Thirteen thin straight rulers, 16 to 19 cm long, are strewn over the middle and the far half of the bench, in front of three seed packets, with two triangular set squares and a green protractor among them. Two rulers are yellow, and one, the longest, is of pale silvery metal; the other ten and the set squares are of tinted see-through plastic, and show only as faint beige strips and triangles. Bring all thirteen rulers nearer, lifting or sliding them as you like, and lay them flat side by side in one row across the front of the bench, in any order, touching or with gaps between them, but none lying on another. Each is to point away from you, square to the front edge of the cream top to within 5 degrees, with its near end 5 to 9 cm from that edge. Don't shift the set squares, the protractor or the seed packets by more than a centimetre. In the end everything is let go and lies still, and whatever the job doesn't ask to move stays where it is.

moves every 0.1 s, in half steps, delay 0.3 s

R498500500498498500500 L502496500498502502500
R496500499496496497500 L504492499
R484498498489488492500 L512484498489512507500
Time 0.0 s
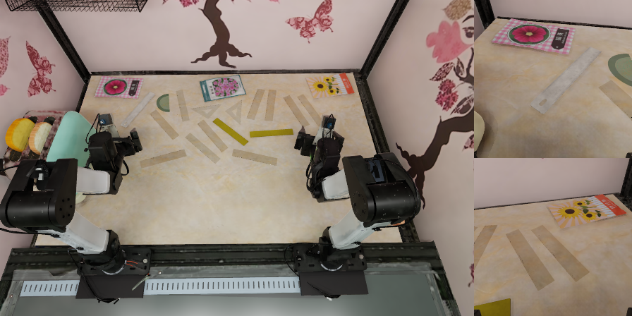C560 R565690383513525596599505485094 L403693384482537591598500520094

R472492496484480486500 L521472497485520510500
R456484496477470479500 L531462496478532517500
R444488495467460473500 L541468493469542522500
R435504489458454470500 L546490486458548525500
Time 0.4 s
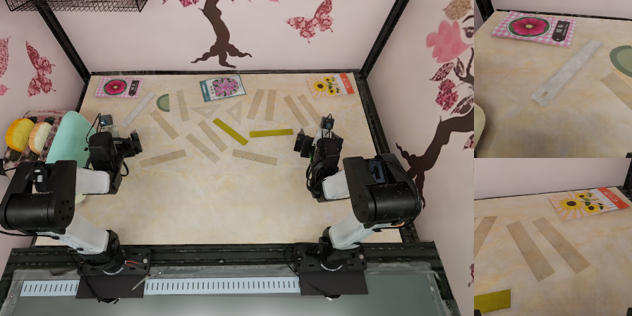C560 R565691382512529595599503487094 L404694383483541590598502518094

R428518482450450467500 L549508478452550526500
R426530476446450467500 L550520470448552527500
R427530470446448465500 L553520467448552527500
R432526467446448465495 L553514467450554528495
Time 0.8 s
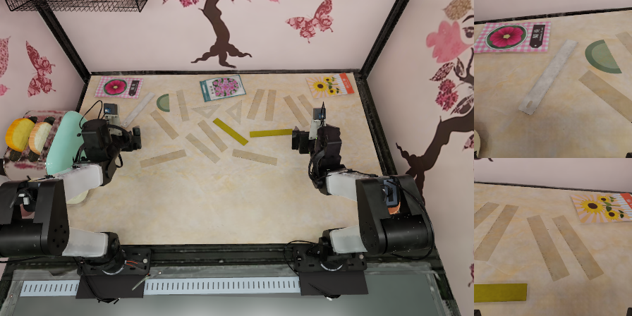C560 R558686383500539592600491504094 L409687384494549587599512500094

R434522467448448465495 L555512467452554526495
R434522465448448465490 L551518464450554526490
R434528463446450465492 L549526462448552525492
R437530457444450464490 L548524460446552525491
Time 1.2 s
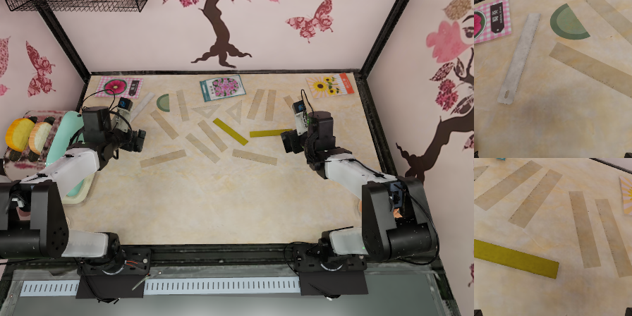C560 R548687383488560579593479530091 L416687382505567574594522474090

R441526458446450465494 L546520460448552525495
R443522456446450465492 L544516457448552525492
R446520452446450467495 L543514453448552525494
R448518451446450467492 L541512453448550527492
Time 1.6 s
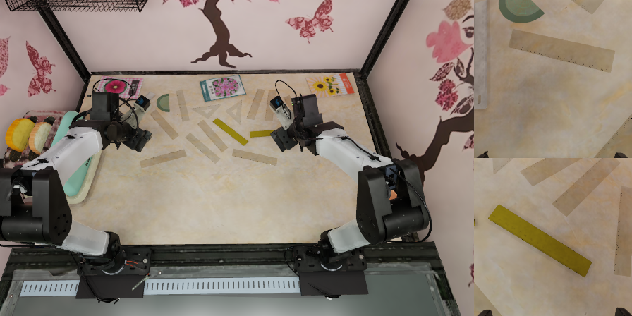C560 R537688382482578560579475556078 L423689380511582556581525447078

R450516449444450464495 L535512452448550527495
R453514447444450464493 L531512450448548529493
R455514446444450464495 L527510447448548529495
R467512443448456467495 L523508449452544526495
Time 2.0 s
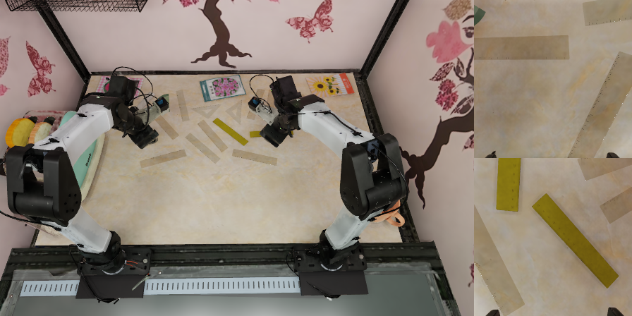C560 R527689381484592537559479578069 L431689378512593534562520424068

R477510443452462467500 L517504450456538524500
R493508445463472475500 L506504454465528518500
R504504452472480480500 L499502460472518512500
R513502459480488485500 L495500465481512510500
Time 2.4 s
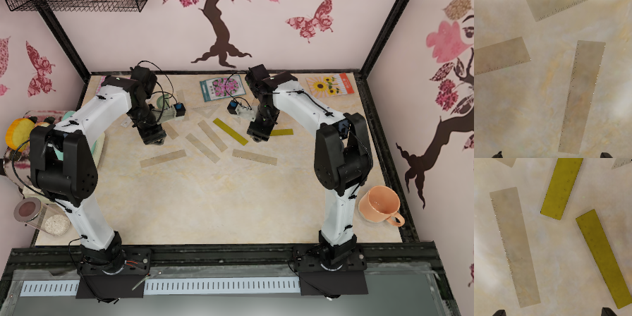C560 R517690380492599514537490592062 L437690376505599514541510409061

R512500469485492488500 L493498473485508506500
R507502477489494490500 L497498479489506505500
R505502478491496493500 L498498484490504503500
R504504482491496493500 L498498486492502503500
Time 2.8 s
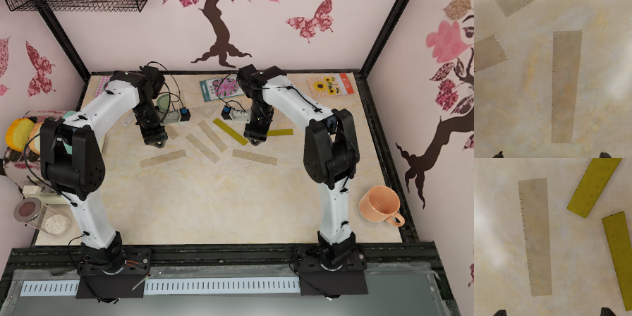C560 R516690377497600504528497596061 L438691373500600505533504406061

R502502482493496493500 L498500486492502503500
R502502482493496493500 L498500486492502503500
R502502482493496493500 L498500486492502503500
R502502482493496495500 L500500484492502503500
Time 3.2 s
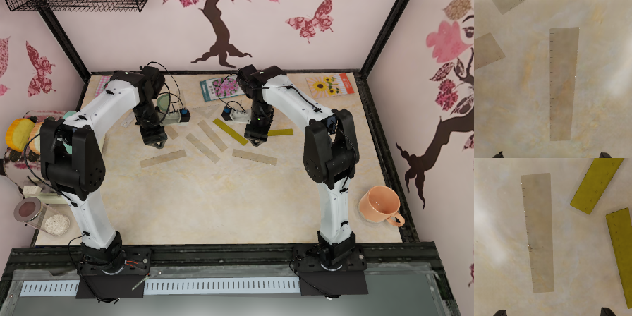C560 R516690376498600503528498596061 L438691373500600504532504405061

R502502482493496495500 L500500484492502503500
R502502484493496495500 L500500484492502503500
R502502482493496495500 L498500486492502503500
R502502482493496495500 L498500486492502503500
R502502482493496495500 L500500488492502501500
R502502482493496495500 L499500490494502501500
R502502482493496495500 L499500490494502501500
R502502484493496495500 L499500490494502501500
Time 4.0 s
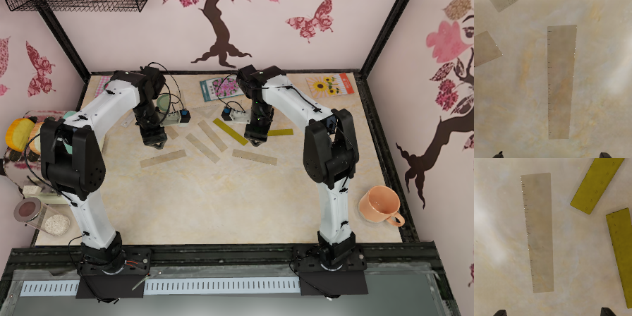C560 R516690376498600503528497596061 L438691372499600503532503405061

R501502490495498495500 L499500490494502501500
R503502496 L499500490494502501500
L499500490494502501500
L501500492
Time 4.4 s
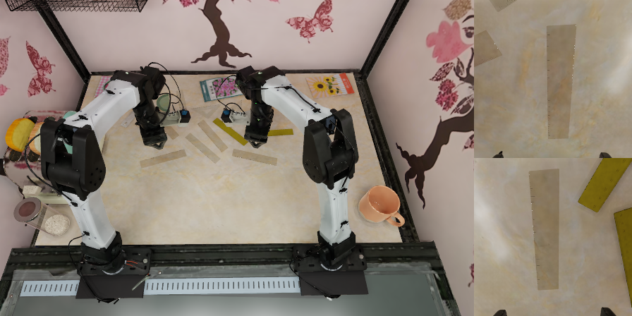C560 R516690375500600501526499596061 L438691372499600503532503405061

L501500494
hold
hold
R500510498 L500510498
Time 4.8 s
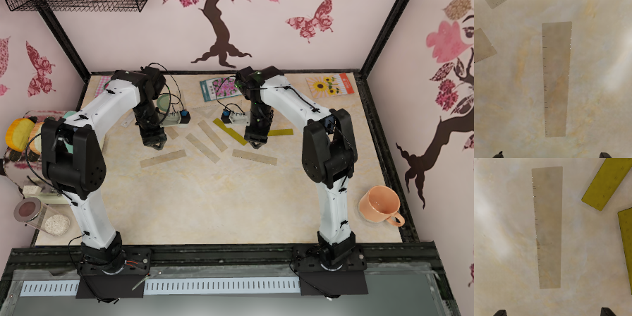C560 R516690374500600500526500597061 L437691371499600501531501405061

R498520498 L498518498
R497540496 L497538496
R495558491 L495558493498500500500
R495572491498500500500 L493570493
R490574497 L492574499500500498500
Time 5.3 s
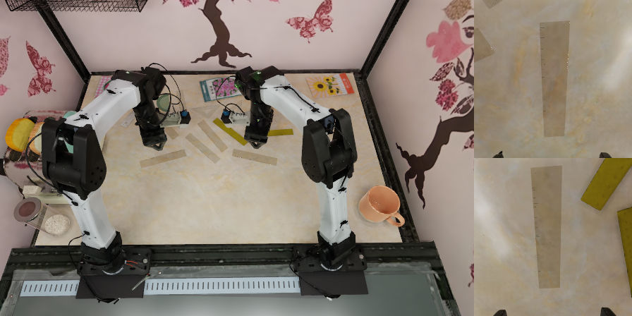C560 R516691374501600500526500597061 L437691371498600500531501405061

R490572503 L494572503
R490572503502502502500 L495570505
R490560503 L499558508
R491550505 L499548508
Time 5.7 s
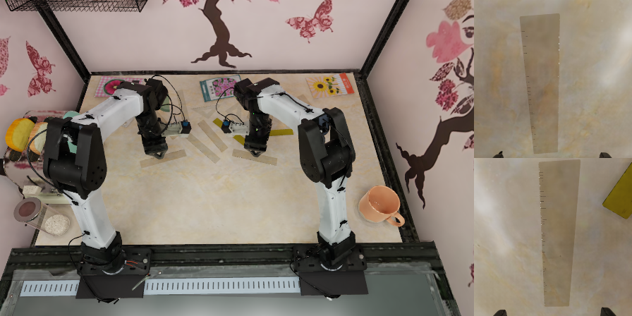C560 R516701372503600497525502597061 L436701368497600497530498405061

R494538503504504503500 L499538510
R496532503504504503500 L499534506
R496530501 L499532504
R498532500 L498532502
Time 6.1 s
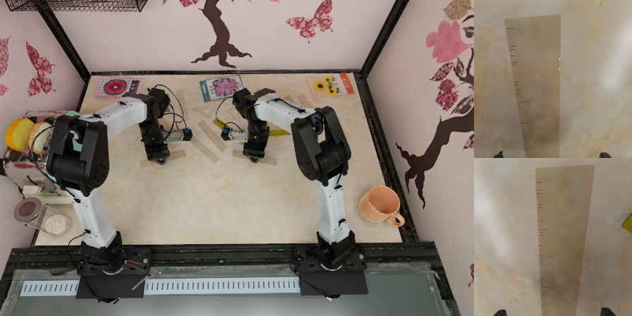C560 R516709372503600497524503597061 L436709368497600497530498405061

R498534498 L498532500
R500534498 L498532500
R500534498 L498532500
R498532498 L498532500
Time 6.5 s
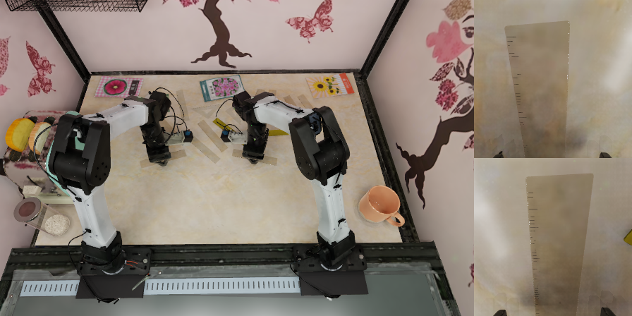C560 R515713372502600498524502597061 L436712369498600498530499404061

R501534496 L498532498
R501540494 L498532498
R501540494500504502495 L497532494498498500495
R501540494498504502495 L497532494498498500495
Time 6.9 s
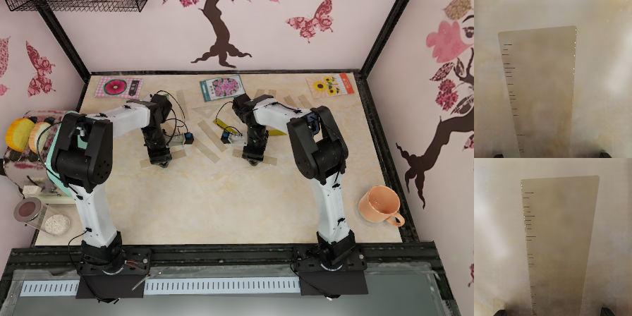C560 R515715372502600498524501597061 L436716369498600499529499404061

R501540492498504502490 L497532492496498499490
R501540490496504501490 L497532492496498497490
R500540486494504503490 L497532492496498499490
R498540482492502503490 L497532492496498499490
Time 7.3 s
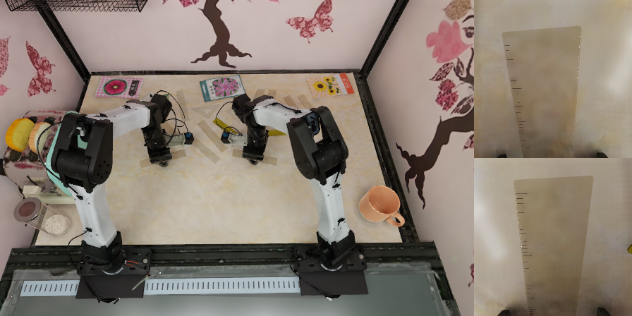C560 R515715373503600500525499597055 L436716369497600499529500404055

R498540482492502503490 L497532492496498499490
R501540480492502503490 L495530491496498499490
R501540480490502503490 L493530493496496499490
R503542478490502503490 L495530491498498500490
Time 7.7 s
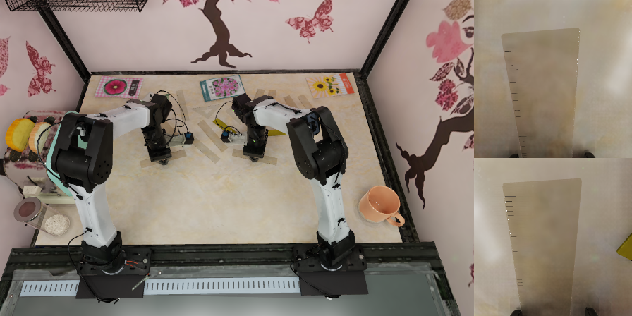C560 R515715374503600502525497597040 L436716369498600499529500404040

R503542478490502503490 L495530491498498500490
R503540476490502503490 L495530493498498500490
R503542476490502503495 L495530491498498500495
R503542476490502503495 L495530491498498500495
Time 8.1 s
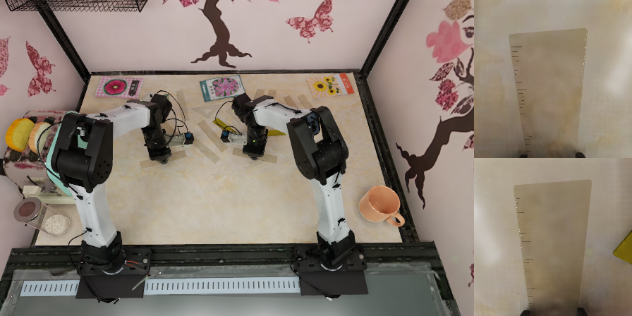C560 R515715374503600503525497597030 L437716369498600499529499404030

R503542476490502503495 L495530491498498500495
R503542476490502503505 L495530493498498500505
R503540476490502503500 L495530493
R503542476490502503500 L495530493
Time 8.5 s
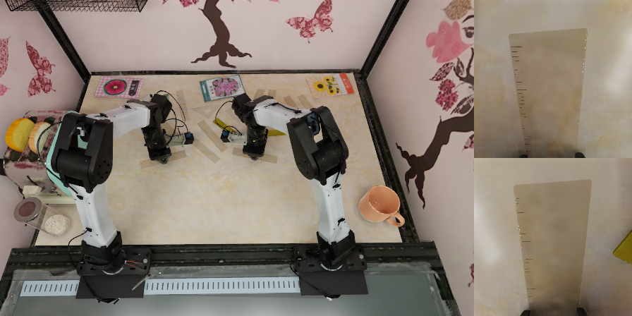C560 R515715374503600503525497597030 L437716369498600499529499404030

R503524476490502503500 L495514491
R503508476490502503500 L495498491
R503480476490504503500 L495472491
R501454480490504503500 L497444496
R510426473492510503500 L506416489500490500500
R518404474496518503500 L514396484502482498500
R538402455499536506500 L529398462502464498500
R556404445501552506500 L544410441502450500500
R571418433501566506500 L558430427500436500500
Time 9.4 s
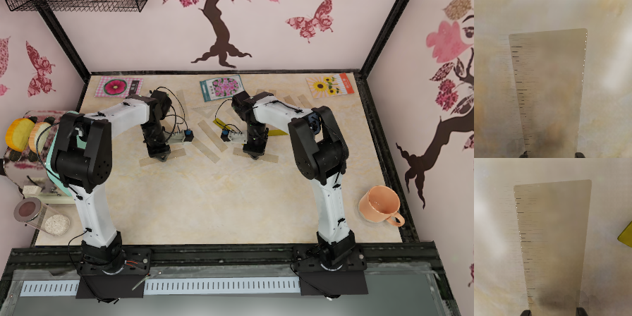C560 R516711373504600499526500597030 L437710369498600497531498405030

R584438426499574504500 L563442422500426500500
R585452422497580504500 L559448421500418500500
R583454422499580504500 L557452419500414500500
R578452426501580504500 L555454421500412500500
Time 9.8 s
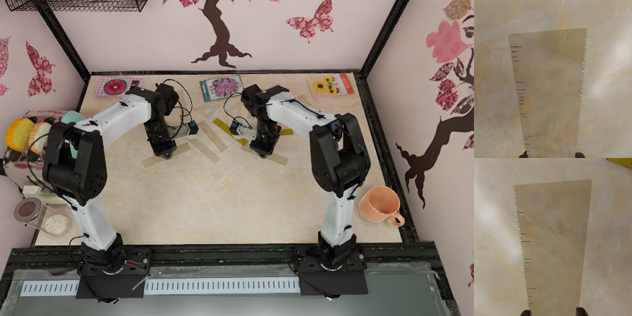C560 R524698365503600500545499589030 L445698363498600499547500412030

R578452428501580504500 L557456421500410500500
R578454426501580504500 L555456423500410500500
R579458424501582504500 L556454425500410498500
R579460420499580504500 L558448431502410498500
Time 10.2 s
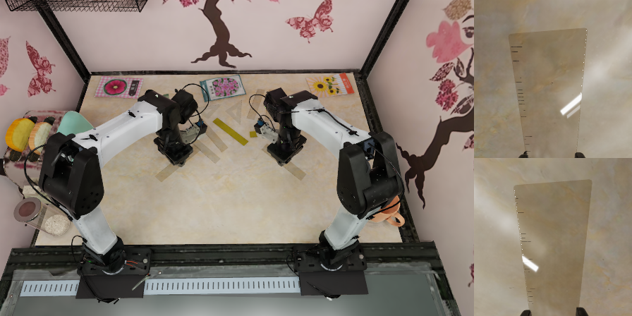C560 R537691354504600499574498567030 L457691352498600499574501432030

R579460420499580504500 L559442435504410497500
R568466426499570504500 L552446442506416497500
R559474433497562504500 L541452447504424497500
R537486450497544504500 L521464464504440499500
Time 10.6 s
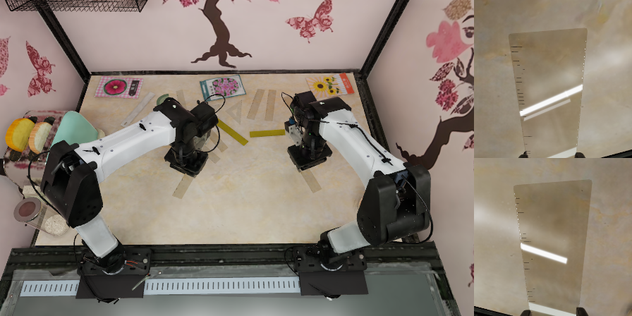C560 R550684344503600500594497534030 L468687341496600498593502463030

R521494464497530504500 L507470479502456498500
R507500477497518504500 L497478490502470498500
R502502484499512504500 L495482495502480498500
R500502488499510504500 L494484499503488496500
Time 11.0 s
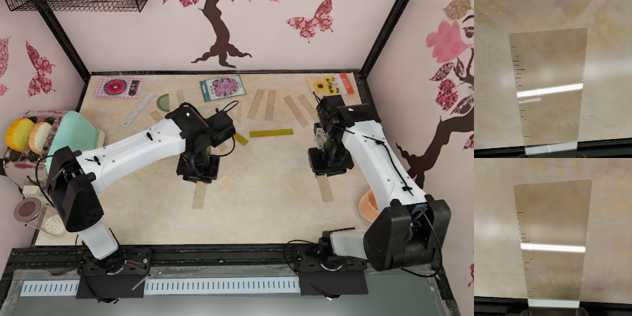C560 R560679336503600500600497507030 L476682334498600498600502491030

R499502490501508504500 L494484499504490497500
R501502490501508504500 L496484499504492497500
R501502490501506504500 L496484499504494497500
R501502490502506502500 L494484499504494497500
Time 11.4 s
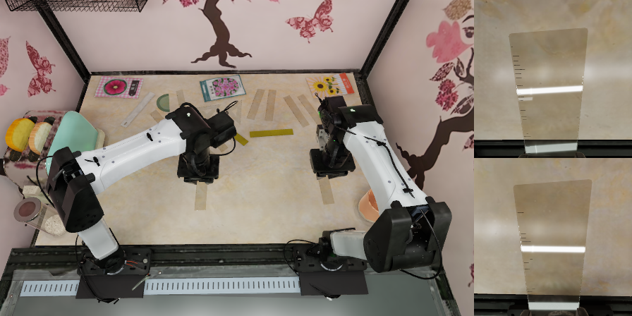C560 R560679335503600498600497504030 L476681333497600498600503499030

R499502492502506502500 L494484499504494497500
R499502492502506502500 L494484499504494497500
R501502492502506502500 L494484499504494497500
R501502492502506502500 L494484499504496497500
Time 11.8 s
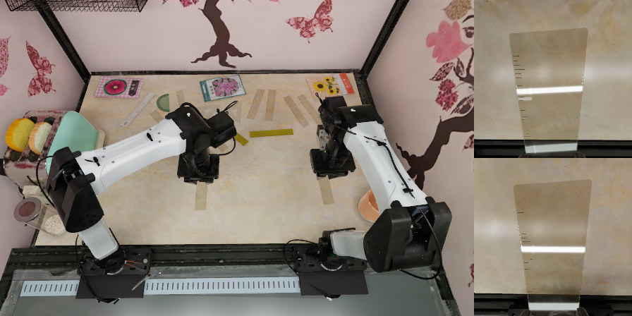C560 R560679335503600498600498503030 L476681333497600498600503500030

R501502492502506502500 L494484499504496497500
R501502492502506502500 L496486499
R501502492502506502500 L496490499
R501502492502506502500 L496490499
R501502492504504503500 L496490499
R499500496 L496490499
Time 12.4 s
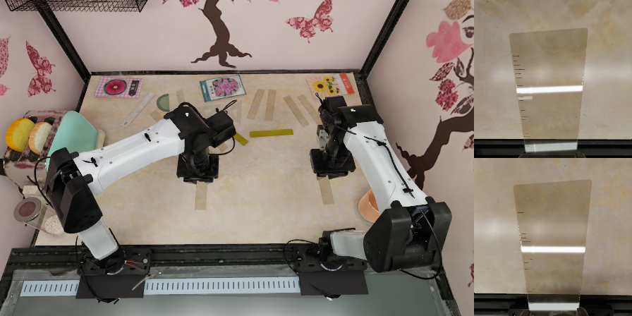C560 R560679335503600498600498503030 L476680333498600498600502500030

L496490499
L496490499
L496492499
L496494499
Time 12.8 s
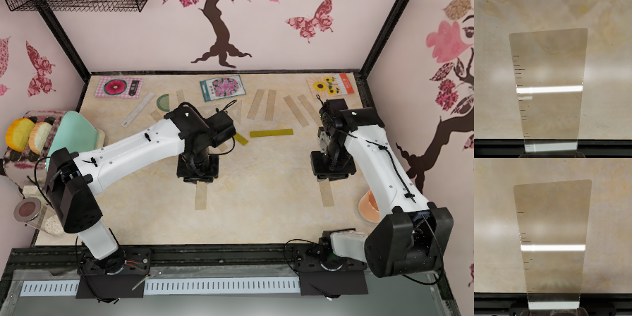C560 R560679333502600499600498502030 L476680333498600498600502500030

L496498501
L496502501
L496502501
hold
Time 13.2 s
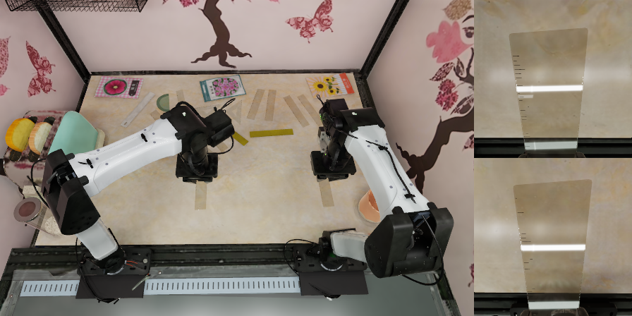C560 R560679333502600499600498501030 L476679333499600500600501501030

R502508502 L498512502
R502518502 L497520504
R501536506 L497540506
R499548510 L499556510
R500560516 L500570516
R499568522 L505578521
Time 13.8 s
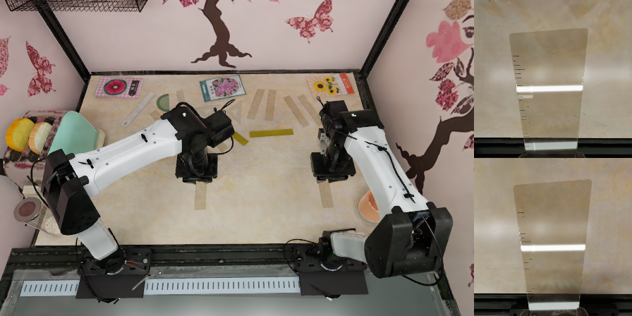C560 R560681333502600498600498501030 L476680333499600499600501501030

R499578526 L509588525
R498582530 L508594529
R498582532 L508598531
R498578534506498501500 L508600531
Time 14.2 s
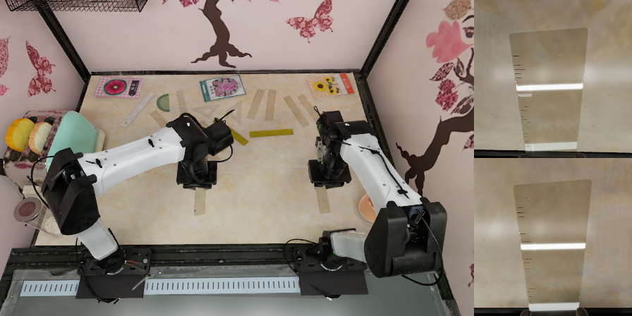C560 R561691332502600496600498500030 L474689332497600498600503501030

R498570532508498501500 L508592529
R496564530508498501500 L507584525
R497548526508498501500 L505570521
R497538522506498501500 L504560517
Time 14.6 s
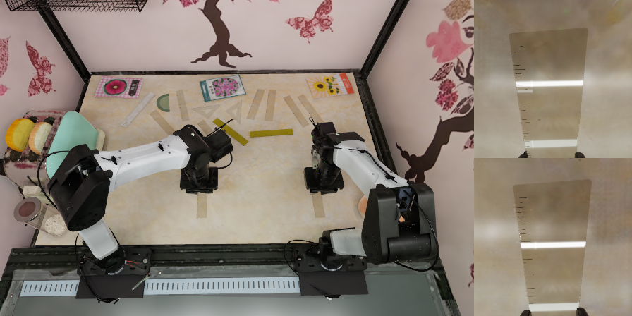C560 R561704334502600495600498500030 L474702334498600499600502502030

R498530518 L502550514
R498526512 L499546510
R499526508 L495546507
R499526506 L493546505
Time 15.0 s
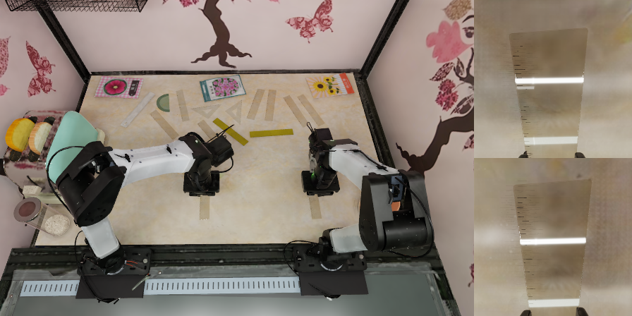C560 R561711335502600497600498500030 L476709336499600500600501502030

R499518504500498500514 L493540505497502504514
R499512504500498500512 L493532505497502504512
R499506504500498500508 L492526503497502504507
R500504502 L492524503
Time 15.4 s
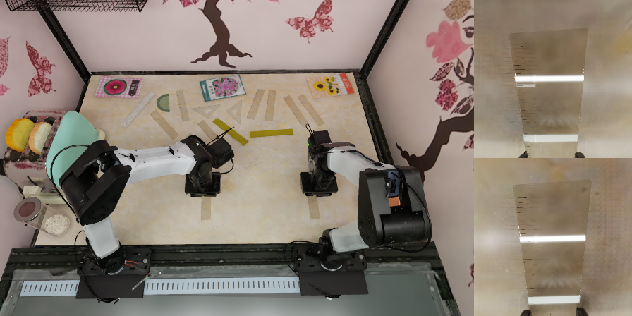C560 R560714336501600498600499500032 L476712336500600501600500502032

R500488500 L492508503
R500472500 L492490503
R500444502 L492464503
R499420506 L493438505
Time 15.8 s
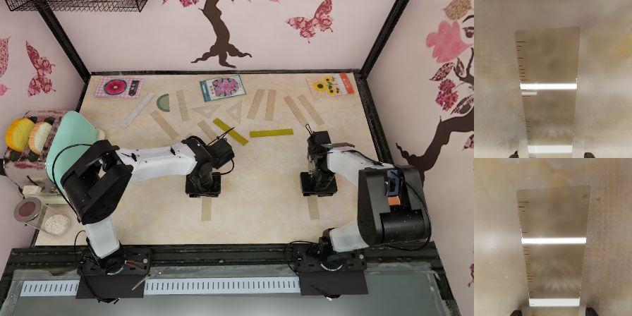C560 R560715337501600499600499500042 L476713336500600501600500502041

R494410515500506500500 L492422515500496502500
R490414515496514499500 L487418522498492502500
R480438532492532501500 L481440540497482504500
R472458547490546501500 L475464551495472505500
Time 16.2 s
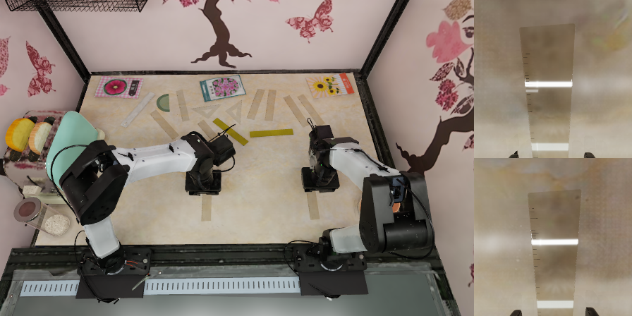C560 R560707339501600502600499499042 L477707337500600500600500502041

R461482565488558500500 L473488563493464505500
R456494575490568501500 L476506572493460507500
R453496583494574499500 L480520574491458509504
R454496587496576499500 L482522574491456507500
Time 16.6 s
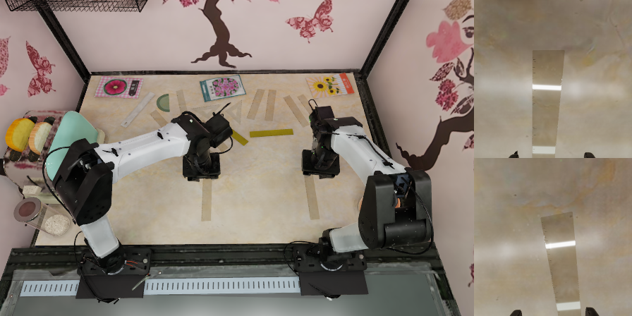C560 R558697346501600502599500484042 L476695345502600503599497511041

R454496589496576499505 L484518577493456505506
R454498589496578497505 L482516578493454505500
R454500585496578497505 L482518576493454505505
R453502583494578497500 L482520576493454505500
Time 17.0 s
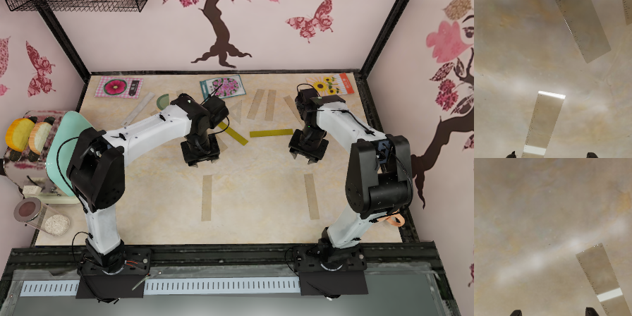C560 R551696361500600500587500451043 L474695358501600502595498532046

R455502581494578497500 L480524574491454505505
R457504581492578497500 L478524574491454505500
R458506577492576497505 L479524564491460507500
R458506575490576497505 L479526552489464507500
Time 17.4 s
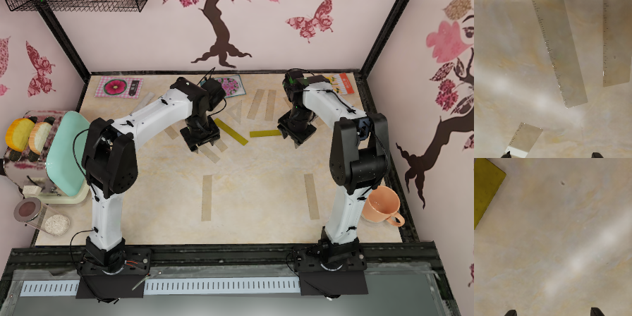C560 R543696377499600501563501423048 L473694371502600503585497552052

R462508560488568496500 L482528530489474507500
R466510546488562496500 L482528514489482507500
R478514517486544496500 L482530502489488507500
R488516498485530494500 L486528500491492507500
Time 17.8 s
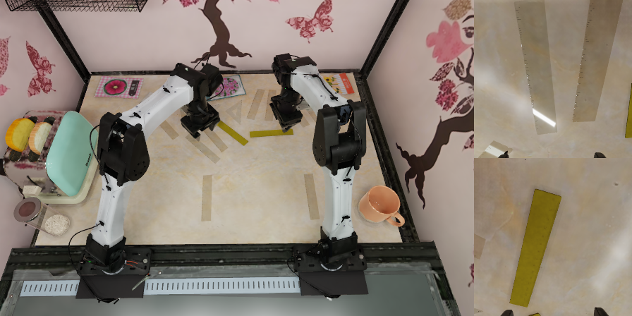C560 R537695393498600503531503405053 L472693383502600503574496568054

R494516485485516494500 L488530502491494505500
R496516483489508494500 L487530504493496505500
R496516483491502495500 L489530505493498505500
R496518485491498495500 L487530504493498505500
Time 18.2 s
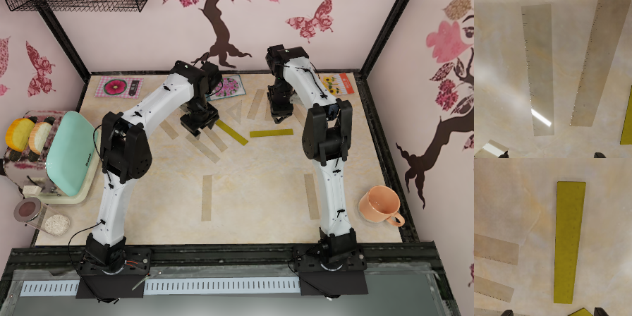C560 R533694400498600502509502400053 L471693384501600502570498571054

R496518487491498495500 L487530504493498505500
R496516487491498495500 L489530505493498505500
R496516487493498495500 L489530505493498505500
R493516491493498495500 L489530505493498505500
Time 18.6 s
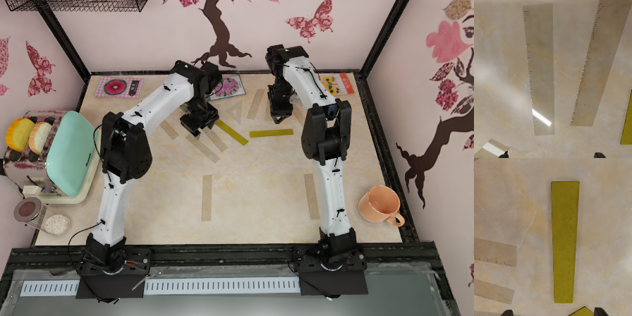C560 R533694400498600501505501400053 L471693384501600502570498571054

R493518491493496495500 L489532505493498505500
R495518491493496495500 L489532505493498505500
R495518491495496495500 L489528505493498505500
R493518491495496495500 L489520505
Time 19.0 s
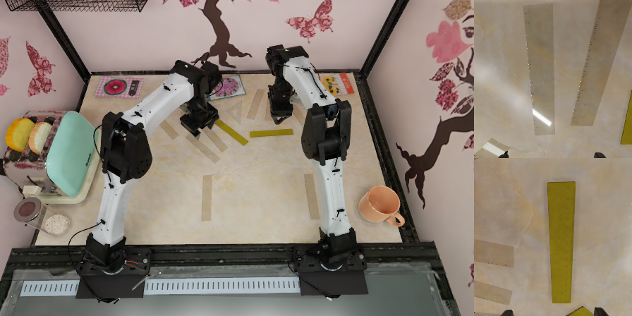C560 R533694399498600500505500400053 L471693384501600501570498571054

R493518491495496495500 L491516505
R493516493495496495500 L492516503
R493516493495496495500 L492518503
R493516493495496495500 L492518503
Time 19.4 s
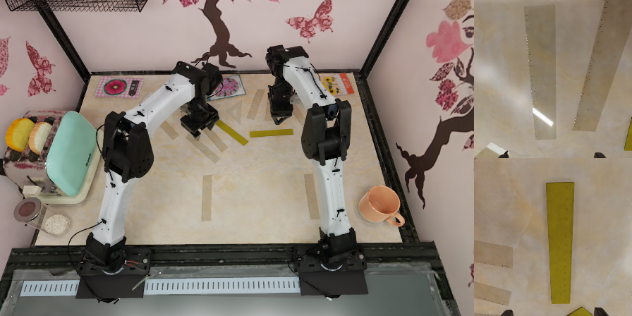C560 R534694399498600500505500400053 L471695384500600500570500572054

R493516493495496495500 L492518503
R493516493495496495500 L492518503
R495516493495496495500 L492518503
R501512496497498496500 L492518503
R504504499 L492518503
R506498501 L492516503
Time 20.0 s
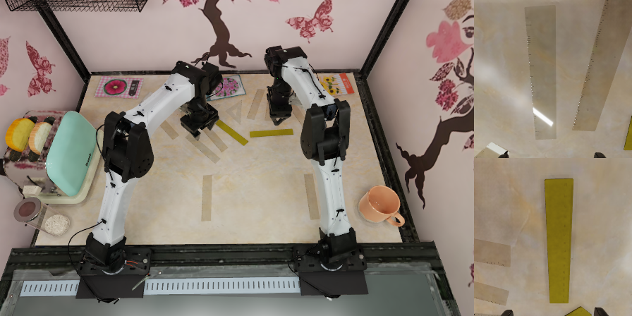C560 R532695398498600499506499400053 L471694384500600500570500572054

R506498501 L494510501
R506498501 L498504502
R506498501
R506498501
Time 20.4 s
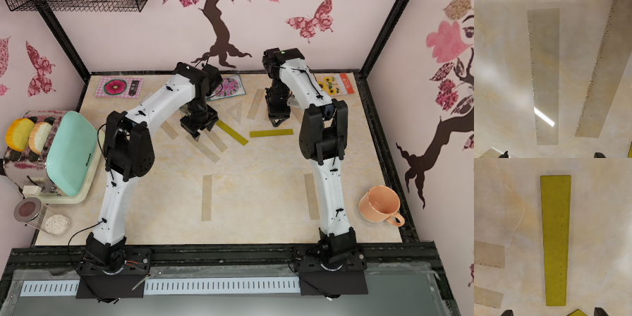C560 R532697398499600497507498400053 L470697384499600498569502572054

R506498501
R506510499 L498510498
R504520499 L497520496
R501540494498500498500 L493540493
R499550494 L491550493500500500500
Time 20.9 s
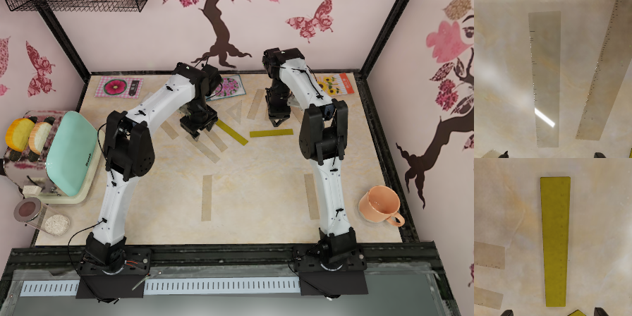C560 R532697398499600497507498400053 L470697384499600498569502572054

R496554497502500500500 L492550499
R494552501 L495542507509500495500
R492540511508500503500 L500532512511500493500
R492532513510500503500 L504522515511500493500
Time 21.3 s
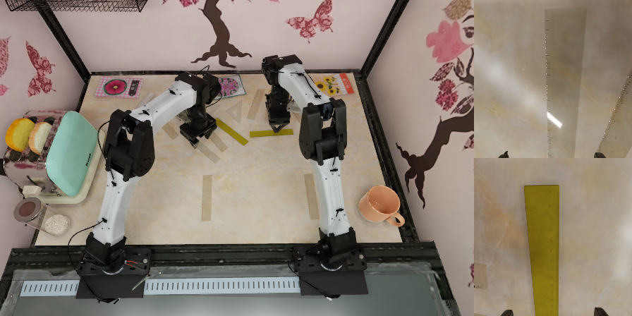C560 R533704395501600493507493400053 L468705381496600493569508572054

R492522515510502503500 L508510515511500493500
R495522509506502503500 L508506513511502493500
R495520507 L505508509509502495500
R496522503 L505510505506502497500
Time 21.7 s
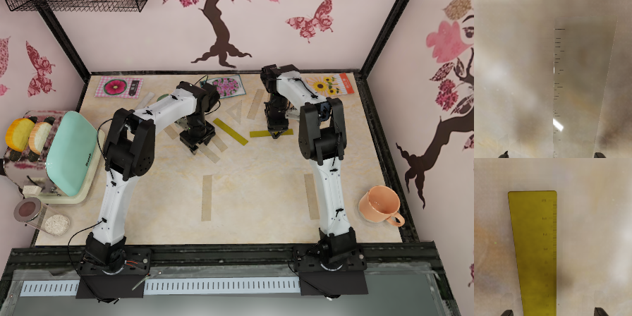C560 R533711395501600493507493400053 L466713381496600493568508573054

R498526500 L505508507506502497500
R498528500 L505512507506502497500
R498530500 L503518504504502497500
R496532499 L504524503
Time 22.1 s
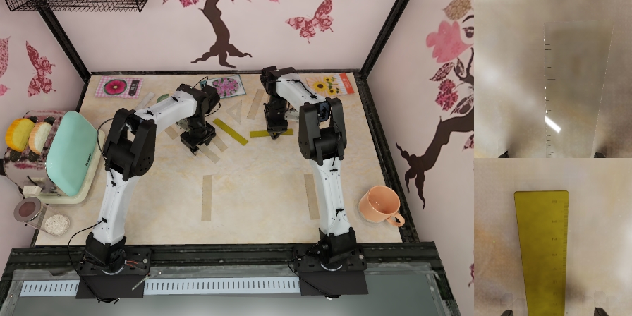C560 R532713396501600495507495400053 L467715381496600494568507573054

R498534498500500500495 L504528503504502497495
R498534498500500500495 L504534503504500497495
R498534498500500500490 L502534502502500498490
R499534494498500500490 L500534500502502500490
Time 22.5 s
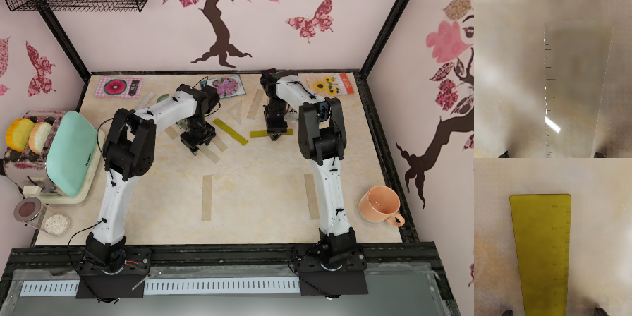C560 R532715396501600496507496400052 L467715381497600495568506573053

R499534490496500499490 L498532498500502500490
R498534488494500501490 L497532496500502502490
R500534488494500501490 L495532493498502502490
R500534488496500501490 L493532491497500504490
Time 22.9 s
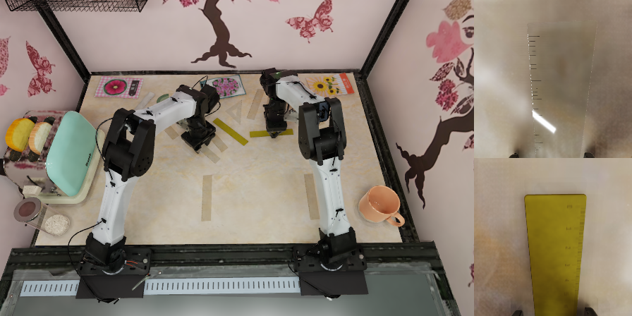C560 R532715398501600498507498400039 L468715383499600497568502573040

R499534490496500501490 L489532489495500505490
R499534490496500501490 L488532486495500505490
R500518488494500501490 L488516486495502505490
R499502490494500501495 L488500486495502505495
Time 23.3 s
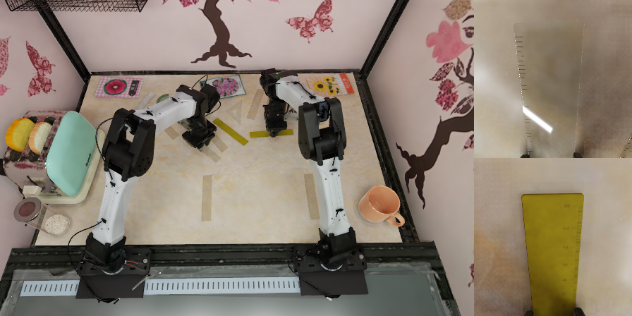C560 R532715397501600497507497400026 L469716384501600499568500573027

R499474490496500501495 L488472486495502505495
R499448492496500501495 L488446486495502507495
R500426482498492502505 L490424481497506504505
R504414472498484502500 L493410475500510502500
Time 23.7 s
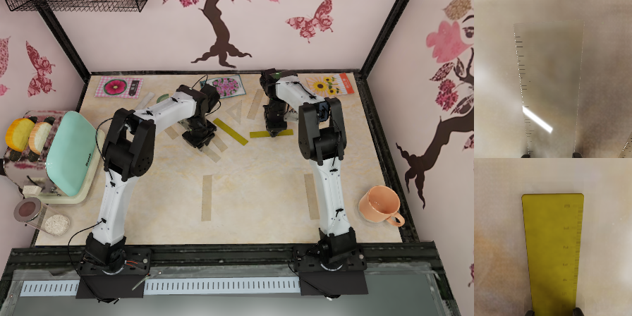C560 R532715397501600497507497400025 L469715384501600499568501573027

R512428443498466502500 L491424448498522502500
R516428427502450502500 L493426434502532498500
R520442412503436504500 L494438423504542497500
R519456416507428507500 L495456415504546497500
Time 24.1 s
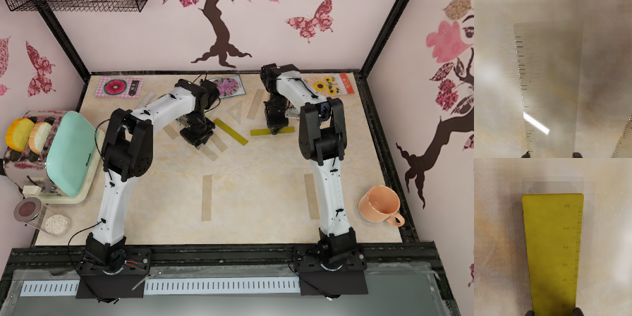C560 R533709395502600494510494401025 L467709381497600495569505572027

R516472421509424507500 L503470418507550495500
R516480425511422508500 L506478424509552493500
R513480429513420510500 L505478428509552491500
R515480429513418510500 L507476432511552489500
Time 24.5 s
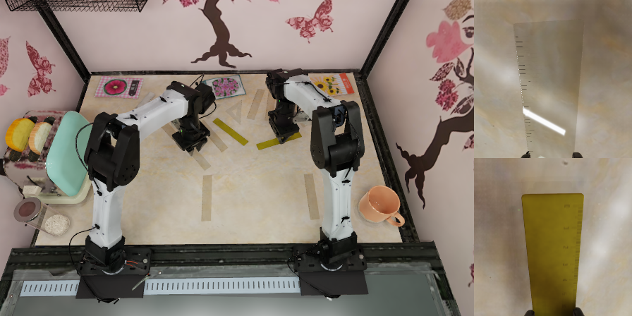C560 R537702379503600491536490407025 L464703369495600493580508560027

R515480431513418510500 L507484430511552489500
R515482429513418510500 L507492430511552489500
R514492425511418508500 L507508428510552489500
R516502423511418508500 L507518430510550489500
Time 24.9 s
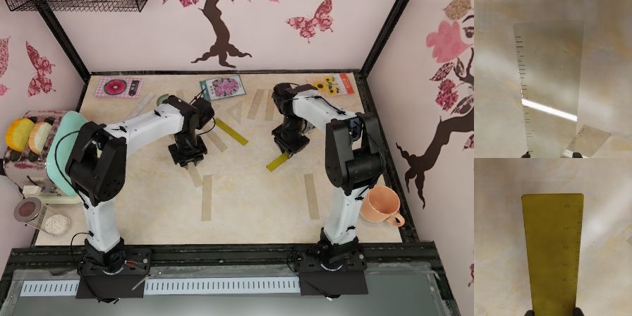C560 R541701364504600491567491427025 L463702356495600493591508540027

R516516423511418508500 L508522441510546489500
R516528425511420508500 L511520451510540489500
R512530439511426508500 L516510474512530487500
R508528453511434508500 L516502486512522487500
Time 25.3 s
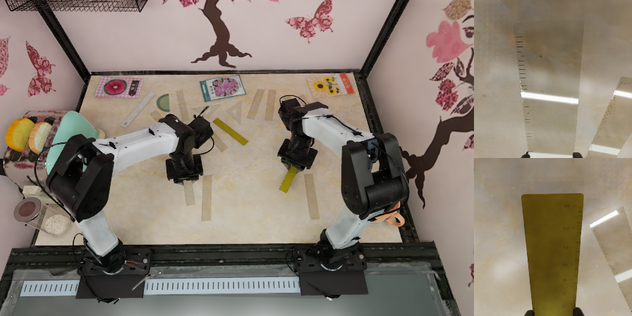C560 R545701350504600493590494457025 L461705342494600494598507518027

R503518476511452508500 L516494498510514489500
R497510492511466508500 L514490500509510491500
R493502505511478508500 L514490500507508491500
R493500507509486505500 L512490500507508491500
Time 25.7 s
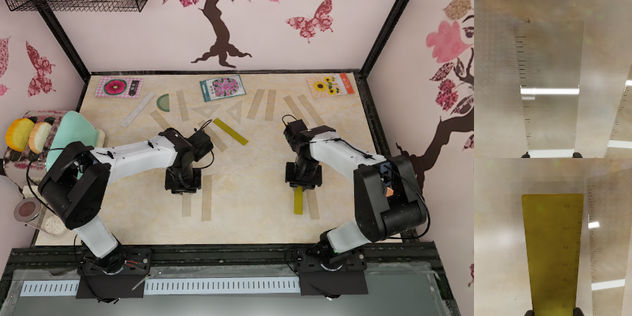C560 R549706337504600493599495488025 L461709337495600495600506506027

R493498507509492505500 L512490500507508493500
R494498503507494505500 L510490497507506493500
R496498503507496505500 L510490497507506493500
R496498503507496505500 L510490497507506493500
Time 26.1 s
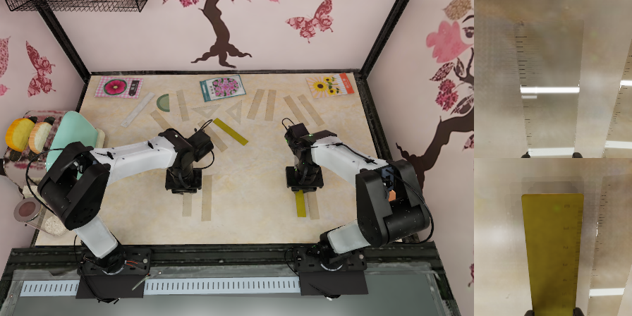C560 R549707336503600495600497498025 L462709337495600496600505505027

R496498503507496505500 L510490497507506493500
R496498503507496505500 L508490497507506493500
R496498503507496505500 L508490497505506493500
R496498503507498505500 L508490499505506495500
R496498503507498505500 L506492499505504495500
R496498503507498505500 L506494499503504494500
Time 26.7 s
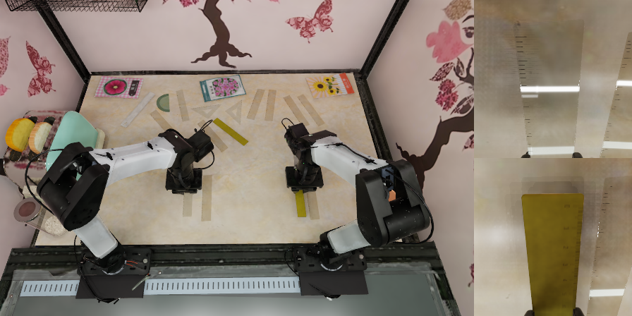C560 R549707336503600495600497499025 L462708337496600497600504504027

R496500501505498505500 L506494499505504495500
R496500501503498504500 L506494499503504494500
R496500501 L506494499503504494500
R496500501 L506494499503504496500
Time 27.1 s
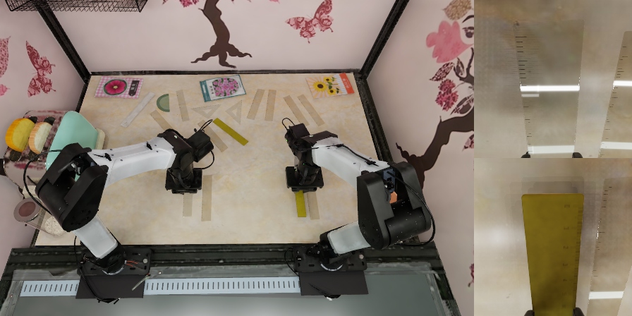C560 R549707336503600497600497499025 L462708337497600498600503504027

R496500501 L506494499503504496500
R496500501 L506494499503504496500
R496500501 L506494499503504496500
R496498501 L506494499503504496500
R496498501 L506494499503504496500
R496498501 L504494499
L502496498
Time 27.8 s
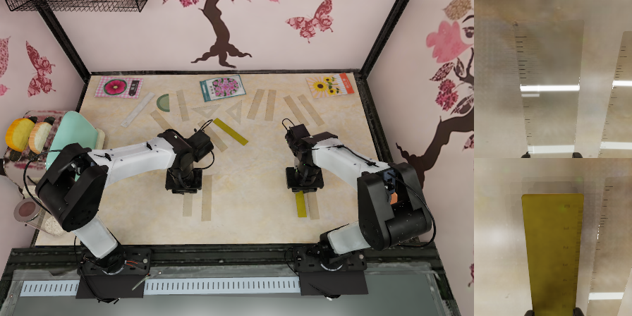C560 R549707336503600497600497500025 L462708337497600498600503503027

hold
hold
hold
hold
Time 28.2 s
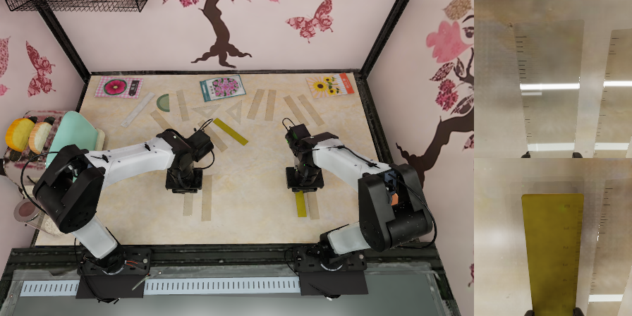C560 R549707336502600498600498500025 L463707337498600499600502502027

R498510502 L500512498
R497520506 L503522496
R497532506 L503532496
R499538504 L502536498
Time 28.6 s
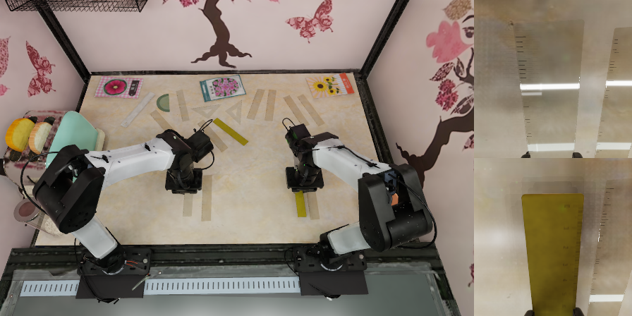C560 R549707337502600498600498500025 L463707337498600499600502502027

R500538502 L504536503
R499532504 L504534503
R497528506 L504534503
R499528504 L502534500
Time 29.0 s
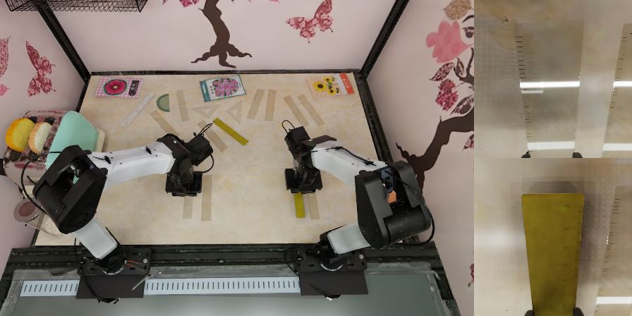C560 R548711337501600499600499500025 L462711336499600500600501501027

R500522502498500500514 L500528498498498502514
R500514500498500500512 L500522498496498501512
R500508500498500500507 L500516498496498501507
R500506498 L500514498
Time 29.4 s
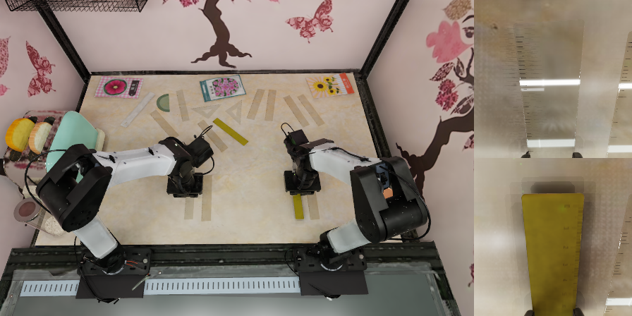C560 R548714337501600499600499500027 L463714336499600501600501501029

R503490496 L498496498
R503474496 L498480498
R500446498 L498454498496496503500
R497422504 L500428502
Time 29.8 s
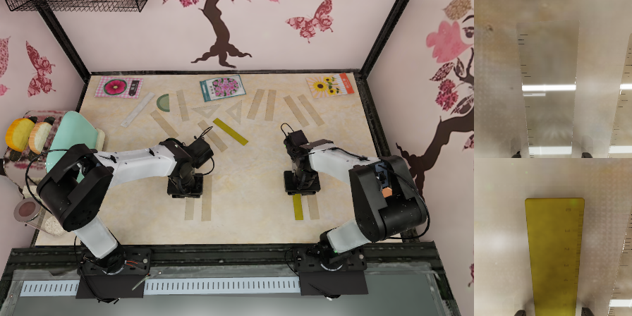C560 R548715338501600500600499500037 L463714336500600501600500501039

R488412517500494500500 L493412519500492500500
R479416521498490500500 L482410530500488502500
R456438545500476500500 L460434561501478506500
R433460564502466500500 L440456591503468510500
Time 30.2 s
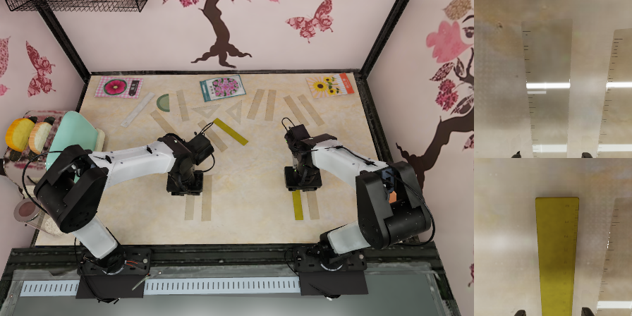C560 R547707339500600502600500500037 L464708337500600501600500501039

R414486585502456500500 L428480616506462513500
R406498601506452503500 L426498629506460515500
R400498612510448503507 L426508633506460515508
R396498617513448506507 L427508638508458513508
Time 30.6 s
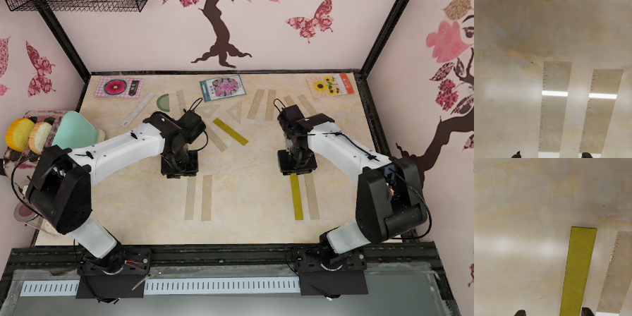C560 R540696349498600505599501512037 L460696349502600506599498513039

R393498623515446508508 L427504642510456513510
R391500621515446508505 L429504642513456512505
R393502619515444506507 L427506640511454511508
R392502615515444506505 L426510635511452511505
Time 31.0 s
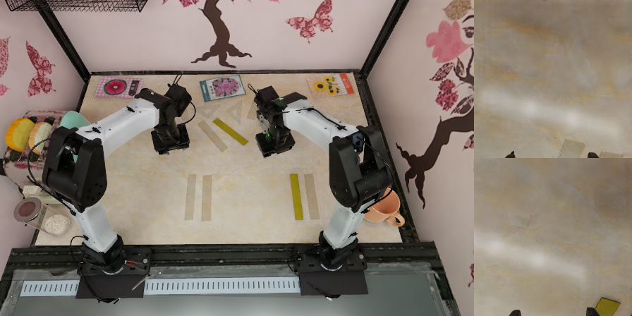C560 R525696366495599509593502536044 L450695371496599511594500533047

R405506596511448506505 L430512620507456511506
R419510578506454503500 L434514600505460511500
R448514544500466500500 L450516560501470510500
R465516520496476497500 L462516531497478508500
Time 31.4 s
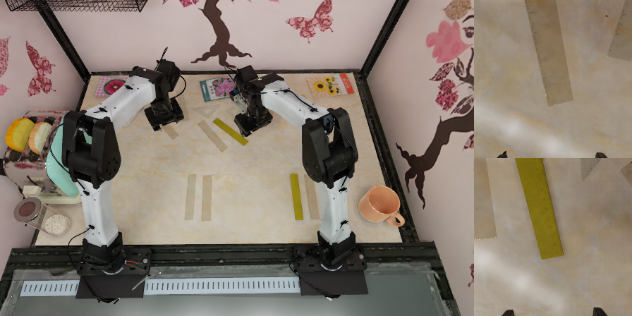C560 R508694388487598518581500559052 L441694395490598519586499552056

R484518496492486497500 L473518507493484507500
R487518492494492497500 L479518503493488505500
R489520492494494499500 L479520503493490505500
R489520492494496499500 L479522503495490505500
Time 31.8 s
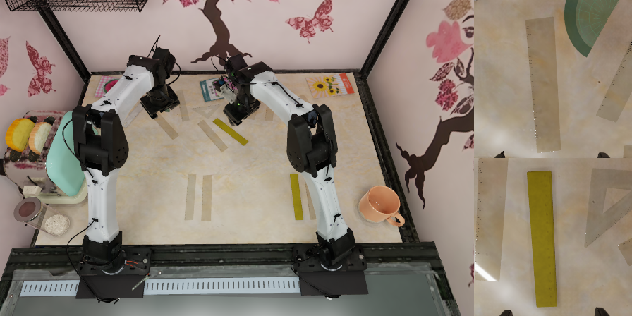C560 R500694397482596520571499571054 L435694405486597521579498561059

R491520495494496499500 L481522506495490505500
R491520495 L481522506496490503500
R491520495 L481522506496492503500
R490520497 L481522506496492503500
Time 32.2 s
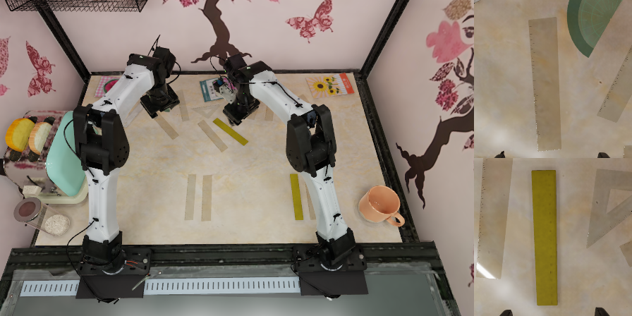C560 R500694397483597519569499572054 L435693405485597520578499562059

R490520497 L481522506496492503500
R488520496 L481522506496492503500
R490520497 L481522506496492503500
R490520497 L483522506496492503500
R490520497 L483520504497494504500
R490520497 L490510503497496504500
R488520496 L494502501
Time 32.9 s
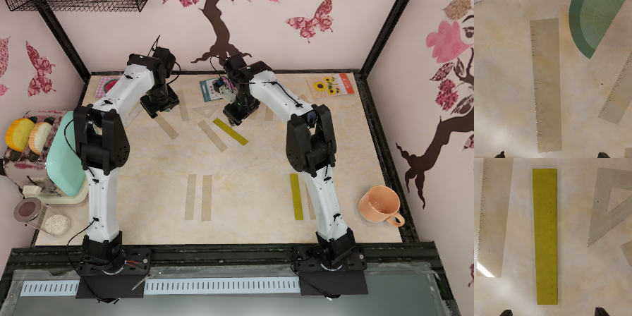C560 R500694397483597518569499572054 L435694406484597520578500563059

R490520497 L494502499
R490516497 L496504499
R490512499 L496504501
R490510499 L496504499
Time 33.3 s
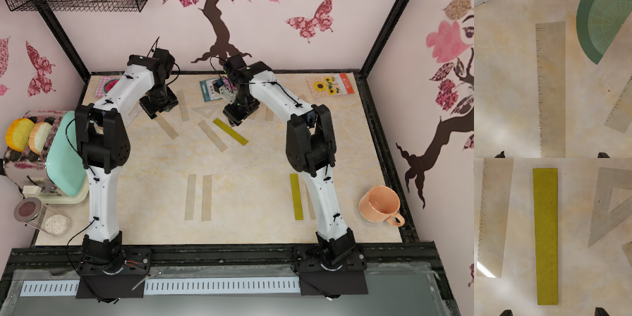C560 R500694397483597518569499573054 L433696406483597518577501564059

R490510499 L496504499
R490510499 L496504501
R490510499 L496504501
R492510499 L496504501
R492510499 L496504501
R492510499 L496504501
R488520502 L496514501498496500500
R483530504 L494524503496498497500
R477548509 L491542505493498495500
R472558516498500500500 L491556507489498492500
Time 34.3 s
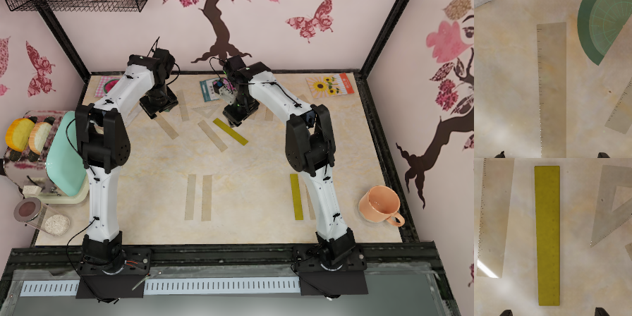C560 R500695396483597517569499573054 L433696406483597518576502564059

R469566522 L493566507487500490500
R469566524 L499566508489500489500
R473554521 L505552509495502489500
R477542519 L507540511499504490500
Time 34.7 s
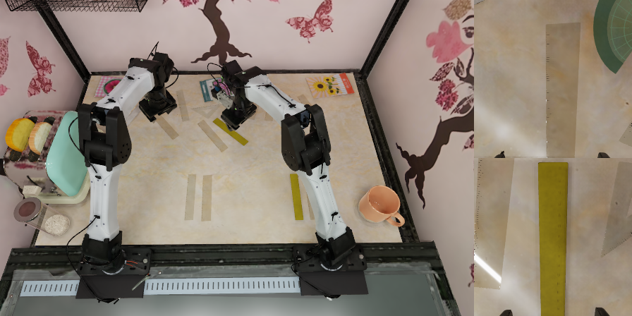C560 R498702397484598514568500574054 L431702406482598513575505566059

R482530518504504503500 L509532509501504492500
R488526515504504503500 L508532503501504494500
R491530509 L508534499499504494500
R493528507 L506536497499504496500
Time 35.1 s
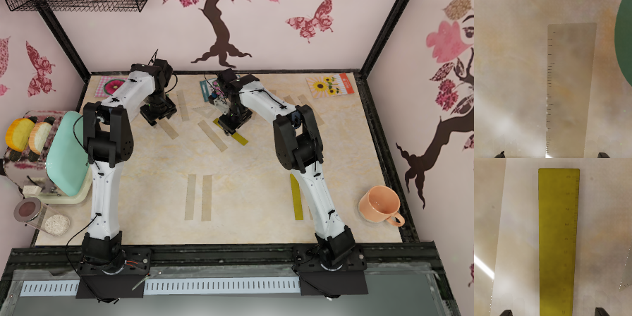C560 R495710398484598514567501574054 L429710407485598509574505567059

R496534503 L506532499499504496500
R496538501 L506534499499504496500
R496538501498504500495 L506534499499504496500
R496538501498504500495 L506534497499504496500
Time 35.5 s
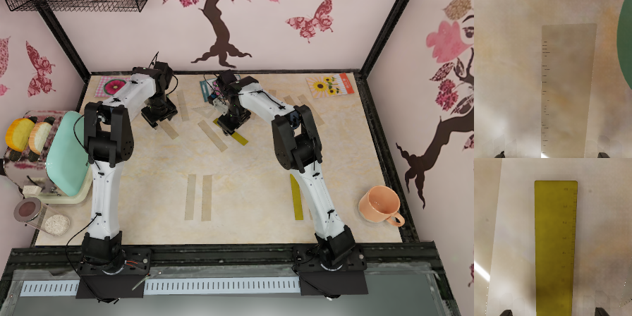C560 R494712399483597515567500574054 L430713408485598510574505567059

R498540500498504500490 L506534497499504496495
R498542498498504500490 L506538497499504496495
R499538496498504500490 L505538495497504496490
R499538494496504499490 L503538492496504497490
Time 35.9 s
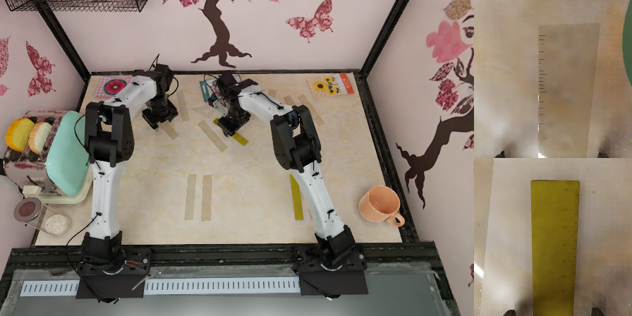C560 R494714400483597515567500574048 L430715408485598510574504567058

R497538492494504499490 L501538490496504499490
R498538488494502501490 L498536488494504501490
R498538486492502501490 L496536485494504501490
R500540484492502501490 L494536483492504503490
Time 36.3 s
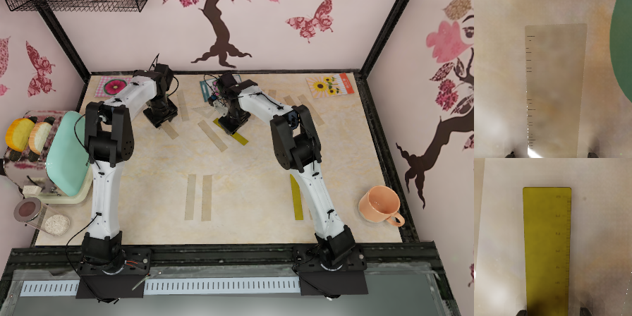C560 R494715401484597518568498574033 L431715409488599512574501567045

R500522484490502499490 L494538481490504503490
R500506484490502499495 L495538479490504503490
R500480482490502499495 L495522479490504503490
R500454484492502499495 L495504479490504503495
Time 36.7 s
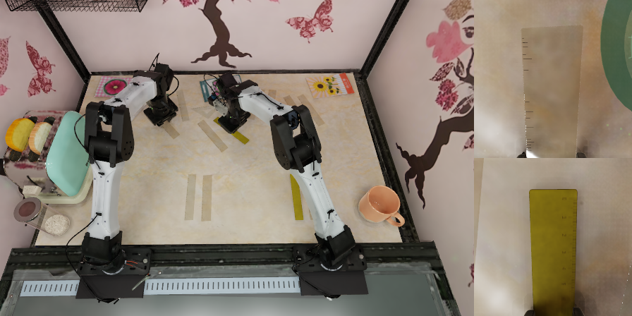C560 R494715402483597519568497573025 L431715410488598513574500567031

R507434477494508499505 L495478479490504501495
R514422468496512501500 L496450481492504501495
R537428436498524502500 L502428470494510501505
R553428416502532502500 L508416457496514499500
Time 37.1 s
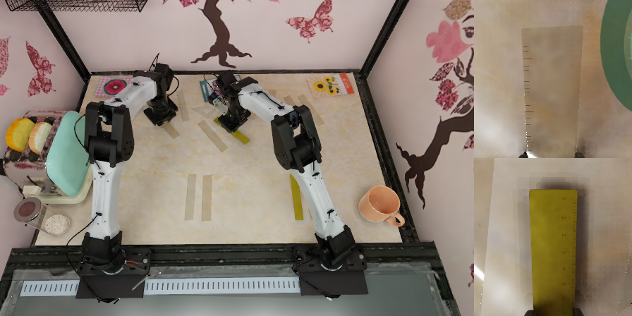C560 R494712400484597516568499573025 L431715409488598513574500567030

R563438403506542503500 L519424416498526500500
R560450415513546506500 L533424387502534498500
R561466421516550504500 L544438369504544497500
R565474422516552504500 L561450377511550493500
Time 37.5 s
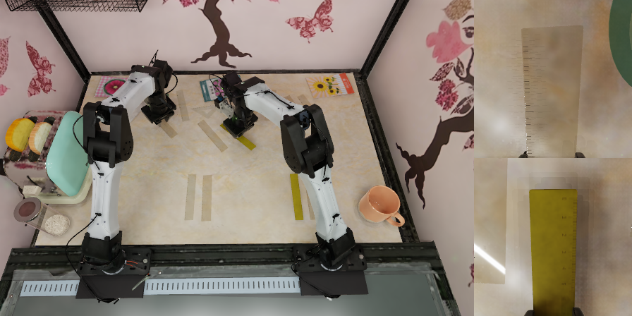C560 R501705388487599511574502567025 L430710405487599508575504566030

R564476426516554504500 L562468379513552492500
R567476424516554504500 L560476379513552492500
R567484422516554502500 L558486379513552492500
R569494418516554502500 L560492379513552490500
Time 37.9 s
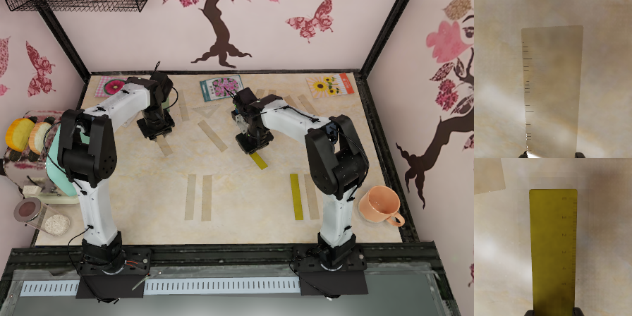C560 R513702369491599513586501550025 L434703382487599507586508551030

R572510417514554502500 L559508377511550489500
R574522417512554502500 L557518374510548489500
R566526430512550500500 L551524390508542489500
R556526443512546500500 L547524405508538489500
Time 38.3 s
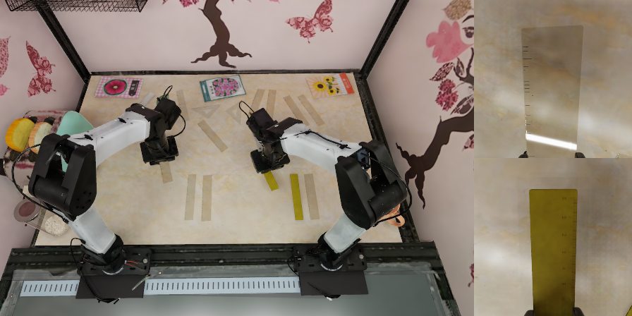C560 R524702352495598518596500530025 L441702359489599510596507529030

R536514470514536500500 L538514442508526489500
R523506491514526500500 L529506465508518489500
R511498508512518500500 L522498489508508489500
R507496511512512500500 L515496494506504489500
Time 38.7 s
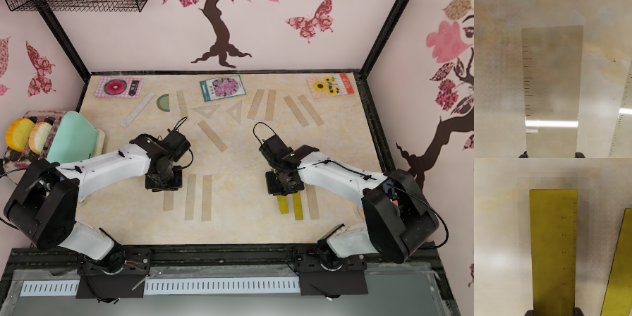C560 R534707337499598519600499510025 L447707339492599513599507507030

R507496511510508499500 L511496495503504490500
R507496511510506499500 L509496493503504492500
R507496509508506499500 L509496493503504492500
R507496509508506497500 L509496493503504492500
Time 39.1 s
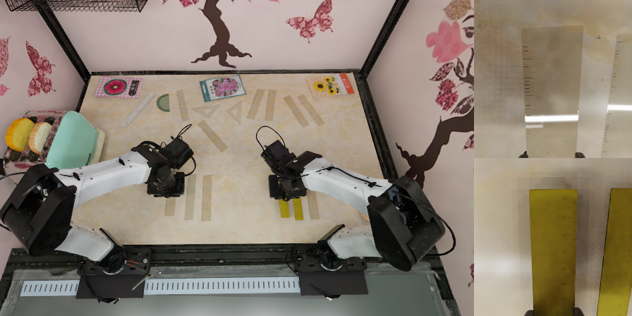C560 R535707336500598520600499503025 L449708337494599515600505503030

R509496509508506497500 L509496493503504492500
R509496509508506497500 L509496493503504492500
R509496509508506497500 L509496493501504492500
R509496509508506497500 L509496493501504492500
R509496509508506497500 L509498495
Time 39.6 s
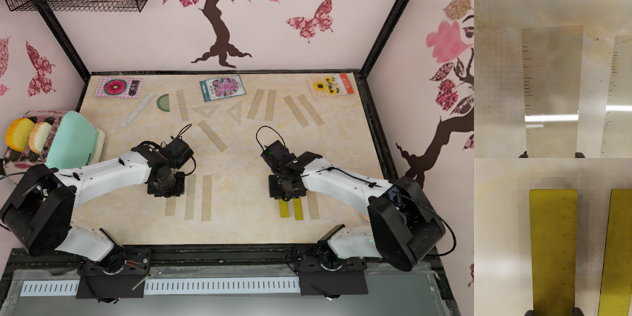C560 R535707336500598521600500503025 L449708337495599515600505503030

R509496509508506497500 L507500495
R509496509508506497500 L505500495
R507496507506504499500 L504500497
R503498504 L504500497
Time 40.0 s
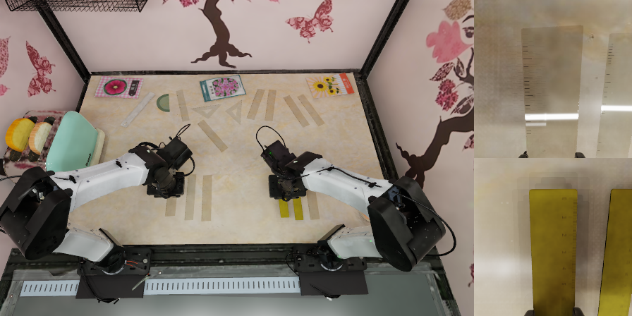C560 R535707336500598521600500502025 L450707337497599516600503503030

R501498504
hold
hold
hold
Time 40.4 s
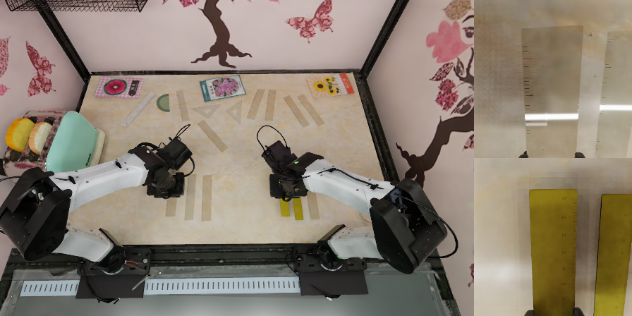C560 R536707336501597523600499501025 L450707337498599516600502503030

hold
R502510500 L502510498
R502522500 L502520498
R502532498 L500530498
R500536500 L502536500
R497534504 L502536502
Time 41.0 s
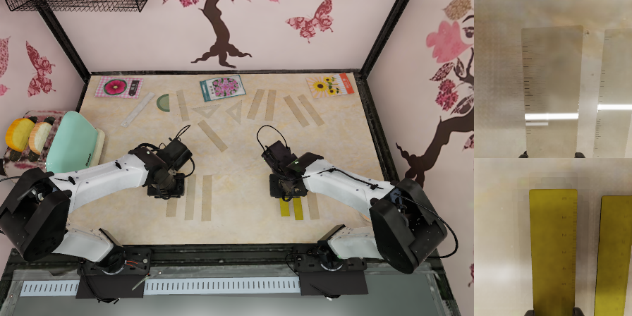C560 R536707337501597524600499501025 L450708336498599516600501502030

R497528504 L504534503
R497524506 L503530504
R497524504 L503526504
R500518502500500500514 L502520502500498502514
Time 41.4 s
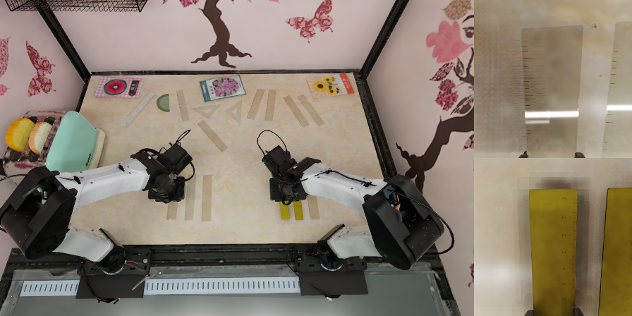C560 R537712336501597524600499501025 L450712335499599517600501502030

R500512502500500498512 L500514500498498502512
R500506502500500498507 L498510500497498504508
R500504500 L498510500
R500490498 L496492499
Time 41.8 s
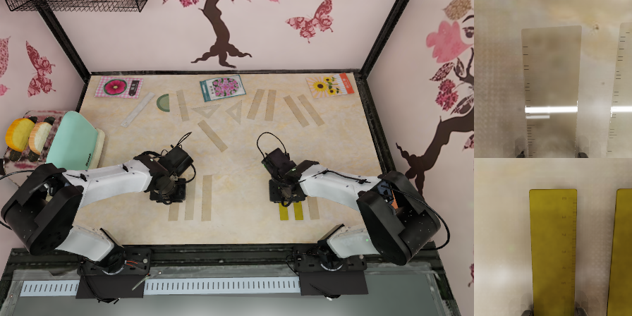C560 R536715336501597524600499501033 L451714336500599517600500501038

R500472498 L496476499
R500446498 L498448502
R498420502 L499424504
R504412517 L504412517502494502500
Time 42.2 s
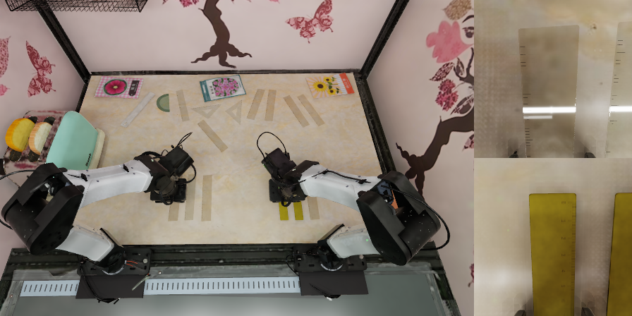C560 R537714337501597525600499500037 L451714336499599517600501501042

R513418524496496497500 L503414521501490504500
R529444554493488495500 L509438541501482508500
R538464580493482495500 L514460560503472510500
R536484606492474497500 L521484582504466513500
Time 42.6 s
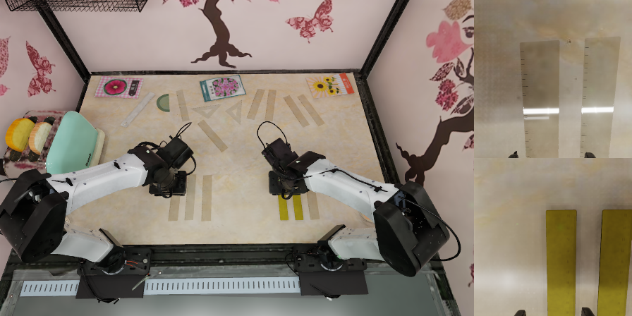C560 R535703340499596528600501500037 L453703338501598519600498501042

R529496619494466499500 L524500592506462515500
R521496628500462502507 L525502600510458513505
R518494640503460504507 L525498604513456512505
R515492643505460507509 L524496606515454512506
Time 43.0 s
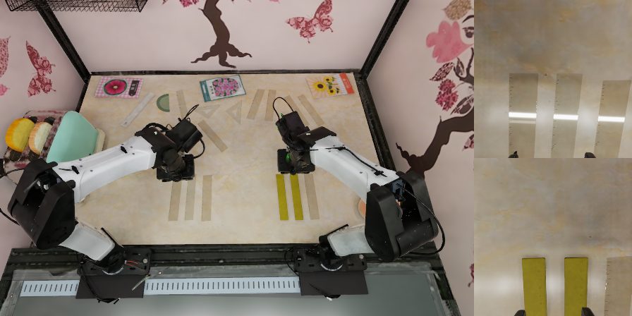C560 R543697354502596527600498500037 L459696348498598522599499510042

R517492647507462507505 L522498608513454512500
R517494644505462507507 L518502607512454514506
R520496642505464507505 L514504605512454514500
R520498636503464506507 L513506601510454513506
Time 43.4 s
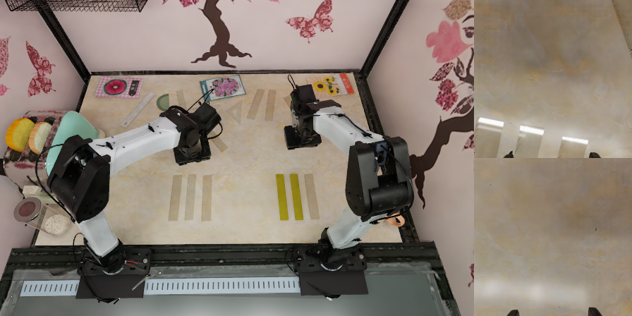C560 R549696376499596527599497512046 L468696364493596527596500527049

R521504628499466506505 L511506598510454515500
R518508607497468506505 L505508585508458515500
R513512588495470507500 L495510570506462517500
R504514547491476507500 L479514540500470516500
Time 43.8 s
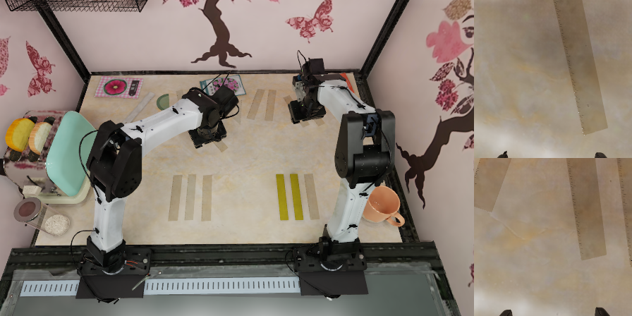C560 R555695402495594533597497524055 L476695382486594532590498544056

R497516520489482507500 L469516522498476516500
R490516497489486507500 L463518505496484516500
R489516490491488507500 L465516503496488514500
R489518492493492507500 L469518504496490512500
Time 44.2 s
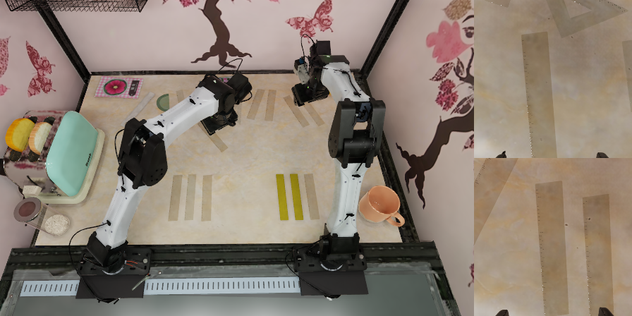C560 R559694418492594534594496533058 L482694393481592535583495556057

R491516495493492507500 L473518507496492512500
R490516497493494507500 L475518509498492512500
R490516497493494507500 L475516509499492510500
R492516499495494507500 L475518509499492510500
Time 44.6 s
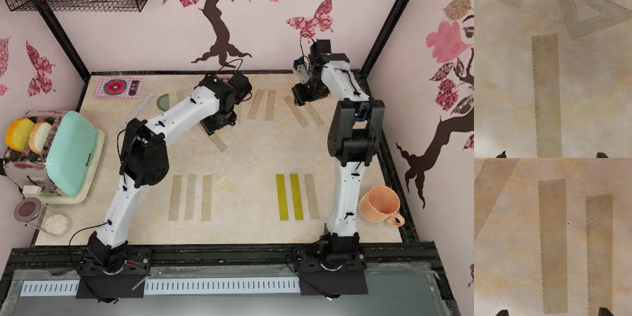C560 R558694418491594532593496536058 L480694393479592534581498558057

R490516501495494507500 L475520509497492510500
R490516501495494507500 L475520509497492510500
R490516501495494507500 L477518509497492510500
R490516501495494507500 L477518509499492510500
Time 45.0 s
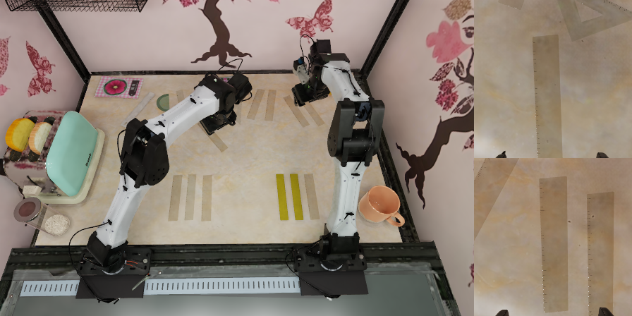C560 R558694417491594532593496536058 L480694393478592534581498559057

R492516499495494507500 L477520507499494510500
R492514499495496507500 L475520507497494510500
R496508497497498506500 L475520507497494510500
L475520507497494510500
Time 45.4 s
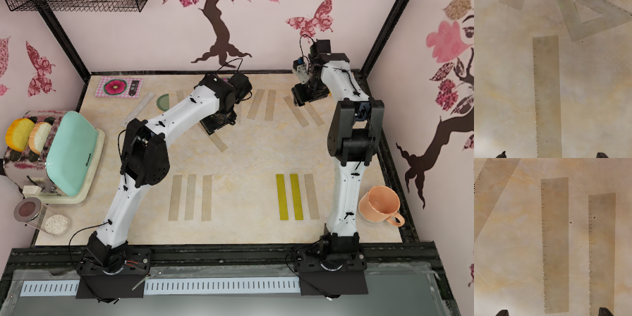C560 R558695417490594531593497537058 L480693393478592534581498559057

L475520507499494510500
L475520507497494510500
L477520505497494510500
L481520504497494510500
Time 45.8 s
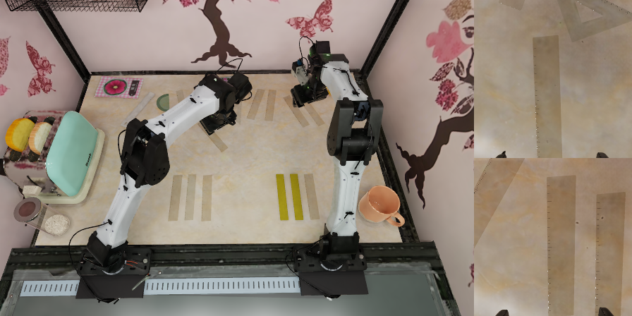C560 R557696417488595530592499538058 L480693393478592534581498559057

L483518504497496510500
L485516504499496508500
L485512506499496506500
L485510506499496506500
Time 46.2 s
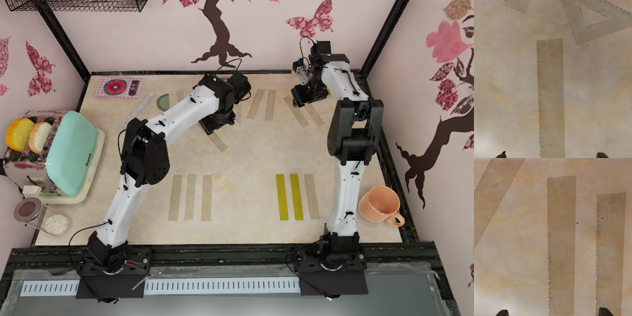C560 R557696417487595530592500538058 L479694393477591533580499560057

L487510504499496506500
L485510504499496506500
R499512504498500500495 L485520506499496506500
R499522510498500500495 L485530506499496506500
R498540518 L485552508499496508500
R495552524 L485566510497494508500
R494554529500502500500 L486572516499494506500
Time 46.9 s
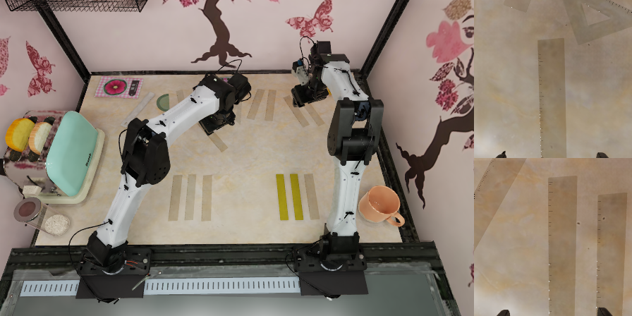C560 R557696417487595529592501538056 L479695393476592532580500560057

R493552535 L485578518499494506500
R494540533 L484574514499496506500
R494530529506502499500 L486564514501496504500
R495520522506502499500 L488552513
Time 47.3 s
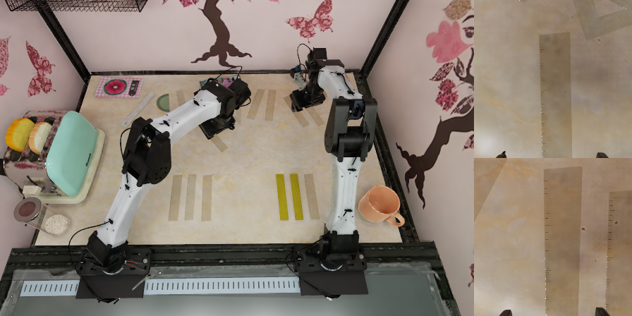C560 R557706419487596526592502538054 L478702393475592531580502560057

R498514518506502499500 L490542513
R496514514506502499500 L490538513
R497518510 L489540511
R497526506 L487542506499496506500
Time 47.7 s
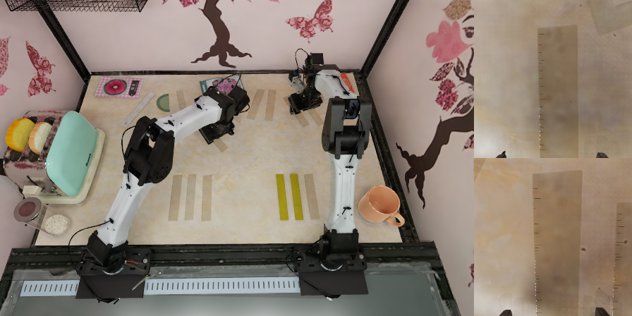C560 R557712422487596526592502538054 L478709394474592530580502560057

R498532500 L485544504497496506500
R496534497498502500495 L483544504497496506500
R496534497498502500495 L483544504497496506500
R498532498500502500490 L485544504499496506495
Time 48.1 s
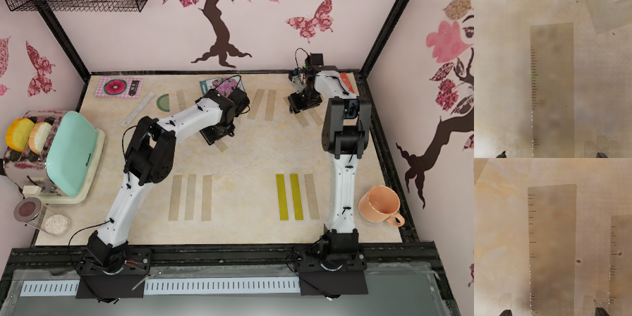C560 R557713423487595529592501538054 L478712394475592531580501560057

R497540496498502500490 L485544504499496506495
R497540492496502499490 L486540502497496506490
R494538487494502499490 L484538500497496506490
R494540483492502501490 L484540498495496505490
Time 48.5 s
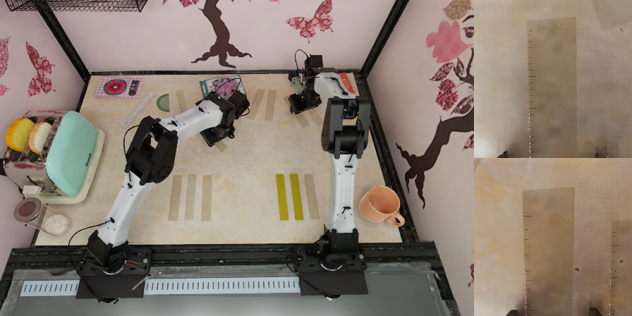C560 R557714425487594530592500538044 L478715395475591531580501560054

R492540481490502501490 L486540498495498505490
R491524479490502501490 L486540496495498505490
R491506477488502500490 L486540496495498505490
R491480477488502500495 L487540494493498505490
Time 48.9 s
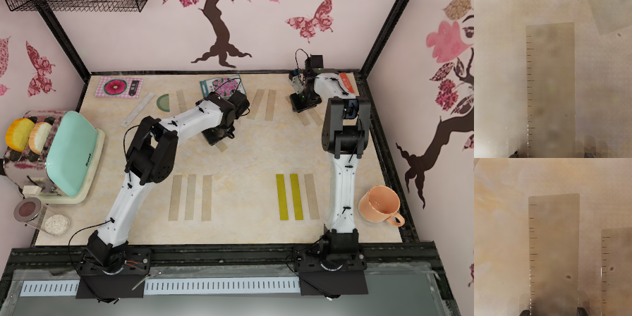C560 R558714426488594533593498538030 L478715395474591533580501561040

R491452477490502501495 L489540494494498503490
R486432470492504501495 L489524494494498503490
R483418463496504501505 L489508494494498503495
R470420438498508502500 L487480494494498503495
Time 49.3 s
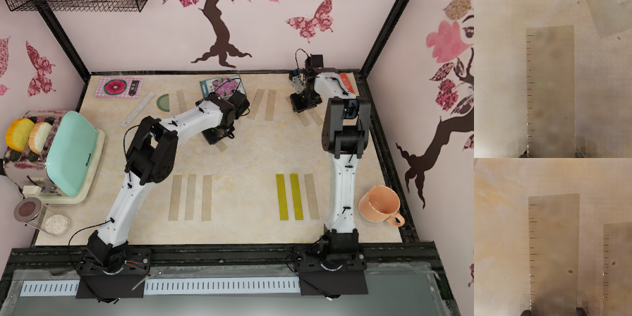C560 R558713425488595530593499538030 L477715396474591533579501561030

R460416418504510501500 L489454494494498503495
R453430401506514501500 L484430486496500503505
R452444407510516499500 L477418479496504501500
R455460413512520498500 L458430450496512501500
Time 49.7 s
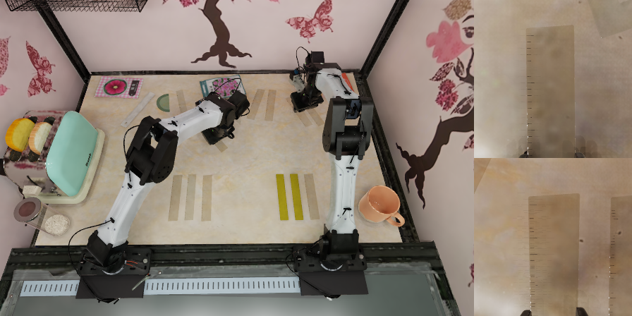C560 R557708418488596525593502536030 L477714395473591533579502561030

R459466416515522496500 L446436432498520502500
R460468418515522496500 L440452421500526498500
R460464420516522498500 L451464431505530495500
R462464420516524498500 L456476434507532493500
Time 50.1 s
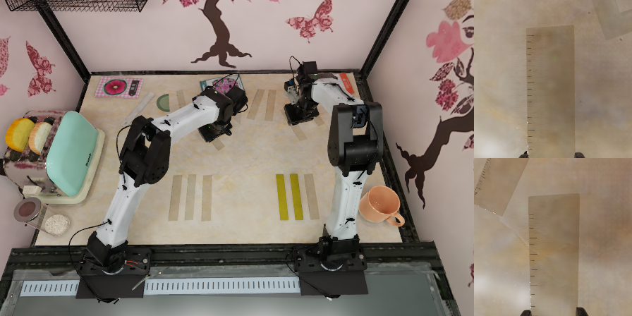C560 R549704399489597523595504532030 L474706390472591530581505559030

R465468417516524498500 L460480436509534491500
R465470413514524498500 L462482436509536491500
R465474411514526498500 L464480437509536491500
R467476411512526498500 L466480437509536491500
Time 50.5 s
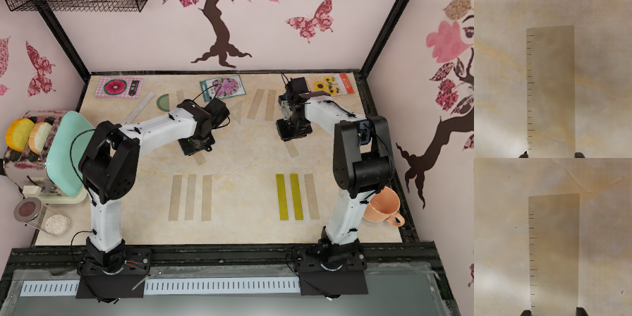C560 R541702382491597524597503526030 L462702374475592531588508547030

R470478409512528498500 L464482435507536493500
R472488409512528498500 L461492430507536495500
R474500404510528497500 L461502430505536495500
R477516402510528497500 L459518428505536495500
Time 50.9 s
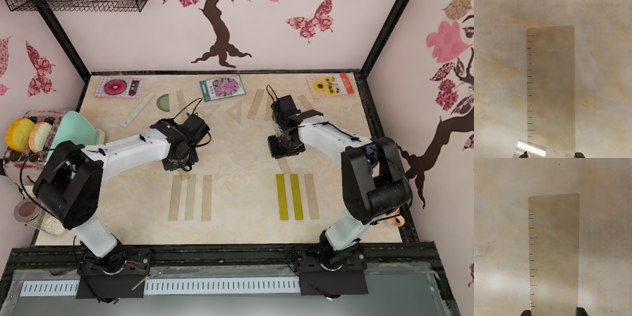C560 R534700366493596527598501520030 L453700360482592535594505533030

R476526404510530497500 L459528428505536495500
R480526421510530499500 L464530439505532495500
R484522437512530500500 L472526450505530495500
R494508469516526502500 L487514476507522495500
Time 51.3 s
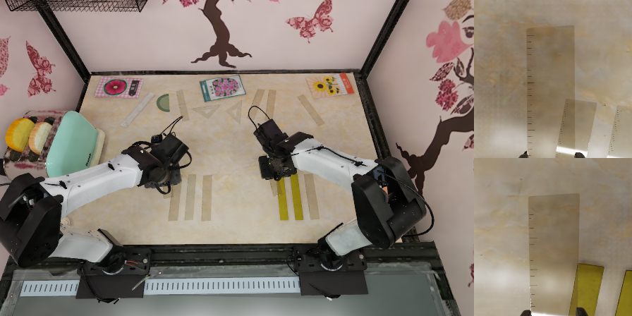C560 R527703348496596527599500514030 L444702346490592538598504517030

R500500488516522502500 L497508490504516497500
R505492505516518502500 L505500505504508497500
R505488509514512502500 L507498509504506497500
R507490507512508500500 L505498509504504497500
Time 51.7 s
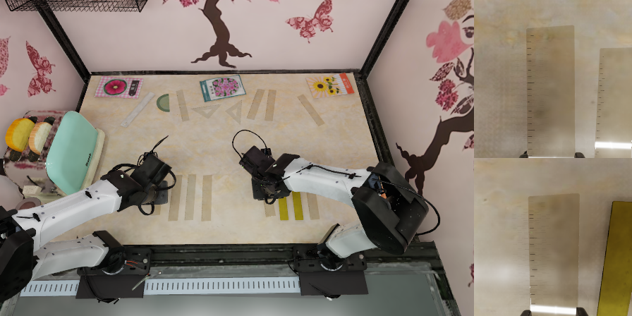C560 R524708336500597526600498507030 L438707336495592539600503505030

R507490507512506500500 L505498507
R509490507512506498500 L503498506
R509490507512504498500 L505496507
R509490505512504498500 L505496507
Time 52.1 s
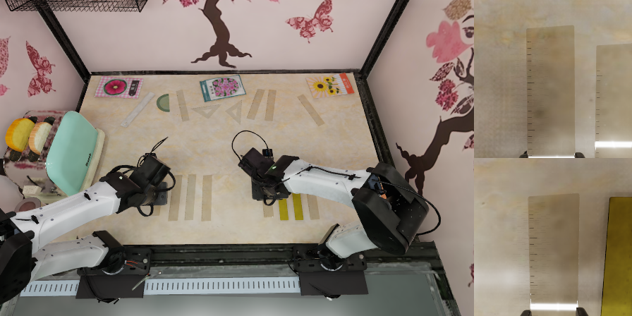C560 R523708336500596528600499502030 L438707336496592540600503502030

R507490505512504500500 L505496507
R507490505510504499500 L503496506
R507490505510504499500 L503496506
R507490505510504497500 L503496506
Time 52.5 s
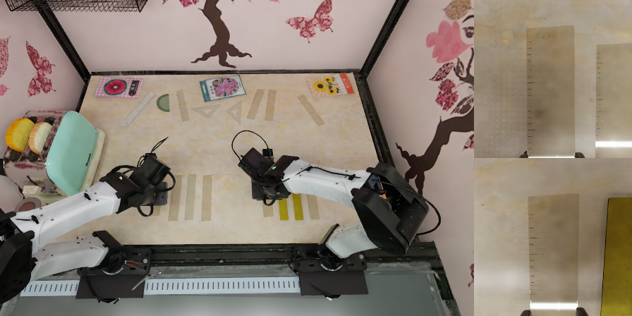C560 R523708336500596528600499502030 L438707336496592540600503502030

R507490505510504499500 L503498504
R507490505510504499500 L503498504
R509490505510504497500 L503498504
R509490505510504497500 L503498504
R507490505510504499500 L503498504
R507490505510504499500 L501498504
R507490505510504497500 L501500504
R507490505510504497500
R509490505510504497500
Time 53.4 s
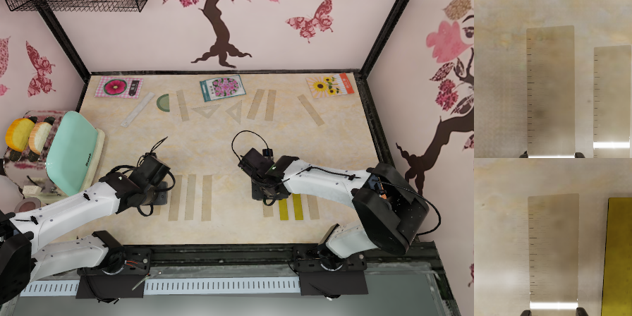C560 R523708336500596528600499502030 L438707336497591541600502501030

R509490505510504497500
R509490505510504497500
R509490507510504497500
R509490505510504497500
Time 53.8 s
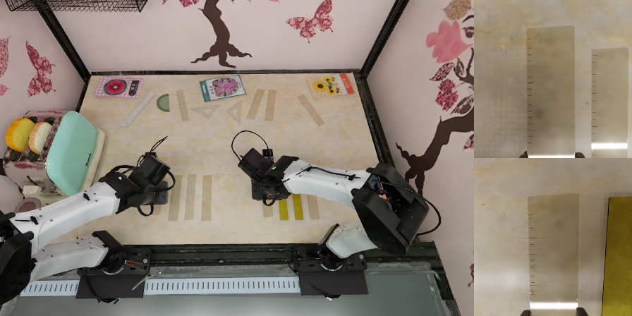C560 R523708336500596528600499502030 L438707336498591541600502501030

R509490505510504497500
R509500507510504497500 L501510494
R511510508510504497500 L502520486
R513520510510504497500 L502530486
R515528510510504497500 L503532492
R513528510510504497500 L506524501
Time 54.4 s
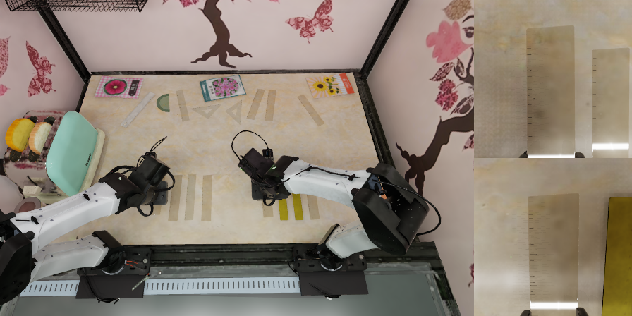C560 R523708336500596528600499501030 L438708336498591541600502501030

R509522511510502497500 L507522505
R506518513510502497500 L507518505
R506516513510502497500 L507520505
R511510510510502497514 L506514503502498498514
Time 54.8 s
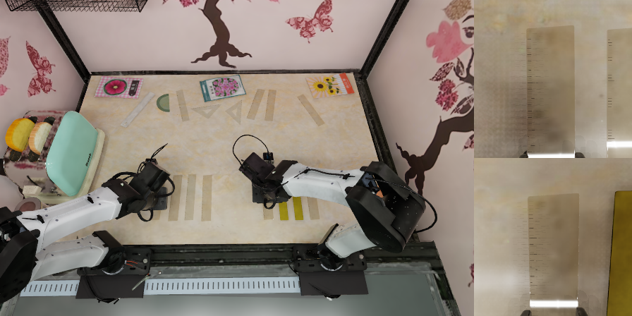C560 R524712336500596528600499501030 L437713334498591540600502501030

R514508504506502497512 L504508501500498500512
R514504502507502495508 L503504496498498500508
R511500506506502497500 L501504494
R511484506506502497500 L501488494
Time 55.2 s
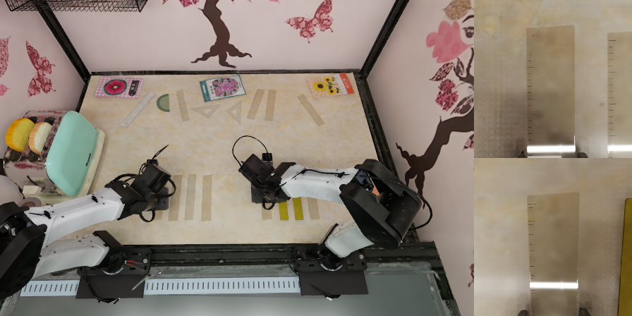C560 R523715337499595530600500501038 L438715335498591542600501501038

R511468506506502497500 L503472494
R511440506506502497500 L503444496
R511414508506502497500 L504420501
R517402522508500497500 L496414514498500502500
R532408531505498495500 L485420518496504503500
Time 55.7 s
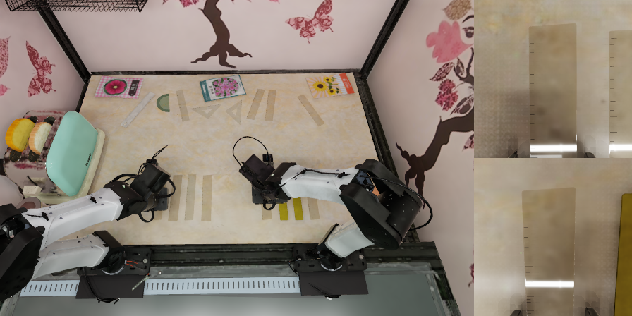C560 R524714336500596530600500501042 L438713335498591542600501501042

R557436556501492492500 L468446546491510507500
R571456576499486492500 L458464571491518507500
R576474595501478492500 L457482597491526507500
R571486604501472494500 L465492610494536503500
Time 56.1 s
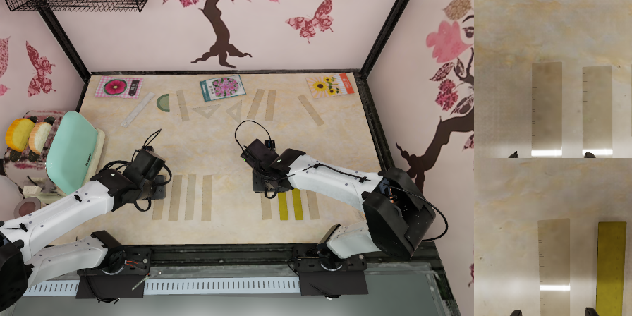C560 R524700342498595533600502500042 L438699340500589545600499502042

R564492611503466496500 L473488626500540500500
R559490621504464499500 L478484636504542497500
R554484628508462499507 L477480642508542497506
R551482630510464499507 L475482642508540497506
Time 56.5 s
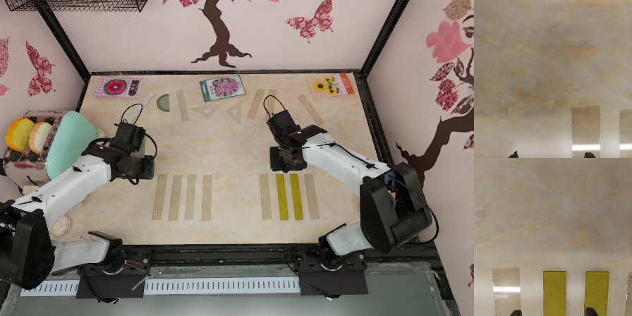C560 R538697357499596530600500502042 L428698354499592538600502498042

R554484628510464499507 L473486640506538497506
R556486624508466499500 L472488637504536497500
R558488623506468499506 L470492633503536496500
R559490615504468501500 L470496623500534498500
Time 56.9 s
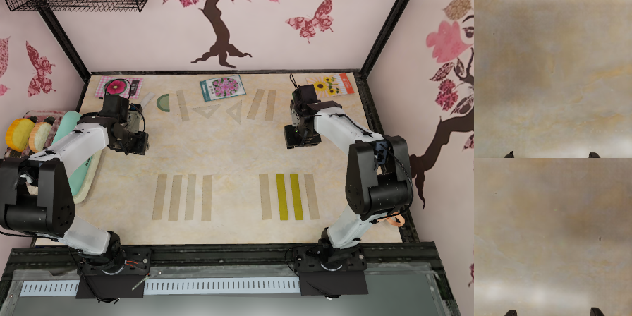C560 R549697378496596529599500514049 L421697375505592539599502484048

R558492609500468500505 L469500615496534497505
R559494603498470500500 L469504611494534497505
R549496587496472499500 L476506594492530497500
R541498568494476499500 L482510576490526497500
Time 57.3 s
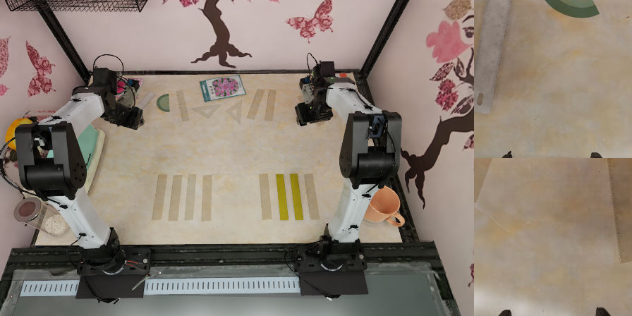C560 R560696400491594532597500526056 L413695399510591541596503471051

R522500533492482499500 L497514538489520494500
R507502507492486501500 L506516515489516494500
R498502488492490501500 L511518491487510494500
R496500487494494501500 L511516491491508495500
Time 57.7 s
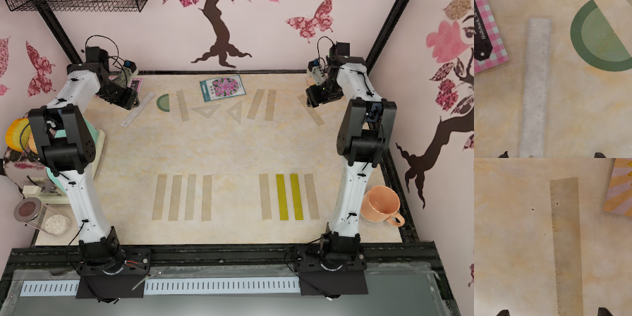C560 R570696419488594533593499536058 L406694418513590542591505460054

R495500493 L511516493493504493500
R497500496 L510516497493504493500
R496500497 L508514497495502493500
R496500497 L508514497495502495500
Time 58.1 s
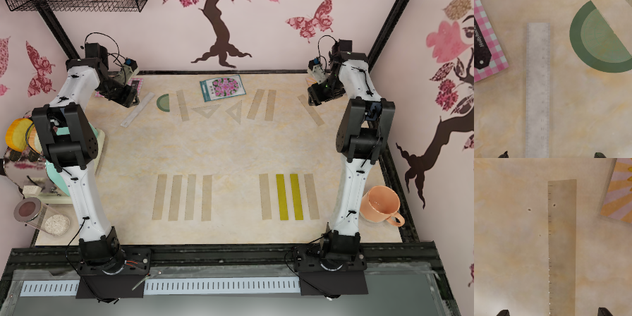C560 R571696419487594530592500540058 L406694418515591539589504456054

R496500497 L508514499495502495500
R496500497 L508514499495502495500
R496500497 L508514499495502495500
R496500497 L508514499495502495500
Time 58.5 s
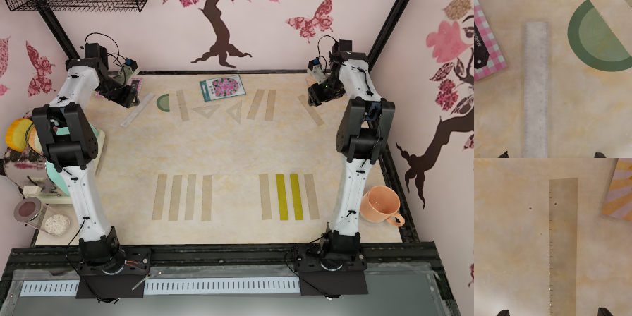C560 R571696419487595530592500540058 L406694418516591538589503455054

L508514499495502495500
L508512499497502496500
L506510501
L506508501
L506508501
L506508501
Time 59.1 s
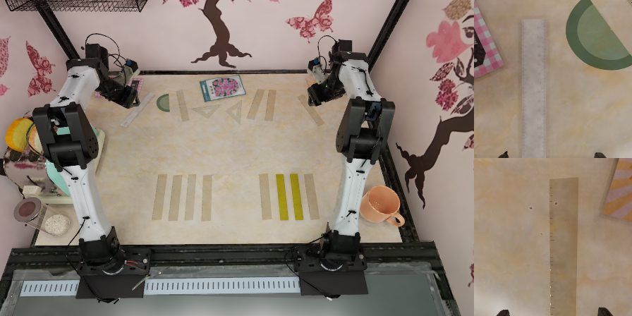C560 R571696419487595530592500540058 L407695418516591537589502455054

L506508501
L506508501
L506508501
L506508501
L506508501
L506508501
L504506501
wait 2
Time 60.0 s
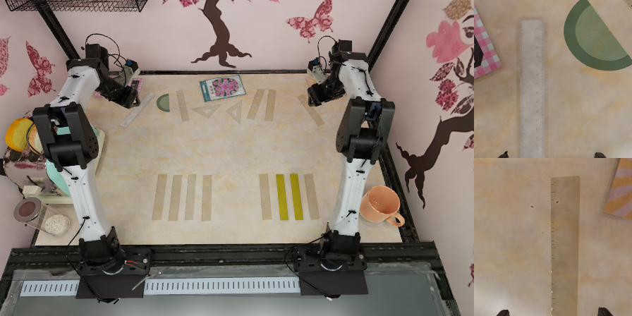C560 R571696418486595529592501540058 L407695418517591537589501454054

hold
hold
hold
R499510506 L497512506
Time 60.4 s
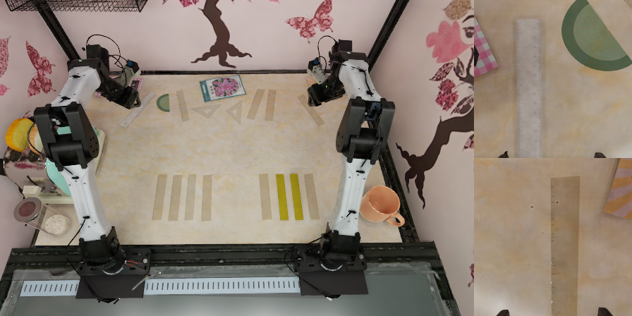C560 R571696418487595529592501540058 L407696418518591536589500454054

R499520510 L496522512
R500540518498502500500 L491540521498498500500
R501554526 L488554531
R502560533 L485560536
R500560534500502500500 L483560536500498500500
R500546532 L484548530
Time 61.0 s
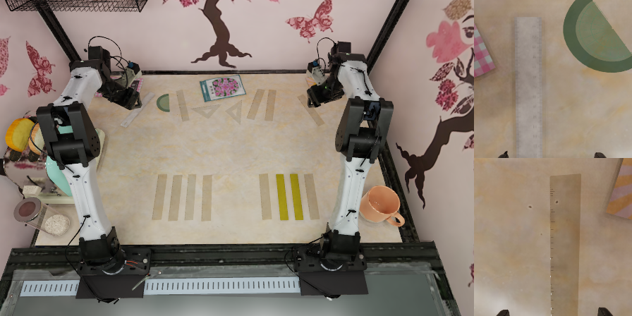C560 R571699419486595528592501540058 L407700419519592535589499454054

R500536530 L486536526
R498526518 L492524517
R498520514506502499500 L494518515506500501500
R497518510 L494518513506500501500
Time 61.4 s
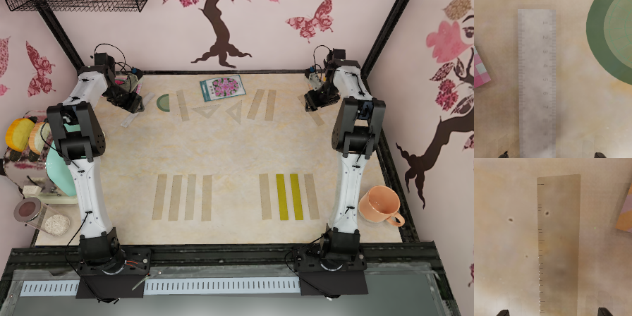C560 R571710423486596525592503540058 L405710423519593532589498455054

R497524506 L495522509
R496526501 L495528505
R496526503 L496534499
R496532499500502500495 L496538497500500500495
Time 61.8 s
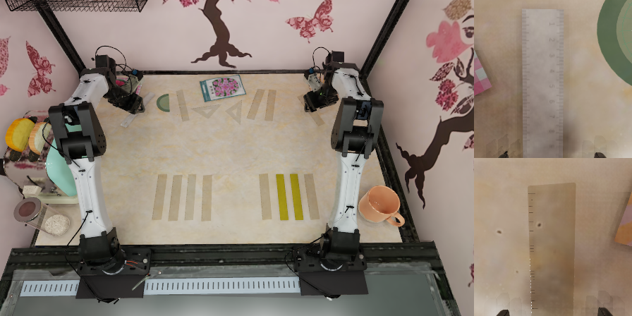C560 R572712424486595527592502540058 L405712425519592534589498455054

R496534497498502500495 L496540497500500500495
R496536497498502500490 L496538499500500502490
R496538497498502500490 L498540498500500502490
R495538493496502499490 L499540494498500502490
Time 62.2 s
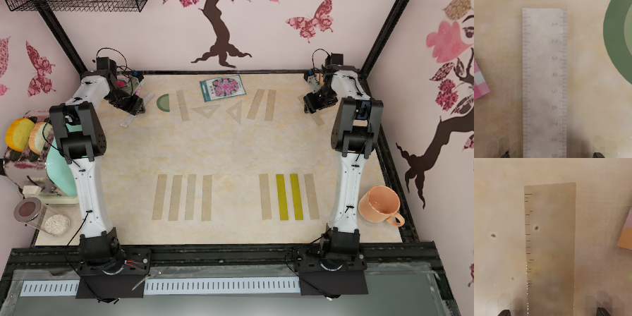C560 R572714425486595528592501540055 L405714425519592534589499455051

R495538489494502501490 L499540490496500499490
R494538487494502501490 L500540486492500499490
R494538485492502501490 L500540484492500501490
R492540483492502501490 L498540482490500501490
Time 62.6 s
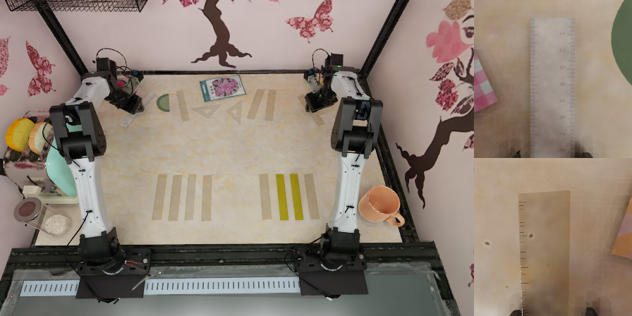C560 R572714426487594531592500540040 L405715427518591538589501455037

R492540481490502503490 L498540482490500501490
R492524481490502503490 L498524482490500501490
R493506479490502503495 L498508482490500501495
R491480479490502503495 L499480480490500501495
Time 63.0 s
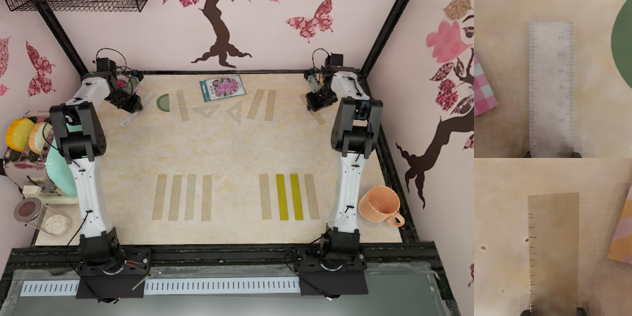C560 R572714427487594532592499540030 L405715427519590538589501455026

R491452479490502503495 L499454480492500501495
R484432470494504501505 L502434472494498501505
R475418462496506501500 L505418464498494502500
R451430427496510501500 L511420435499490504500
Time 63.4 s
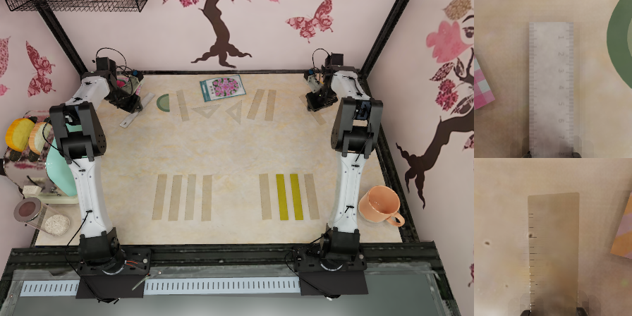C560 R572713426487595530592500540030 L405714426519591536589499455026

R434428406500514500500 L517416414505484505500
R420438389504516499500 L524428398507480505500
R420446401513520496500 L524442406513476506500
R424458407517524496500 L530456413517476506500
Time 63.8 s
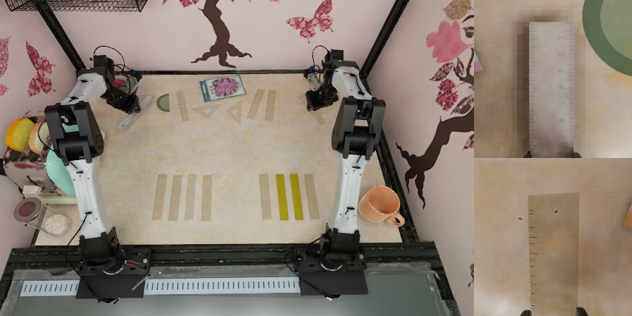C560 R568708418486596524592504538030 L406709418520593530590495456026

R429468408517526496500 L530466413517476506500
R431470408517528496500 L528466413517474506500
R431470408517528496500 L523464414517474506500
R429470408517530496500 L524464412517472506500
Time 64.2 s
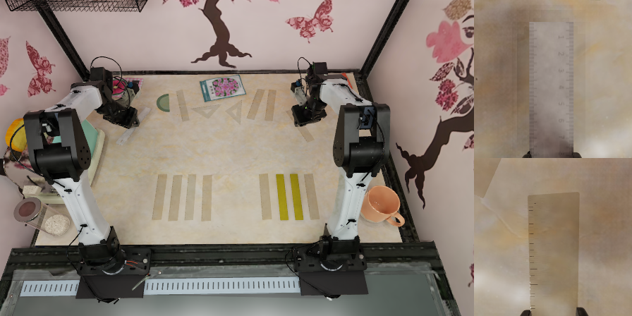C560 R553703397487597522594504534030 L410704398516594530593495465026

R432472404517530496500 L524468410515472506500
R434476403514532498500 L523474406513472506500
R437480399512534498500 L521478404513470506500
R437490399512536498500 L519490400512470504500
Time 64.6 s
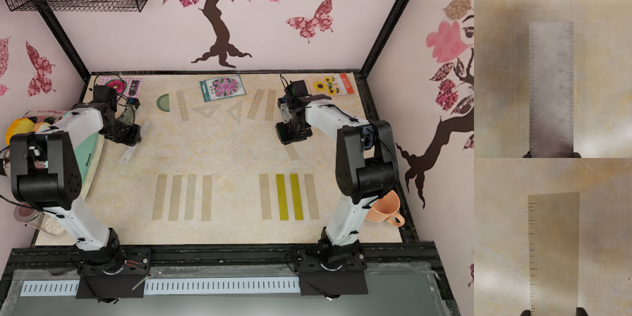C560 R540701379490596524596503527030 L416702380512594533596497474026

R439500395512536498500 L520500396512470504500
R443516394510536497500 L520516396510470503500
R447526396512538498500 L518528397509468505500
R455526413512536500500 L512530413509470505500
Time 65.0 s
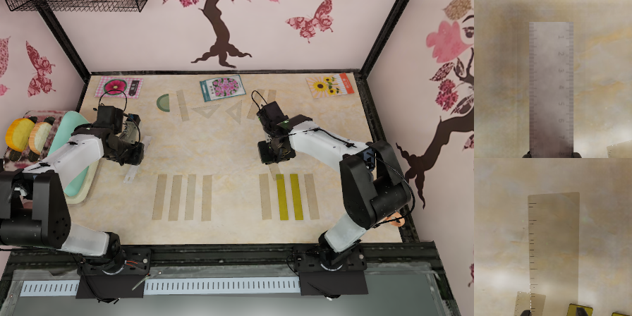C560 R525700360493596527598501521030 L421700362508593536599498483026

R461524428514536500500 L506530426509470505500
R481512463516532502500 L498518455510474503500
R496510483514528500500 L493510475510478503500
R512508502512522498500 L487504492508482503500
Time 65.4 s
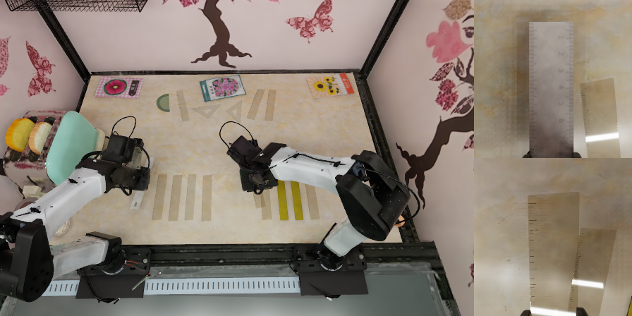C560 R514705341498597526599499513030 L427705344504593537600499491026

R515504508513516496500 L486502496507486505500
R515502508511510495500 L488502498507490505500
R515502506511508495500 L488502498507492505500
R513502506511506495500 L488502498505494505500
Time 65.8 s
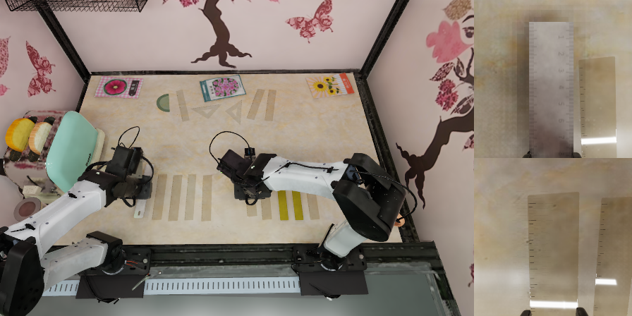C560 R510706336499596528600500504030 L427706340502592538600499498026

R513502506509506495500 L490500499505494505500
R513502506509504495500 L490500501507494505500
R513502506509504495500 L490500501507494505500
R513502506509504495500 L490500501507496505500
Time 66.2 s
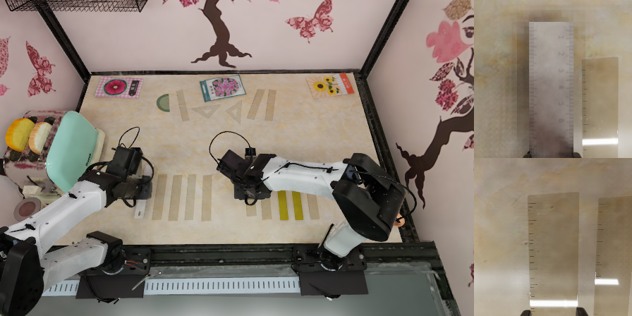C560 R510706336499596529600500502030 L427707340501592538600499500026

R513502506509504495500 L490500499505496505500
R513502506509504495500 L490500499505496505500
R515502506509504495500 L490500501505496505500
R514502504508504497500 L490500501505496505500
R510500503506502497500 L490500501505496505500
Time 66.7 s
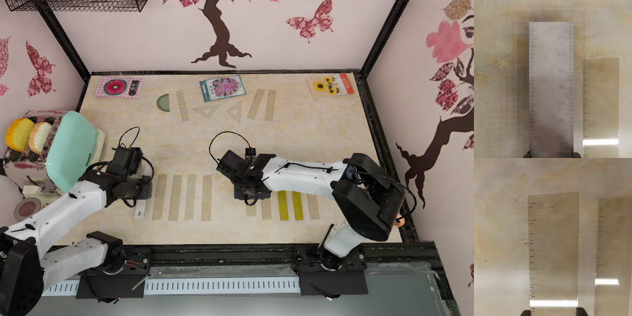C560 R510706336500596529600500502030 L427707340501592538600499500026

R503496504506502499500 L490500501505496505500
R501496504 L490500501505496505500
R501496504 L492500499505496505500
R501496504 L494500499506496503500
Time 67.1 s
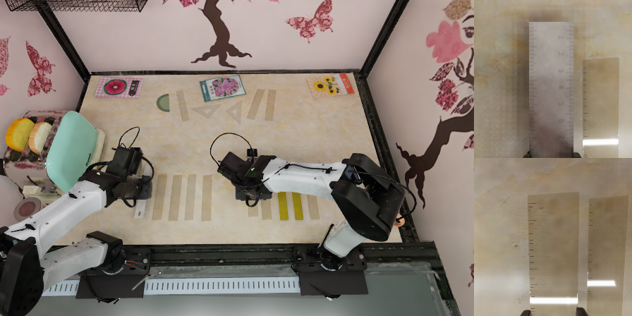C560 R512707336502595531600498501030 L427707340500592539600499500026

R501496504
R502496502
R502496502
R502496502 L501500504
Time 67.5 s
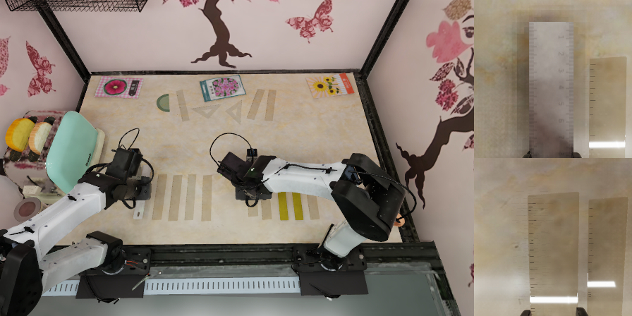C560 R512707337502595531600498500030 L426707339498592540600501502026

R502496502
R502496502
R502496502
R502496502
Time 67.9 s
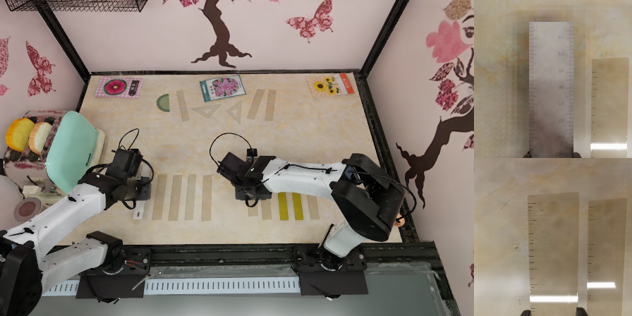C560 R512707337502595532600498500030 L426707339498591540600502502026

hold
hold
R502508500 L500510498
R502518500 L499520494
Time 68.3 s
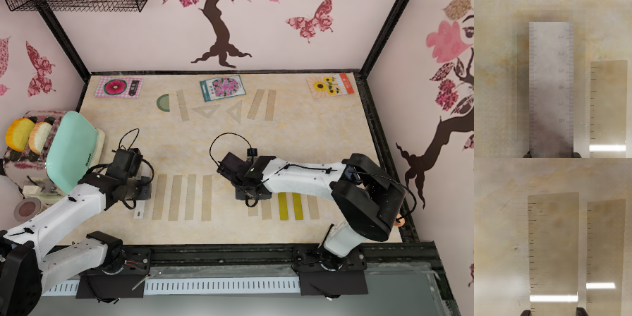C560 R512707337502595532600497500030 L426707340498591541600501503026

R500528500 L499530494
R498532502 L500534498
R496532501 L501528504
R498532502 L503524508
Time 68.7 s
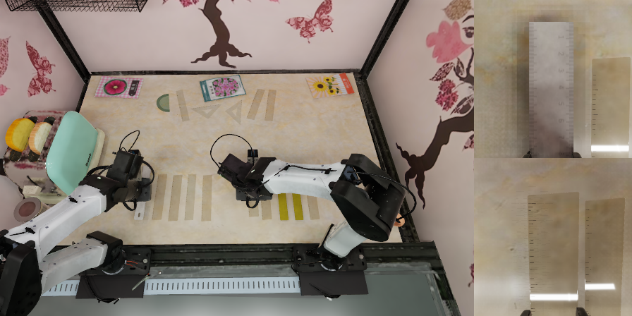C560 R513708337503594533600497500030 L426709339498591541600502502026

R498528502 L503518508
R496526501 L503518508
R498520502500500500514 L503512506502500498514
R498514502498500500512 L502506502500502500513
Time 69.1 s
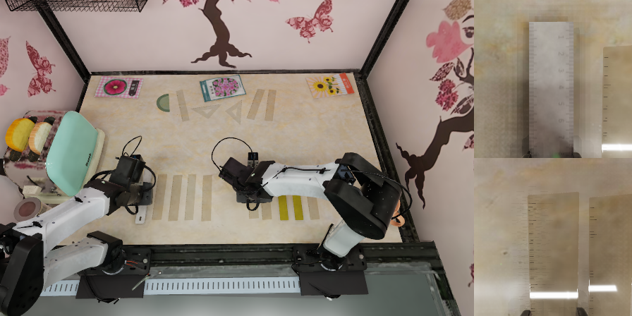C560 R513712337502594533600498500030 L426714338497592540600502502026

R500508500498500500508 L500504498498502500509
R500508500 L501504496
R500492498 L501488496
R502474498 L501472496
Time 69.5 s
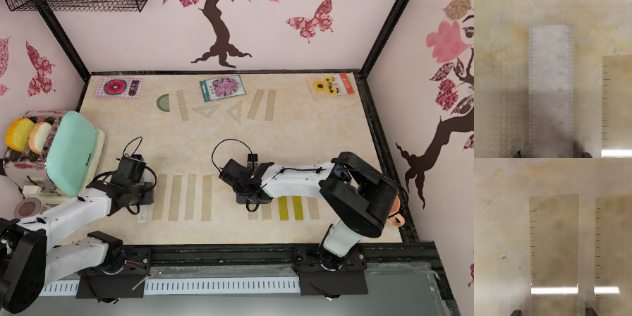C560 R512714337501594534600499500042 L426715339498591542600501503038

R502448500 L500444498
R497422504 L502422502
R501408520 L504414515496500501500
R514410532498502498500 L506422519492498503500
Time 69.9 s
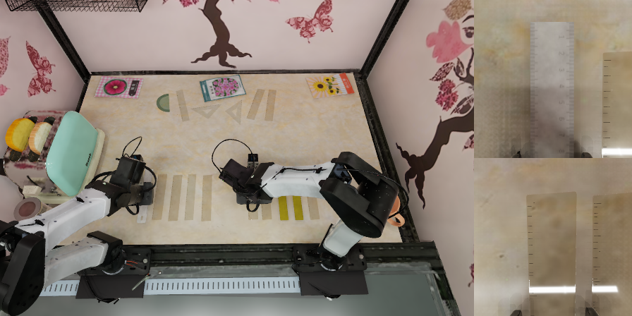C560 R513713337502594533600498500042 L426713339498591542600501503038

R532436565497504494500 L512446548490494503500
R544458593497504494500 L516468575491492505500
R549480617497502494500 L523486604494488503500
R544496627497498494500 L528492623500486502500
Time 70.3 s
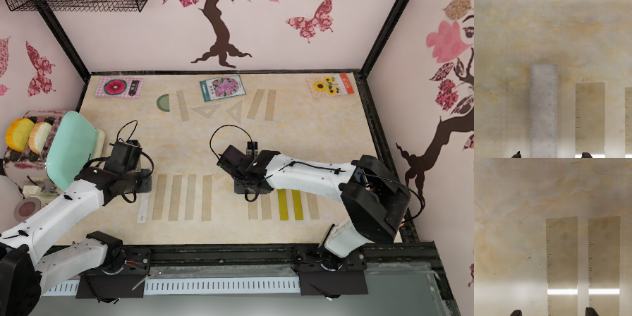C560 R511700341500593536600501498042 L428699345499589546600500503038

R533504633497496496505 L532484641508484499505
R526500639498494500505 L535482648510484499505
R521496646501494504507 L535482650510484499507
R523494648503494504500 L533486648510484499500
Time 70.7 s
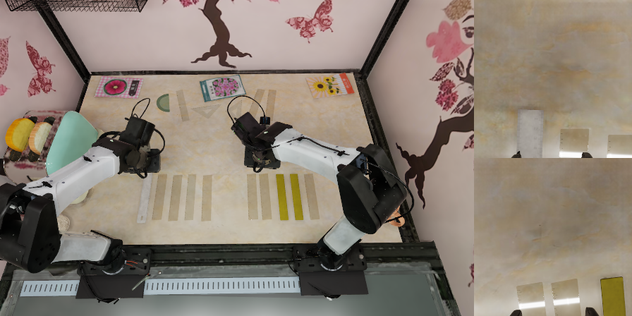C560 R520696360506593536599498489043 L432698360495591540600503507039

R523496646503496504506 L529490643508484501506
R525500647501496504500 L528494639506484501500
R525502645501496504506 L527496635504484503505
R532504639497498504500 L521502628500484502500
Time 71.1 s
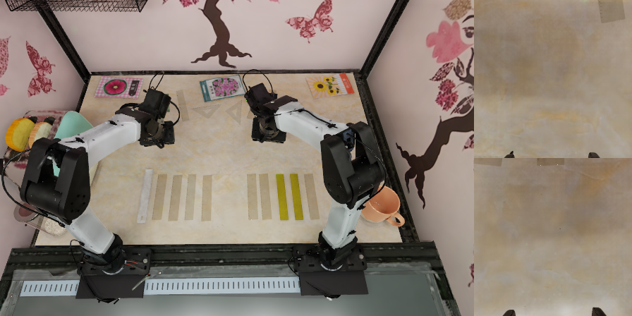C560 R527695383509592538599497486051 L439696384492589545599502514048

R529508617496498501500 L514506607496484503500
R525510598494496501500 L509510588494486503500
R517514555492494501500 L495516550491488505500
R510518528490494503500 L487518522489490505500
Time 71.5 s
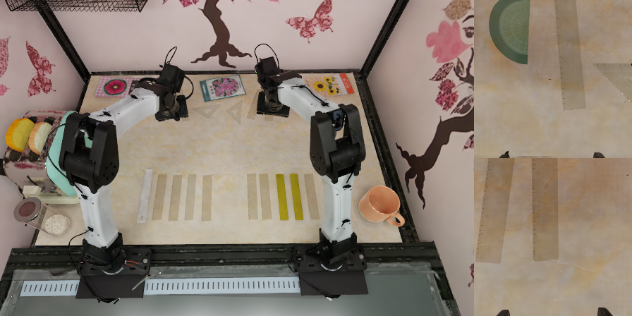C560 R532694409509590542598499482057 L447694409490586550598499520053

R503520504490494503500 L482520500487494506500
R500518502492494503500 L482518496489494505500
R500516502494494503500 L482518496491496505500
R499516504493494505500 L484518498494496503500
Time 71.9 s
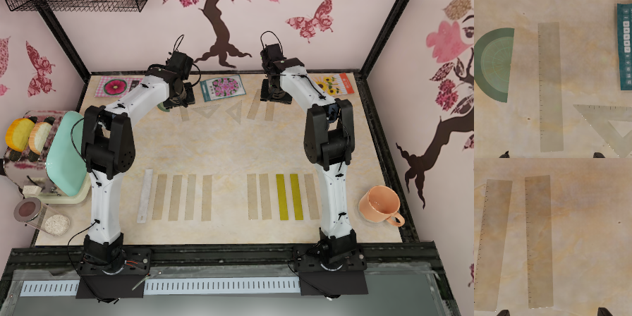C560 R535693419510590542598498481057 L450693419488586550597499524053

R499516504493494505500 L484518498494496503500
R499514504495496505500 L484518498494498503500
R499514506495496505500 L484518498494498503500
R499516506496496503500 L484518498494498503500
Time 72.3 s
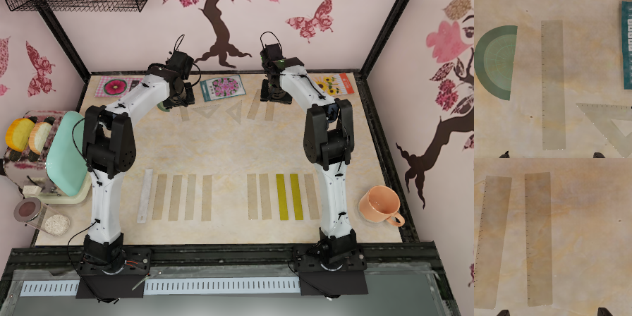C560 R535694419510590541598497482057 L449694418488586549597500525053

R499514506496496503500 L484518498494498503500
R501516506496496503500 L484518498494498503500
R499514506496496503500 L486518498494498503500
R499514506496496503500 L488514498494498503500
R499514506496496503500 L494508499
R499514506496496503500
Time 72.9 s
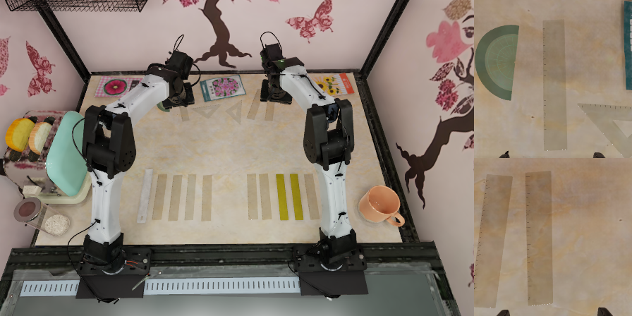C560 R535694419510591541598497482057 L448694418487587548597500526053

R499514506496496503500 L499494504
R501514504496496503500 L501494504
R502510500 L499496504
R502504500
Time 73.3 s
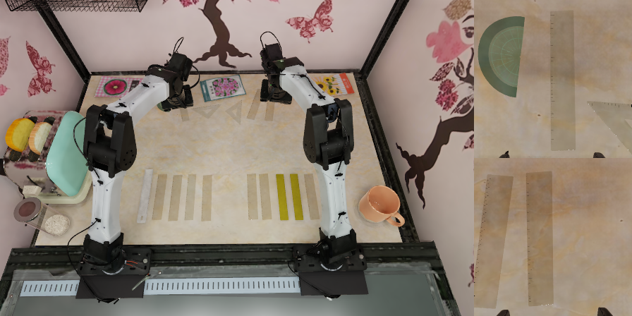C560 R534694419510591541598498482057 L447696418486588546596502526053

hold
hold
hold
R497510506 L499508510
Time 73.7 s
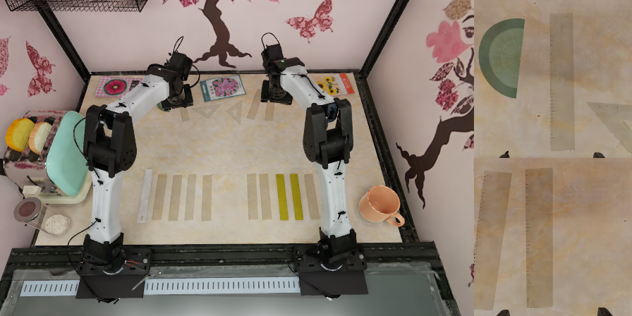C560 R535696419508591539599498483057 L447696418486588546596502526053

R496520512 L498520518
R495540522498502502500 L496540532
R494552531 L496554542498500502500
R493558537 L498558548
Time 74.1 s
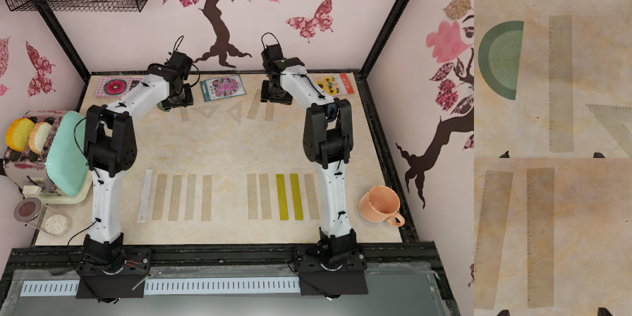C560 R535696419508592539599498484057 L447696419486587546596502527053

R493558535 L498556548
R492546533 L499544538
R492534531 L502532533
R495522524506502501500 L505520525
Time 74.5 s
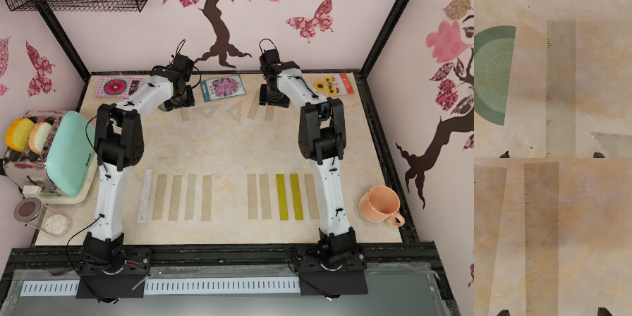C560 R534705423508593536599497484057 L446705425484588544596503528053

R495514520506502501500 L506514517
R498514514506502501500 L506514513
R498516512506502501500 L505516511
R499520510 L503526504
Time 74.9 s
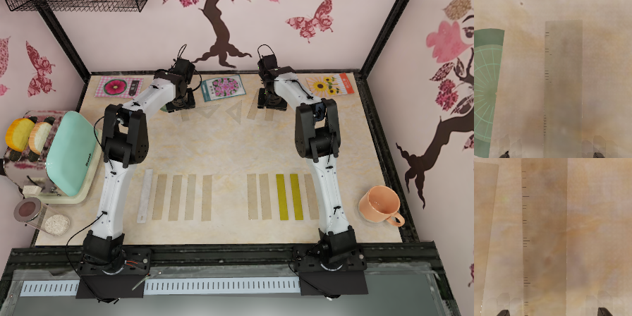C560 R533712425509593535599497484057 L446712428483589543596504528053

R499528504 L502534500
R502536500500502500495 L502538498498502500495
R502538498500502500495 L502536500498502500495
R502538500500502500490 L504536501498502498490
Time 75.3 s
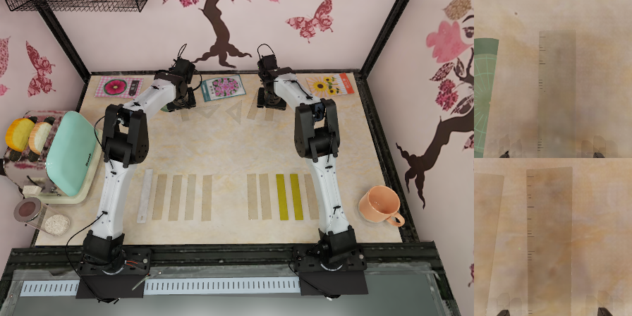C560 R533712427508592538599498484057 L446713429484588546596503528053

R502538498500502500490 L502540498498502500490
R505538495498502500490 L501538496496502499490
R505538491496502499490 L499538492496502499490
R504538488494502499490 L500538488494502501490
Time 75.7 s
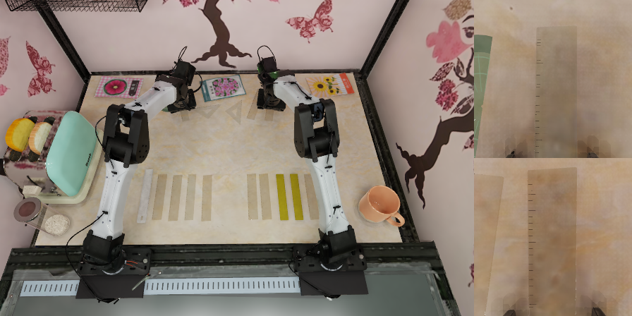C560 R532714428507592539599499484047 L446715430485587546596502528043

R504540486492500499490 L498540486492502501490
R502522484492500499490 L498538484490502501490
R500506484492500499490 L500540484490502501490
R500480482492500499490 L500522484490502501490
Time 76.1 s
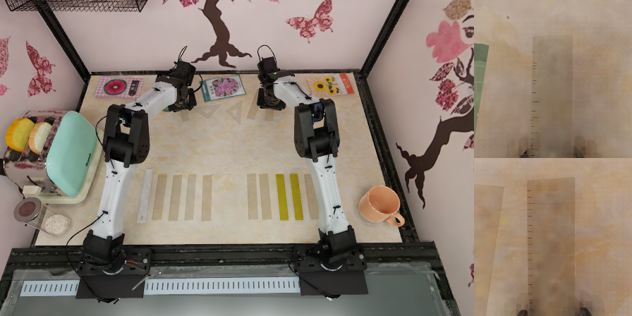C560 R533714429508591541599499483032 L446715431485586548596501528029

R500452482492500499495 L498506484490502501495
R493430475494500501495 L498480482490502501495
R490416468498500502495 L500454482492502499495
R480426439498498502505 L497432475494504499505
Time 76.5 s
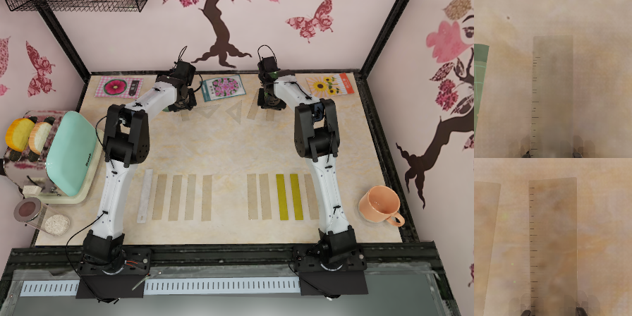C560 R533713428508592539599498483029 L446715431485586548596501528027

R471426415 L493416465
R457434397506496503500 L482418435500508498500
R447442400512496504500 L475414414504510497500
R446452408516496504500 L471424399509512495500
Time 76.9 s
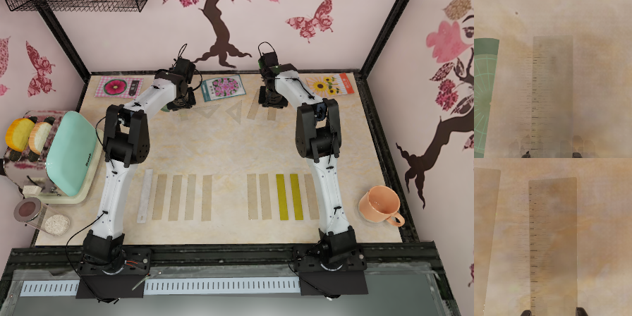C560 R534708422509593534599496484029 L446712429483588544596504528027

R453460415516498504500 L476436410515514492500
R459462416518500504500 L477452412515514490500
R461462416518502504500 L479460413515516490500
R461462414518502504500 L479462413515516490500
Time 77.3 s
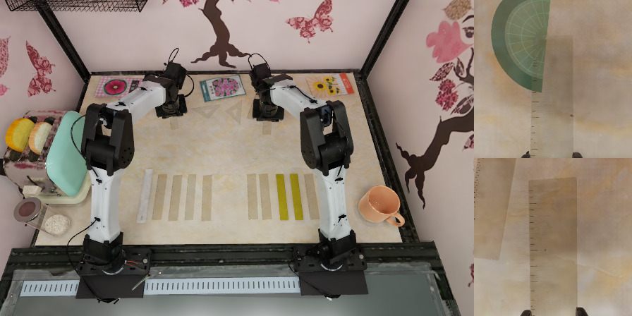C560 R526704403507595532599496489029 L439705412482590539596508526027

R459462414518502504500 L480462411517516492500
R461464412516502504500 L480462409517516492500
R464468408514502504500 L478464406515516492500
R464470406514504504500 L476468406513516492500
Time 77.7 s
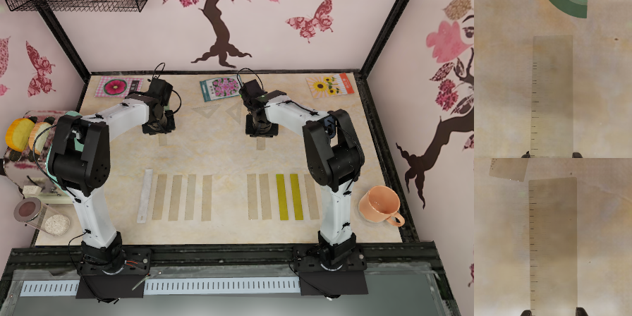C560 R520703387506594533600496493029 L433704394485590540597507521027

R466474405514504504500 L476472404513516492500
R468476403512504504500 L477478400511518493500
R470478403512504504500 L477484396509518493500
R472486404512506502500 L475494396509518495500
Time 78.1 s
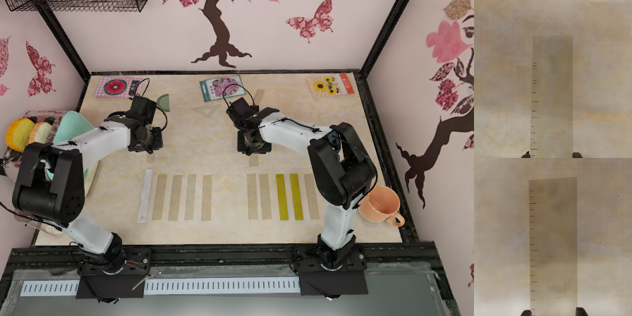C560 R513701371504594535600497497029 L427700376488589543598505517027

R477496400510506501500 L474508392507518495500
R481514399508506499500 L475526386503518496500
R485524399508506499500 L475538382501518496500
R487526414508508501500 L482542395501518496500
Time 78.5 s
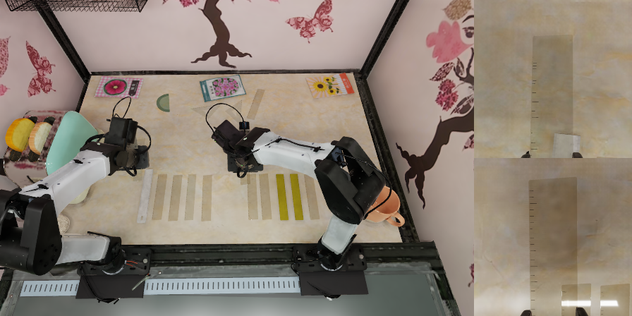C560 R505700354501593537600498501029 L421698359492588547599503512027

R487522430510508503500 L486542407499518496500
R491508460511510506500 L498532439499518496500
R498502482511510506500 L505524460499516496500
R506498497512510504500 L513514480499514496500
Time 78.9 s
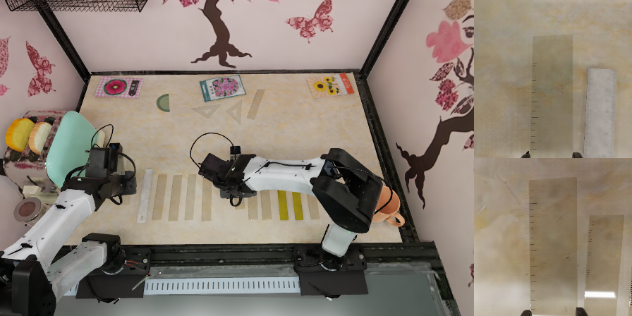C560 R501706337502593536600496505029 L414703342493587549600502509027

R510498501510508501500 L514510488499512496500
R510496501510506501500 L513510492501510496500
R510496501508504501500 L513508494501508496500
R510496501508504499500 L511508493503506496500
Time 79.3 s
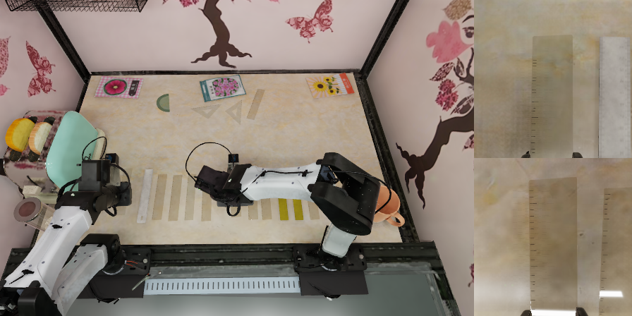C560 R499707333501593538600498502029 L412705336495587549600503506027

R510496499508504499500 L511508493503506496500
R510494499508504499500 L511508493503506496500
R510496499508502499500 L513508494501506496500
R510496501508502499500 L513508494501506496500
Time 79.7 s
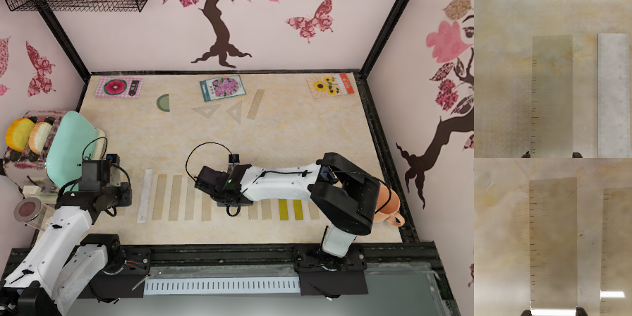C560 R499707333501593538600498501029 L412705336495587549600503505027

R512496502508502499500 L513508494501506496500
R512496502508502499500 L511506495503506494500
R512496502508502499500 L511506495503506494500
R512494502508502499500 L513506496503506496500
R512494502508502499500 L513508496501506496500
R512494502508502499500 L511508495501506496500
R512494502508502499500 L511506495503506496500
R512494502508502499500 L512504498503506494500
R508492501506502499500 L513506496503506496500
R502490500 L513506496503506496500
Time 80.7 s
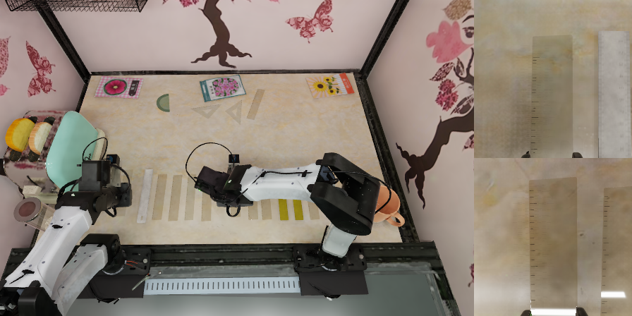C560 R499707333501592538600498501029 L412705336495587548600503505027

R500492502 L510504497503506496500
R500494500 L511506495503506496500
R500494500 L513506496503506494500
R500494500 L513506496503506494500
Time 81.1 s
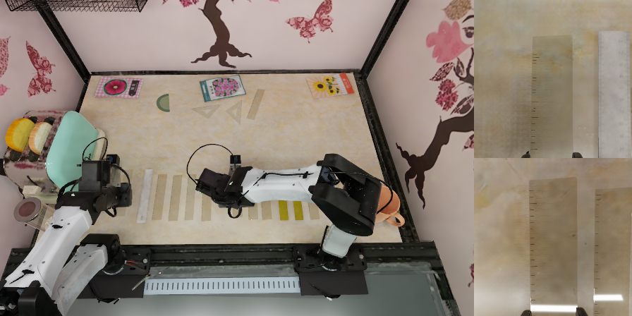C560 R500707333502591540600497501029 L412705336495587548600503505027

R500494500 L513508496501506496500
R500494500 L511508495501506496500
R500494500 L511506495503506496500
L512504498503506496500
L512504498503506496500
R500510500 L515516494503508496500
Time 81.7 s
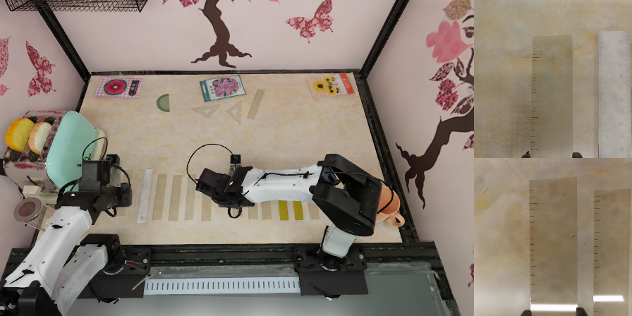C560 R500707333502591541600498500029 L412705336495587548600503505027

R500520500 L517526492503510494500
R500532500 L517538492503510494500
R500542502 L516540500505510495500
R500544502 L517530508509508495500
R498542502 L517522512511508495500
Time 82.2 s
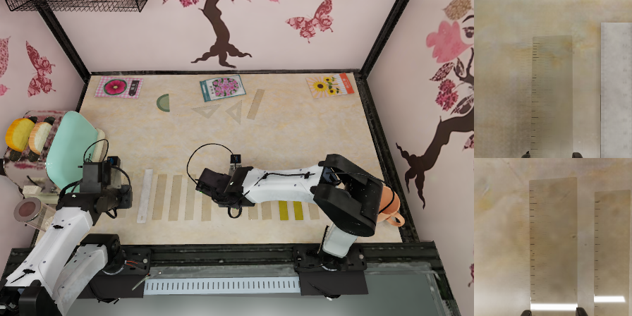C560 R500707333501591541600498500029 L412708334495588547600503504027

R498540502 L514516514513508496500
R498538502 L514516514511506495500
R500532502500500498514 L515512510509506495514
R500524500498500498513 L514510504507506495512
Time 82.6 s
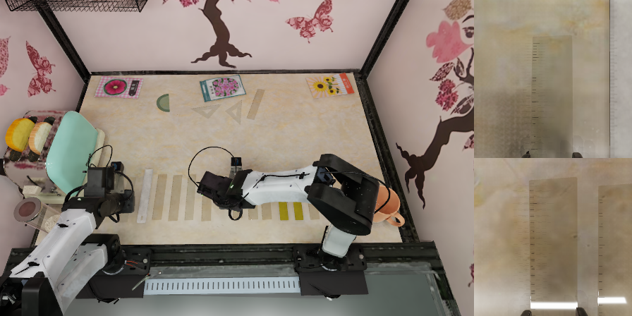C560 R500710333501591541600498500029 L413713333496589546600503504027

R500520500498500498508 L514506500505506495507
R502518500 L514504502507506495500
R502502500 L514488502504506497500
R502486500 L514470502504506497500
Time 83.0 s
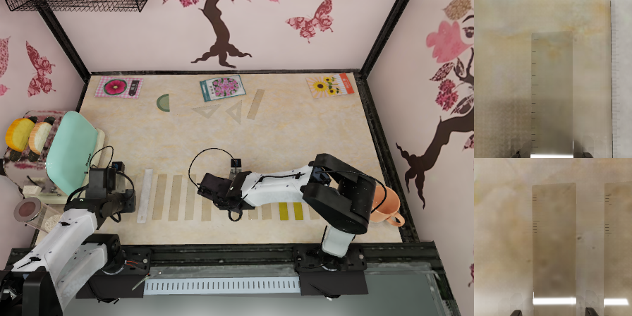C560 R500712333501591542600499500042 L413714334496588547600503503039

R502458500 L514446500504506497500
R499432504 L514422504505506495500
R501414520502502500500 L518410502501506494500
R511416536502504498500 L523412495493506495500
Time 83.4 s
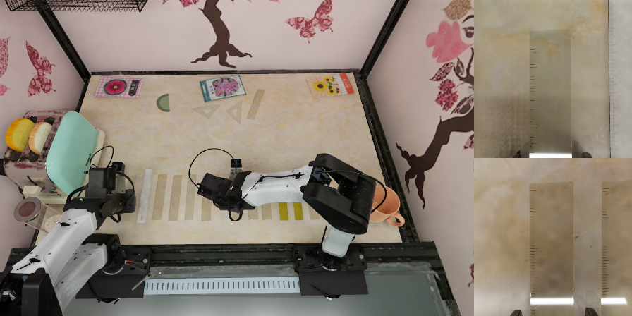C560 R500712333502591541600498500042 L413713334496588547600503503038

R529442572501508494500 L534426490484506496500
R543466605503510490500 L542442487476504495500
R549484632503512490500 L546458488470500496500
R544498641505508491500 L544462490468496496500
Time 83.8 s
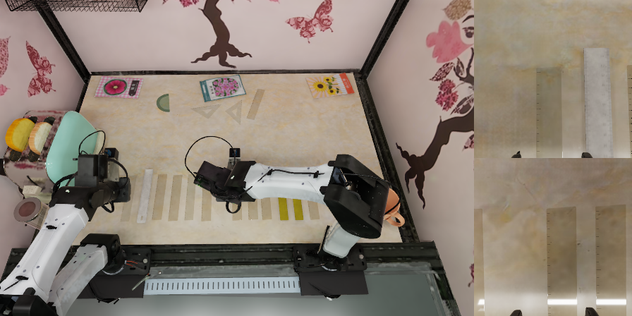C560 R499699337499590543600502498042 L415696338497586550600503502038

R535508646505506491505 L543460492470494498505
R530510651507506493505 L541458493470494498505
R524506654508506497507 L543454492472494496506
R523502660510506497505 L541456491470494496500
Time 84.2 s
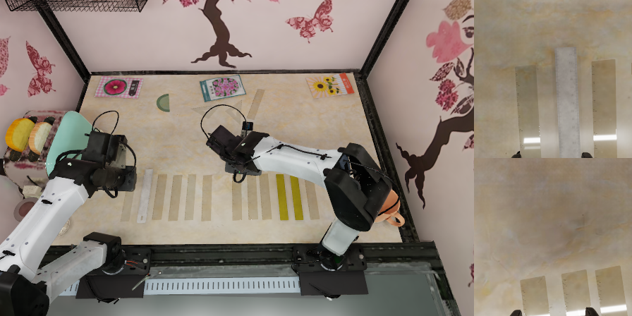C560 R507694356507589545599499487042 L422689339499593537600502498039

R525504661510506497506 L542458487470494498505
R527508659510506497500 L545458484468494498500
R532510658508508497506 L547458480466496496505
R534510656508508497500 L545456480466496496500
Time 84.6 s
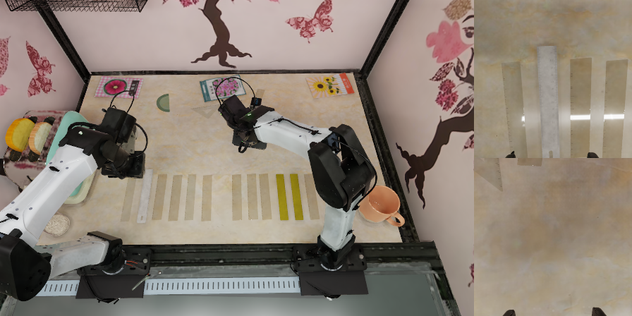C560 R513694380512587548598498479051 L428681343498597524600503499046

R530512639506508497500 L539462477468496496500
R531516617503506496500 L536466472470496496500
R523522574 L525478467474498497500
R517526543497500496500 L517486466480498495500
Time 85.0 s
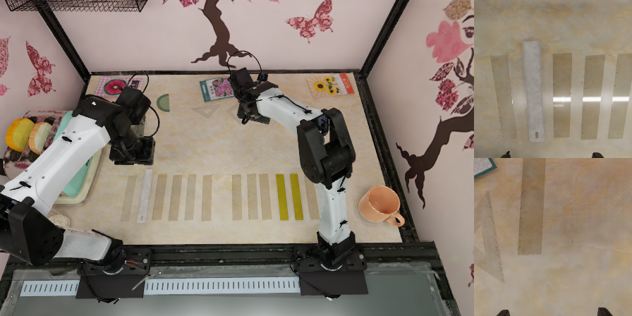C560 R518693405515584552596501471057 L435674346497599512600503501052

R510528517495498495500 L510494467484498496500
R507528511495498495500 L510496471488500496500
R504526513497498496500 L511496477492500497500
R504526513 L511496479495500495500
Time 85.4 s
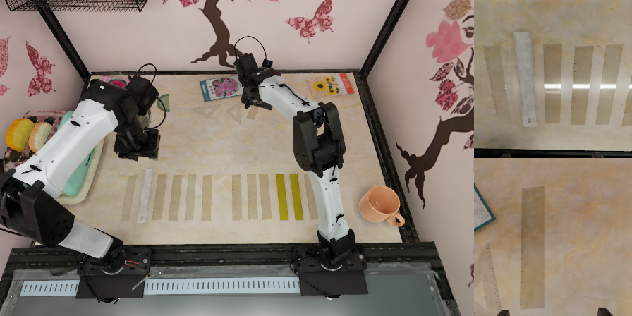C560 R521692417518582554595501468057 L438671346497600503600503502052

R504526513 L511496481495500495500
R504526513 L509496481495500495500
R504526513 L509496481495500495500
R504526513 L508496483497500496500
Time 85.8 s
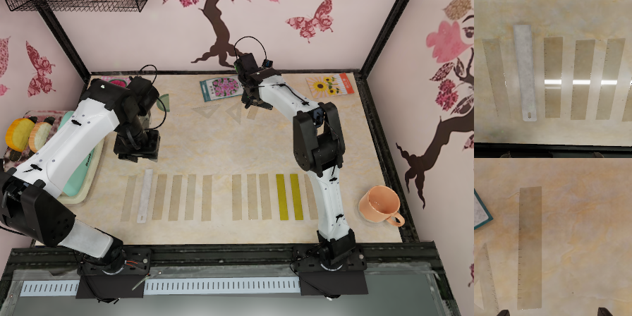C560 R522692417518582554595500467057 L438671345497600501600503502052

R502528512 L508496483497500496500
R502526512 L508496483497500496500
R502528512 L508496483497500496500
R502526512 L508496483497500496500
R504526513 L508496483497500496500
R502528512 L508496485
R502528512 L506496487
R502526512 L503496490
R502526512 L501496492
R502528512 L501496494
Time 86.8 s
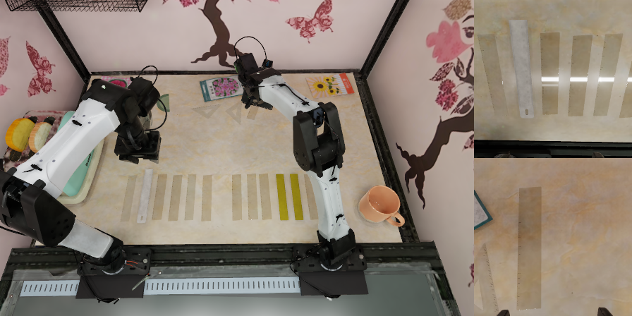C560 R522692417519582554595500467057 L439671344498600500600502502052

R502528512 L501496494
R502528512 L499498494
R502526512 L499498496
R502528512 L499498496
R503524510 L499498496
R503516510 L499498496
R503512510 L499498496
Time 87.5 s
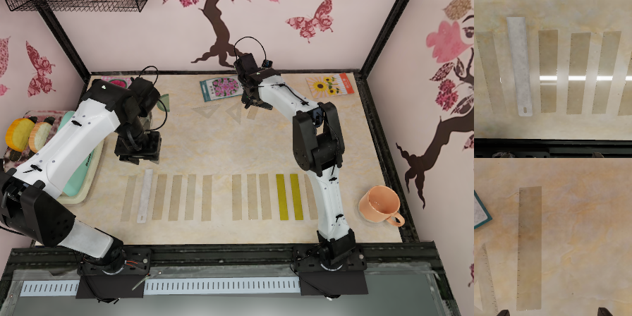C560 R522693417519582553595499468057 L440670343499600499600501502052

R501512510 L499498496
R499510508 L499498496
R496518518 L499498496
R495528526
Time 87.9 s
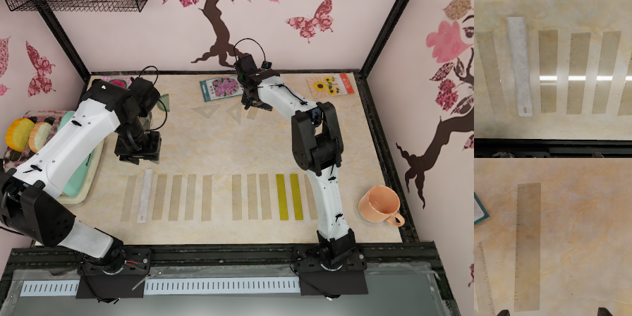C560 R522694417519583553595498468057 L440670343499600499600501502052

R489546539498498502500
R486560547
R485566551498500502500
R488570547
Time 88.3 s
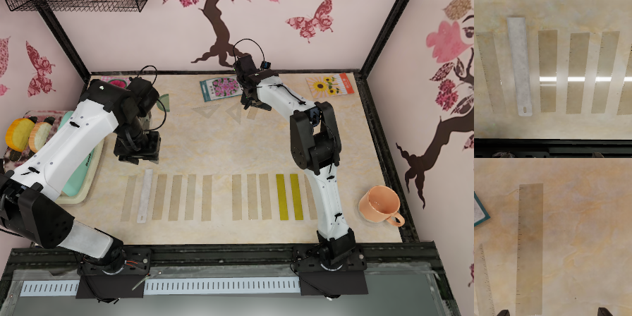C560 R521696418519583553595498468057 L440670343499600500600501502052

R491558539
R492550529
R497538520
R498530514
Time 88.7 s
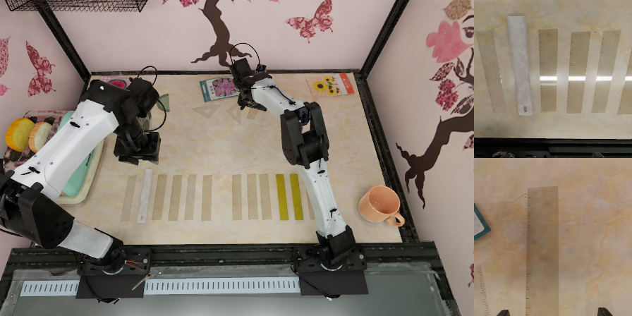C560 R518706425520583552595497468057 L440670343499600500600501502052

R498526512
R499528510
R501536508
R501544506
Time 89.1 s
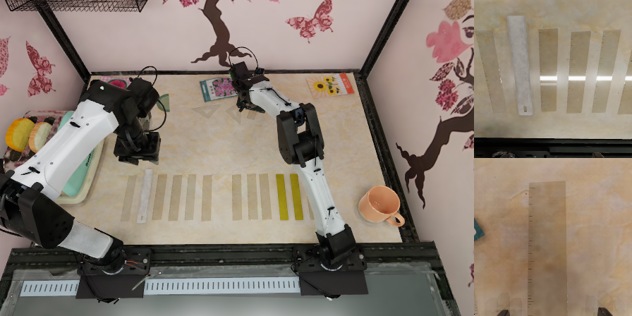C560 R518710427520584551595497468057 L439670343499600500600501502052

R504550503496500501495
R504550503496500501495
R504550501496500501490
R504546501498500502490
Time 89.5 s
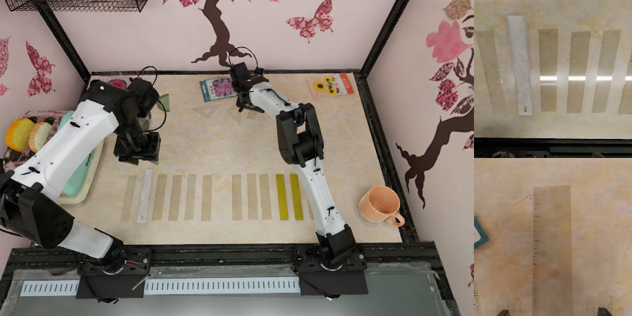C560 R517711428520583553595498468057 L439670343499600500600501502052

R504540501498500502490
R506540499496500501490
R507540495494500499490
R507540493492500499490
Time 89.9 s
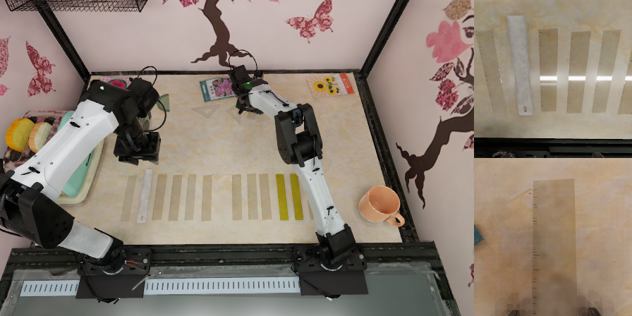C560 R517714429519583553595498468044 L439670343499600500600501502052

R507540493492500499490
R509540493492500499490
R507524493492498499490
R507506493492498499495
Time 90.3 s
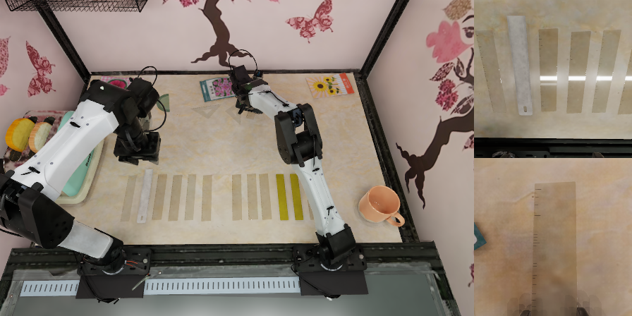C560 R517714429519582554595499468030 L439670343499600500600501502052

R507480493492500499495
R507454491492500499495
R501434478496498501505
R495426461496496501500
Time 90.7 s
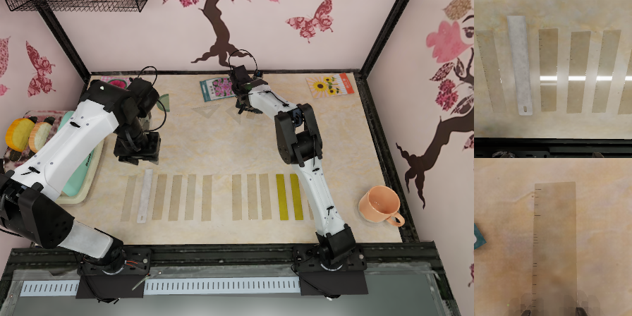C560 R517714429519582553595498468029 L439670343499600500600501502052

R482434419496492501500
R468430393501488504500
R447442368505484505500
R432450370511484510500
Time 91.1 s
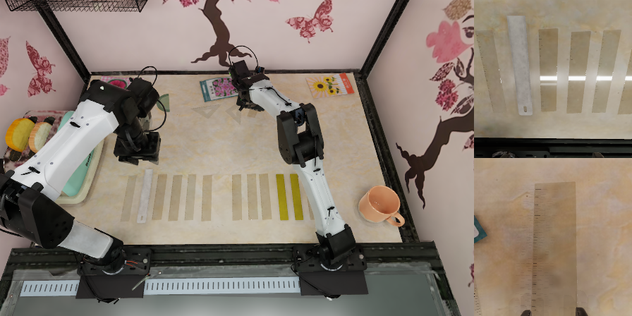C560 R518708426521584550595495468029 L439670343499600500600501502052

R434460374513488510500
R442468375513490512500
R448468376513492512500
R448468374513492512500
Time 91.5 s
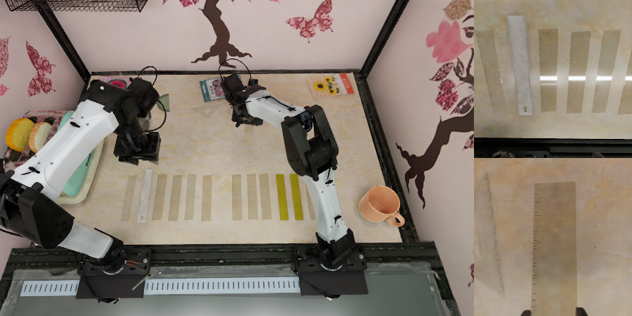C560 R512703402518586548597492478029 L439670343499600500600501502052

R446468374513492512500
R449474370511492510500
R453486367509494509500
R457496365509496509500
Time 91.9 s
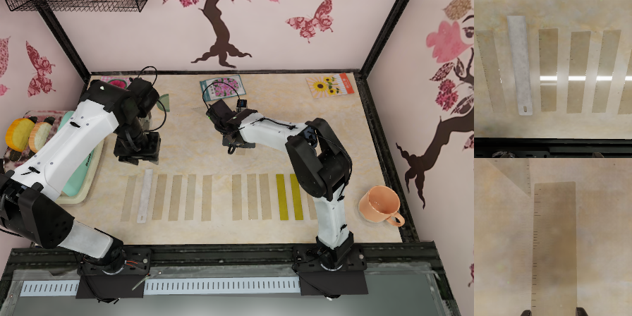C560 R504701380512585551599493487029 L439670343499600500600501502052

R462512364507496507500
R464524364505496507500
R471526381505498507500
R477524398505502507500
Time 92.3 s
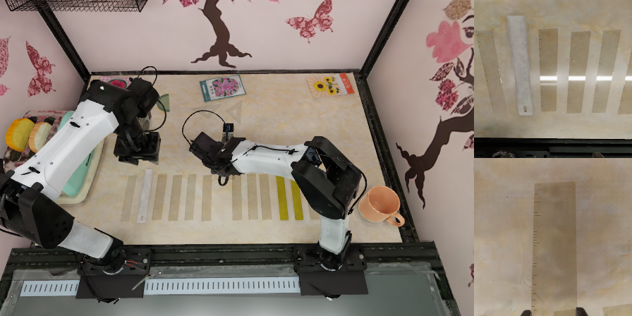C560 R494701356506584554600495497029 L439670343499600500600501502052

R488512438505506507500
R498508467503508506500
R511508489502508502500
R517508496502508498500
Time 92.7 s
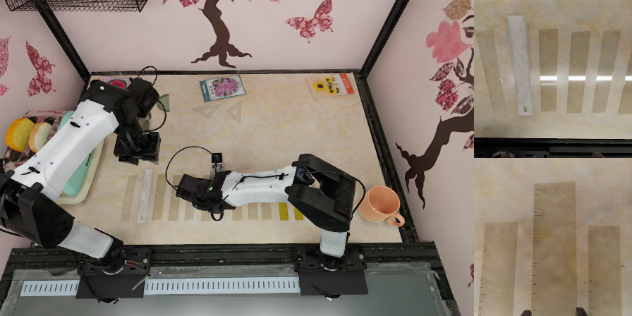C560 R487705336501583555600497504029 L439670343499600500600501502052

R514506498
R512506500
R512506498
R512506498
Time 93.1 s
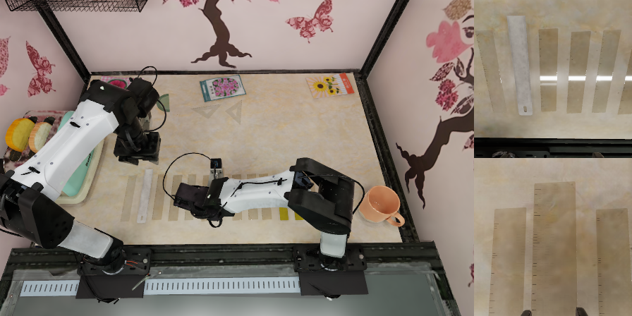C560 R486705334500583556600499501029 L439670343499600500600501502052

R512506498
R512506498
R512506498
R510506497
R510506497
R506504497
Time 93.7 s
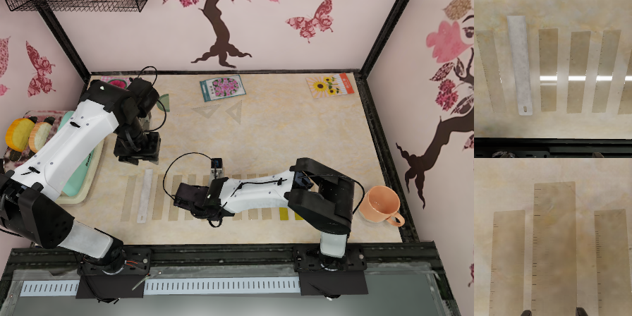C560 R486705334500582557600500500029 L439670343499600500600501502052

R504504497
R504504497
R504504497
R504504497
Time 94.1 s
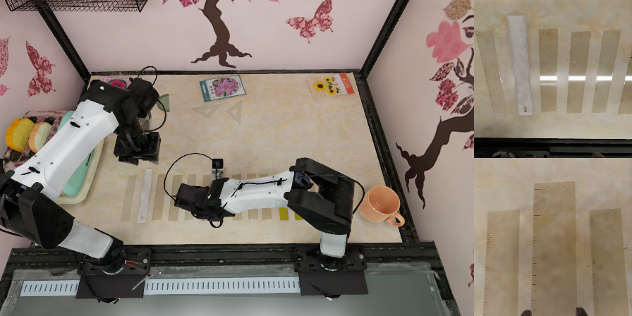C560 R487706334502582557600498499029 L439670343499600500600501502052

R502502498
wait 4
R501512492500496500500
R502522486500494500500
R500532488
R493534495
R488530500
R488526502
R488522502
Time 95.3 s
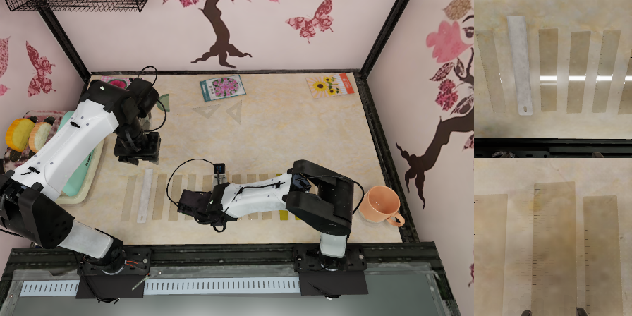C560 R489709332503583556600496501029 L439670343499600500600501502052

R488520502
R488514502499498504514
R490508501499498504513
R490502503499498504508
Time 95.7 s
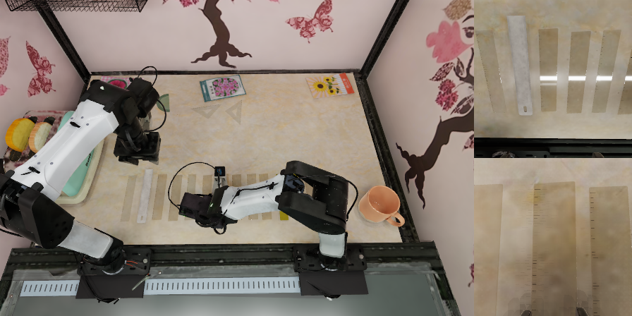C560 R489713332502583556600497501029 L439670343499600500600501502052

R492502501
R492486501
R492470501
R494442501
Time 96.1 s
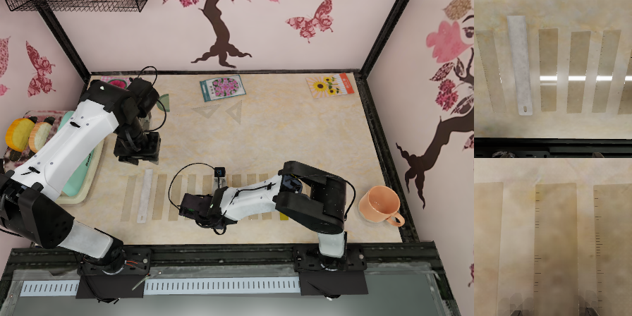C560 R489714332502582557600497501042 L439670343499600500600501502052

R490414503
R501386506493498507500
R519376511487498506500
R560384516471498502500
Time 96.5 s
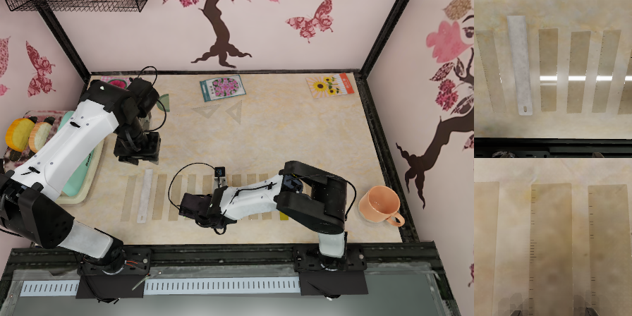C560 R490712332503583556600495501042 L439670343499600500600501502052

R594396521456498498500
R618410520444498495500
R623416512436494496500
R621420504434488499509
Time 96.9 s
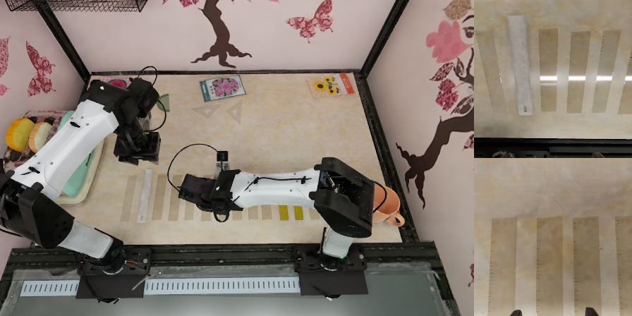C560 R493694335500585553600500499042 L439670343499600500600501502052

R619422498431486501509
R602428489435482503509
R587434483441482506500
R552458475453480506500
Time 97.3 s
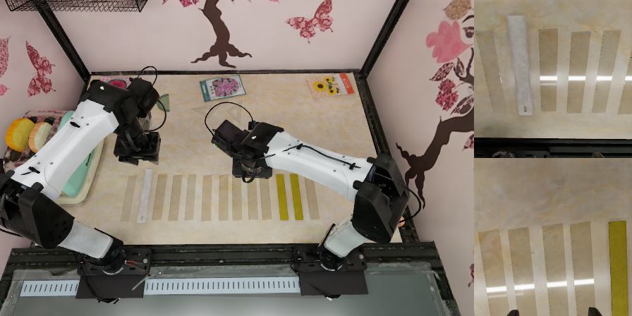C560 R514681343506596529600496492048 L439670343499600500600501502052

R526480469463482505500
R504492468475484507500
R497492477485490508500
R491490489490494511500
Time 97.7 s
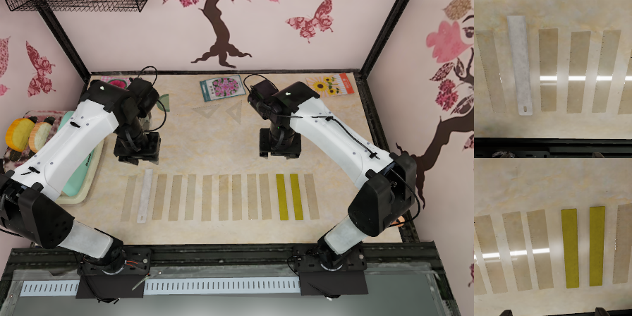C560 R528671346505600507600495494054 L439670343499600500600501502052

R491490495494496511500
R490490497494496511500
R490490499497498510500
R490490499497498510500
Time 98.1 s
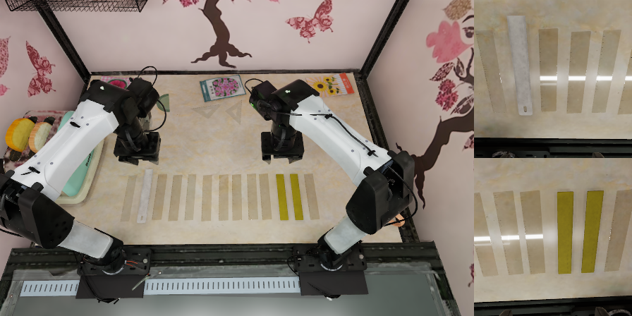C560 R529671343506600501600494499054 L439670343499600500600501502052

R490490499497498510500
R490490499497498510500
R490490499497498510500
R490490499497498510500
R488488498497498510500
R490492499497500510500
R494496499497500506500
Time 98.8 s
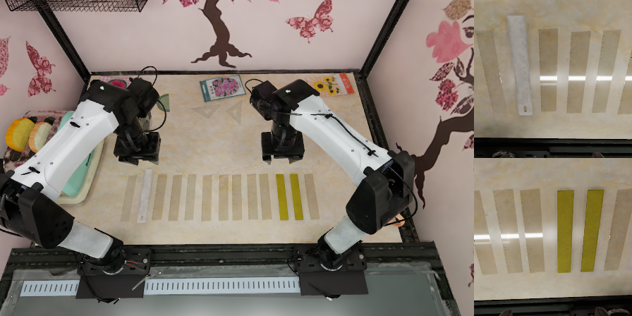C560 R529671343506600500600494500054 L439670343499600500600501502052

R496498497
hold
R496498499
R496498499
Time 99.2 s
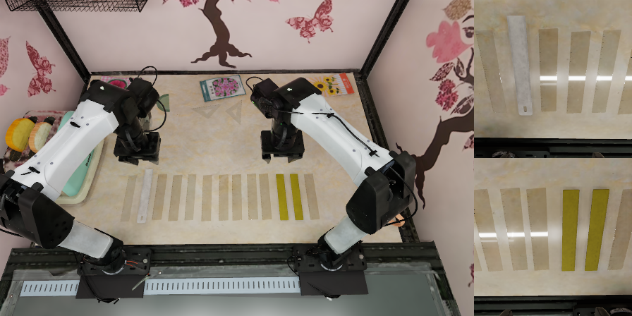C560 R529670343503600500600497500054 L439670343499600500600501502052

R496498501
R496498501
R496498499
R496498499
R496498499
R496498499
R496498499
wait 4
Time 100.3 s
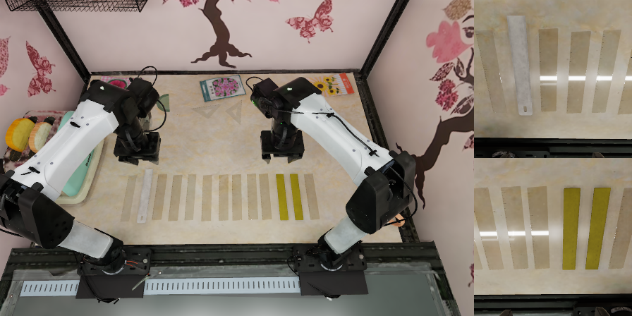C560 R528670343502600499600498500054 L439670343499600500600501502052

hold
hold
hold
hold
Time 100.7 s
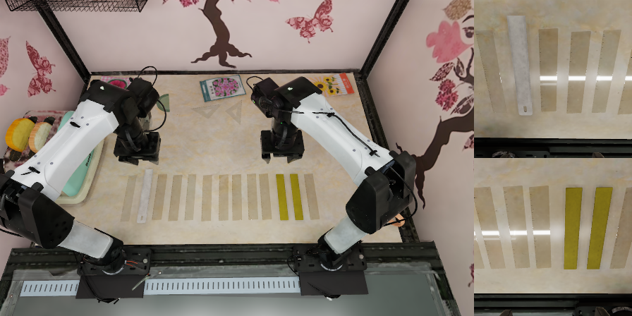C560 R528670343502600499600498500054 L439670343499600500600501502052

hold
hold
hold
hold
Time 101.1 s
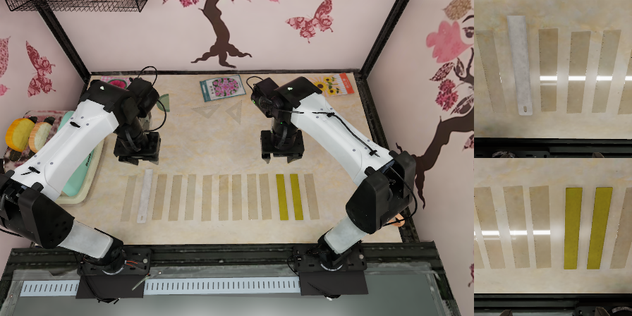C560 R528670343502600499600498500054 L439670343499600500600501502052

hold
hold
hold
hold
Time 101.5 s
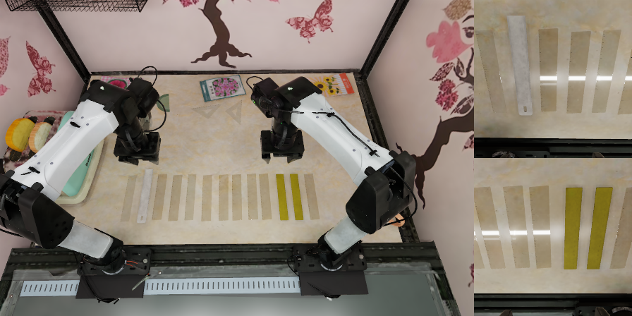C560 R528670343502600499600498500054 L439670343499600500600501502052

done
